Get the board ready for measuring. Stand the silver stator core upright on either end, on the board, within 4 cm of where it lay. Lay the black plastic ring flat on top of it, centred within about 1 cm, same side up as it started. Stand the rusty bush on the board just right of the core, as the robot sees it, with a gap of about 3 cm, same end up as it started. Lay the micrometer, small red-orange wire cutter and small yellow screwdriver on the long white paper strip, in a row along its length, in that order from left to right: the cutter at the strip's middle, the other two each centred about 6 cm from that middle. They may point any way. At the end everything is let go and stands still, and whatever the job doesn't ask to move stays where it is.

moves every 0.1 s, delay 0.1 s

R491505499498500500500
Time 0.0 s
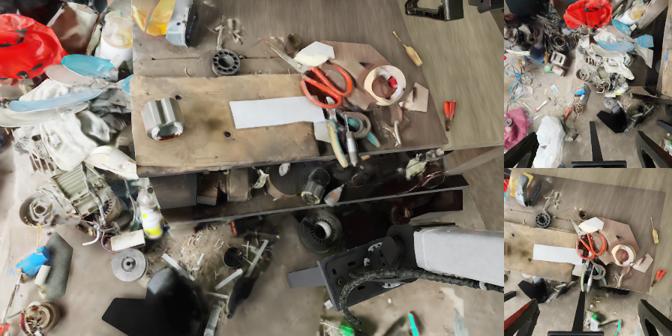C567 R565567332485588545595500532093 L396567276486589544595499532093

R481511499497500499500
R471518498495500499500
R467522499494501498500
R467522502494503498500
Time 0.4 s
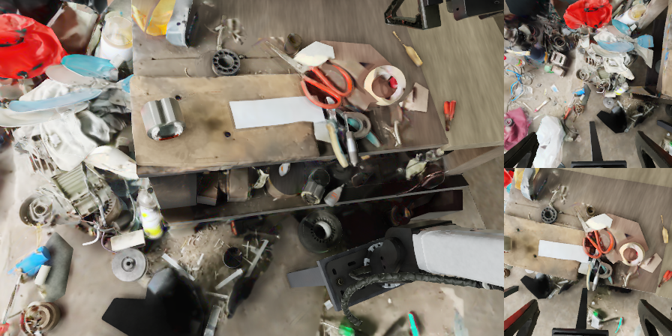C567 R556572330483590539593501537093 L396567276486589544595499532093

R467521504495505498500
R468521504495506498500
R467521503496506498500
R467521503496505498500
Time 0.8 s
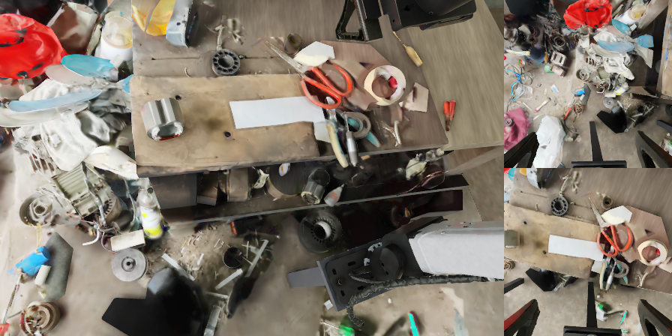C567 R546578329486593533593501537093 L396567276486589544595499532093

R467522503496505498500
R467522503495505499500
R466522502495505499500
R465521502495504498500
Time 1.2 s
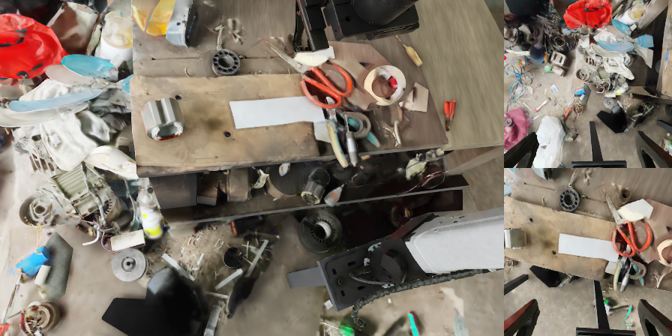C567 R534585328488596526593502536093 L396567276486589544595499532093

R464520502496504498500
R463517503497503499500
R463515503497503500500
R462515503497503500500
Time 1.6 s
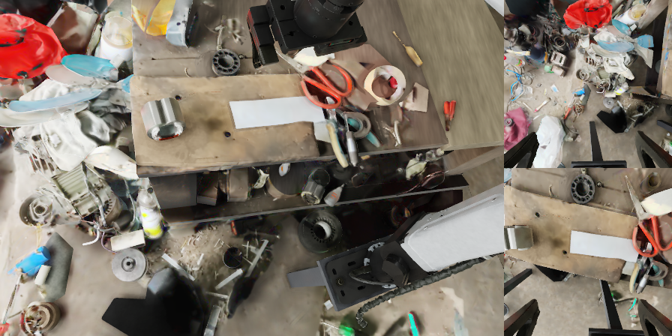C567 R523594327492598518593501536093 L396567276486589544595499532093

R461516502496503500500
R461517501496503500500
R461518500495503500500
R461518499494502500500
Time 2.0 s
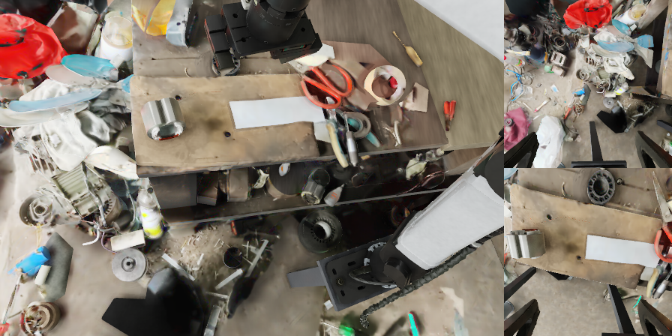C567 R510601328494599513594501535093 L396567276486589544595499532093

R460518498494502500500
R462519495493502499500
R464521493492501498500
R466523492491501498500
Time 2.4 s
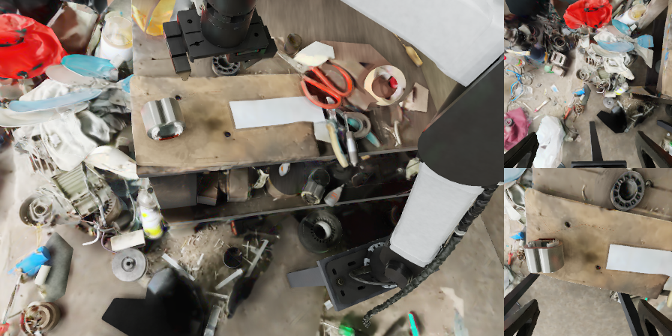C567 R497608328495600508594502534093 L396567276486589544595499532093

R470524492491501498500
R481518492493502498500
R485516492494501497500
R487514493494501498500
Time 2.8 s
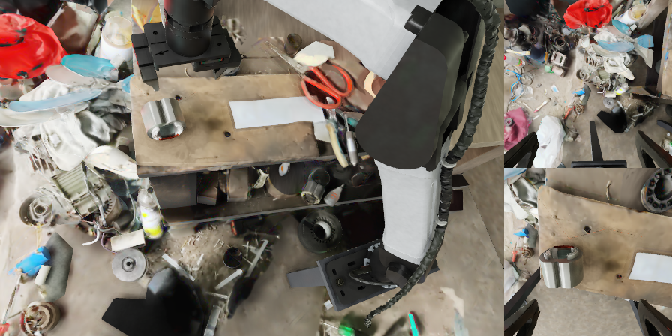C567 R489614328496600503594503534093 L396567276486589544595499532093

R485514494495501498500
R488516493494501498500
R493512493495500498500
R495510493496500498500
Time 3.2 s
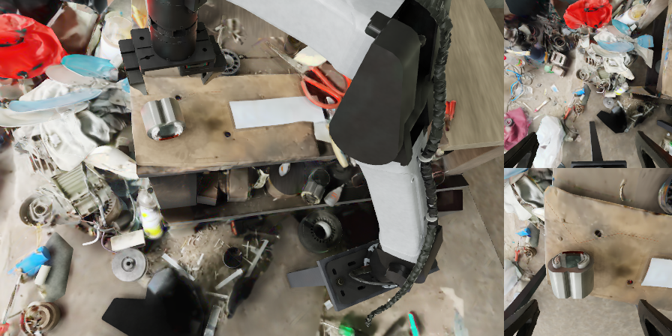C567 R484619328496600499594504533093 L396567276486589544595499532093

R495508494496500498500
R494508494496500498500
R494510494496500498500
R495511493496500497500
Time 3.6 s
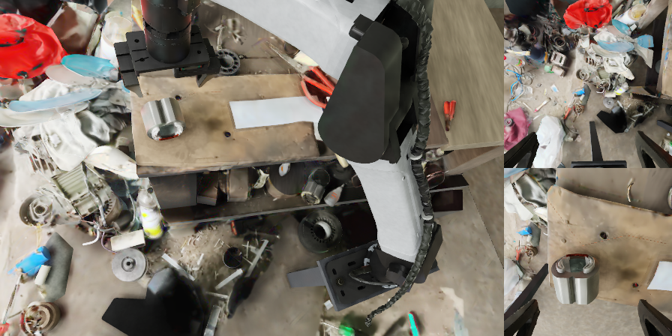C567 R482620328496600498594505533093 L396567276486589544595499532093

R495511493496500497500
R496508494497500498500
R499506493497500498500
R501504494497500498500
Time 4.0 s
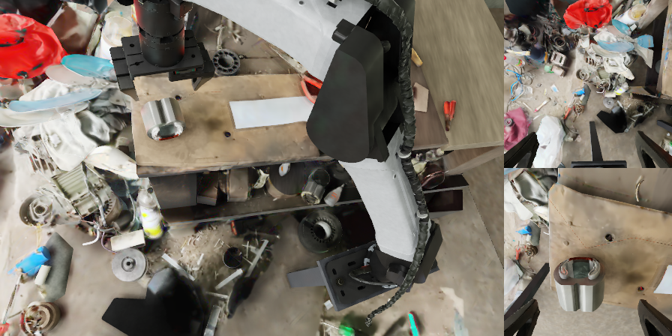C567 R481622328496600497594504533093 L396567276486589544595499532093

R501503494497500498500
R501503494497500498500
R501503494497500498500
R501503495
R500503496
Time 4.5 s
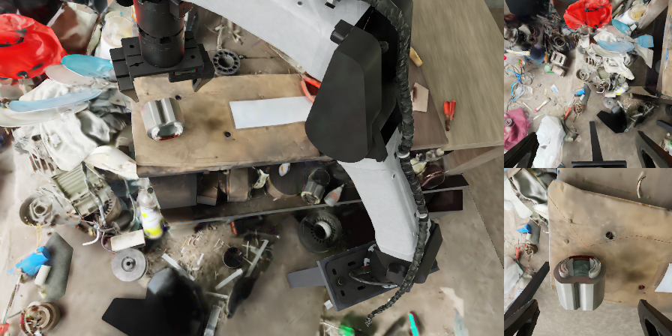C567 R481623327497600495594504533093 L396567276486589544595499532093

R500502498
hold
hold
hold
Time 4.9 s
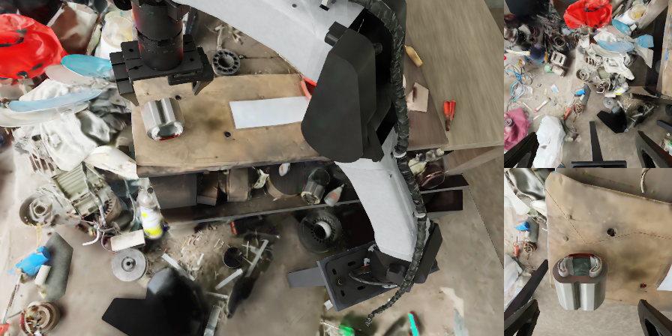C567 R481623326498600494594504533093 L396567276486589544595499532093

R497508498500500498500
R494517495499500496500
R494524494499500496500
R497526495499500496500
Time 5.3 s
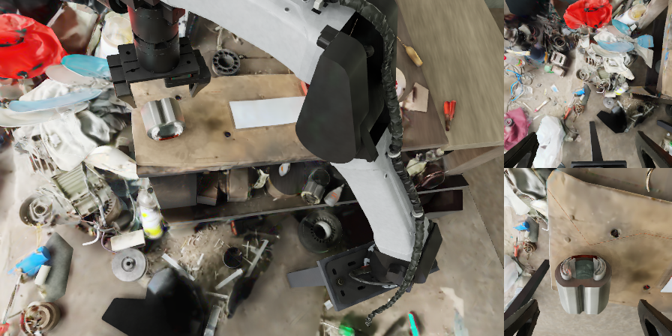C567 R479627324500600493594502533093 L396567276486589544595499532093

R499522497
R500519500
R499515501500501499500
R499513502
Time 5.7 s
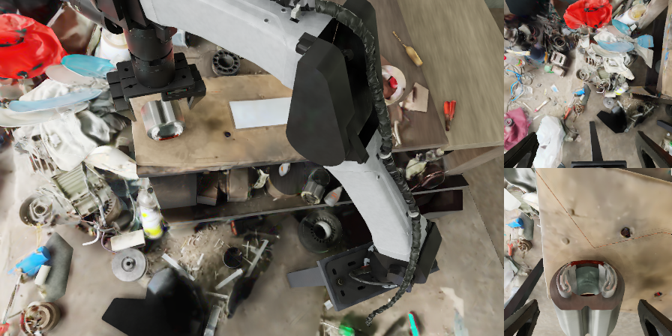C567 R479631323502600491594501533093 L396567276486589544595499532093

R499512502
R499512502
R500513501
R501515501
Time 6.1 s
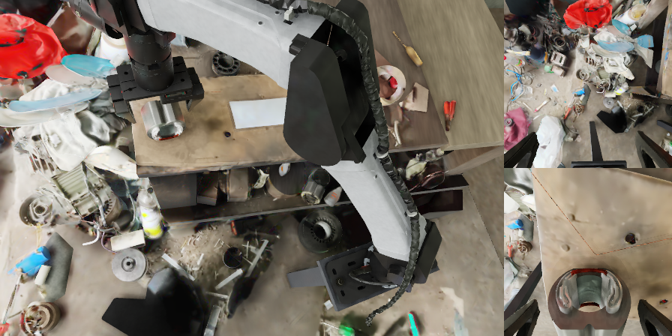C567 R478634323502600491594501533093 L396567276486589544595499532093

R501512501
R500509501
R501507501
R501506500
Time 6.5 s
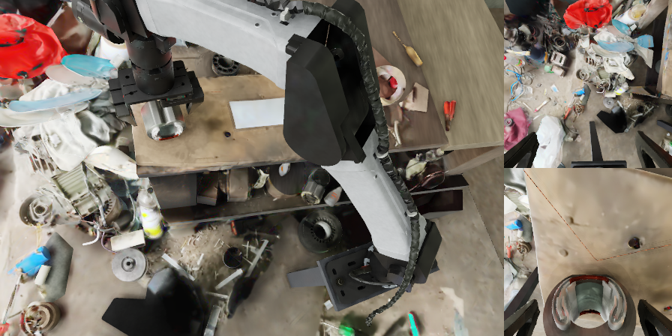C567 R478636324502600492594501533093 L396567276486589544595499532093

R502506500
R502506500
R502504500
R501502500
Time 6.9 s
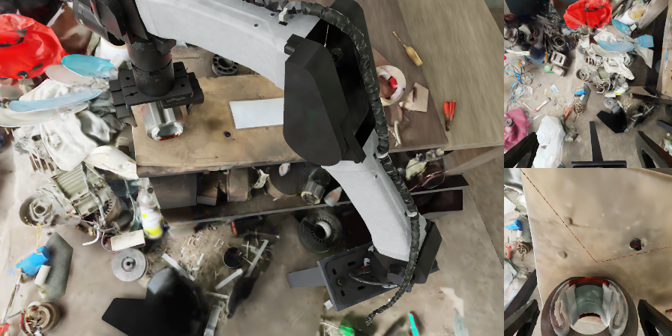C567 R478637323502600491594501533093 L396567276486589544595499532093

hold
hold
hold
hold
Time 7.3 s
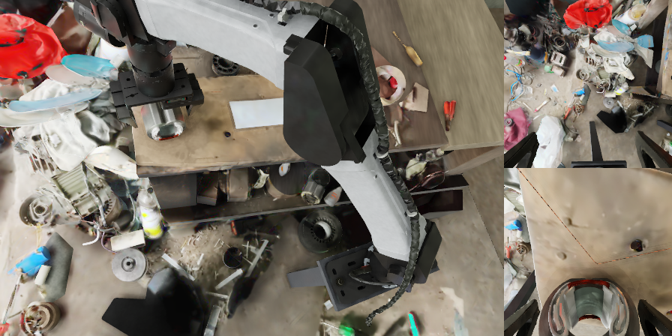C567 R478638323502600491594501533093 L396567276486589544595499532093

R501500500501500499460
R501500500501500499460
R501500501501500500460
R500500501501500500460
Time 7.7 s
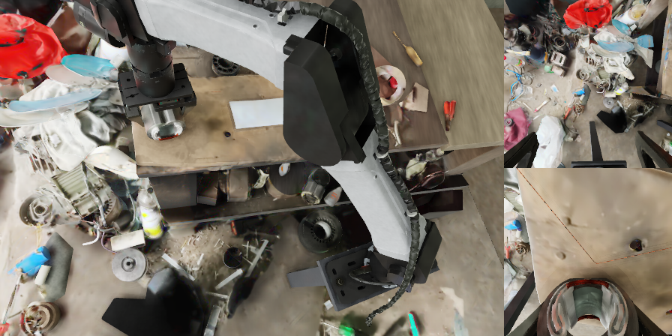C567 R479638323503600492594500533068 L396567276486589544595499532093

R501500500500500500460
R501500500500500499460
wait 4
R500488501501500501490
R500477501
R500464501503500503490
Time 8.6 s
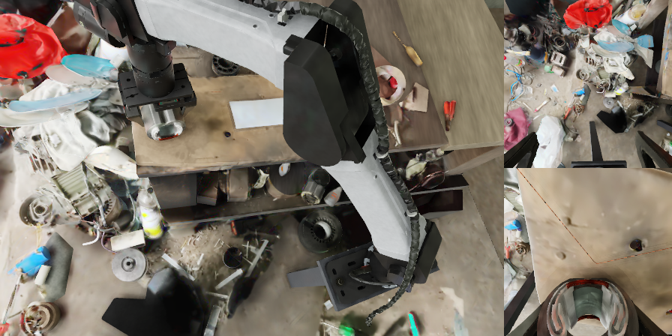C567 R479638323503600492594500533068 L396567276486589544595499532093

R499451500504500504490
R497452501512500508490
R496453502519501511490
R496455503525501513490
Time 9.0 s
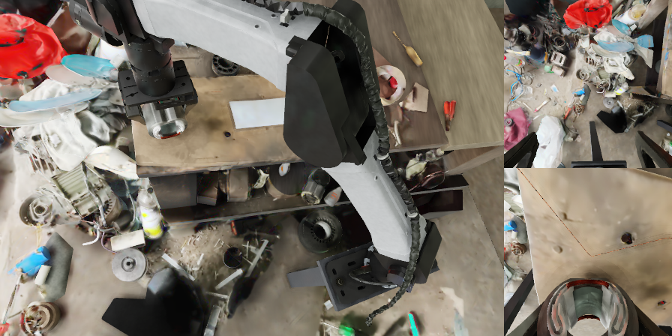C567 R481635322507600497594495533068 L396567276486589544595499532093

R490452508530501517490
R483452516533502520490
R481454521535502521490
R480455523535503521490
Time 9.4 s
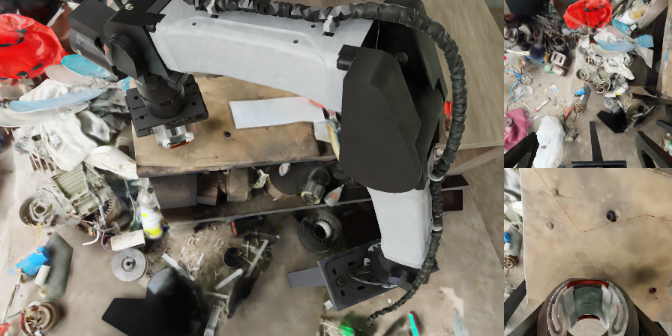C567 R484633319503599516594491534068 L396567276486589544595499532093

R480454523536503521490
R479452523537503522490
R479449524537503522490
R478445525538503523490
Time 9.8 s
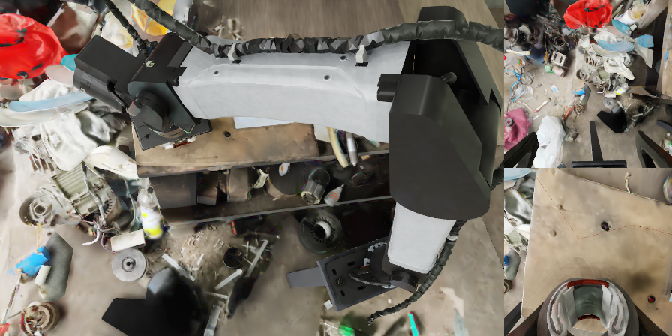C567 R484633318497592540593488534068 L396567276486589544595499532093

R477442526539504524490
R478441526539504525490
R479440525539504525490
R479438524539504525490
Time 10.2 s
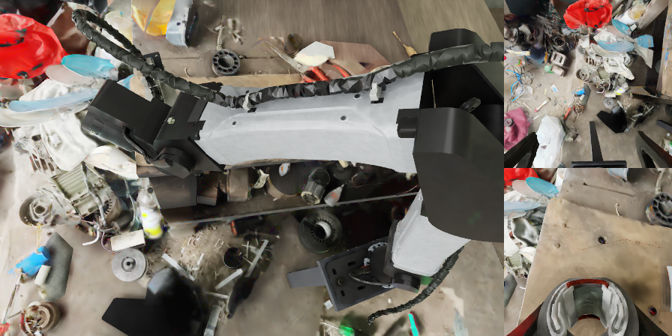C567 R484632319489577563594487532068 L396567276486589544595499532093

R480436523540504525490
R480435522540504525490
R482433520540505526490
R483434519540506526490
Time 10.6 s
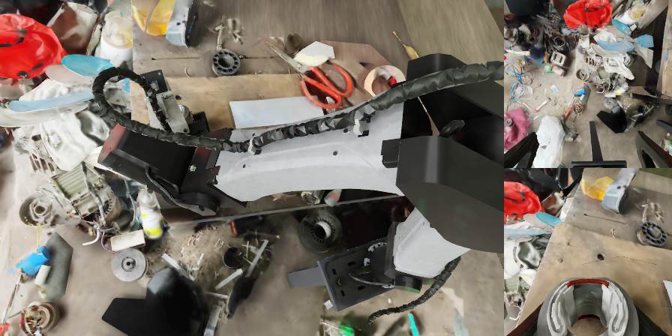C567 R483631321480553582593485532068 L396567276486589544595499532093

R484436517540506527490
R487447514535507526490
R491454511531507524490
R493461509523507523490
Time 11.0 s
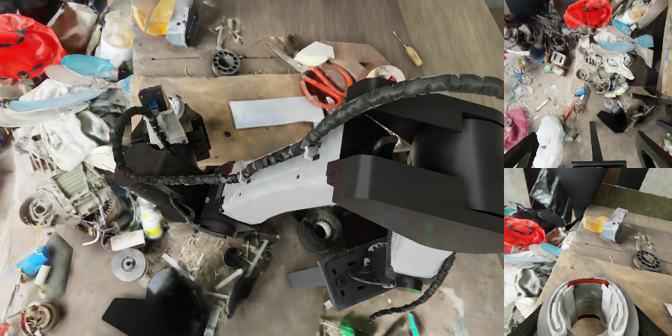C567 R480629323475528593594483531068 L396567276486589544595499532093

R494466508517506523490
R495463508512505522490
R495467507509505521490
R495470506508504520490
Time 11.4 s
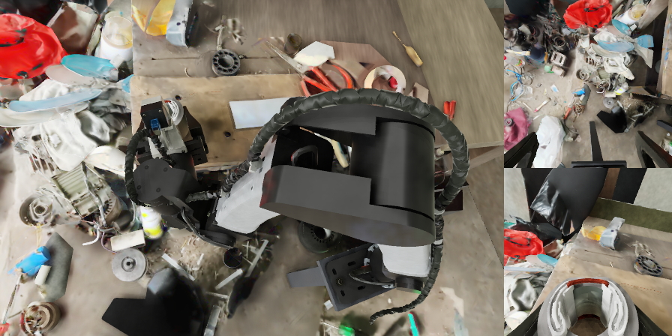C567 R480631324475519595595484528068 L396567276486589544595499532093

R495476506507504518490
R495476506506503516490
R494476505505503515490
R494479505505502513490
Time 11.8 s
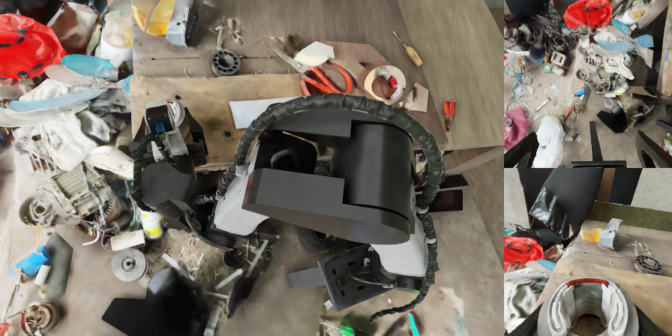C567 R480632324476515596596488526068 L396567276486589544595499532093

R494482505504502513490
R494484505504502512490
R493487505504502510490
R493487504503501509490
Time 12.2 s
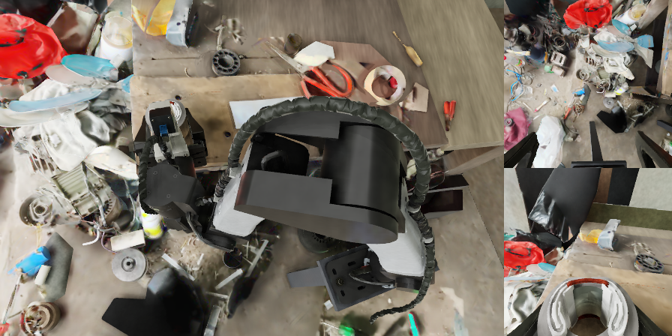C567 R480632324476512596597492525068 L396567276486589544595499532093

R493486504503500508490
R493486503502500506490
R494486503502500506490
R494486503502500506490
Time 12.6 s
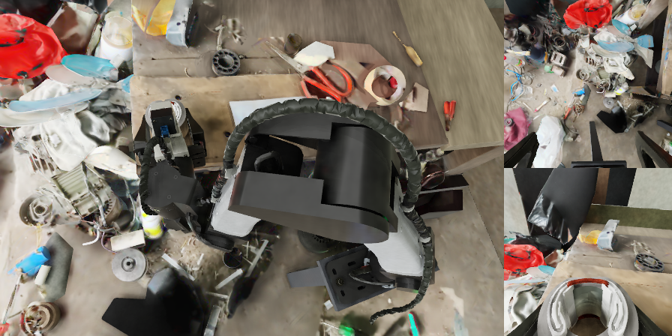C567 R480632324477511597597493524068 L396567276486589544595499532093

R493486503502500506490
R493486503502500506490
R494487503502500506490
R495487503502500506490
R496488502502500506490
R497490501501499506490
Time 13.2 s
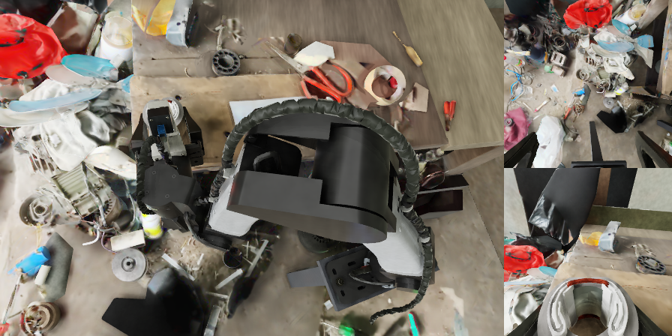C567 R479632325477510597597494524068 L396567276486589544595499532093

R498492500501499505490
R499495500500499503490
R499496500
R500498500
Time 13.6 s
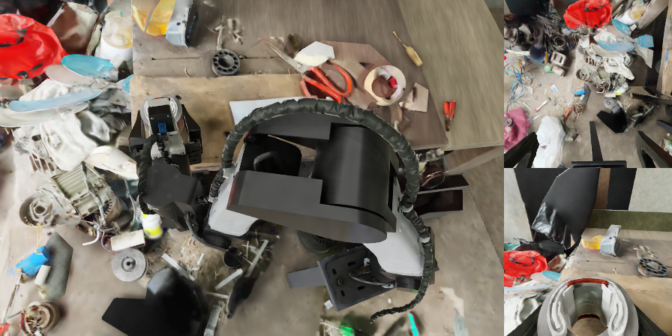C567 R478630325476508597597497524068 L396567276486589544595499532093

R500498500
R500498500
R501498500
R501498500
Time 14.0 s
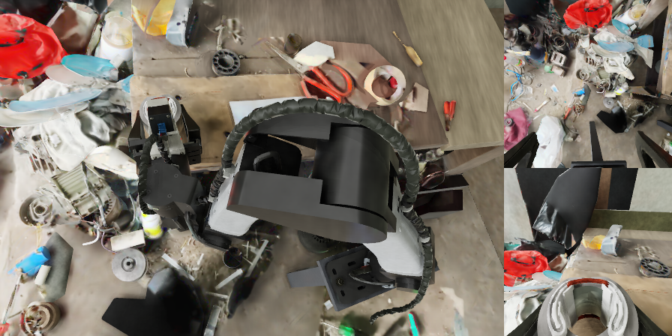C567 R478630324475509597597497525068 L396567276486589544595499532093

R501498500
R501498500
R501498500
R501498500
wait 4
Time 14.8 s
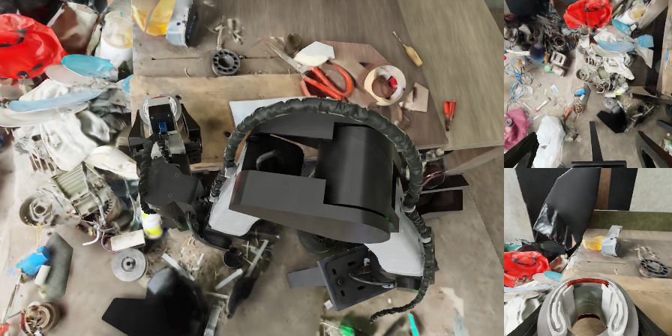C567 R478629324475508597597498525068 L396567276486589544595499532093

hold
hold
hold
hold
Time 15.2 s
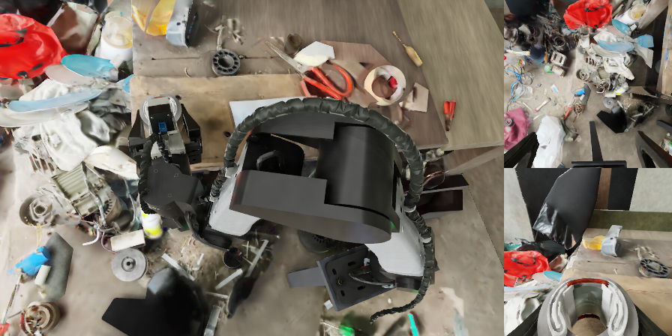C567 R478629324475509596597498525068 L396567276486589544595499532093

R500504500
R500508500
R500509500
R500511500
R500511500
R500512500
R500512500500501500526
R500512500500501500526
R500504499494501498523
R503502497487500492500
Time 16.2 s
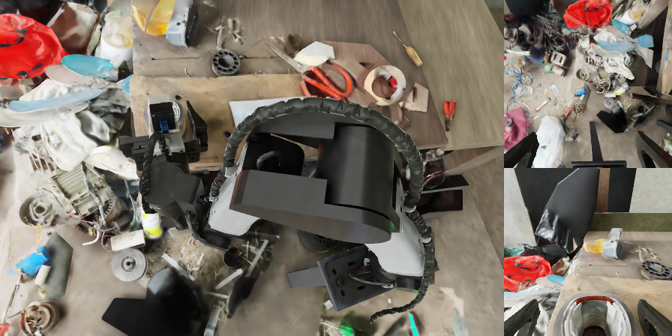C567 R478628325475507597597503525092 L396567276486589544595499532093

R505493495479500488500
R505487493474499487500
R509498494470498483500
R515513495467497477500
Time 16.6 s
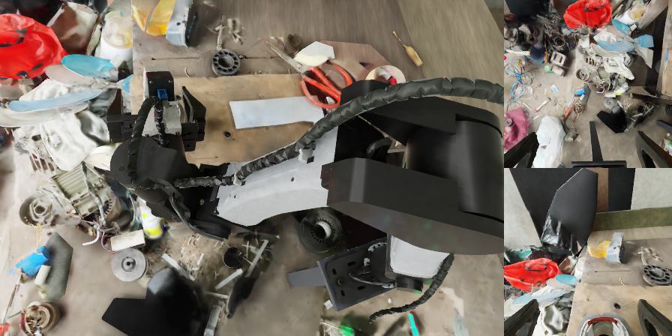C567 R475614324474518595596512524093 L396567276486589544595499532093

R530526503468495473496
R542528510470494473500
R549530516474492475493
R546532517477491477495
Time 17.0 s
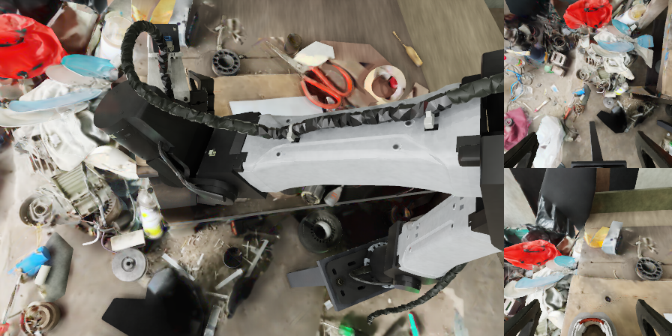C567 R483609330475544586597509524087 L396567276486589544595499532093

R542535516479488479493
R542538514480487479495
R541538513481486480493
R539535512481486481495
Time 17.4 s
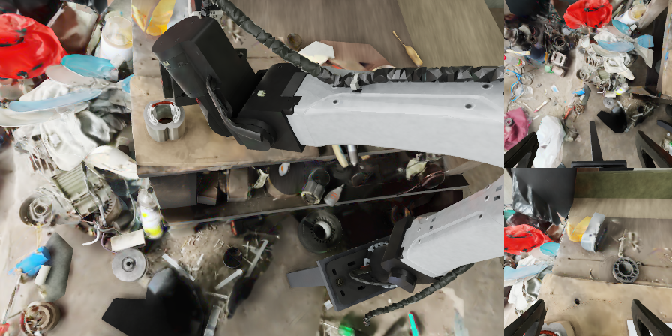C567 R493611339475556579596505527080 L396567276486589544595499532093

R537534512481485482493
R537534511480485483500
R536532511480485484493
R533527512481485486500
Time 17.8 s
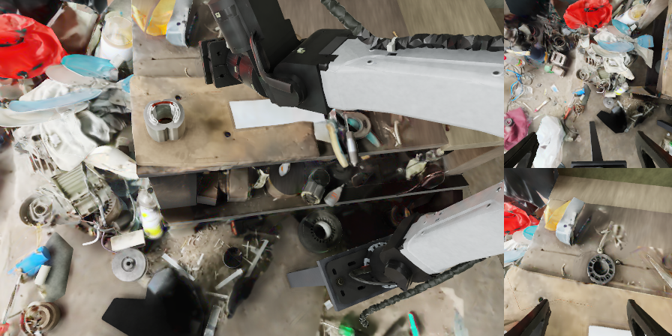C567 R508616349476570567594499534070 L396567276486589544595499532093

R531526512481484487493
R531530512480484487500
R532537510478485487494
R532541508477485486500
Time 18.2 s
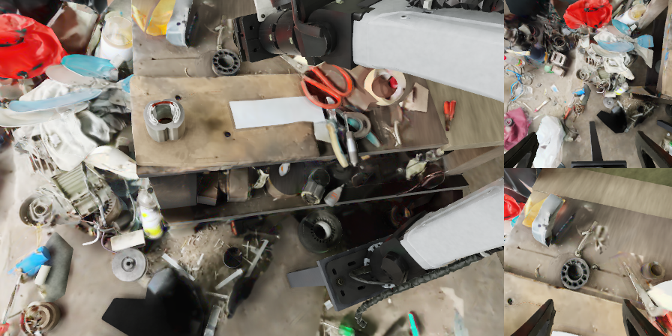C567 R518616360476576560591497541063 L396567276486589544595499532093

R533540507476485487493
R532538506476485488495
R533537506476485489493
R532537503476485489495
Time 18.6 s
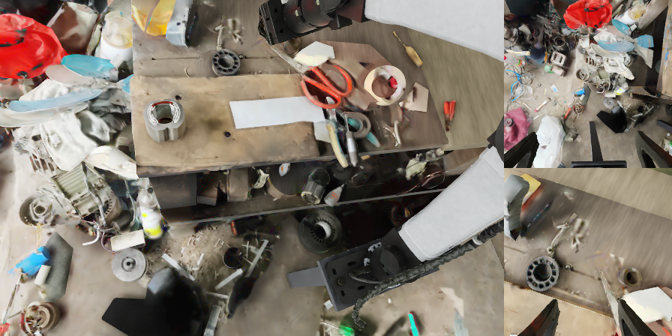C567 R528619368478584550588495547055 L396567276486589544595499532093

R522535493478487491500
R519535489478488492500
R517534487479489493500
R516533490480490494500
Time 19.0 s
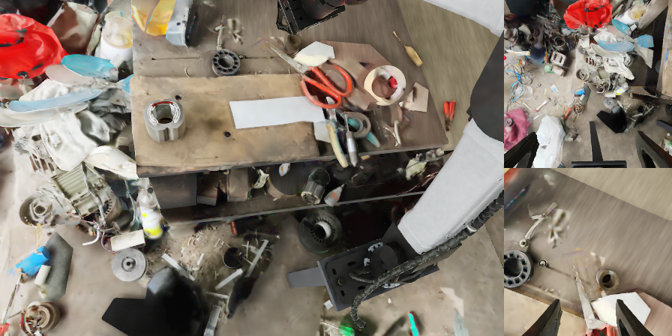C567 R535621375481589541584494554052 L396567276486589544595499532093

R518533489481492495500
R512531484482493496500
R508530482483494496500
R506529483483494497500
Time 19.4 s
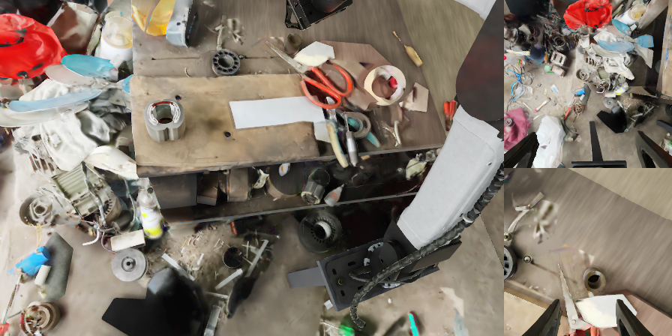C567 R540623378483592535582494557052 L396567276486589544595499532093

R508529485484494497500
R509529486484495497500
R510530484483495497500
R509529485483495498500
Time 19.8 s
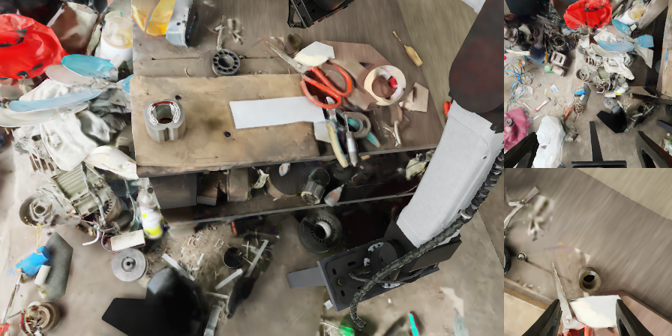C567 R542624380484593533581494559052 L396567276486589544595499532093

R507529483484495498500
R505528481485496498500
R502527479485496499500
R501526480486497499500
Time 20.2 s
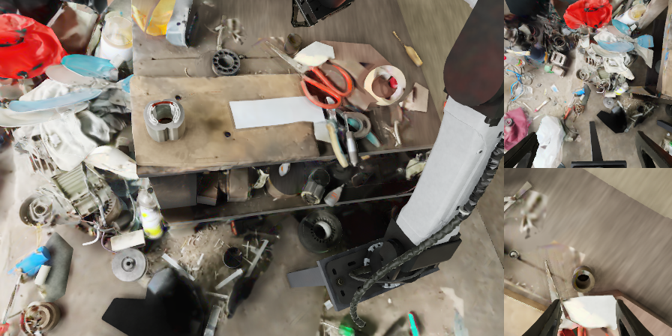C567 R544625381484594530580494560052 L396567276486589544595499532093

R500526480486497499500
R501526480486497499500
R501523481488497499500
R501515484491498499500
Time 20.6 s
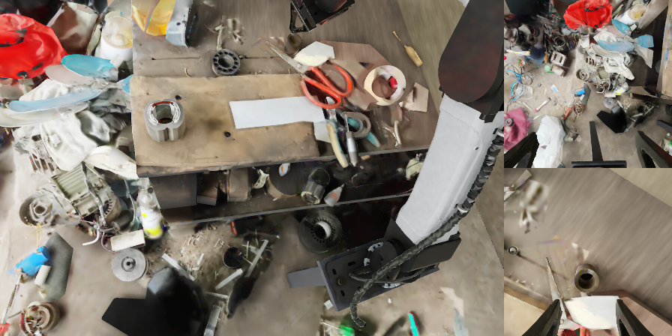C567 R543629379484596525579497561052 L396567276486589544595499532093

R501505490495499500500
R501501494
R501501497
hold
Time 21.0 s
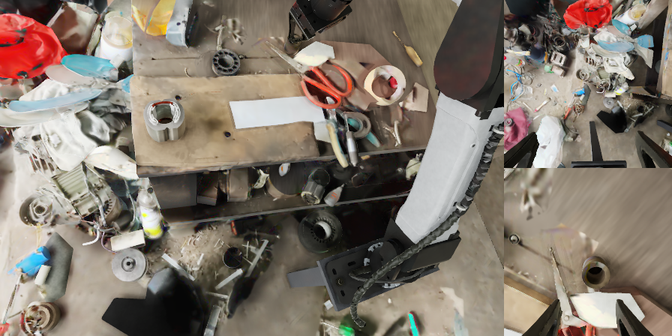C567 R543631375484597518578501563052 L396567276486589544595499532093

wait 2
R502506505
R503511510
R502517512
R500519513
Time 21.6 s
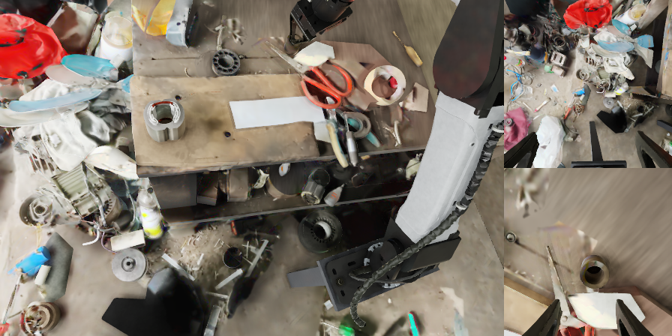C567 R544633376484597517578501562052 L396567276486589544595499532093

R497515512
R496510513503500501500
R496506512503500501500
R496506511503500501500
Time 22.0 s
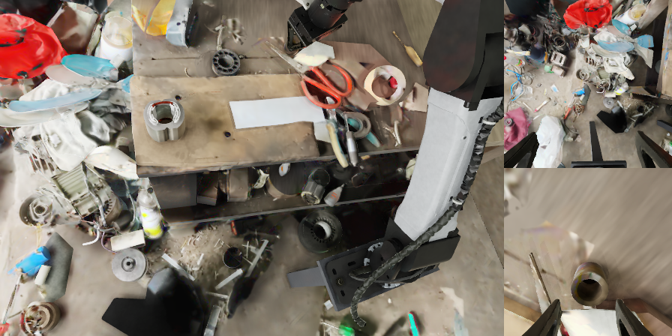C567 R545639377485598516578502562052 L396567276486589544595499532093

R496506510503500500500
R496506510503500500500
R496508509503500500500
R496506508
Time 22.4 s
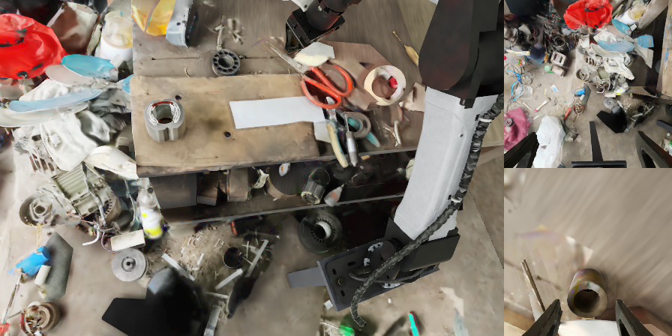C567 R544641378485598516578502562052 L396567276486589544595499532093

R496503507
R497502506
R497502505
R498502504
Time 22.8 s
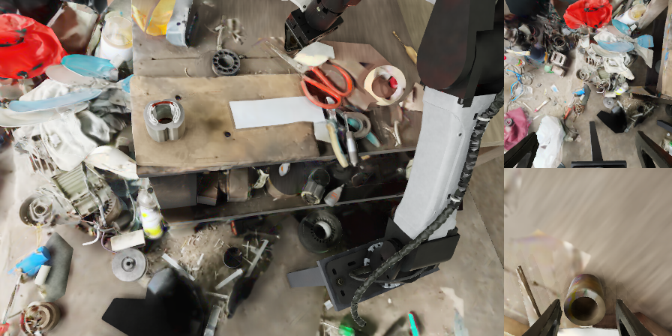C567 R544642379484597517578501562052 L396567276486589544595499532093

R498502503
R499500502
R500499502
R500498501
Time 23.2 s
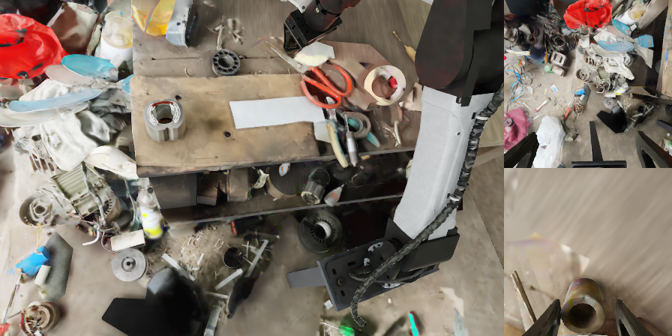C567 R544642380484597518578501562052 L396567276486589544595499532093

hold
hold
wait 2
R500499500500500500460
R500499500500500500460
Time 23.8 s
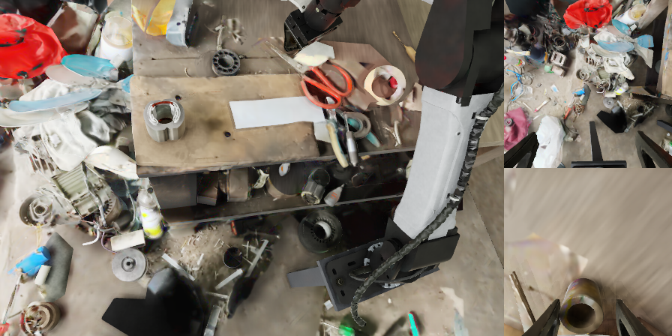C567 R544642380485597518578501562043 L396567276486589544595499532093

R500499500500500500468
R500499500500500501468
R500499500500500501468
hold
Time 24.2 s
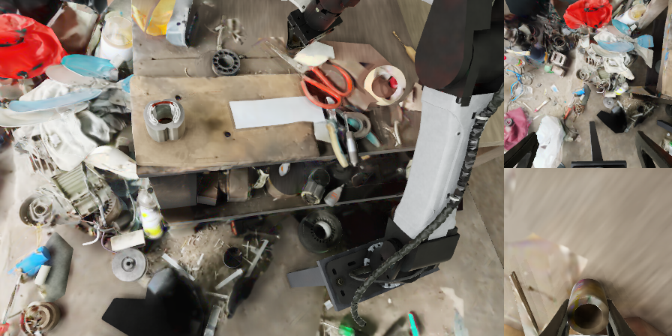C567 R544642380485597518578500562033 L396567276486589544595499532093

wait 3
R499488500
R498476501
R495464498
R493455494
R487457480
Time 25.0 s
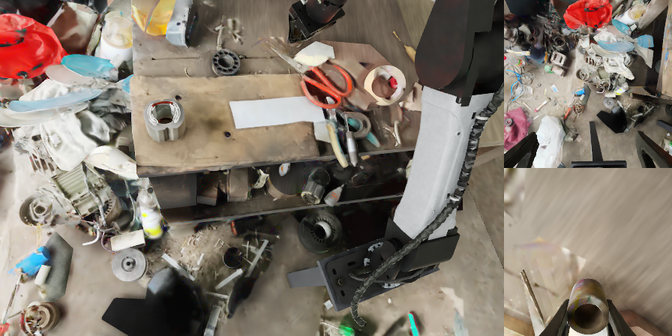C567 R544637382485597518579501562033 L396567276486589544595499532093

R481456470500498500490
R474461464
R474471459
R476485457500499499490
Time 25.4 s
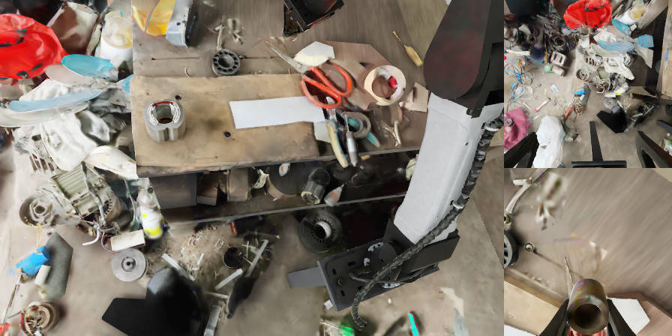C567 R536627373483597518576501564033 L396567276486589544595499532093

R478493459
R478495464
R477493467504501500490
R476490469505501501490
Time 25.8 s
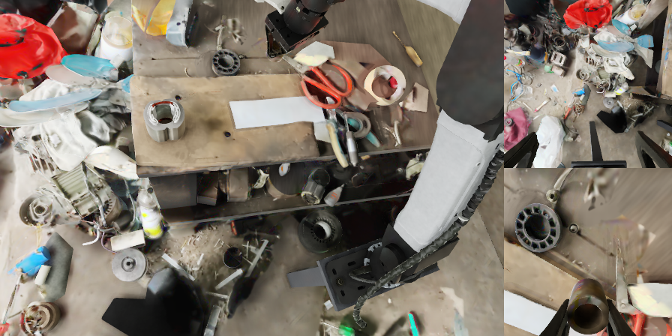C567 R529629360485598513575503566033 L396567276486589544595499532093

R476489470506501501490
R476490470506501501490
R476491469505501501490
R476492469504501501490
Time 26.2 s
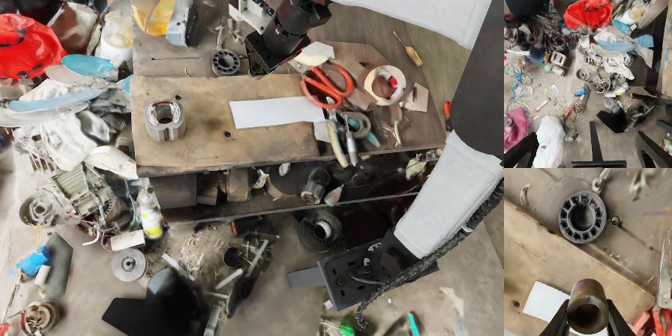C567 R519629347484598514573502568033 L396567276486589544595499532093

R477493469504501501490
R477493468505502501490
R478493468505502501490
R477494468505502501490
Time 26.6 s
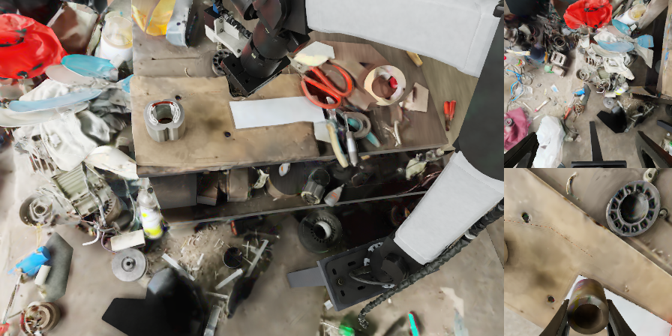C567 R510630335484598513572503570033 L396567276486589544595499532093

R479495471504502501490
R487495481504503501490
R491498486504503501490
R493500489505503501490
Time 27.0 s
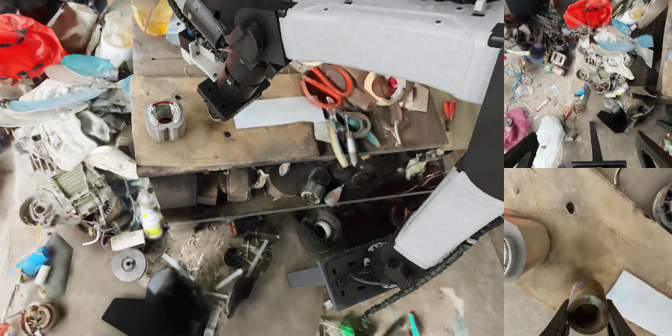C567 R503631326484598513571503571033 L396567276486589544595499532093

R493502489505502501490
R492501489505501501490
R495497494504501502490
R498499500504502501490
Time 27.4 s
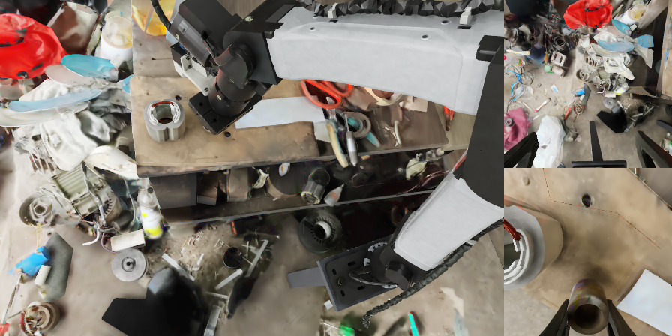C567 R500633321484598513571502570033 L396567276486589544595499532093

R501501502504502501490
R502504502504501501490
R503507500503501500490
R502507500503501500490
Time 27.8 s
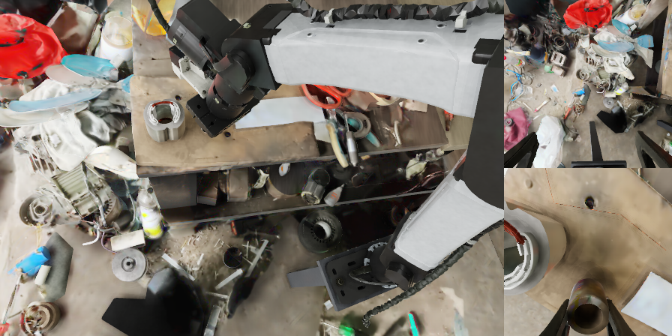C567 R500634322483598514572502569033 L396567276486589544595499532093

R501507501503501500490
R501506501503500500490
R502505501503500499490
R502505500
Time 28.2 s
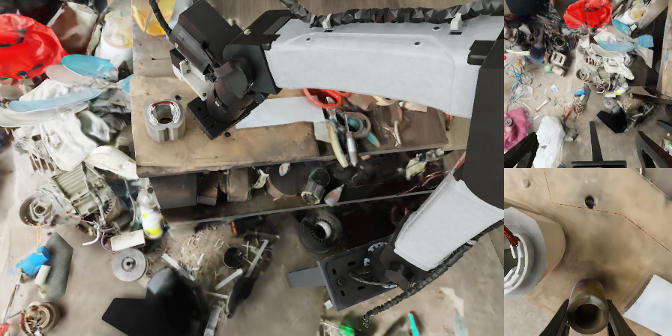C567 R500635322482597515572503569033 L396567276486589544595499532093

R503504500
R503504500
R504504500
R504504500
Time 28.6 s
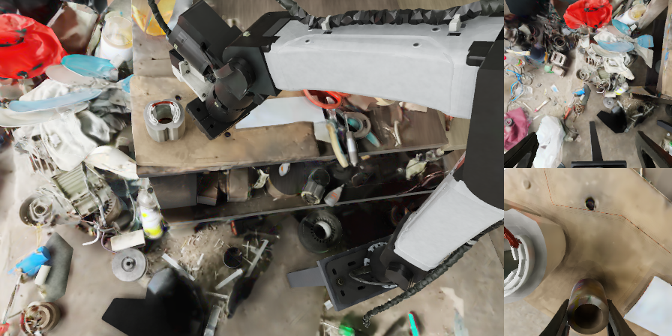C567 R500636322482597516572502569033 L396567276486589544595499532093

R502502500
hold
hold
hold
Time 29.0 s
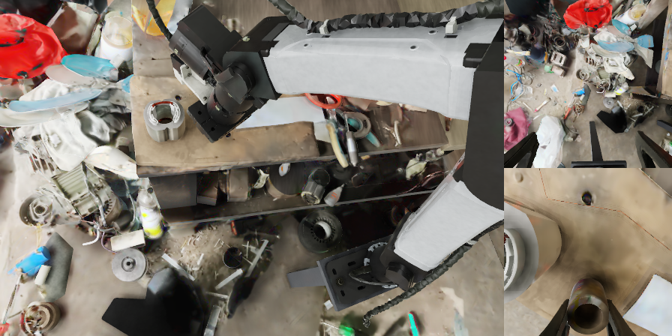C567 R500637322483597517572500569033 L396567276486589544595499532093

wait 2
R500502500
R500505500499500499490
R500507500
R501508499498500498490
R501507499
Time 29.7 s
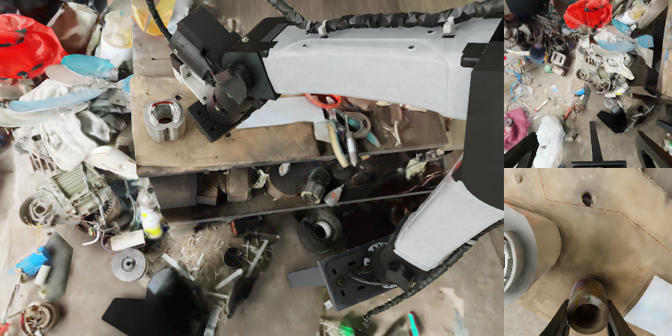C567 R500637322484597517572500569033 L396567276486589544595499532093

R500505500
R500503500499500499518
R500503500499500499518
R500492500499500499517
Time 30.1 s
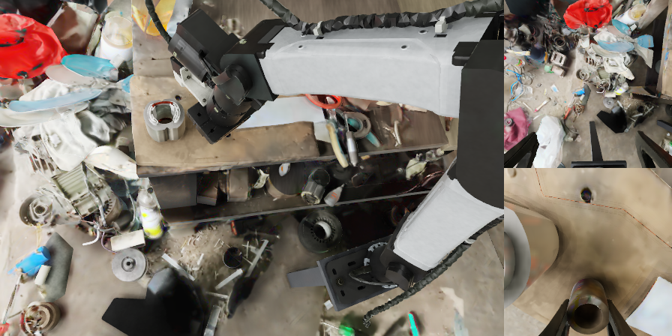C567 R501638322485597516572500569050 L396567276486589544595499532093

R500481500
R500469504499502499507
R502461506499504500507
R506459512498508499518
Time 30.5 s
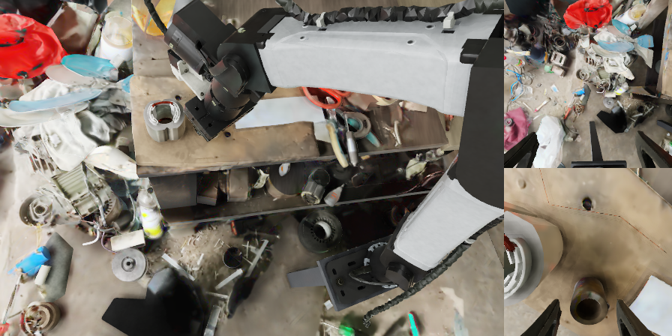C567 R499634323485597516573500569055 L396567276486589544595499532093

R510459516498511499515
R513462521497514498523
R516469524497516497516
R518489527496517496508
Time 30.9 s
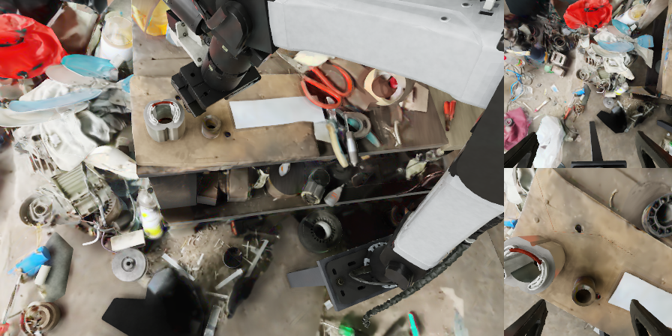C567 R498621329484597519579501562082 L396567276486589544595499532093

R519509530494517495500
R520523532493518494500
R518524534494518495500
R514519536496517497500
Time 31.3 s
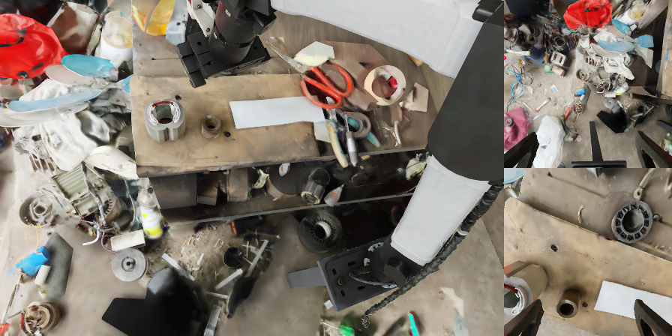C567 R502624341490598517589501545086 L396567276486589544595499532093

R512514536497516498500
R510509526498512499500
R510509522498511498500
R510509517497510498500
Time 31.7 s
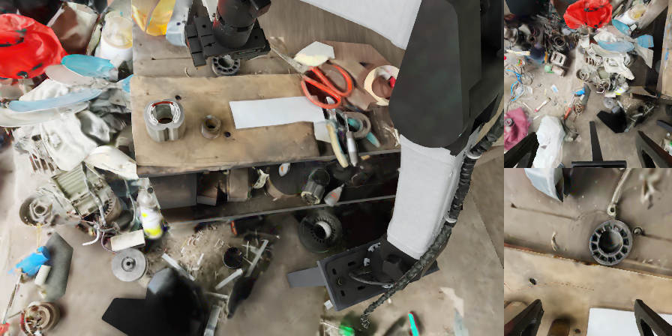C567 R503627350492598517594501534086 L396567276486589544595499532093

R508509519497510498500
R511510517497509498500
R511508511497507498500
R510506508497506498500
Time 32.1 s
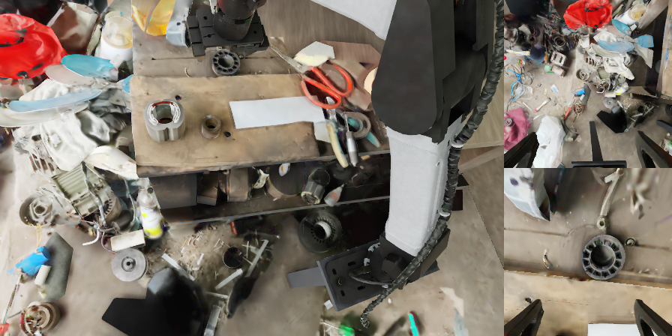C567 R504630356494598517597502526086 L396567276486589544595499532093

R509505508498505498500
R508505509498505498500
R510507509497505497500
R510507510497505497500
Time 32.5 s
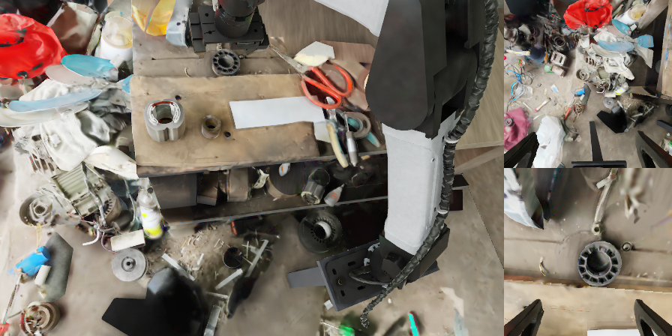C567 R504631358494598517598502522086 L396567276486589544595499532093

R510507509497505497500
R510506505497504498500
R510505503498503498500
R509503501498502498500
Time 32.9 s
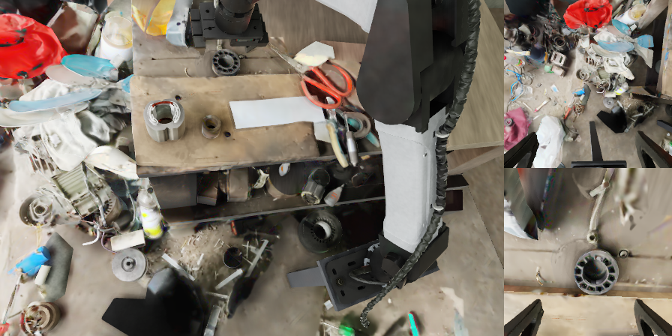C567 R505632360495598517598502519086 L396567276486589544595499532093

R508503501498502498500
R508503501498502498500
R508503501498502498500
R507503500498501498500
R505503500
R502501500
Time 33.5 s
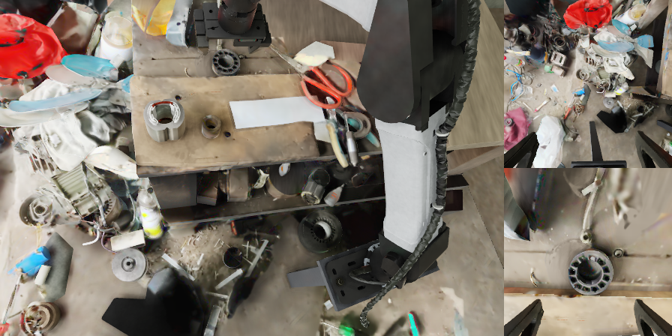C567 R507632360497599515599500517086 L396567276486589544595499532093

hold
hold
hold
hold
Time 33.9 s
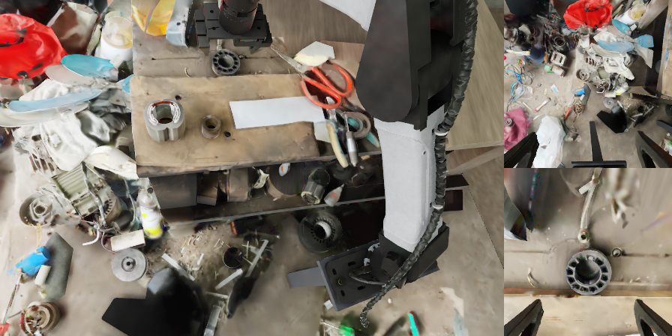C567 R507632360497599515599500517086 L396567276486589544595499532093

hold
R500508502
R500515504
R499521505
R499524505
R500523504
R500520503
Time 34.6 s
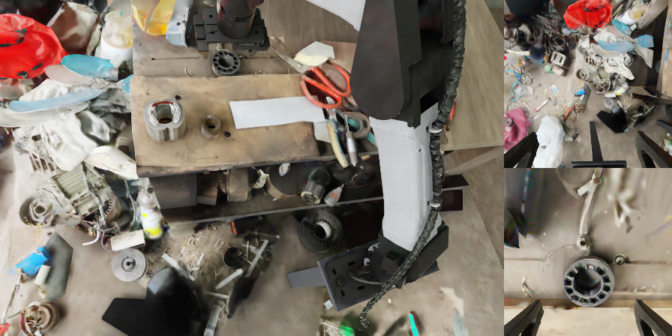C567 R506637362497599515599500517086 L396567276486589544595499532093

R500515503
R500513502
R501513501
R501515501
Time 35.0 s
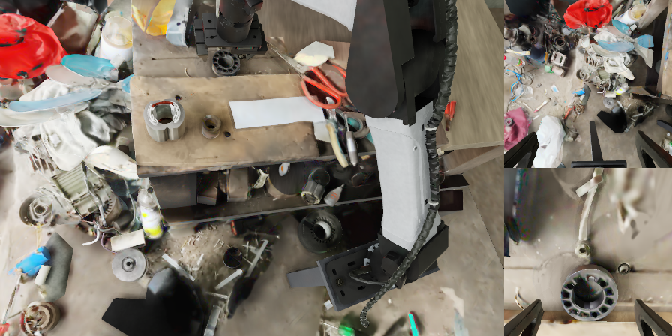C567 R506640363497599515599500516086 L396567276486589544595499532093

R501516500
R501514500
R501511499
R501508499
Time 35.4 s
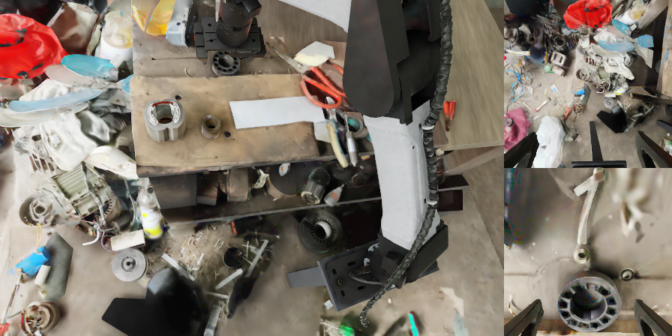C567 R506643363497599515599500516086 L396567276486589544595499532093

R502507499
R502507499
R502506499
R500503500
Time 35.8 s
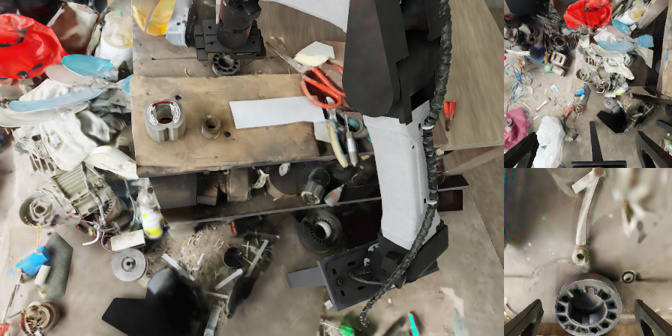C567 R507644363497599515599500517086 L396567276486589544595499532093

hold
hold
hold
hold
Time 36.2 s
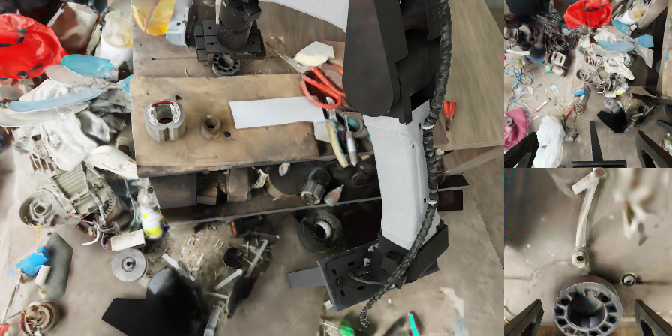C567 R506644363497599516598500517086 L396567276486589544595499532093

R500501499500501500460
R500500499500501500460
R500500499500501500460
R500499499500501500460
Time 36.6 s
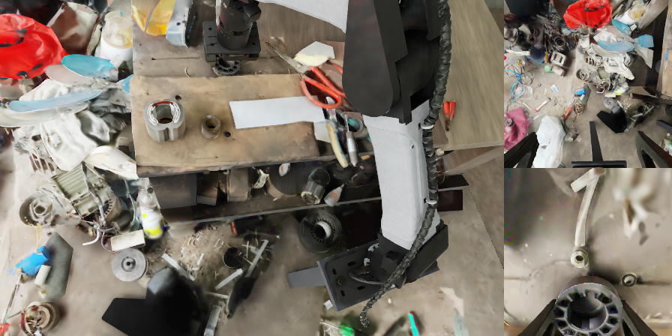C567 R507645363497599515598500517057 L396567276486589544595499532093

R500499499500501500460
R500499499500501500460
hold
hold
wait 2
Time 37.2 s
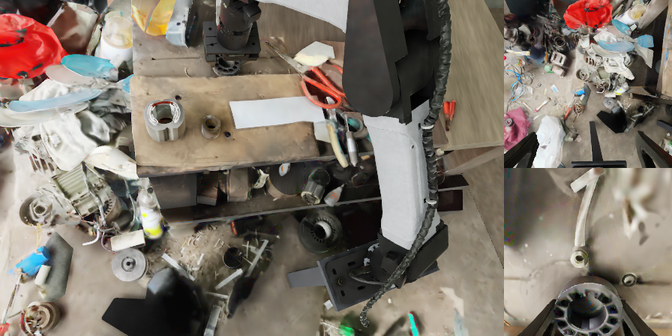C567 R507645363497599515599500517057 L396567276486589544595499532093

R500489500
R500479499
R498466497
R495454496
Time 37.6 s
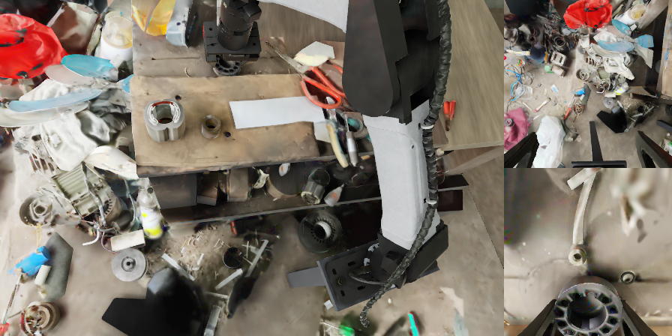C567 R507643363498599514599499516057 L396567276486589544595499532093

R489451487501499501490
R485452478
R479454470502497502490
R475453468503497502490
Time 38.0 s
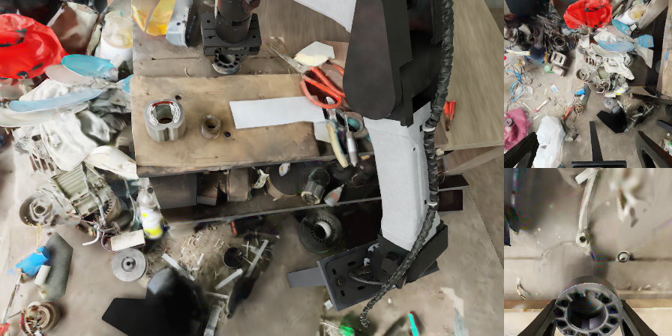C567 R505637359500599512599498516057 L396567276486589544595499532093

R477454469504498503490
R480457470503499502490
R482459471503500502490
R482460470502500502490
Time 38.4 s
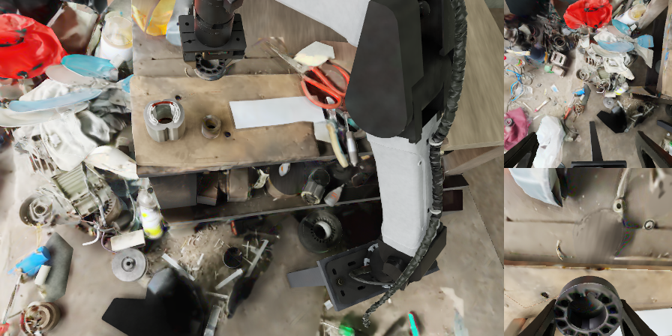C567 R497629349499599513598498520057 L396567276486589544595499532093

R480460470503499502490
R478458470504499503490
R477459469504499504490
R478462468504500504490
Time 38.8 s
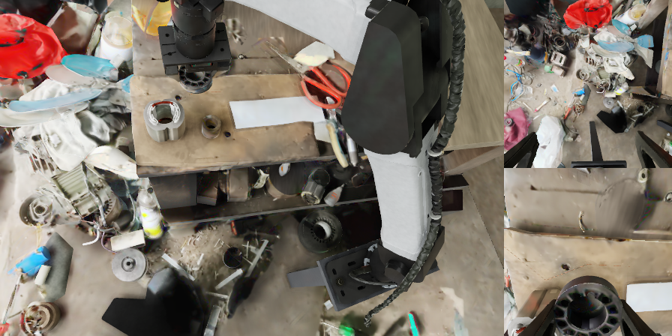C567 R491625338501599511598497522057 L396567276486589544595499532093

R478468468504500504490
R479474470504500504490
R484476479504500504490
R488482485504501504490
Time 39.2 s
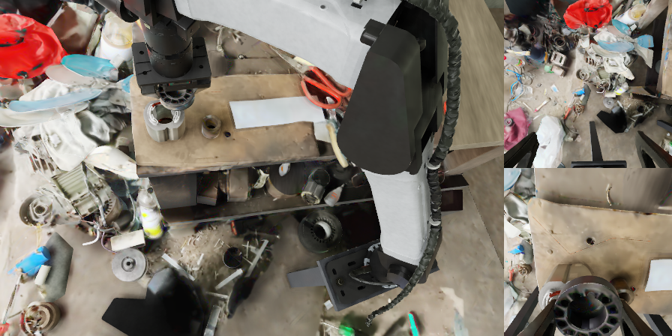C567 R483623326500599512597497524057 L396567276486589544595499532093

R491486489504501504490
R492489490504501504490
R491490491504500504490
R491486494504499505490
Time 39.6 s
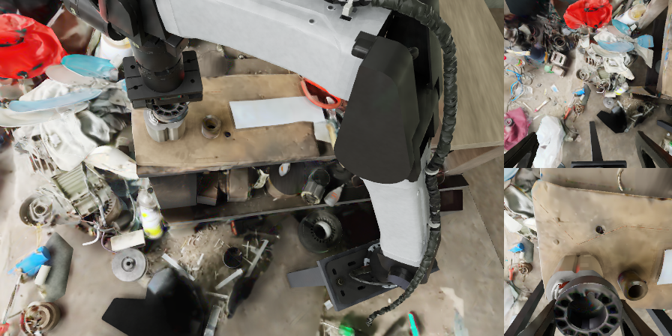C567 R482625323502599512597496523057 L396567276486589544595499532093

R492485498504500505490
R495487501504500505490
R496489502504500505490
R496491502503499504490
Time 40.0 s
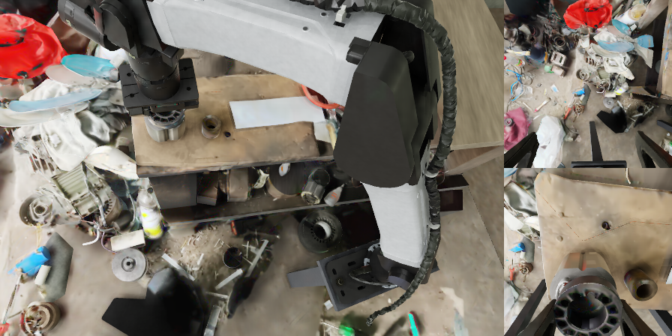C567 R481626321501599512597496523057 L396567276486589544595499532093

R496494502503499504490
R496495502503499503490
R496495502503499503490
R496495501502499503490
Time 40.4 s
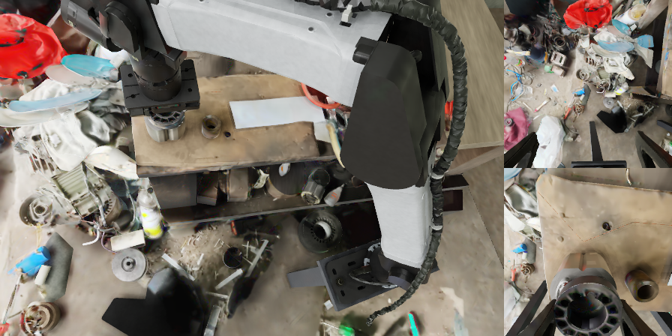C567 R481626321499599513597498523057 L396567276486589544595499532093

R496495501502499503490
R496495502502499502490
R496495502502499502490
R496495502502499502490
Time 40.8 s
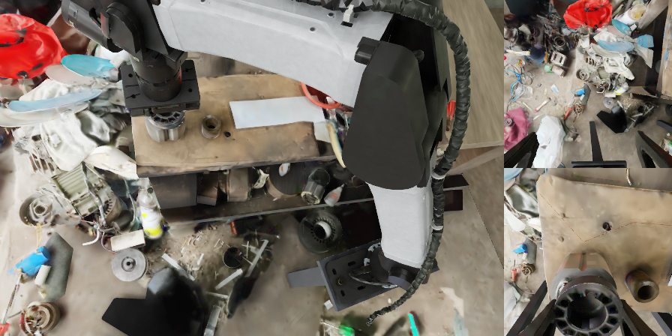C567 R481626321499599514597498523057 L396567276486589544595499532093

R496495501
R496495501
R496495501
R499495500
R501495499
R501496499
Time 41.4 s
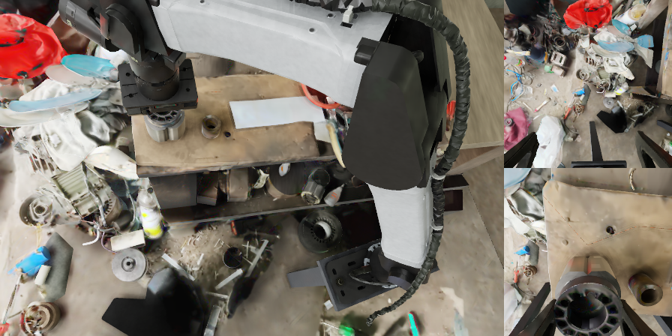C567 R480626322497599515597499523057 L396567276486589544595499532093

R501496499
R499496500
R496497501
R496497501
R496498502
R498502501
R500503501
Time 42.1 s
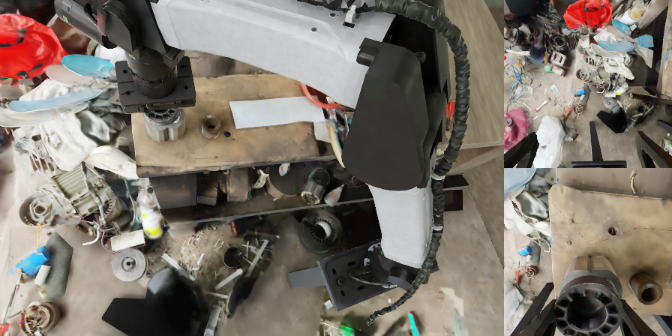C567 R479625322496599516597500523057 L396567276486589544595499532093

R499503501499500499526
R499503501499500499526
R501492501499500499523
R503484501
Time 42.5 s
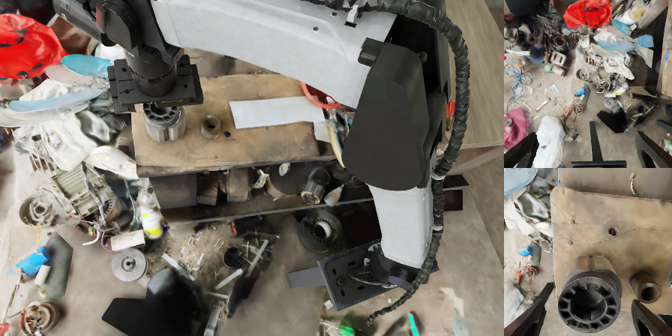C567 R479624322496599516597501523081 L396567276486589544595499532093

R514479505
R525479508499499497500
R538484511498498497496
R545482516
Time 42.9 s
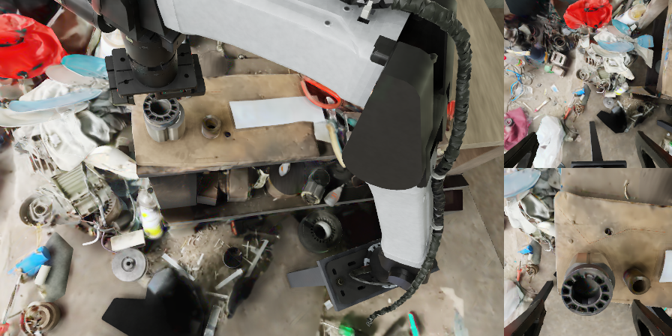C567 R482618324497599515597499524081 L396567276486589544595499532093

R548484518500498500495
R545489517500497501500
R541496516500495502500
R538500517500495503500
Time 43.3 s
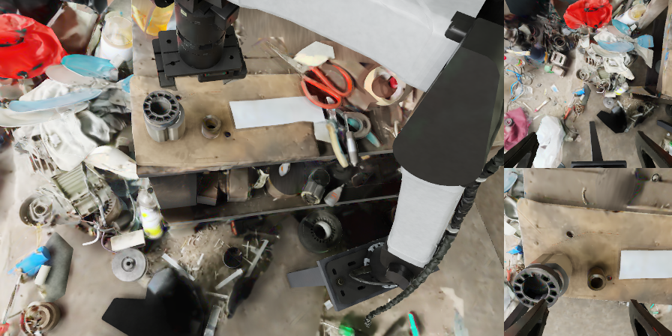C567 R496615329499599515597497524077 L396567276486589544595499532093

R537500518500495504495
R535499519500495504495
R535498519501495505495
R534499518501495505500
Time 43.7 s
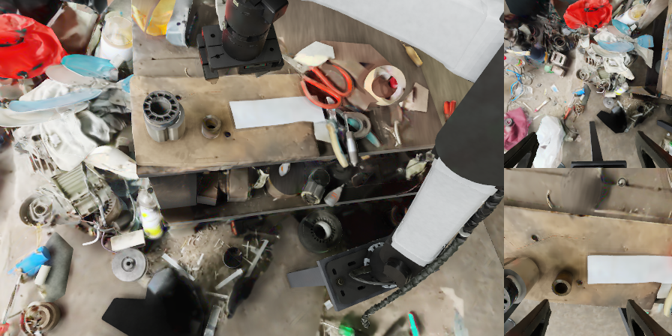C567 R511616336500599515596496526071 L396567276486589544595499532093

R535500517500495504495
R535500517501494504500
R535500517501494504500
R536501516500494504500
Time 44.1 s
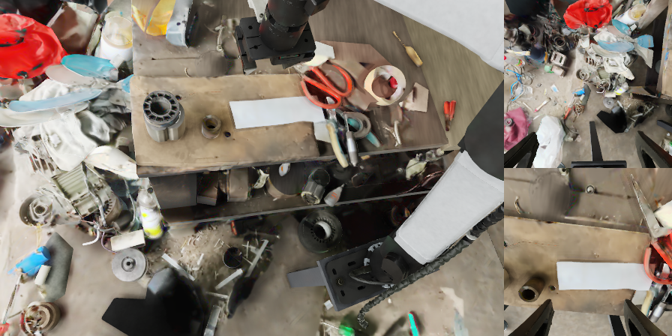C567 R525617341500599515596496528067 L396567276486589544595499532093

R535500517501494505495
R535500517501494505495
R535501515501494505495
R534500516501494505500
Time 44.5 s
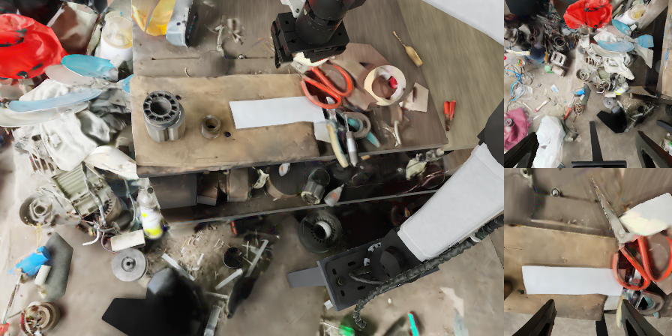C567 R537617347499599514596497529062 L396567276486589544595499532093

R534500516501494505500
R534501516501494504500
R534501515501494504495
R534502516501493504495
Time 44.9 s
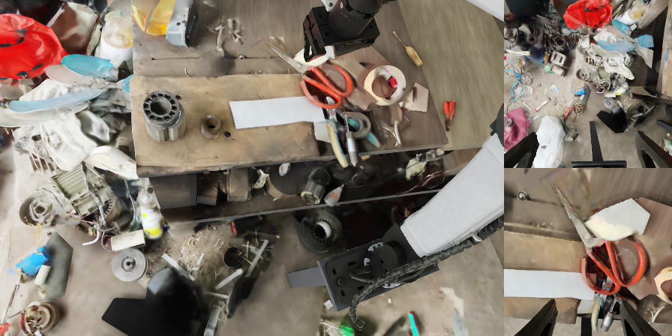C567 R550618352498599514595497531059 L396567276486589544595499532093

R534503517501493504495
R534504519501494505500
R533505521501494505500
R532507522500494505500
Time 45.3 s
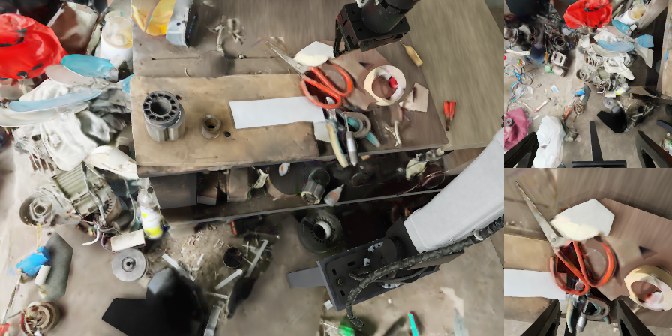C567 R563617357497599515594497533054 L396567276486589544595499532093

R532508521500494504495
R533508520500493504495
R534508518500494504495
R534507517499494505500
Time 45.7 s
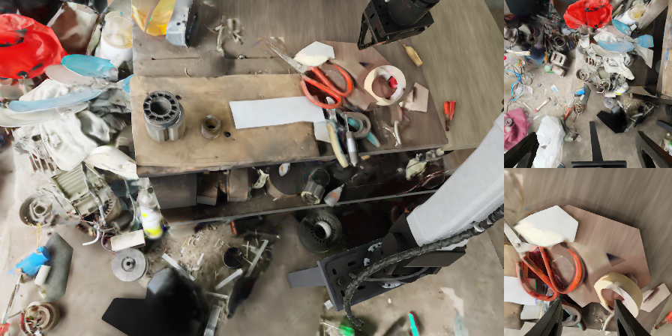C567 R576618364497599516593497536049 L396567276486589544595499532093

R534508516499494505500
R533508516499494505500
R533510515498494505494
R533511515498494505494
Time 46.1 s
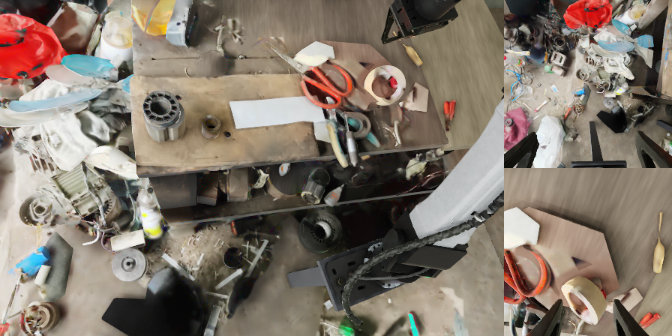C567 R591619371496599517592497538045 L396567276486589544595499532093

R533514514498494505500
R532517512498495505500
R531521512498495506500
R528524512498495506500
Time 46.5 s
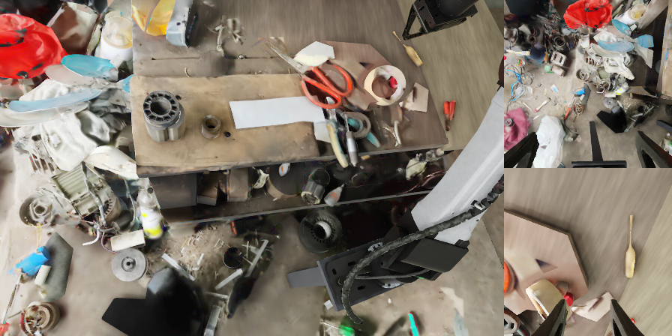C567 R602621376496599517591496541042 L396567276486589544595499532093

R517520507498496506500
R513520505498496506500
R510517505499496506500
R511517507500497506500
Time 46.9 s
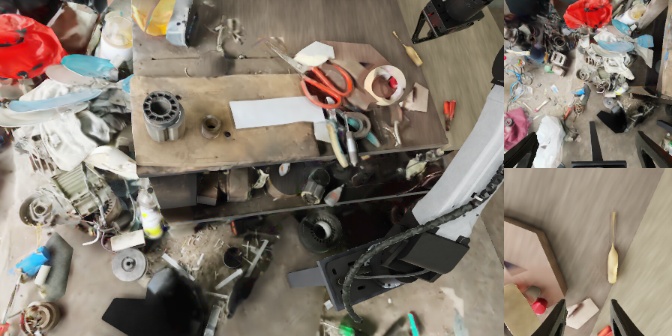C567 R610626379496599515590497543042 L396567276486589544595499532093

R512518505499498506500
R507516501499498506500
R504514501499498506500
R502512501499498506500
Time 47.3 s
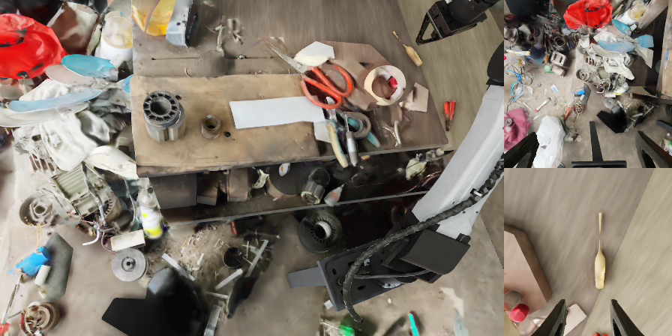C567 R615629381495599515590497544042 L396567276486589544595499532093

R503513502499499506500
R504515502499499506500
R504516500499499506500
R504515501499499506500
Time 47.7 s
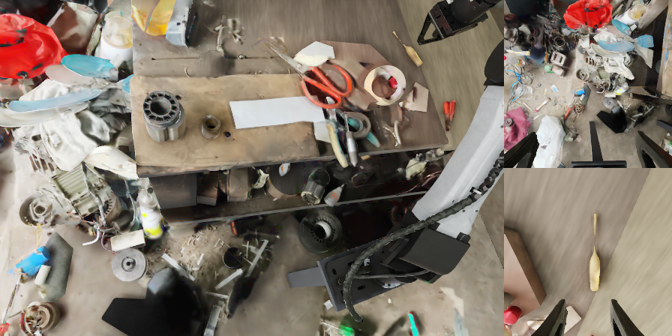C567 R617630382495599516589497546042 L396567276486589544595499532093

R502513500499500506500
R500511500500500506500
R498510498499500506500
R497510498499500506500
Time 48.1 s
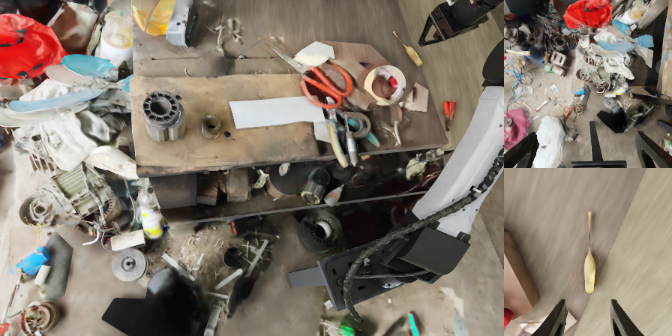C567 R618631383495599515589497546042 L396567276486589544595499532093

R497510498499500506500
R498509499499500506500
R498509499499500505500
R498506499500500504500
R498502499
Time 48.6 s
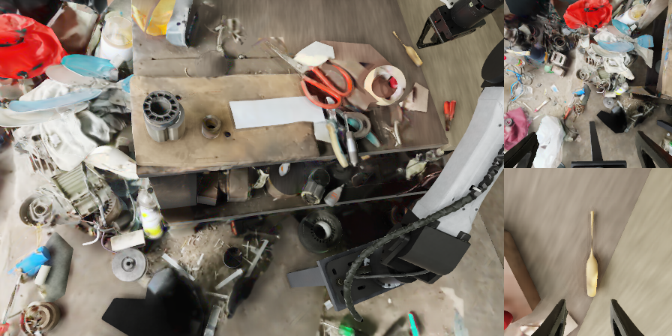C567 R618633383491599515589502545042 L396567276486589544595499532093

hold
hold
hold
hold
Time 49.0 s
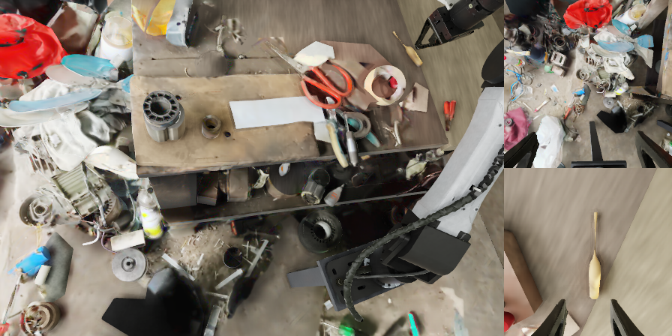C567 R617634382489598515589503546042 L396567276486589544595499532093

R501498501
R501497502
R501496502
R501497501
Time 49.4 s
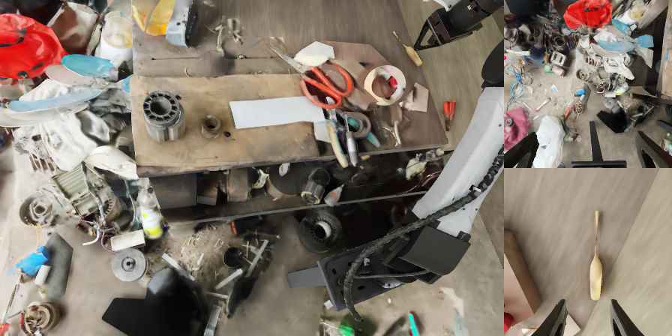C567 R617634382489598514589503546042 L396567276486589544595499532093

R501497501
R501497501
R501497500
R501497500
R501497500
R501497500
R501497500
R501497500
R501497500
R503504501499500498500
R505510502499501498500
R506516502499501497500
R506521503499501497500
R505525502498501498500
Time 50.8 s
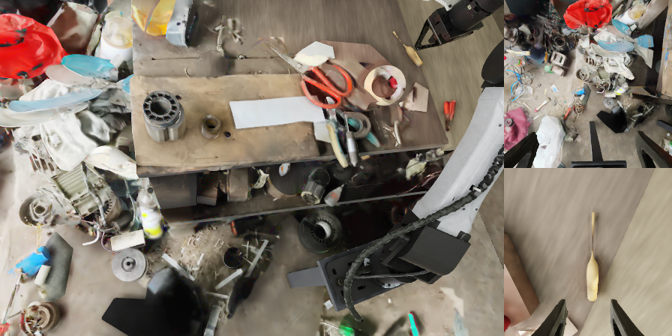C567 R618635383490598515589501546042 L396567276486589544595499532093

R504524501498501499500
R503524501497501499500
R502526499496501500500
R501528498496501500500
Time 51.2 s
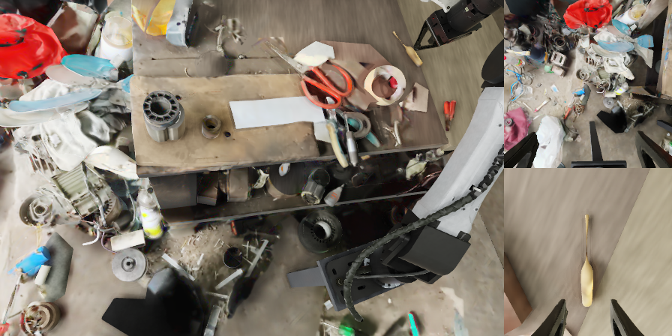C567 R619636384492598517589499546042 L396567276486589544595499532093

R500531498496501500500
R500533498495501501500
R500529498495501501500
R500525498496501500500
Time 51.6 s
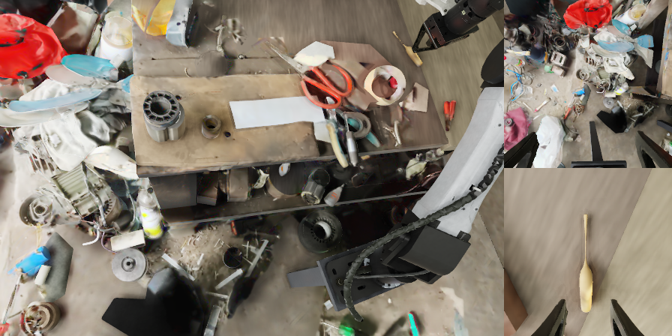C567 R619638384492598517589499546042 L396567276486589544595499532093

R500521499496501500500
R500519499497501500500
R499519498496501500500
R499519498496501500500
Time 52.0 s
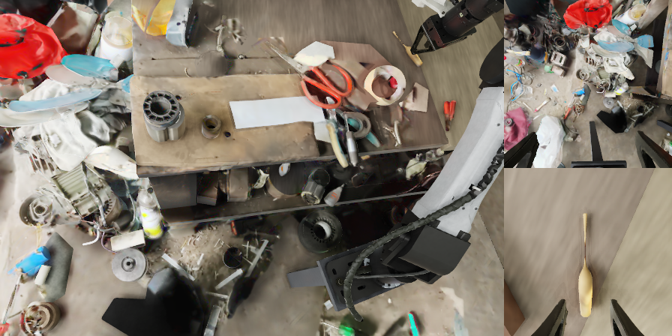C567 R619640385492598517589499546042 L396567276486589544595499532093

R499518497496501501500
R499513498
R499505500
R499498501
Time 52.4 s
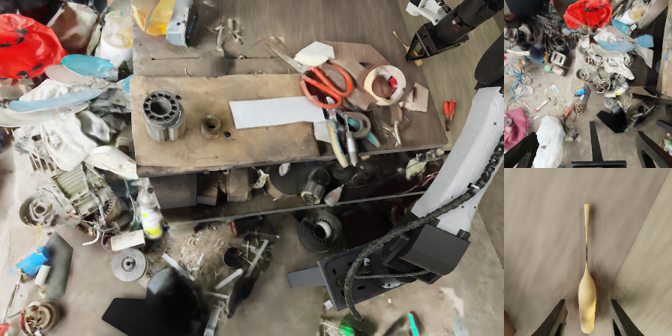C567 R619645383492599513589502545042 L396567276486589544595499532093

R500496502
R501496502
R501496502
R500497501
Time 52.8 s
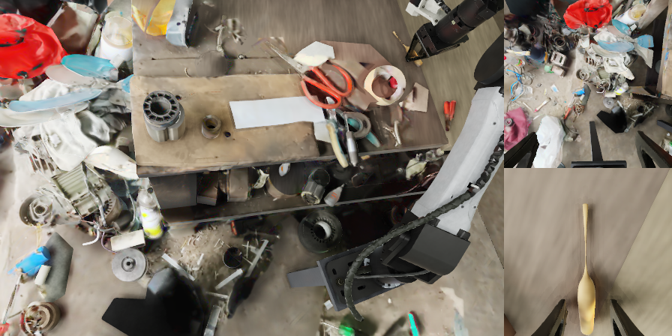C567 R619645384492599513589501545042 L396567276486589544595499532093

hold
hold
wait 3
R499500499500500500460
R499500499500500500460
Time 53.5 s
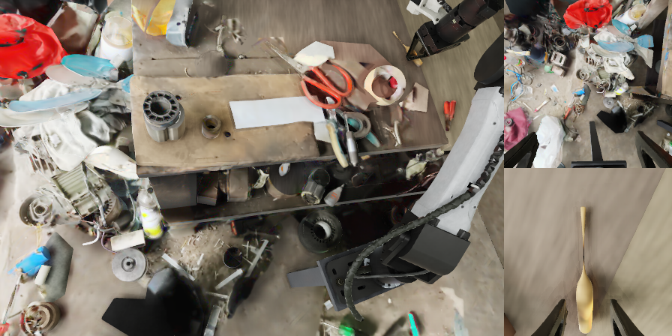C567 R619644384492599514589501545018 L396567276486589544595499532093

R500500499500500500482
R500500499500500500488
R500500499500500500488
R499500499500500500488
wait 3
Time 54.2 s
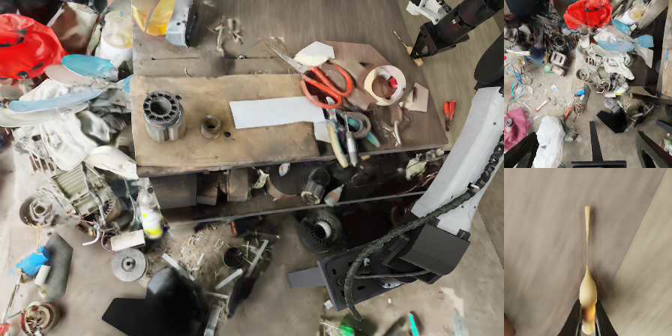C567 R619645384492599513590501545014 L396567276486589544595499532093

hold
R501488499
R501477498501500500490
R499465496
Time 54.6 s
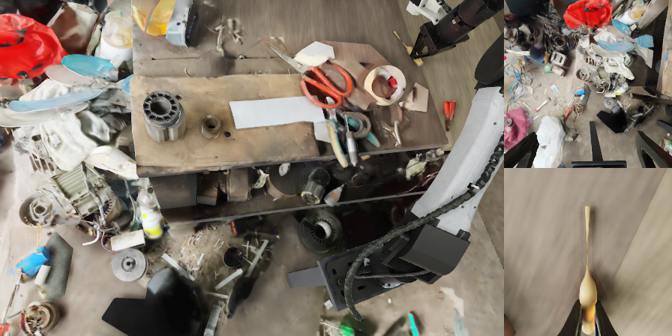C567 R619645384492599513590501545014 L396567276486589544595499532093

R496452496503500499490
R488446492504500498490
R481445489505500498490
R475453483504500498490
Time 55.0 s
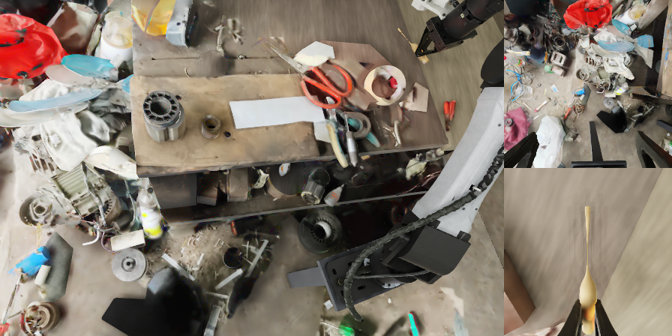C567 R617634379492599513590502544014 L396567276486589544595499532093

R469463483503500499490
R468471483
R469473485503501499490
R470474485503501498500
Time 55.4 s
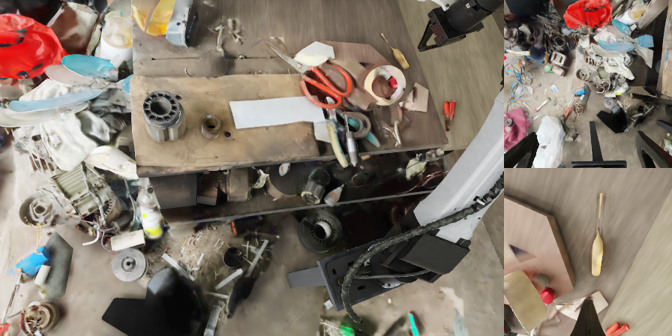C567 R606626371491599511590503544000 L396567276486589544595499532093

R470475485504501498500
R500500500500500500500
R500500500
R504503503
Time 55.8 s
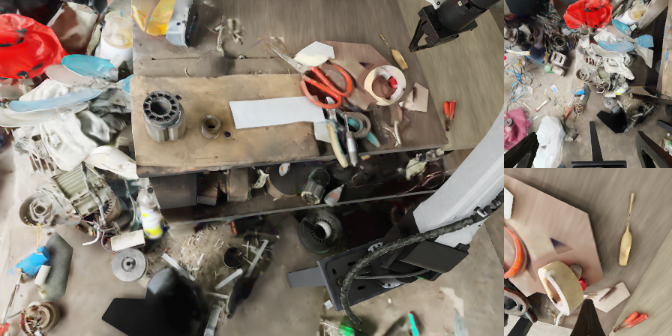C567 R600622368491599512590502545000 L396567276486589544595499532093

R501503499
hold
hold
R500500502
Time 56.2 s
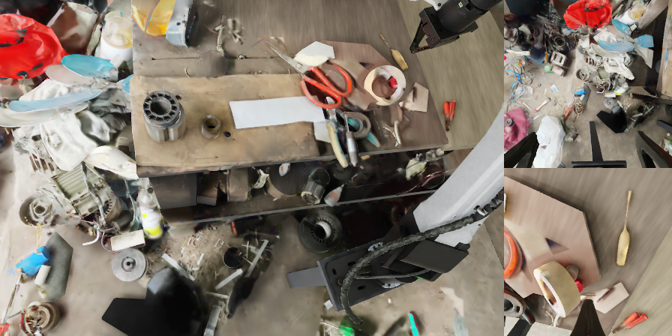C567 R600623367491599511590503544000 L396567276486589544595499532093

R504504507500500499514
R508509512499500499509
R513514519498501498518
R517518522497502497510
R515516515497502498507
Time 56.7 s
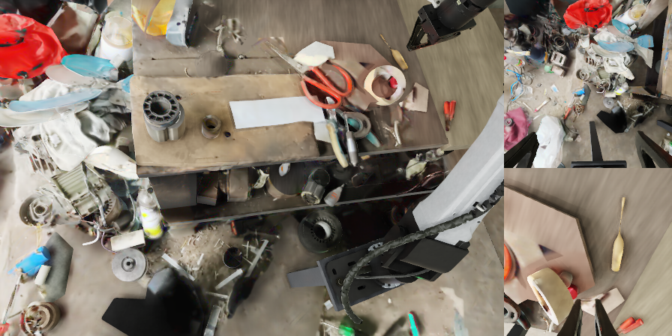C567 R602625371492599511590502544017 L396567276486589544595499532093

R514514511496502498513
R514511509497502498513
R513510511497502498506
R512511508497502498500
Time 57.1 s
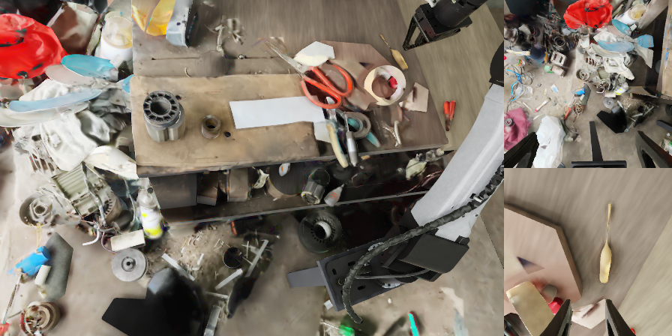C567 R605628376494599510590502543033 L396567276486589544595499532093

R510510505497502499500
R509509503497502499507
R509508504497502499507
R510509505498502499505
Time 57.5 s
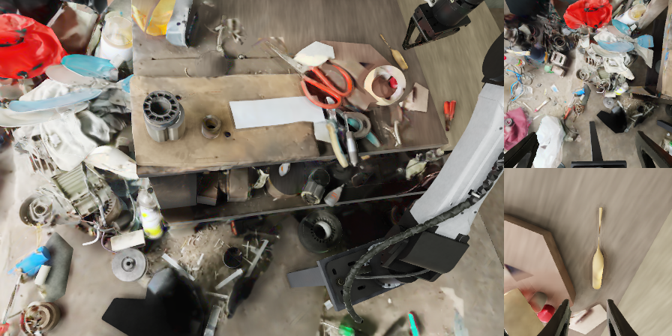C567 R607630378495600508590502543039 L396567276486589544595499532093

R510510505497502499500
R509509503497502499500
R507507502498502499500
R505506499
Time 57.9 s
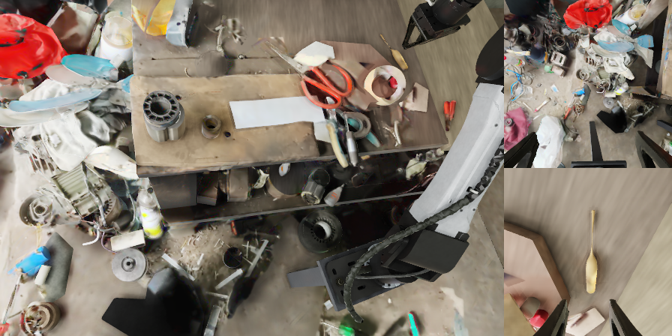C567 R608632379495600508591501542040 L396567276486589544595499532093

R505505499
R504505499
R504505499
R504505499
R503504500
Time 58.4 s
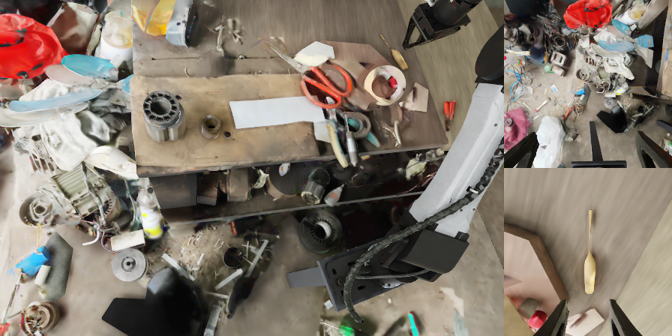C567 R609633379496600507591501541040 L396567276486589544595499532093

R502502500
hold
hold
hold
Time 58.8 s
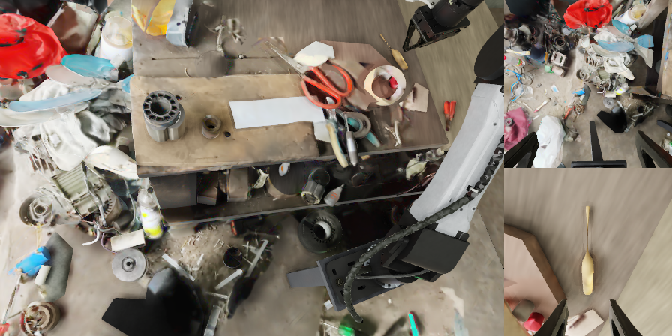C567 R609633379496600507591501541040 L396567276486589544595499532093

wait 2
R499507501
R499514501
R498520501500501500500
R498525500
R498524501
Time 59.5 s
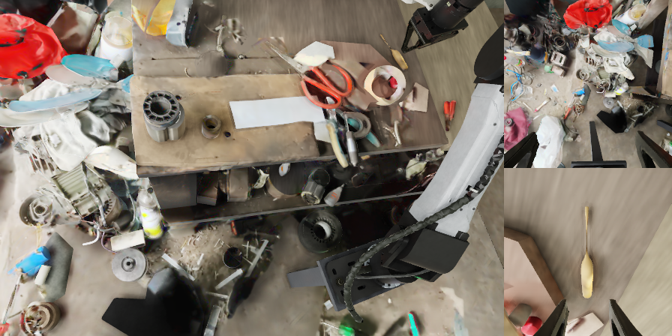C567 R609636379496600506592501540040 L396567276486589544595499532093

R498520503
R498516503
R498514502
R497514501
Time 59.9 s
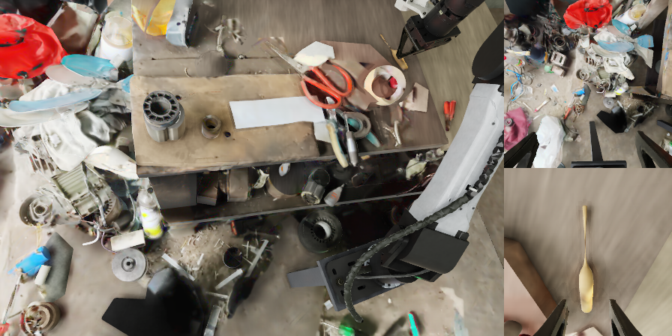C567 R609640380496600506592501539040 L396567276486589544595499532093

R497516500
R497517500
R497514500
R497511500
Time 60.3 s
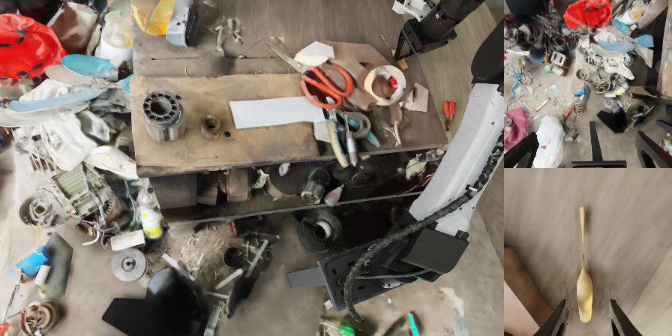C567 R610643380496600507592501539040 L396567276486589544595499532093

R496508499
R496507499
R496506498
R498504499
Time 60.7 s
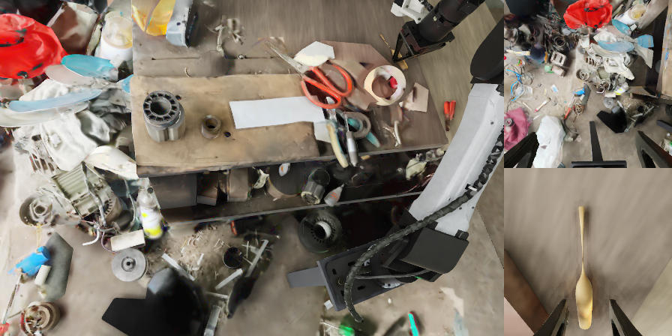C567 R609644380496600506592501539040 L396567276486589544595499532093

R499502500
hold
hold
hold
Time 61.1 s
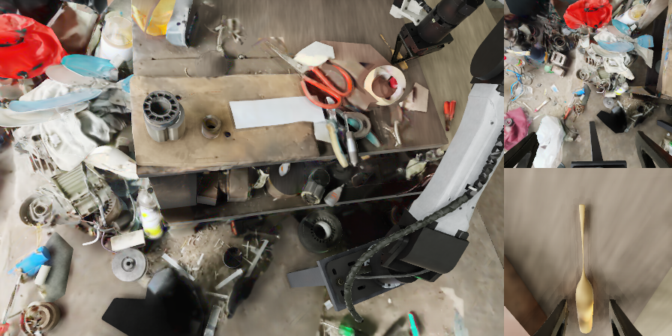C567 R609645380496600506592501539040 L396567276486589544595499532093

R499500500500500500460
R499499500500500500460
R499499500500500500484
R499499500500500500488
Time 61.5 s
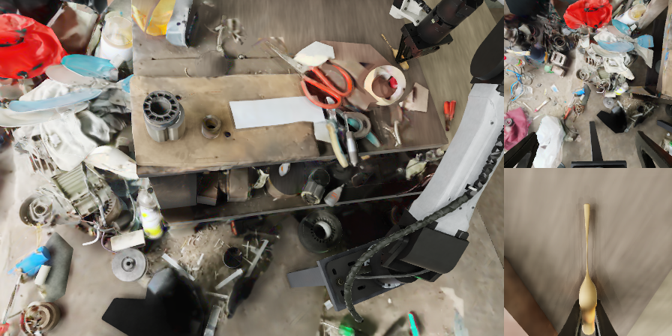C567 R609645380496600506592501539013 L396567276486589544595499532093

R499499500500500500488
R499499500500500500488
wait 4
R500488500
R500476499
R498463497
R496451496
R487448490
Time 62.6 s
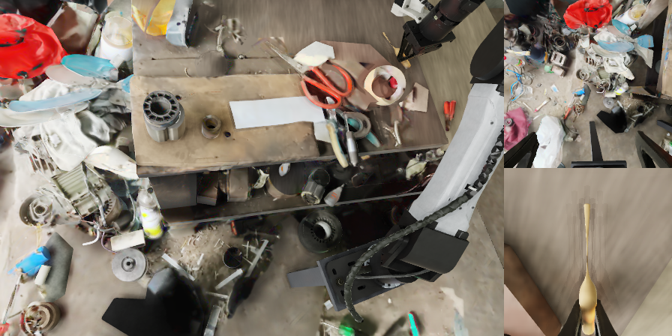C567 R609642379496600504592502539013 L396567276486589544595499532093

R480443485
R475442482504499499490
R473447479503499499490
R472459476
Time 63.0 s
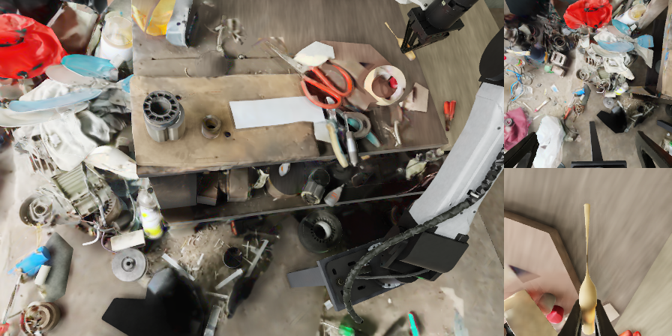C567 R603630375496600505592502540013 L396567276486589544595499532093

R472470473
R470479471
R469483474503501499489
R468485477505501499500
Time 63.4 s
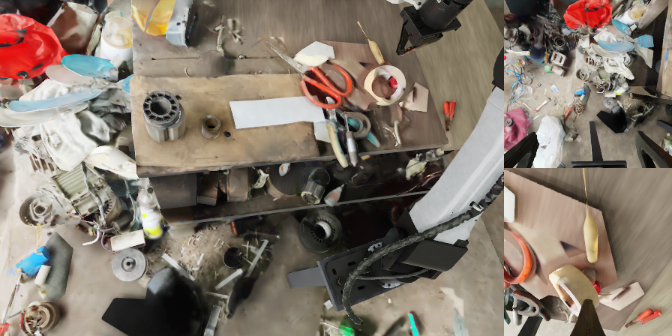C567 R591624363495600500591504541000 L396567276486589544595499532093

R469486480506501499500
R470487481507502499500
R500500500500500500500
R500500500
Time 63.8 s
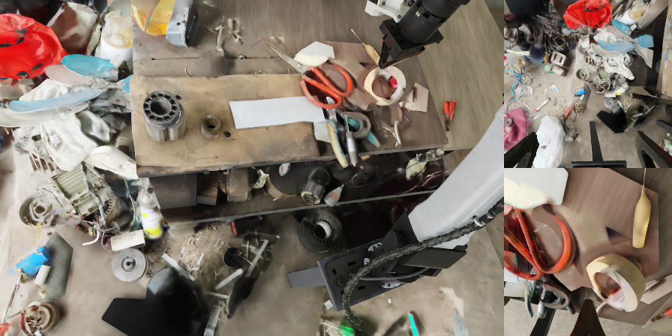C567 R580624354496600500590504543000 L396567276486589544595499532093

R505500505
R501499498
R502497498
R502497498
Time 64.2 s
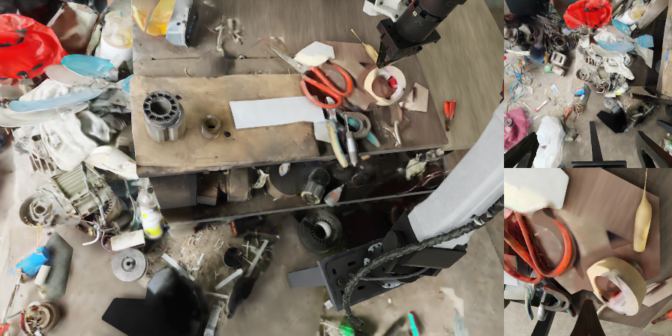C567 R581625356496600500591504542000 L396567276486589544595499532093

R503497499
R502496499
R502496499
R504493505503499501514
R507490510505498501510
R511488517507497502520
R514485525510496503511
R514487530511495504520
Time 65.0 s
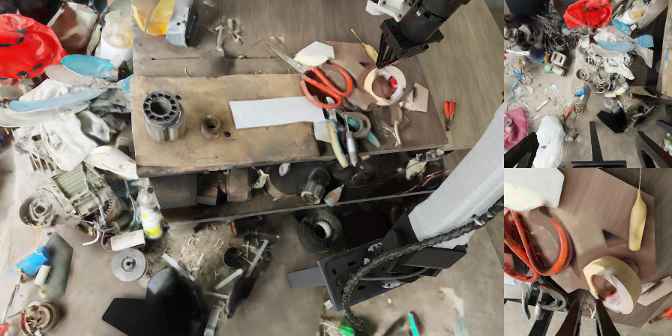C567 R583624357496600502590503543019 L396567276486589544595499532093

R513493530510495505514
R510504529509494505511
R508512526508494505505
R506513524508495505500
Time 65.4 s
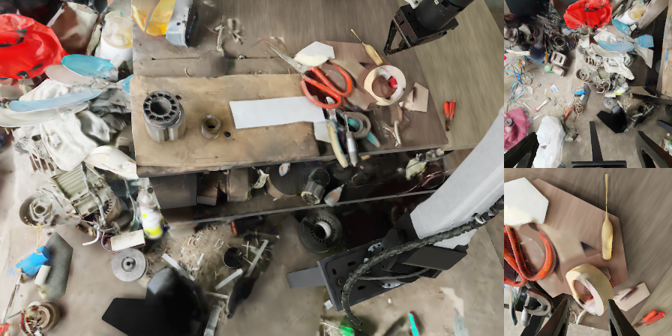C567 R588621364493599510589501546038 L396567276486589544595499532093

R505511522508495505500
R504511519507496504500
R503512516506496504500
R502514513505497504500
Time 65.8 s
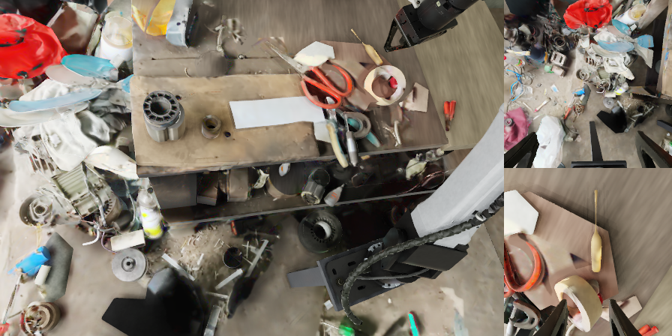C567 R590623368491598516588500548040 L396567276486589544595499532093

R502515512504497504500
R502515512504497503500
R502513511503498503500
R501511508502498503500
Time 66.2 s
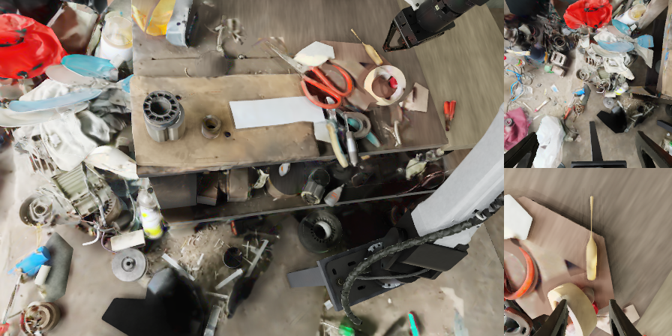C567 R591625370489597519587500550040 L396567276486589544595499532093

R500508507502498503500
R500507506501499502500
R500507505
R500507505
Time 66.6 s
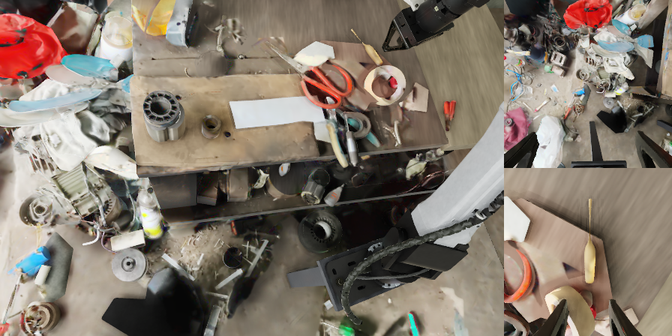C567 R591626371489597520586500550040 L396567276486589544595499532093

R500506504
R500504503
R500500503
hold
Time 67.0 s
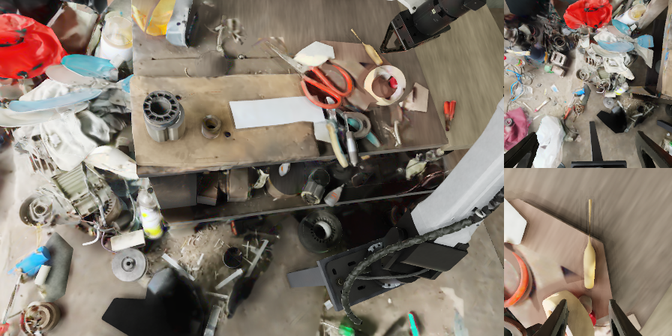C567 R591628372487597520586501551040 L396567276486589544595499532093

hold
hold
R498506504495500497500
R496513508490501494500
R495519510485502491500
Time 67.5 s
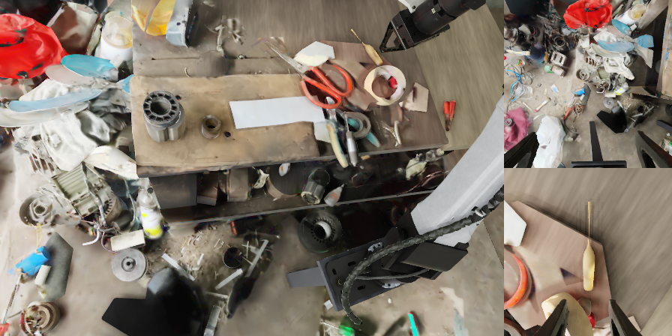C567 R591629373487597519586501551040 L396567276486589544595499532093

R494520505483503490500
R494513497485503491500
R498510492489503493500
R501507490493503495500
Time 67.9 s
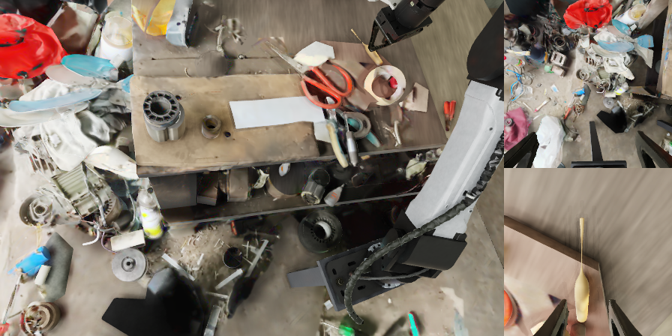C567 R589635378493599508586502551040 L396567276486589544595499532093

R502507493495503496500
R501507495496502496500
R500509495497502497500
R500509496497502497500
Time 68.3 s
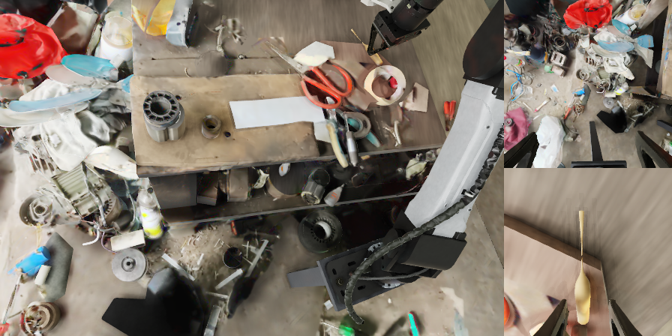C567 R589637377494600505587503550040 L396567276486589544595499532093

R500510496498501497500
R499512496498501497500
R499512495497501497500
R499508496497501497500
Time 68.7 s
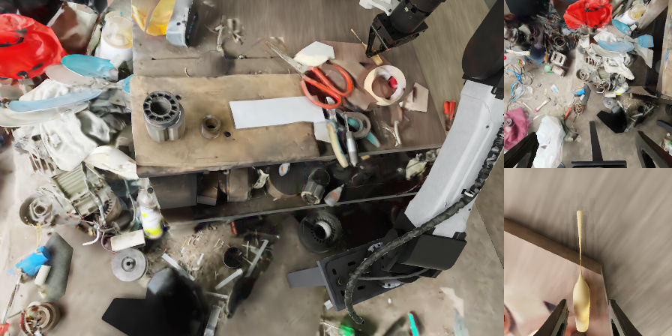C567 R590639377494600505587502550040 L396567276486589544595499532093

R499506496498501497500
R499504496498501497500
R499503496498501497500
R499503496498501497500
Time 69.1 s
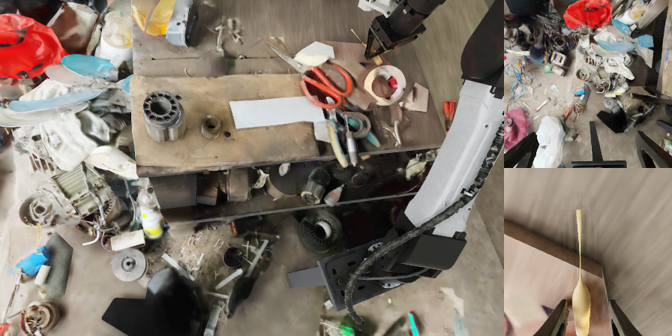C567 R590640377495600505587502550040 L396567276486589544595499532093

R500503496498501497500
R500503496
R500503496
R500502496
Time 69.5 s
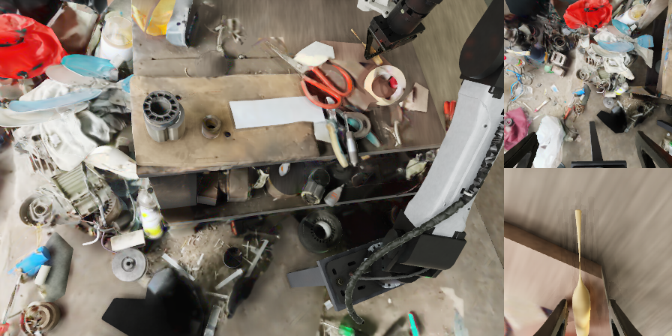C567 R590640377497600504587501549040 L396567276486589544595499532093

R499502496
R498500496
R497498495
R496498494
R495498494
R495499494498500500495
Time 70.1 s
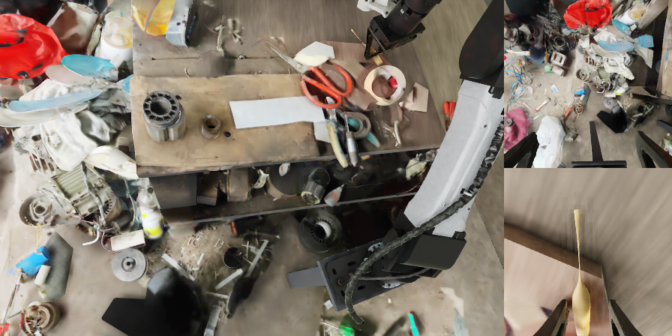C567 R590640377498600505588500548040 L396567276486589544595499532093

R496500494498500501495
R496500494498499501492
R497500495499500501492
R498500495499500501492
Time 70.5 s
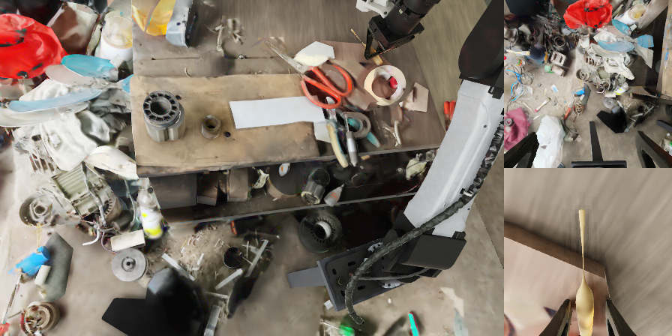C567 R589640377498600504587500548032 L396567276486589544595499532093

R499501495499500501492
R499500496499500501492
R499500496499500501492
R499500496499500501492
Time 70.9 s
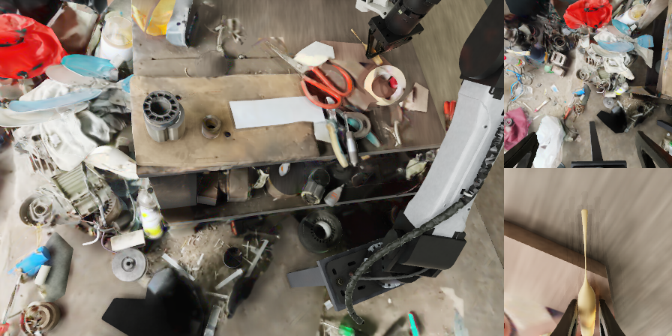C567 R589640377497600504588500548020 L396567276486589544595499532093

R499500496499500500492
R499500496499500500493
R499501496498500500494
R499500496498500500495
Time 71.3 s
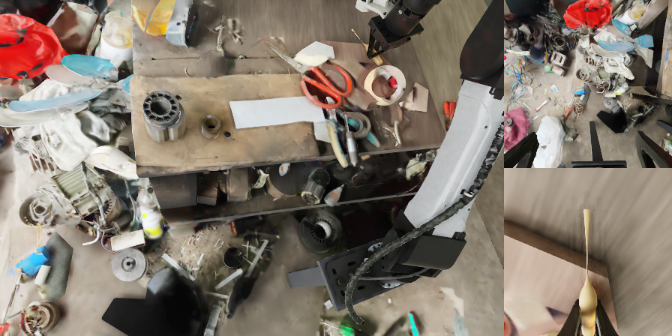C567 R588640377497600504588500548014 L396567276486589544595499532093

R500500496498500501495
R500500497498500500506
R500500497
R500500498
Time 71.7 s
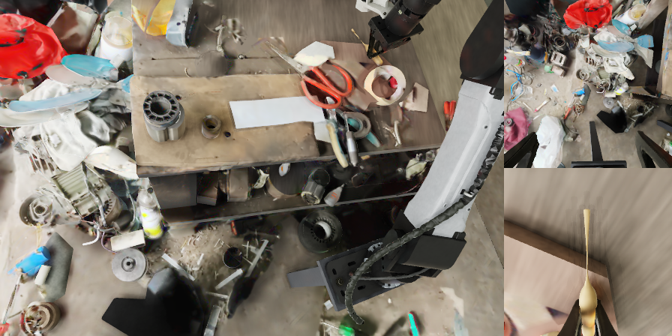C567 R588640377497600504588500548014 L396567276486589544595499532093

R500500498
hold
hold
hold
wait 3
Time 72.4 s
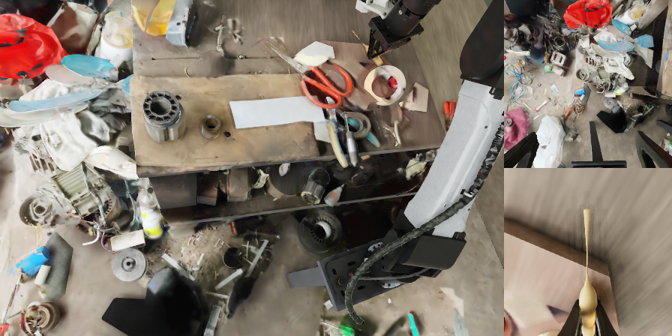C567 R588640376498600503588501548014 L396567276486589544595499532093

hold
R500500502
R500500502
R500498502
R500495502
R500493502
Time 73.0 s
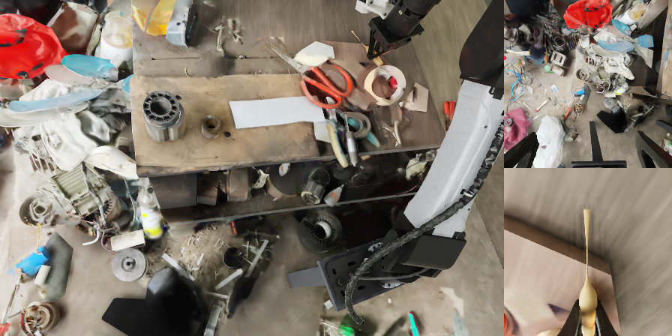C567 R588640375497600502588501548014 L396567276486589544595499532093

R500492502
R500492504
R500491506504499500500
R500492507504500500500
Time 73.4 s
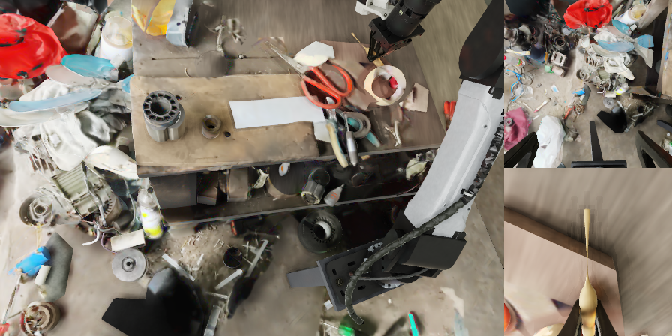C567 R588640374497600500588502548014 L396567276486589544595499532093

R500492508504500500500
R500492508504499500500
R500492508505499500500
R500493507504500500500
R500494506504500500500
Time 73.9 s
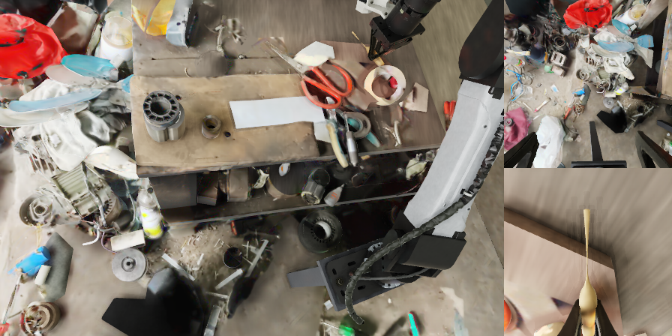C567 R588639375497600500588502548014 L396567276486589544595499532093

R500495504503500500500
R500495504
R500495503
R499495502
R499495501
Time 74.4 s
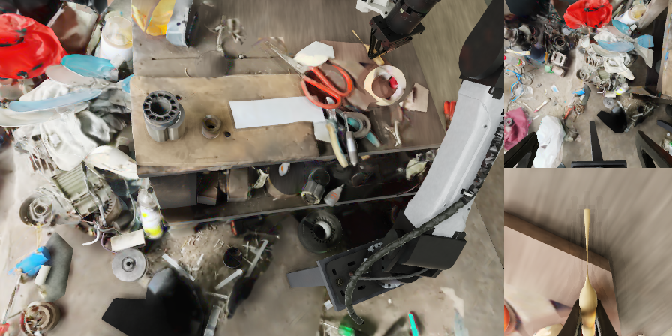C567 R588639375498600502588501548014 L396567276486589544595499532093

R500495501
R500495500
R500495500
R500496500
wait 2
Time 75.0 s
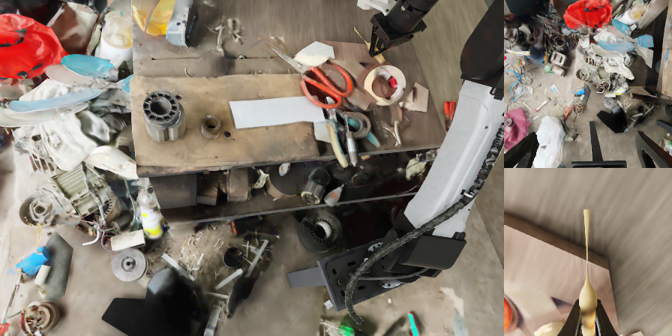C567 R588638376498600503588500548014 L396567276486589544595499532093

R500502499
R500502499
R500502499
R500502499
R500502499
R500502499
R500502499
R500502499
R500490499
R500479499
R497465497
R495455496
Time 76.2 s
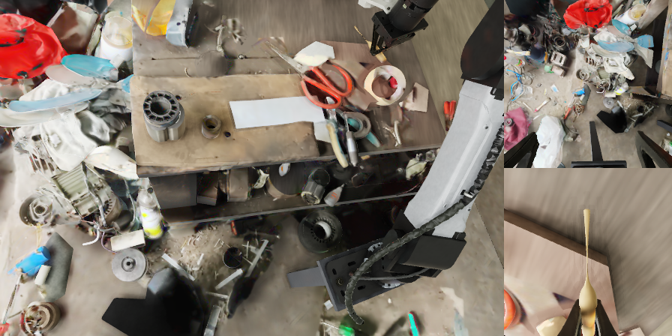C567 R588634376498600503588501548014 L396567276486589544595499532093

R487457484
R479461475500501501500
R472473467
R469485463498503501500
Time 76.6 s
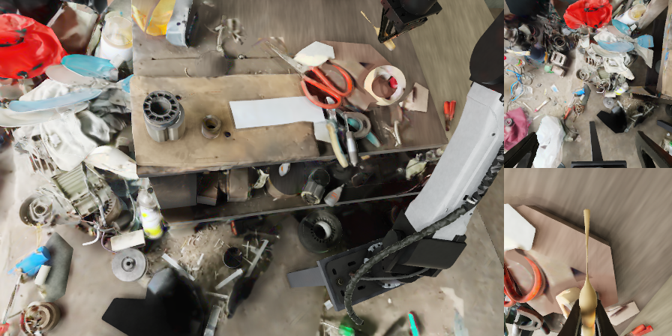C567 R585623372498600505587500549014 L396567276486589544595499532093

R469497464498503500500
R470502467499504500500
R471505471501504500500
R473505474503505500500
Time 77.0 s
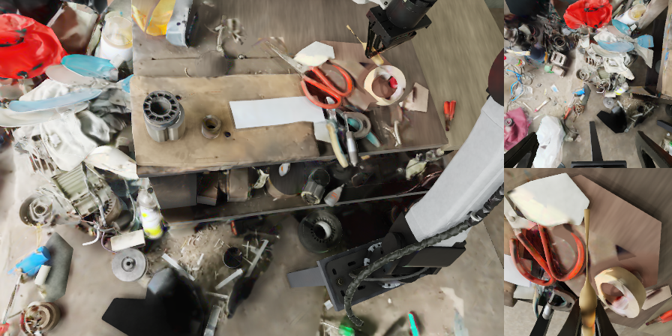C567 R574622358497600500587503548014 L396567276486589544595499532093

R473507476504505500500
R473508477504505500500
R472509477504505499500
R472510477504505499500
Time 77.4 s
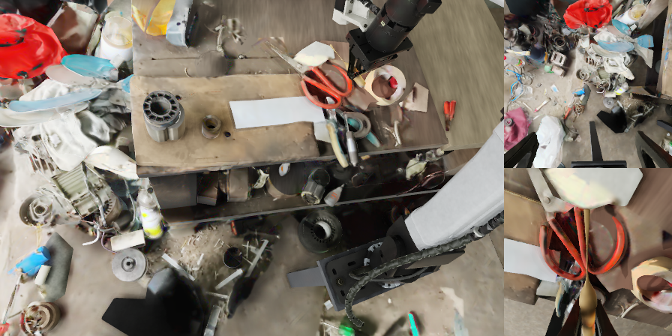C567 R564625346497600500588503547014 L396567276486589544595499532093

R473511477504505499500
R476512479503506499500
R485509489503506499500
R489511493503505499500
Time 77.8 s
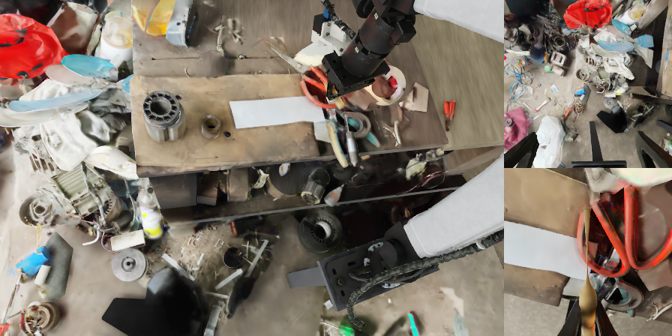C567 R555628336497600500589503545014 L396567276486589544595499532093

R491512495504505499500
R490513492503504499500
R491511494503503499500
R495506500504503499500
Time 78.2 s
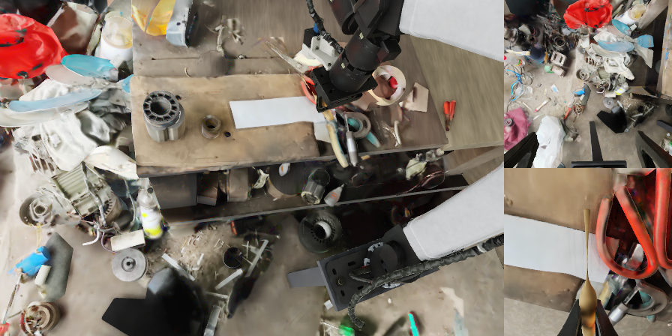C567 R552632332497600500590503543014 L396567276486589544595499532093

R498507503504502499500
R500508505503502498500
R500509504503501498500
R500510503502501498500
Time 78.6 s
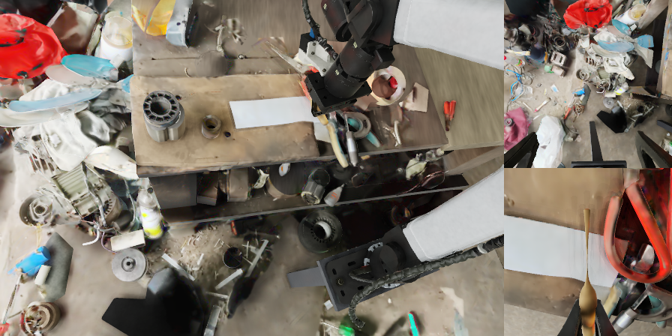C567 R550634332496600502591503542014 L396567276486589544595499532093

R501512502
R501513502
R501512503
R502510502
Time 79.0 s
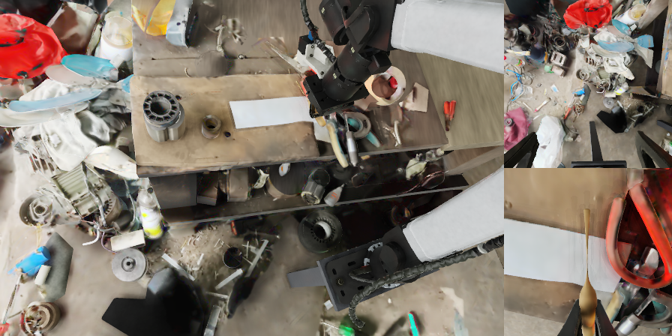C567 R550636332496600503591503541014 L396567276486589544595499532093

R502509502
R502509501499500497500
R503508501499500497500
R503508501499500497500
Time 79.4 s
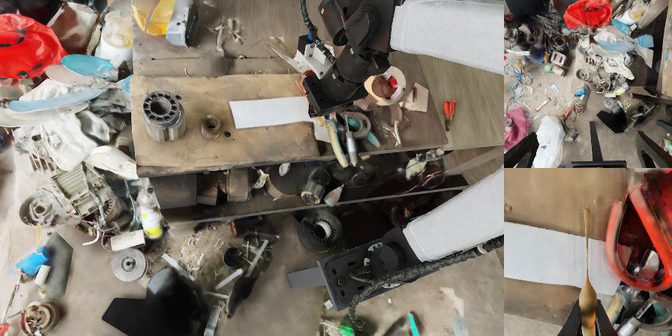C567 R550636332495600504591503541014 L396567276486589544595499532093

R502507500
R502505500
R501503500
hold
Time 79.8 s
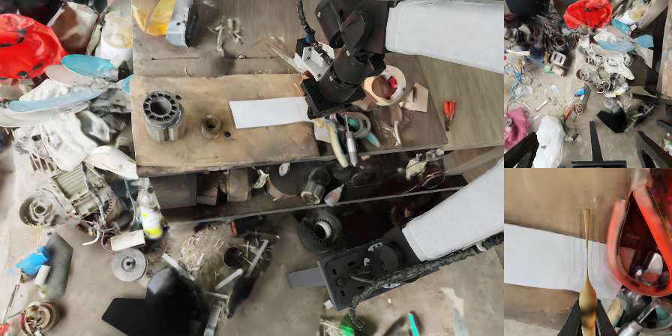C567 R550638332497600503591502542014 L396567276486589544595499532093

hold
hold
hold
R498500501500505500500
R496500503500510500500
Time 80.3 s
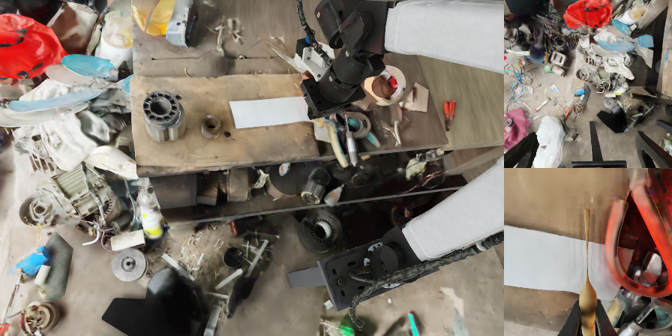C567 R550638332498600503591501541014 L396567276486589544595499532093

R496504504499509499500
R497507505498507499500
R498505506498504499500
R498502508
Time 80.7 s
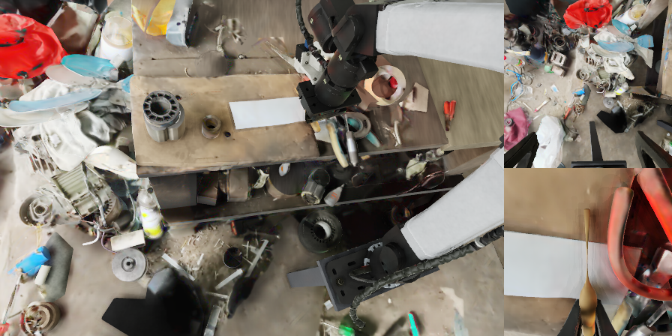C567 R550641332499600500594501534014 L396567276486589544595499532093

R498502506
R499502506
R499502506500501500514
R499503505500500500514
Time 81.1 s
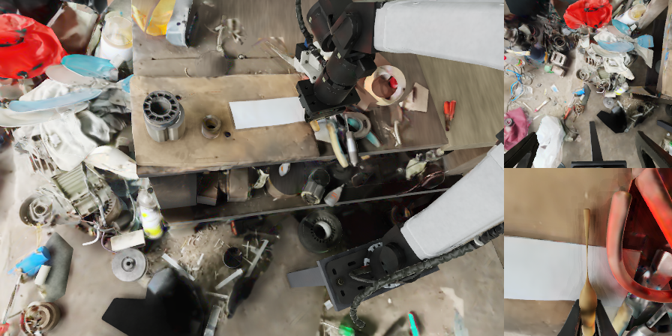C567 R549641332500600499594501533018 L396567276486589544595499532093

R499491505500500500509
R500480504
R509470506500503500500
R519463506500506500500
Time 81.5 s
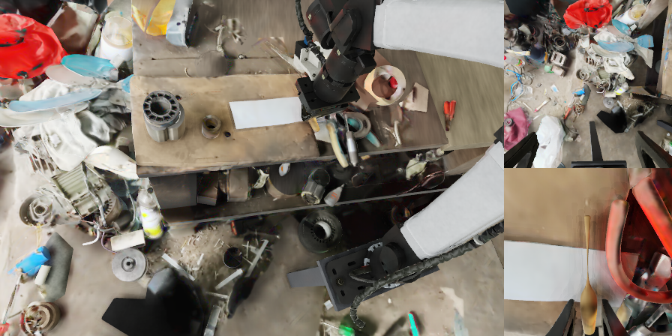C567 R549639333499600499594501533026 L396567276486589544595499532093

R531464505500508500505
R540465505501510500505
R543468505501510500505
R543471505501509500500
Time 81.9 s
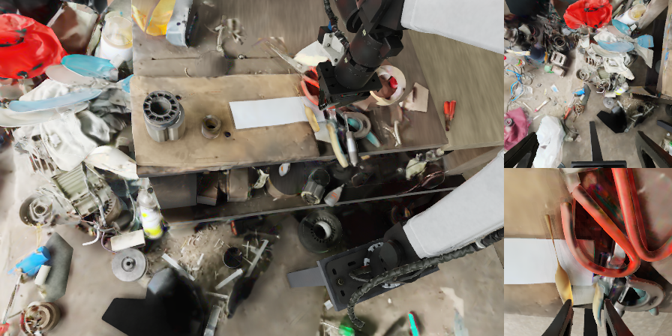C567 R558632335500600499597501523031 L396567276486589544595499532093

R543473506501509501500
R543474507502508501500
R543475507502508501506
R542477506502507501506
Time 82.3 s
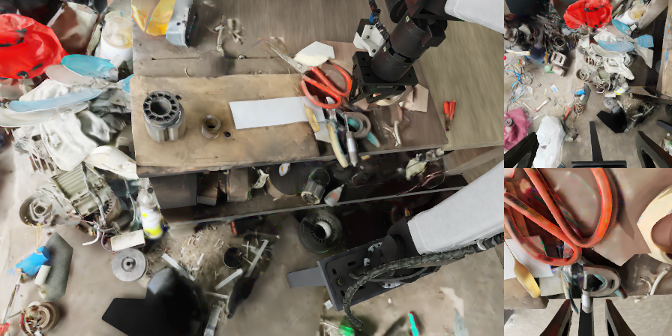C567 R572628337500600498600501509034 L396567276486589544595499532093

R542480506502507500505
R543484506501507500500
R543488506501508500500
R544492506500508501500
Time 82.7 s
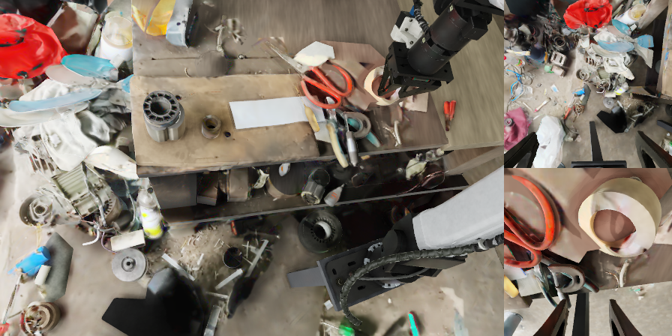C567 R586624340499600500600501498040 L396567276486589544595499532093

R544495506499508501506
R544495506499507501506
R543496507500507501505
R543497506500508501500
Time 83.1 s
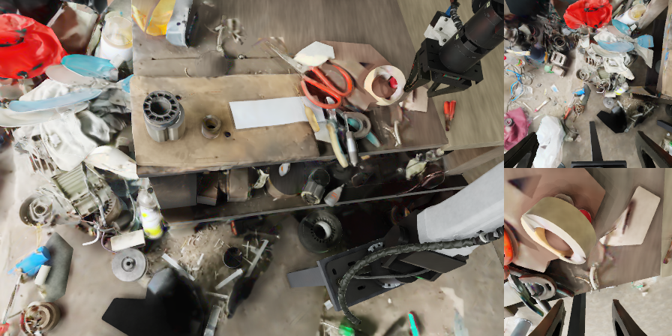C567 R602623342499600500599501484046 L396567276486589544595499532093

R543501505500508501500
R543504505500508501500
R542508505500508501500
R539510506500508500500
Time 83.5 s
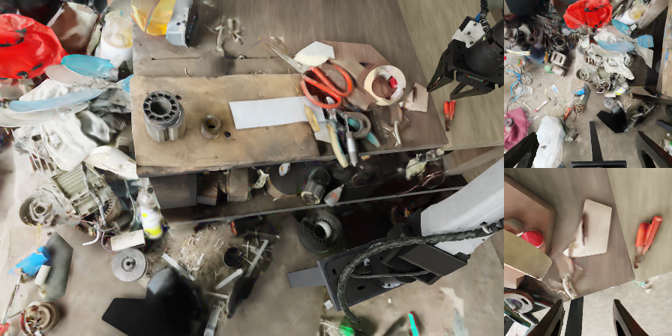C567 R614626344499600499597501474047 L396567276486589544595499532093

R528506506501505500500
R524505506501505500500
R523504506502505500500
R525504507502505500500
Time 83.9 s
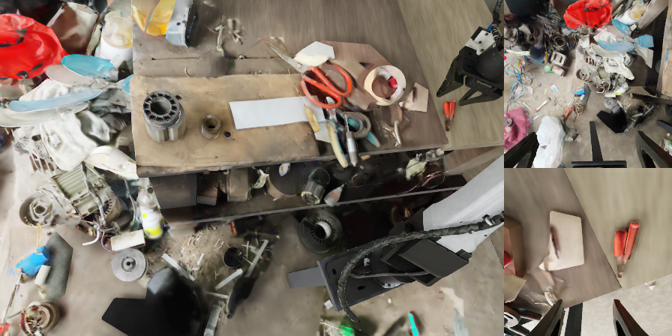C567 R622630344498600497594501467047 L396567276486589544595499532093

R524504505502505500500
R517501504502503500500
R514499504502503499500
R513499504502503499500
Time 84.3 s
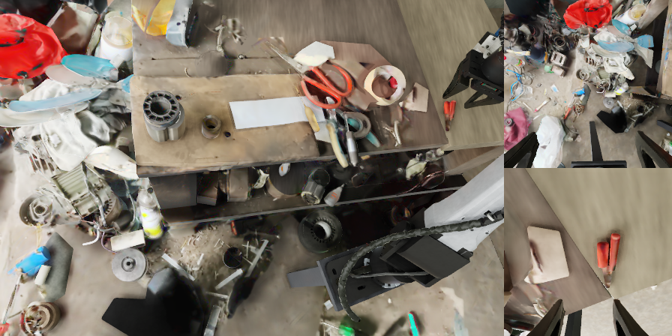C567 R627632345498600498593501463047 L396567276486589544595499532093

R515500505502503499500
R516501504501503500500
R516500503501504500500
R515500503501504500500
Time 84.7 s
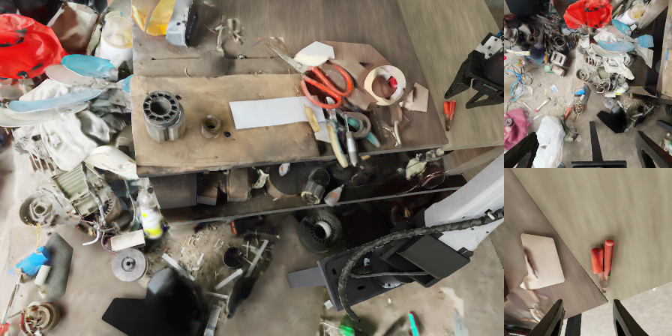C567 R630634346498600498592501461047 L396567276486589544595499532093

R511499501501503500500
R509498501
R507497501
R507496501
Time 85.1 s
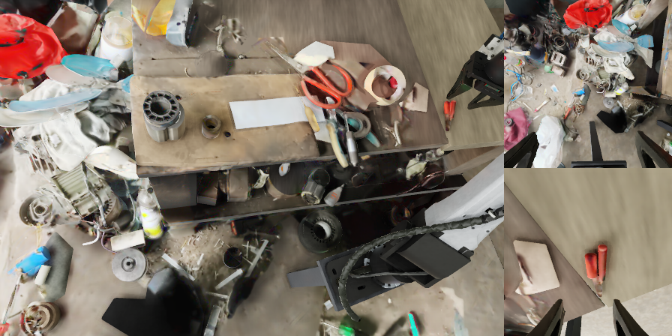C567 R631634346498600498592501460047 L396567276486589544595499532093

R507496501
R507497501
R505497500
R502499499
hold
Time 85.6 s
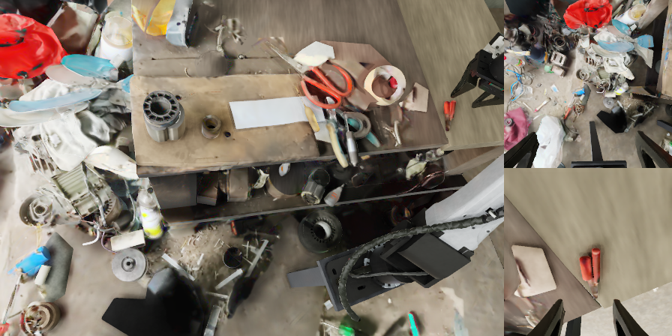C567 R633633347499600499591501459047 L396567276486589544595499532093

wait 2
R500507501500497500500
R501515501500494500500
R502521501500494500500
R501523500500494500500
R500522499500494500500
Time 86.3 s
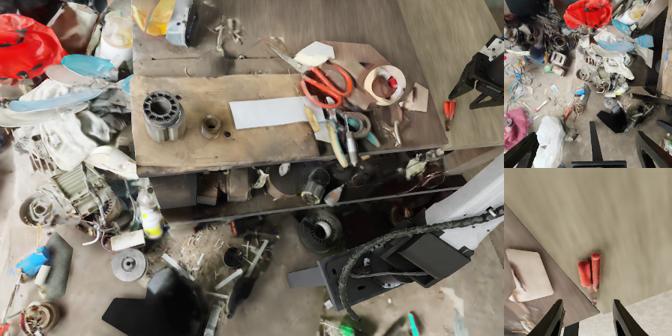C567 R634637347499600499592501461047 L396567276486589544595499532093

R501519499500495500500
R501514500500496500500
R500513499500497500500
R499513498
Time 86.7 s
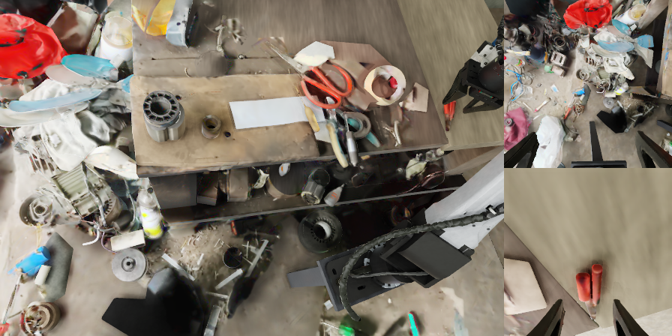C567 R634641348499600499593501464047 L396567276486589544595499532093

R499514497
R499515497
R499513497
R498510497
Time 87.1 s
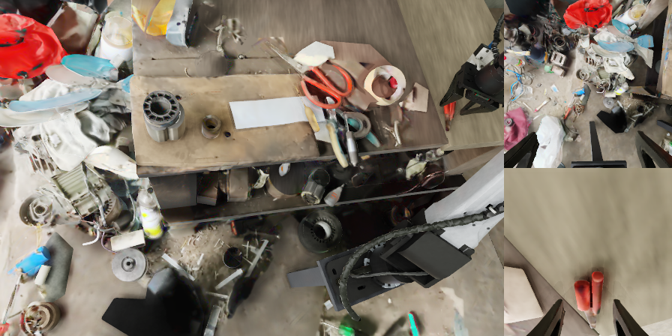C567 R634643348499600499593501464047 L396567276486589544595499532093

R498507497
R498506496
R498505496
R498505496
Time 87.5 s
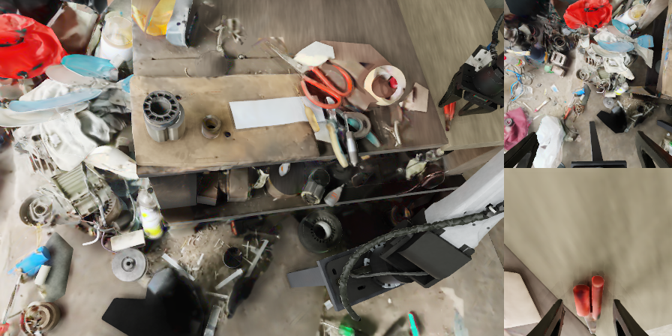C567 R634644348499600499593501464047 L396567276486589544595499532093

R498504497
R500502499
hold
hold
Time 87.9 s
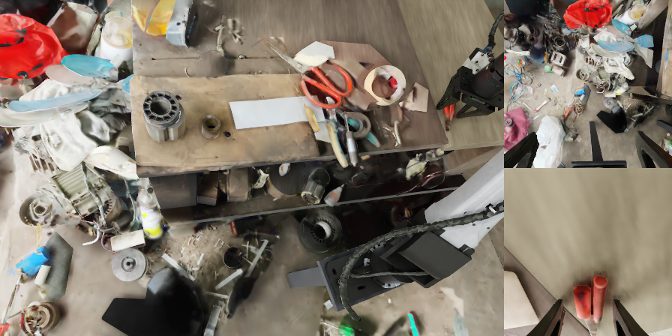C567 R634645347498600498594501465047 L396567276486589544595499532093

R500500500500500500494
R500500500500500500494
R500500500500500500488
R500500499500500500488
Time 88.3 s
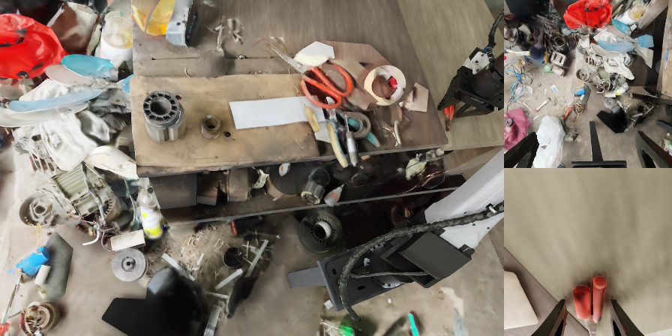C567 R634645347499600499594501465038 L396567276486589544595499532093

R500500499500500500488
R499500499500500500488
R498500500500500500488
R497500500500499501488
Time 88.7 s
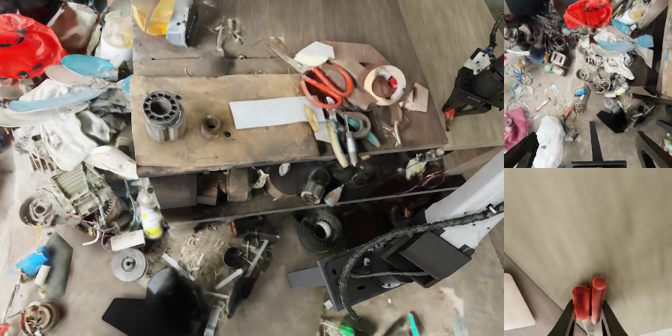C567 R635646347499600499594500465024 L396567276486589544595499532093

R497500500500499501494
R497500500500499501494
R497500500500500501494
R497500500500500501504
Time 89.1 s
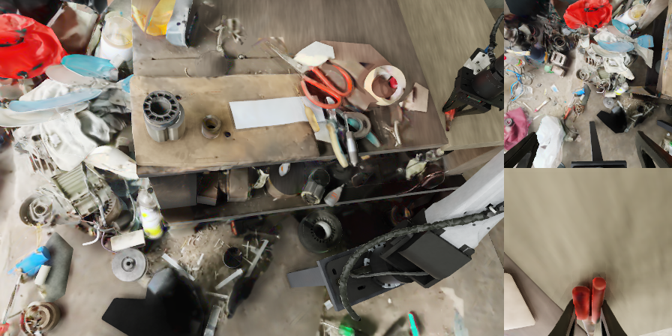C567 R635646347499600499594500465024 L396567276486589544595499532093

R498500499
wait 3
R498500500
R498500500
R498489500
R498478500
R495465500
R493453500501499500500
R486447504503497498500
R477445506505495497500
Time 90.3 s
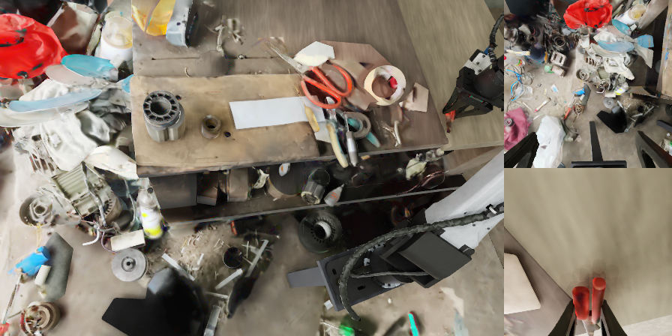C567 R632641344496600495594502465024 L396567276486589544595499532093

R468450505505494497500
R463457502503494498500
R462465497502495499500
R463468496501496499500
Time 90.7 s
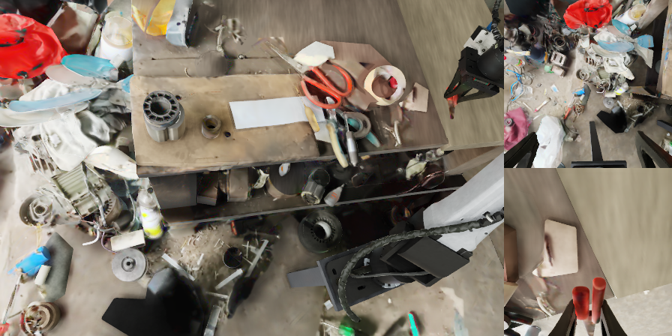C567 R621629346498600497597501475024 L396567276486589544595499532093

R462470496502497498500
R462470498503497498500
R460474498503497498500
R460477498503497498500
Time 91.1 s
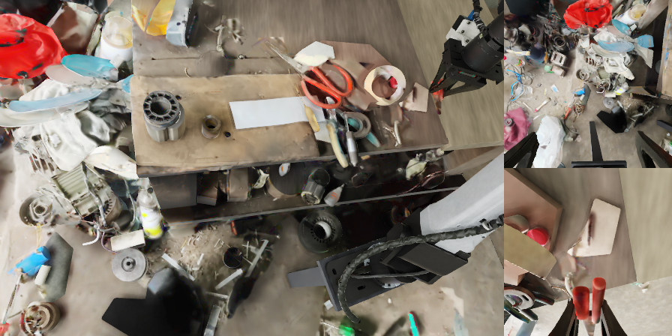C567 R609625344498600497598502482024 L396567276486589544595499532093

R460482497503498498500
R460485497503498498500
R460486497503498499500
R461487499504498498500
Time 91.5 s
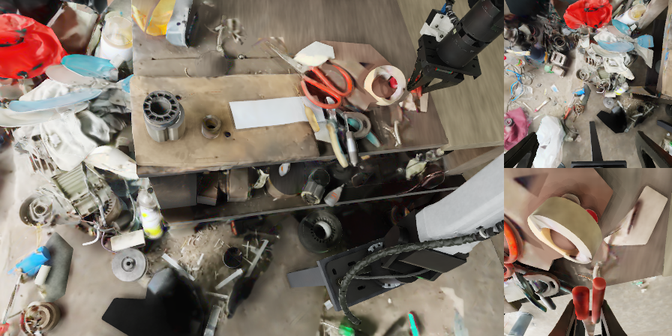C567 R593623342498600495600501490024 L396567276486589544595499532093

R461487500504498499500
R460488501505499499500
R460489502505499499500
R460491502505499499500
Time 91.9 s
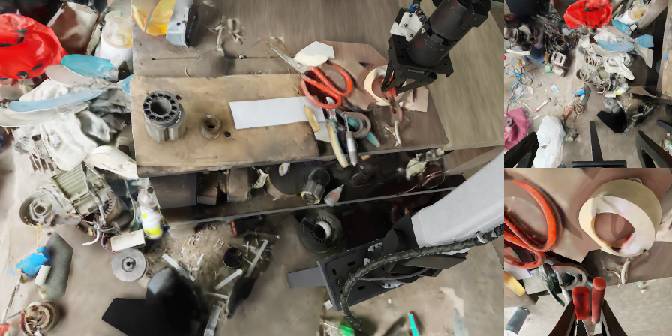C567 R580623340499600494600501497024 L396567276486589544595499532093

R460493503506499499500
R460494503506499499500
R460495503506499500500
R460495504507499500500
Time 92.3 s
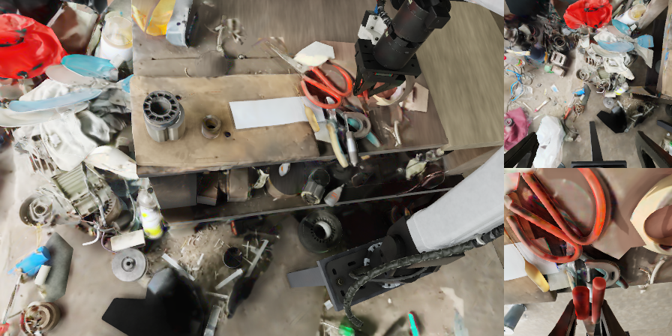C567 R568625338500600493600500504024 L396567276486589544595499532093

R460496505507499500500
R459497505506499500500
R459499505506499500500
R459502505505499500500
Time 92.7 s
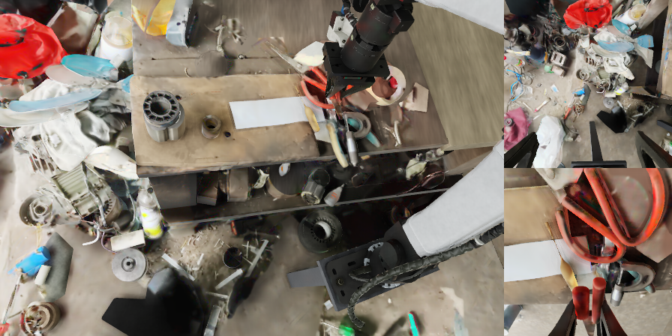C567 R554626336500600495599500510024 L396567276486589544595499532093

R460508506504499500500
R462511507503499500500
R472506509504501501500
R476505511505501501500
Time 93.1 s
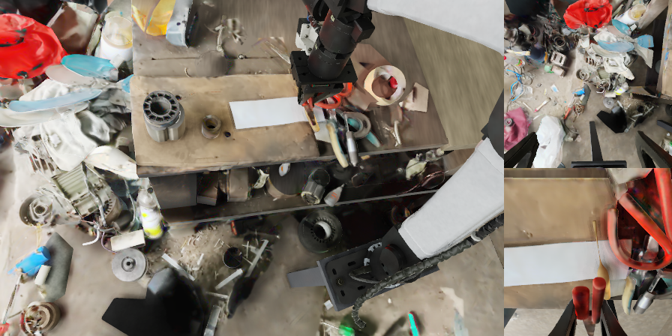C567 R542631334502600493599499517024 L396567276486589544595499532093

R479504513506501502500
R479506512505501501500
R480507511505500501500
R485503510504501501500
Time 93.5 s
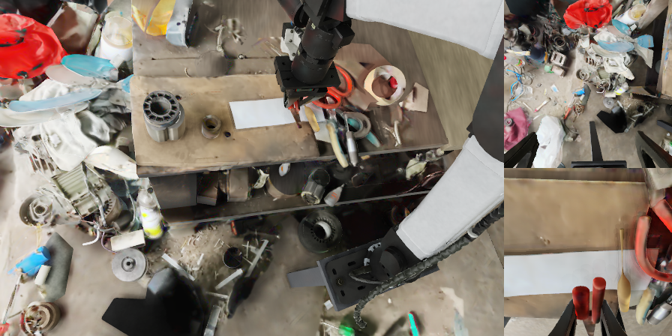C567 R537634334501600495598500519024 L396567276486589544595499532093

R490502511505502501500
R493503510504503501500
R494505509504502501500
R495508507503502500500
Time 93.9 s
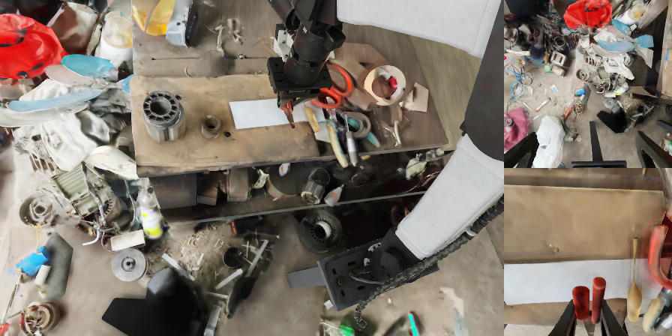C567 R535635335500600496598500519024 L396567276486589544595499532093

R495508506502502500500
R494508507503502500500
R495504507503502500500
R495501507503502500500
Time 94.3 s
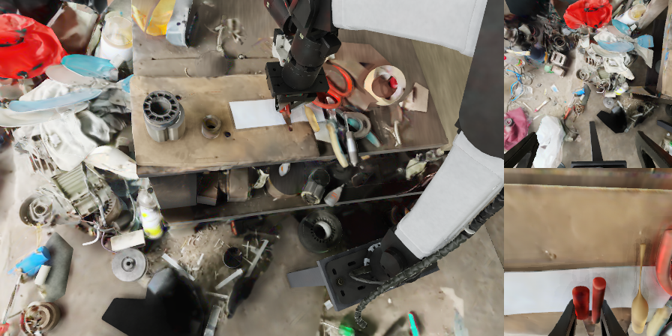C567 R535639335501600496598500519024 L396567276486589544595499532093

R495499507503502500500
R496499507503502500500
R496499507502502500500
R496498506
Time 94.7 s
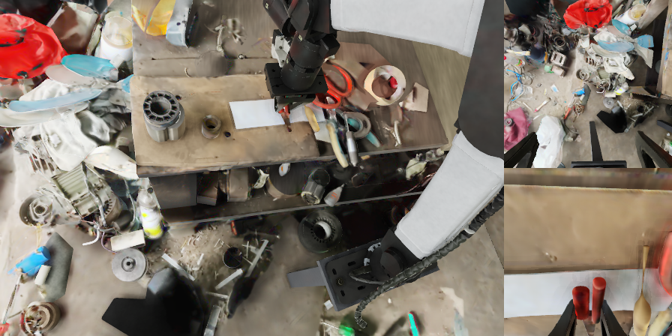C567 R535639335500600497598500519024 L396567276486589544595499532093

R497498506
R497496506
R497495507
R498497505
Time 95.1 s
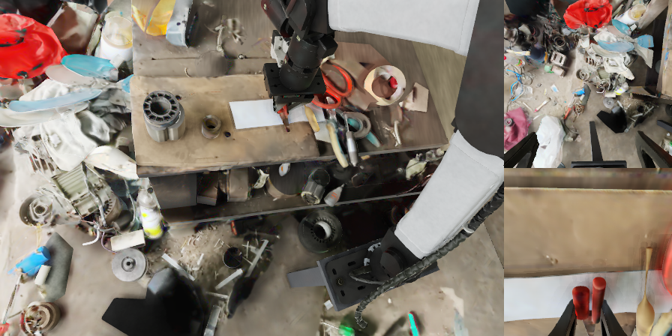C567 R534639336500600497599500517024 L396567276486589544595499532093

R499498503
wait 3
R501504499
R501508499498500498500
R501509499498500498500
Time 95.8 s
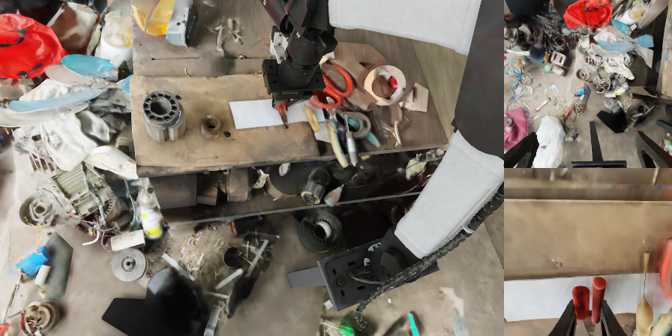C567 R533639337500600498599501517024 L396567276486589544595499532093

R501509499498500498500
R501505500
R500502500
R501503500499500499516
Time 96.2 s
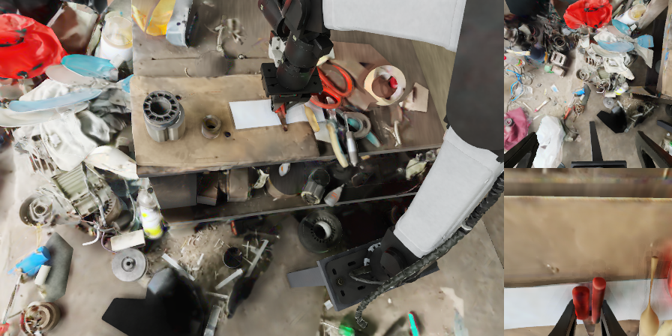C567 R534641336501600496599500517024 L396567276486589544595499532093

R501503500499500499516
R501492500499500499510
R502480499
R511472494500500501500
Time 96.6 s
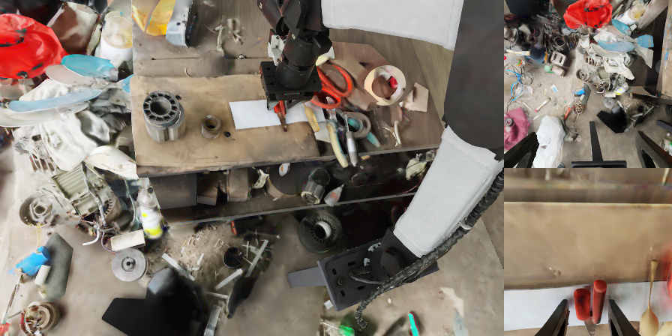C567 R533640337501600496599500517038 L396567276486589544595499532093

R521468488499501503500
R533471480499502506500
R542476477499502508500
R545487474498502509500
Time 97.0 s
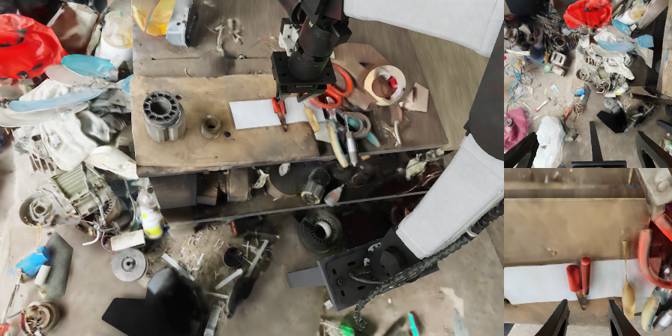C567 R538632336498600498599502514038 L396567276486589544595499532093

R541494474498500509500
R538499475499499510500
R536501477500498511500
R535503479501498512500
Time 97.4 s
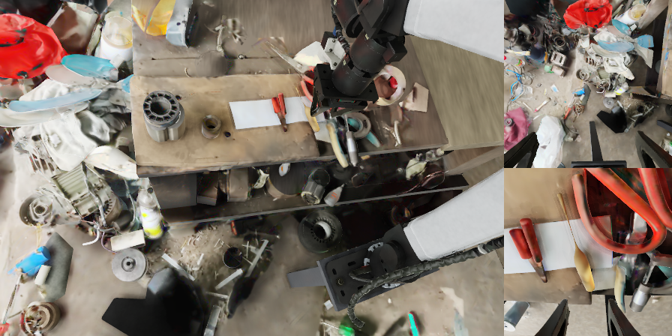C567 R553631328491599495599509508038 L396567276486589544595499532093

R532504482502498512500
R519503487503497509500
R515503488503496509500
R513503490503496508500
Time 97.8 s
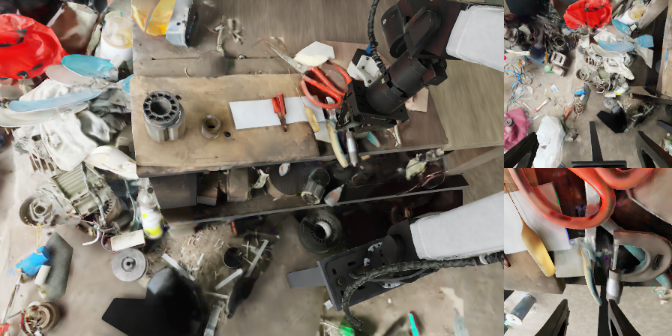C567 R564633323484598494598517505038 L396567276486589544595499532093

R514503489503497508500
R514502489503498507500
R506500492503497506500
R504500493503497506500
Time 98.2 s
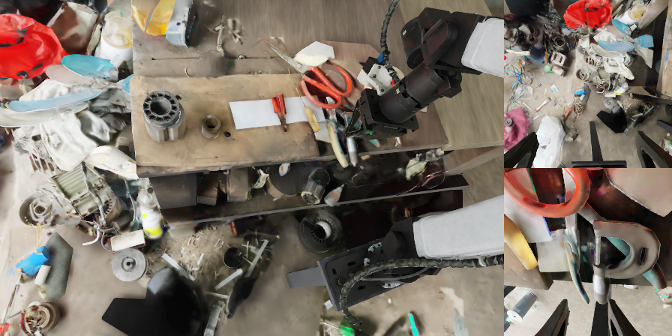C567 R570635321479598495598522505038 L396567276486589544595499532093

R503500493502497505500
R505501492502498505500
R505501491502499505500
R505501491502499505500
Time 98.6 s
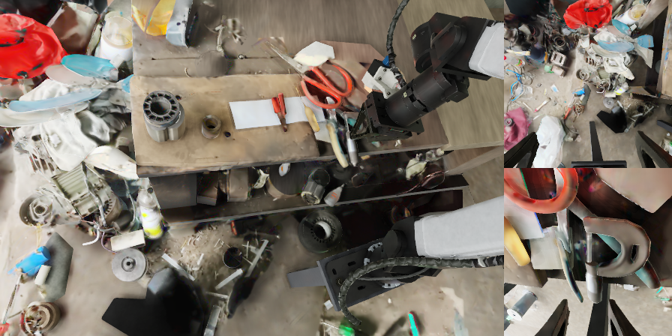C567 R572635320477597495597524505038 L396567276486589544595499532093

R505500491502499505500
R502499493502498504500
R499498494502498504500
R497498495502498504500
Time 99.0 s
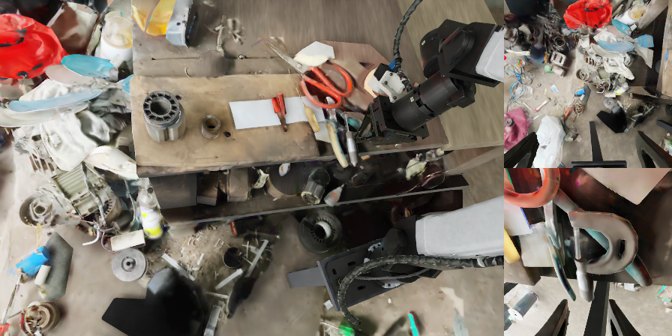C567 R574636319475597496597525505038 L396567276486589544595499532093

R497498495502498504500
R497498495502499503500
R497498495502499503500
R498498496
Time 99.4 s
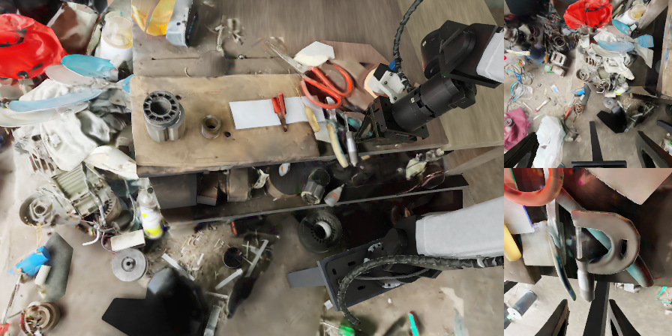C567 R574636319474597496596526506038 L396567276486589544595499532093

R499499498
hold
hold
hold
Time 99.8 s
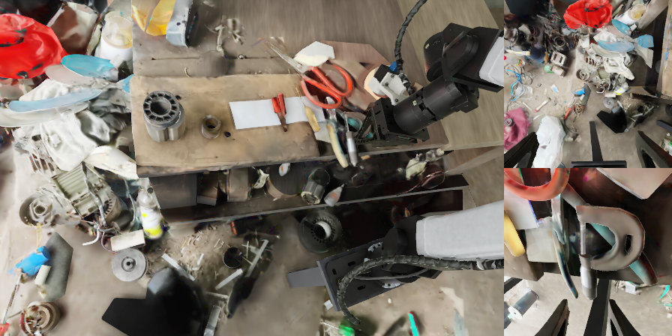C567 R574636318472596497596528507038 L396567276486589544595499532093

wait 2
R500505499
R500511498
R499515498
R499515500
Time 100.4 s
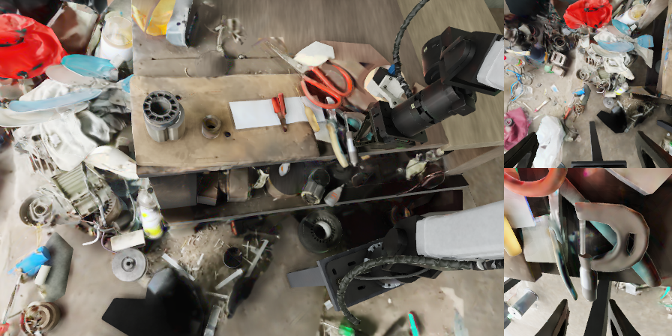C567 R573637317472596497596528507038 L396567276486589544595499532093

R498513502
R498512502
R497512501
R497513500
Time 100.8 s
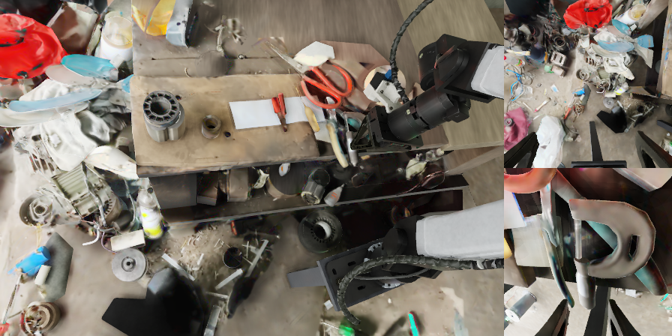C567 R573640317472596499596528508038 L396567276486589544595499532093

R496513500
R496512499
R496510499
R497507499
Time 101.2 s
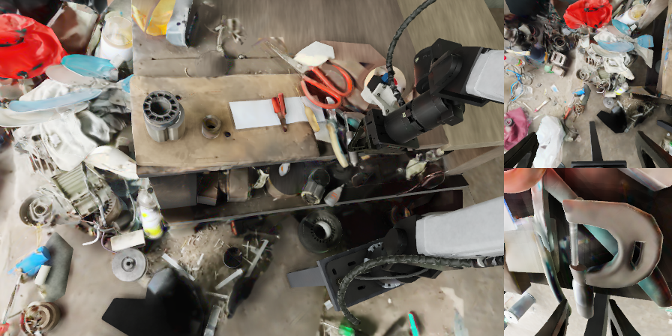C567 R573643317473596499596527508038 L396567276486589544595499532093

R497506499497500500500
R497505499497500500500
R497505498496500500500
R497504499497500500500
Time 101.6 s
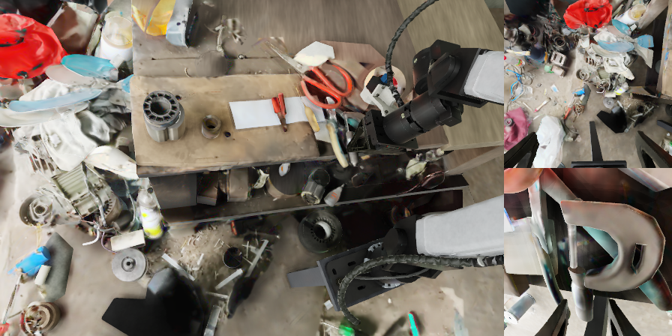C567 R573643317472596499596528508038 L396567276486589544595499532093

R498503499
hold
R500500502
R500500502
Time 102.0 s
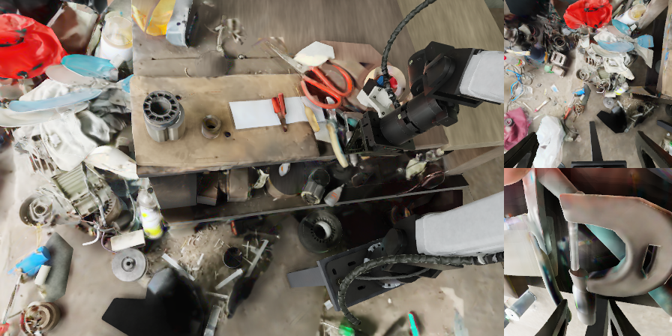C567 R572644317472596497596528508038 L396567276486589544595499532093

R500500502
hold
hold
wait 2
R501500500500500500462
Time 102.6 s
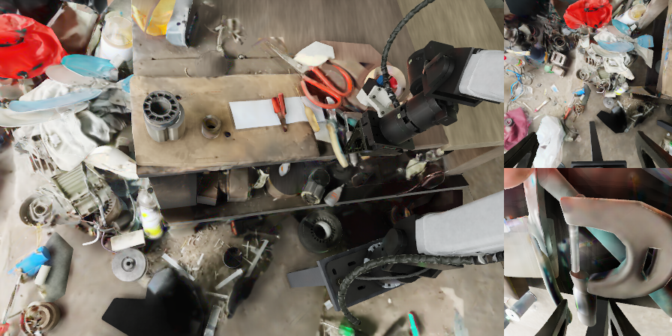C567 R572644317472596497596528507038 L396567276486589544595499532093

R501500500500500500462
R501500500500500500482
R502500500500500499482
R502500500500500499482
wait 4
R502489498
R501479496
R498466496
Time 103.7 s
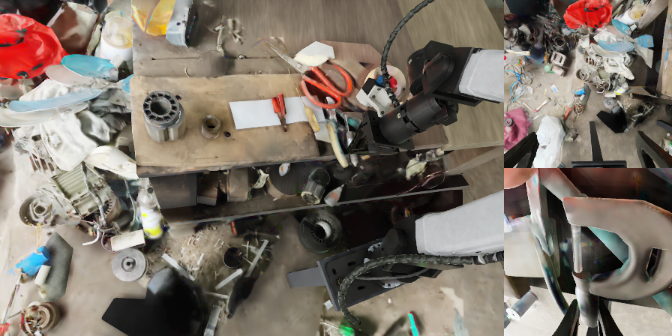C567 R572644317472596496596528507019 L396567276486589544595499532093

R494456494
R483456496501499501490
R471462495499497502490
R461473496498496503490
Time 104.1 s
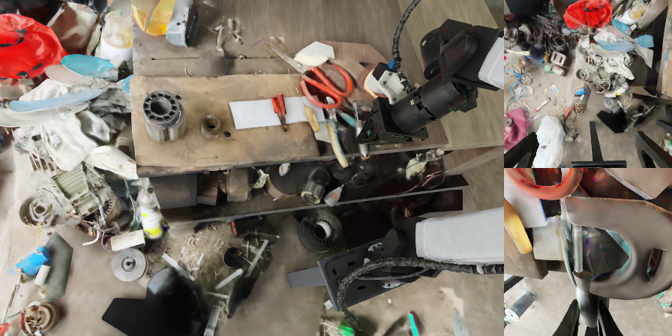C567 R569631318475597498596525511019 L396567276486589544595499532093

R458480497497498503490
R457485500499499503490
R456488503499500503490
R455492505500500503490
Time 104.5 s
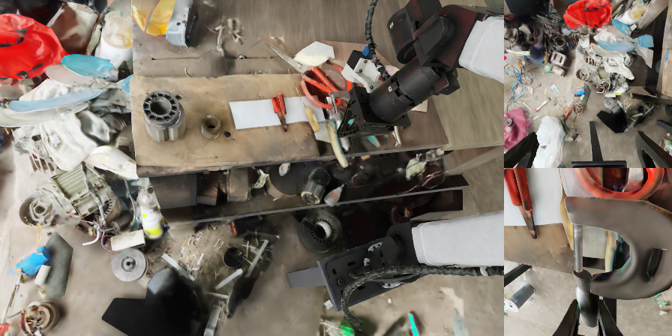C567 R558628318475597495595525517019 L396567276486589544595499532093

R455495507499500503490
R455497508500500503490
R454498510501501503490
R453498511502500504490
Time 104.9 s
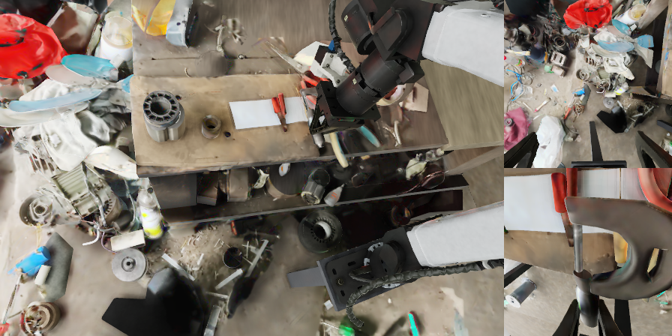C567 R545628318477597491595525520019 L396567276486589544595499532093

R453499512502500504490
R454501512502500504490
R456501512502500504490
R467500510502500503490
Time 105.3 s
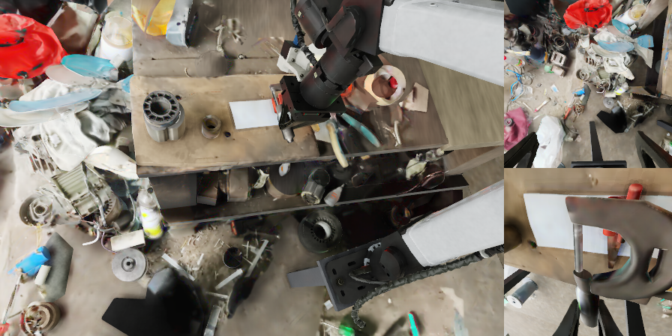C567 R532630320477597490594525524019 L396567276486589544595499532093

R472501509502500503490
R476502508502500503490
R476504507502500503490
R477503507502500503490
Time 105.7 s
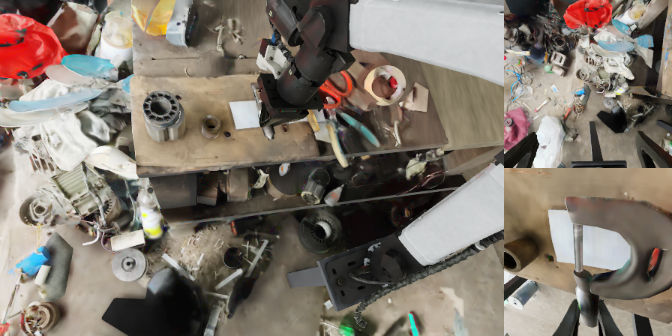C567 R523632322477597489594525525019 L396567276486589544595499532093

R483500506502500503490
R487500506503500504490
R491501506503500504490
R492504504502500503490
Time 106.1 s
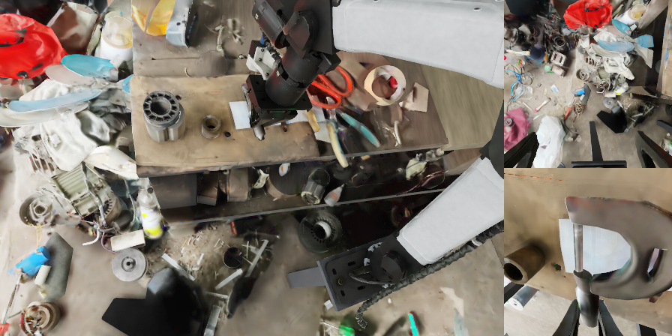C567 R521634323477597490593525526019 L396567276486589544595499532093

R493507502
R494509501
R494509500
R495506499
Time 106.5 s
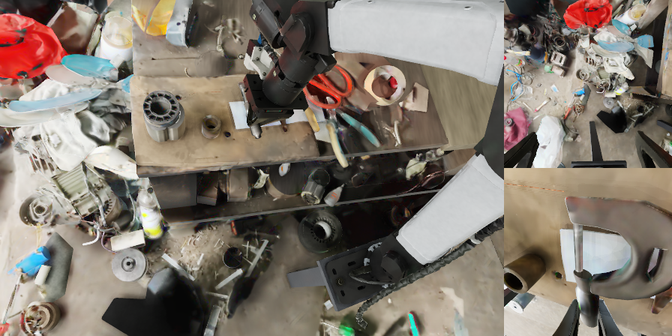C567 R519636324476597491593526526019 L396567276486589544595499532093

R496504497
R497502497
R497502497
R498501497
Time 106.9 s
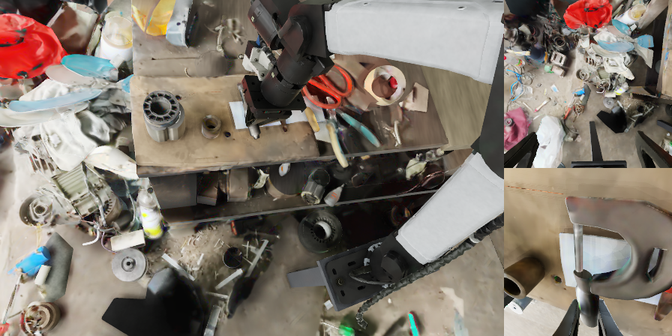C567 R519637324476597491593526526019 L396567276486589544595499532093

R498501497
R498501497
R497499498
R497498500
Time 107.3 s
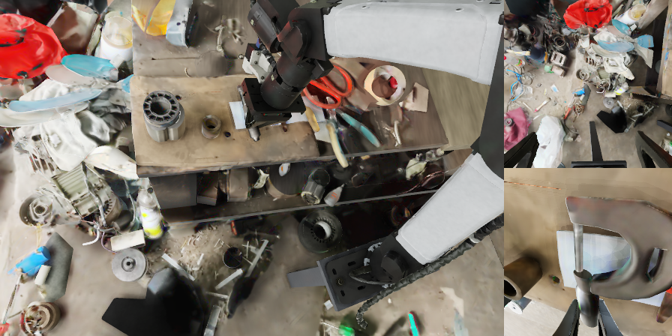C567 R519638323476597491593526526019 L396567276486589544595499532093

R498497500
R498497500
R499498500
R499498500
R499498500
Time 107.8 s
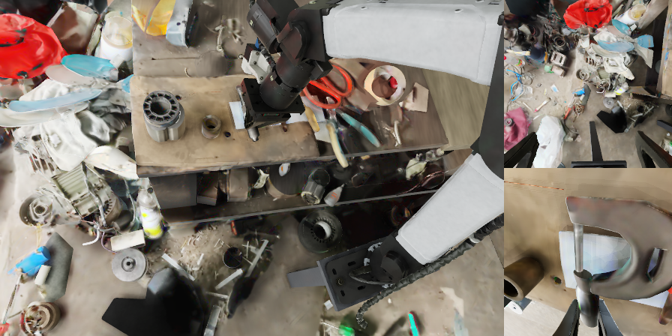C567 R519638323475596491593526526019 L396567276486589544595499532093

R499498500
R500498500
hold
hold
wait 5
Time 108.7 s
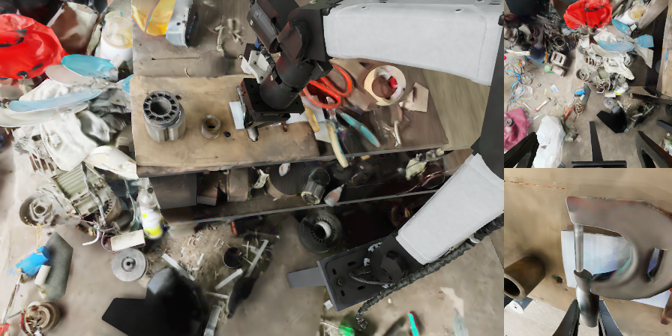C567 R518637323475596491593527526019 L396567276486589544595499532093

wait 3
R500504500
R501507500498500499490
R500508500
R500509501498500498490
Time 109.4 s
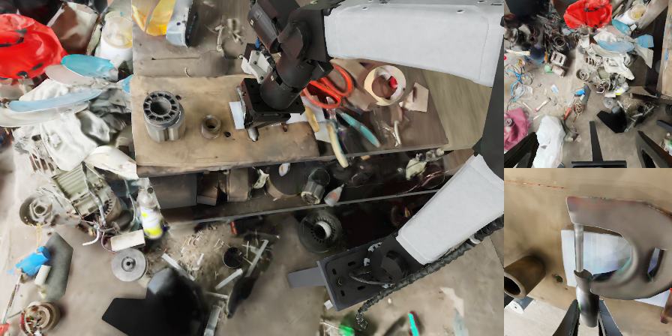C567 R518637323475596491593527526019 L396567276486589544595499532093

R499509500
R500509501498500498490
R500509501498501498516
R500510501498500498516
R500498501498500498514
R501487500498500498500
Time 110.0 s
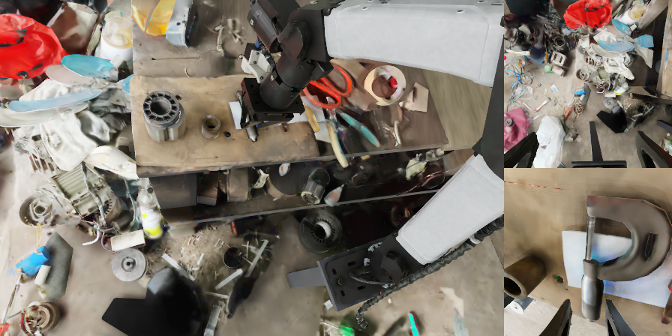C567 R518637323474596491593527526033 L396567276486589544595499532093

R504474497502501496500
R507465494506501493500
R512457490512502491500
R514454490517503489500
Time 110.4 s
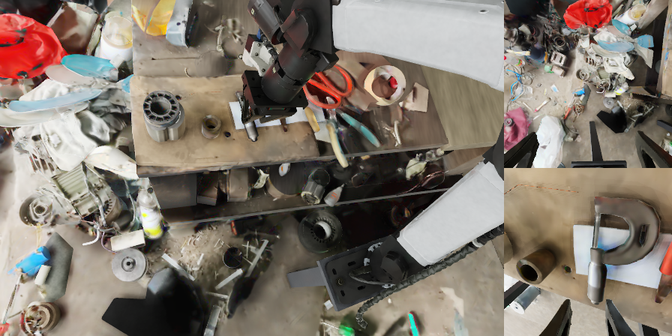C567 R518628322476597496593524527033 L396567276486589544595499532093

R518456491519504487500
R522461492520505485500
R523468494517506484500
R522472496516506485500
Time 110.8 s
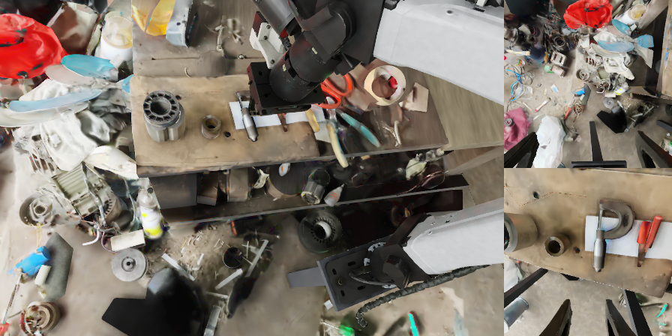C567 R520613318482597515595513530033 L396567276486589544595499532093

R518482501511505488500
R514490504508505491500
R511496506505504494500
R508497505504503495500
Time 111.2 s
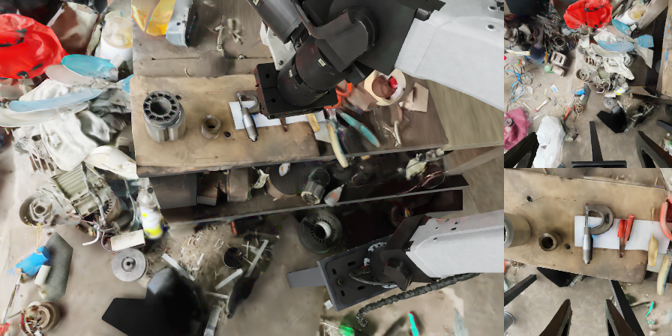C567 R523610317490597522596504528033 L396567276486589544595499532093

R506497504503502496500
R506497504503501496500
R504497503502501497500
R502498503
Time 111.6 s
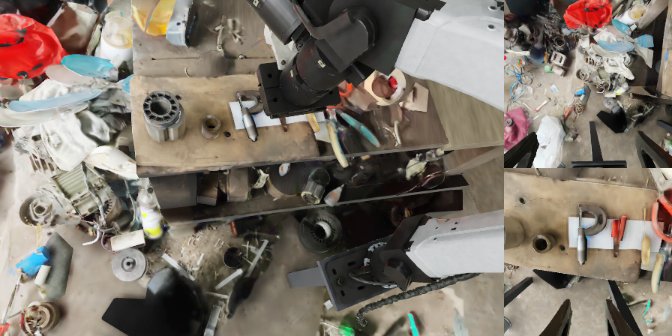C567 R525609318493597524596501526033 L396567276486589544595499532093

R500499502
hold
hold
hold
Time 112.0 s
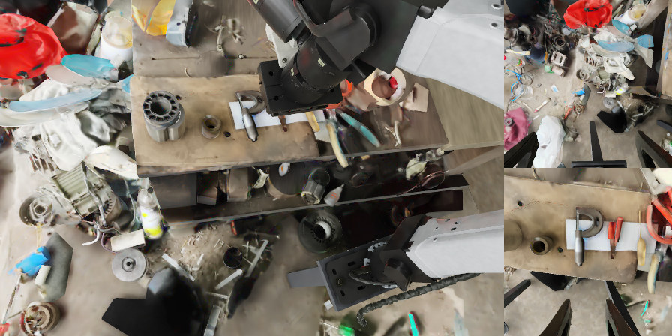C567 R525609318494597525597500526033 L396567276486589544595499532093

hold
hold
hold
hold
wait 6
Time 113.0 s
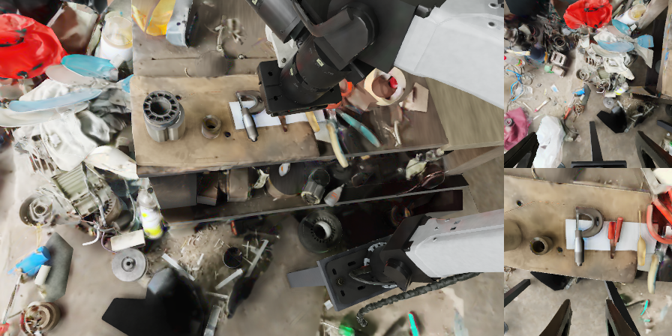C567 R525609318494597525597499526033 L396567276486589544595499532093

done
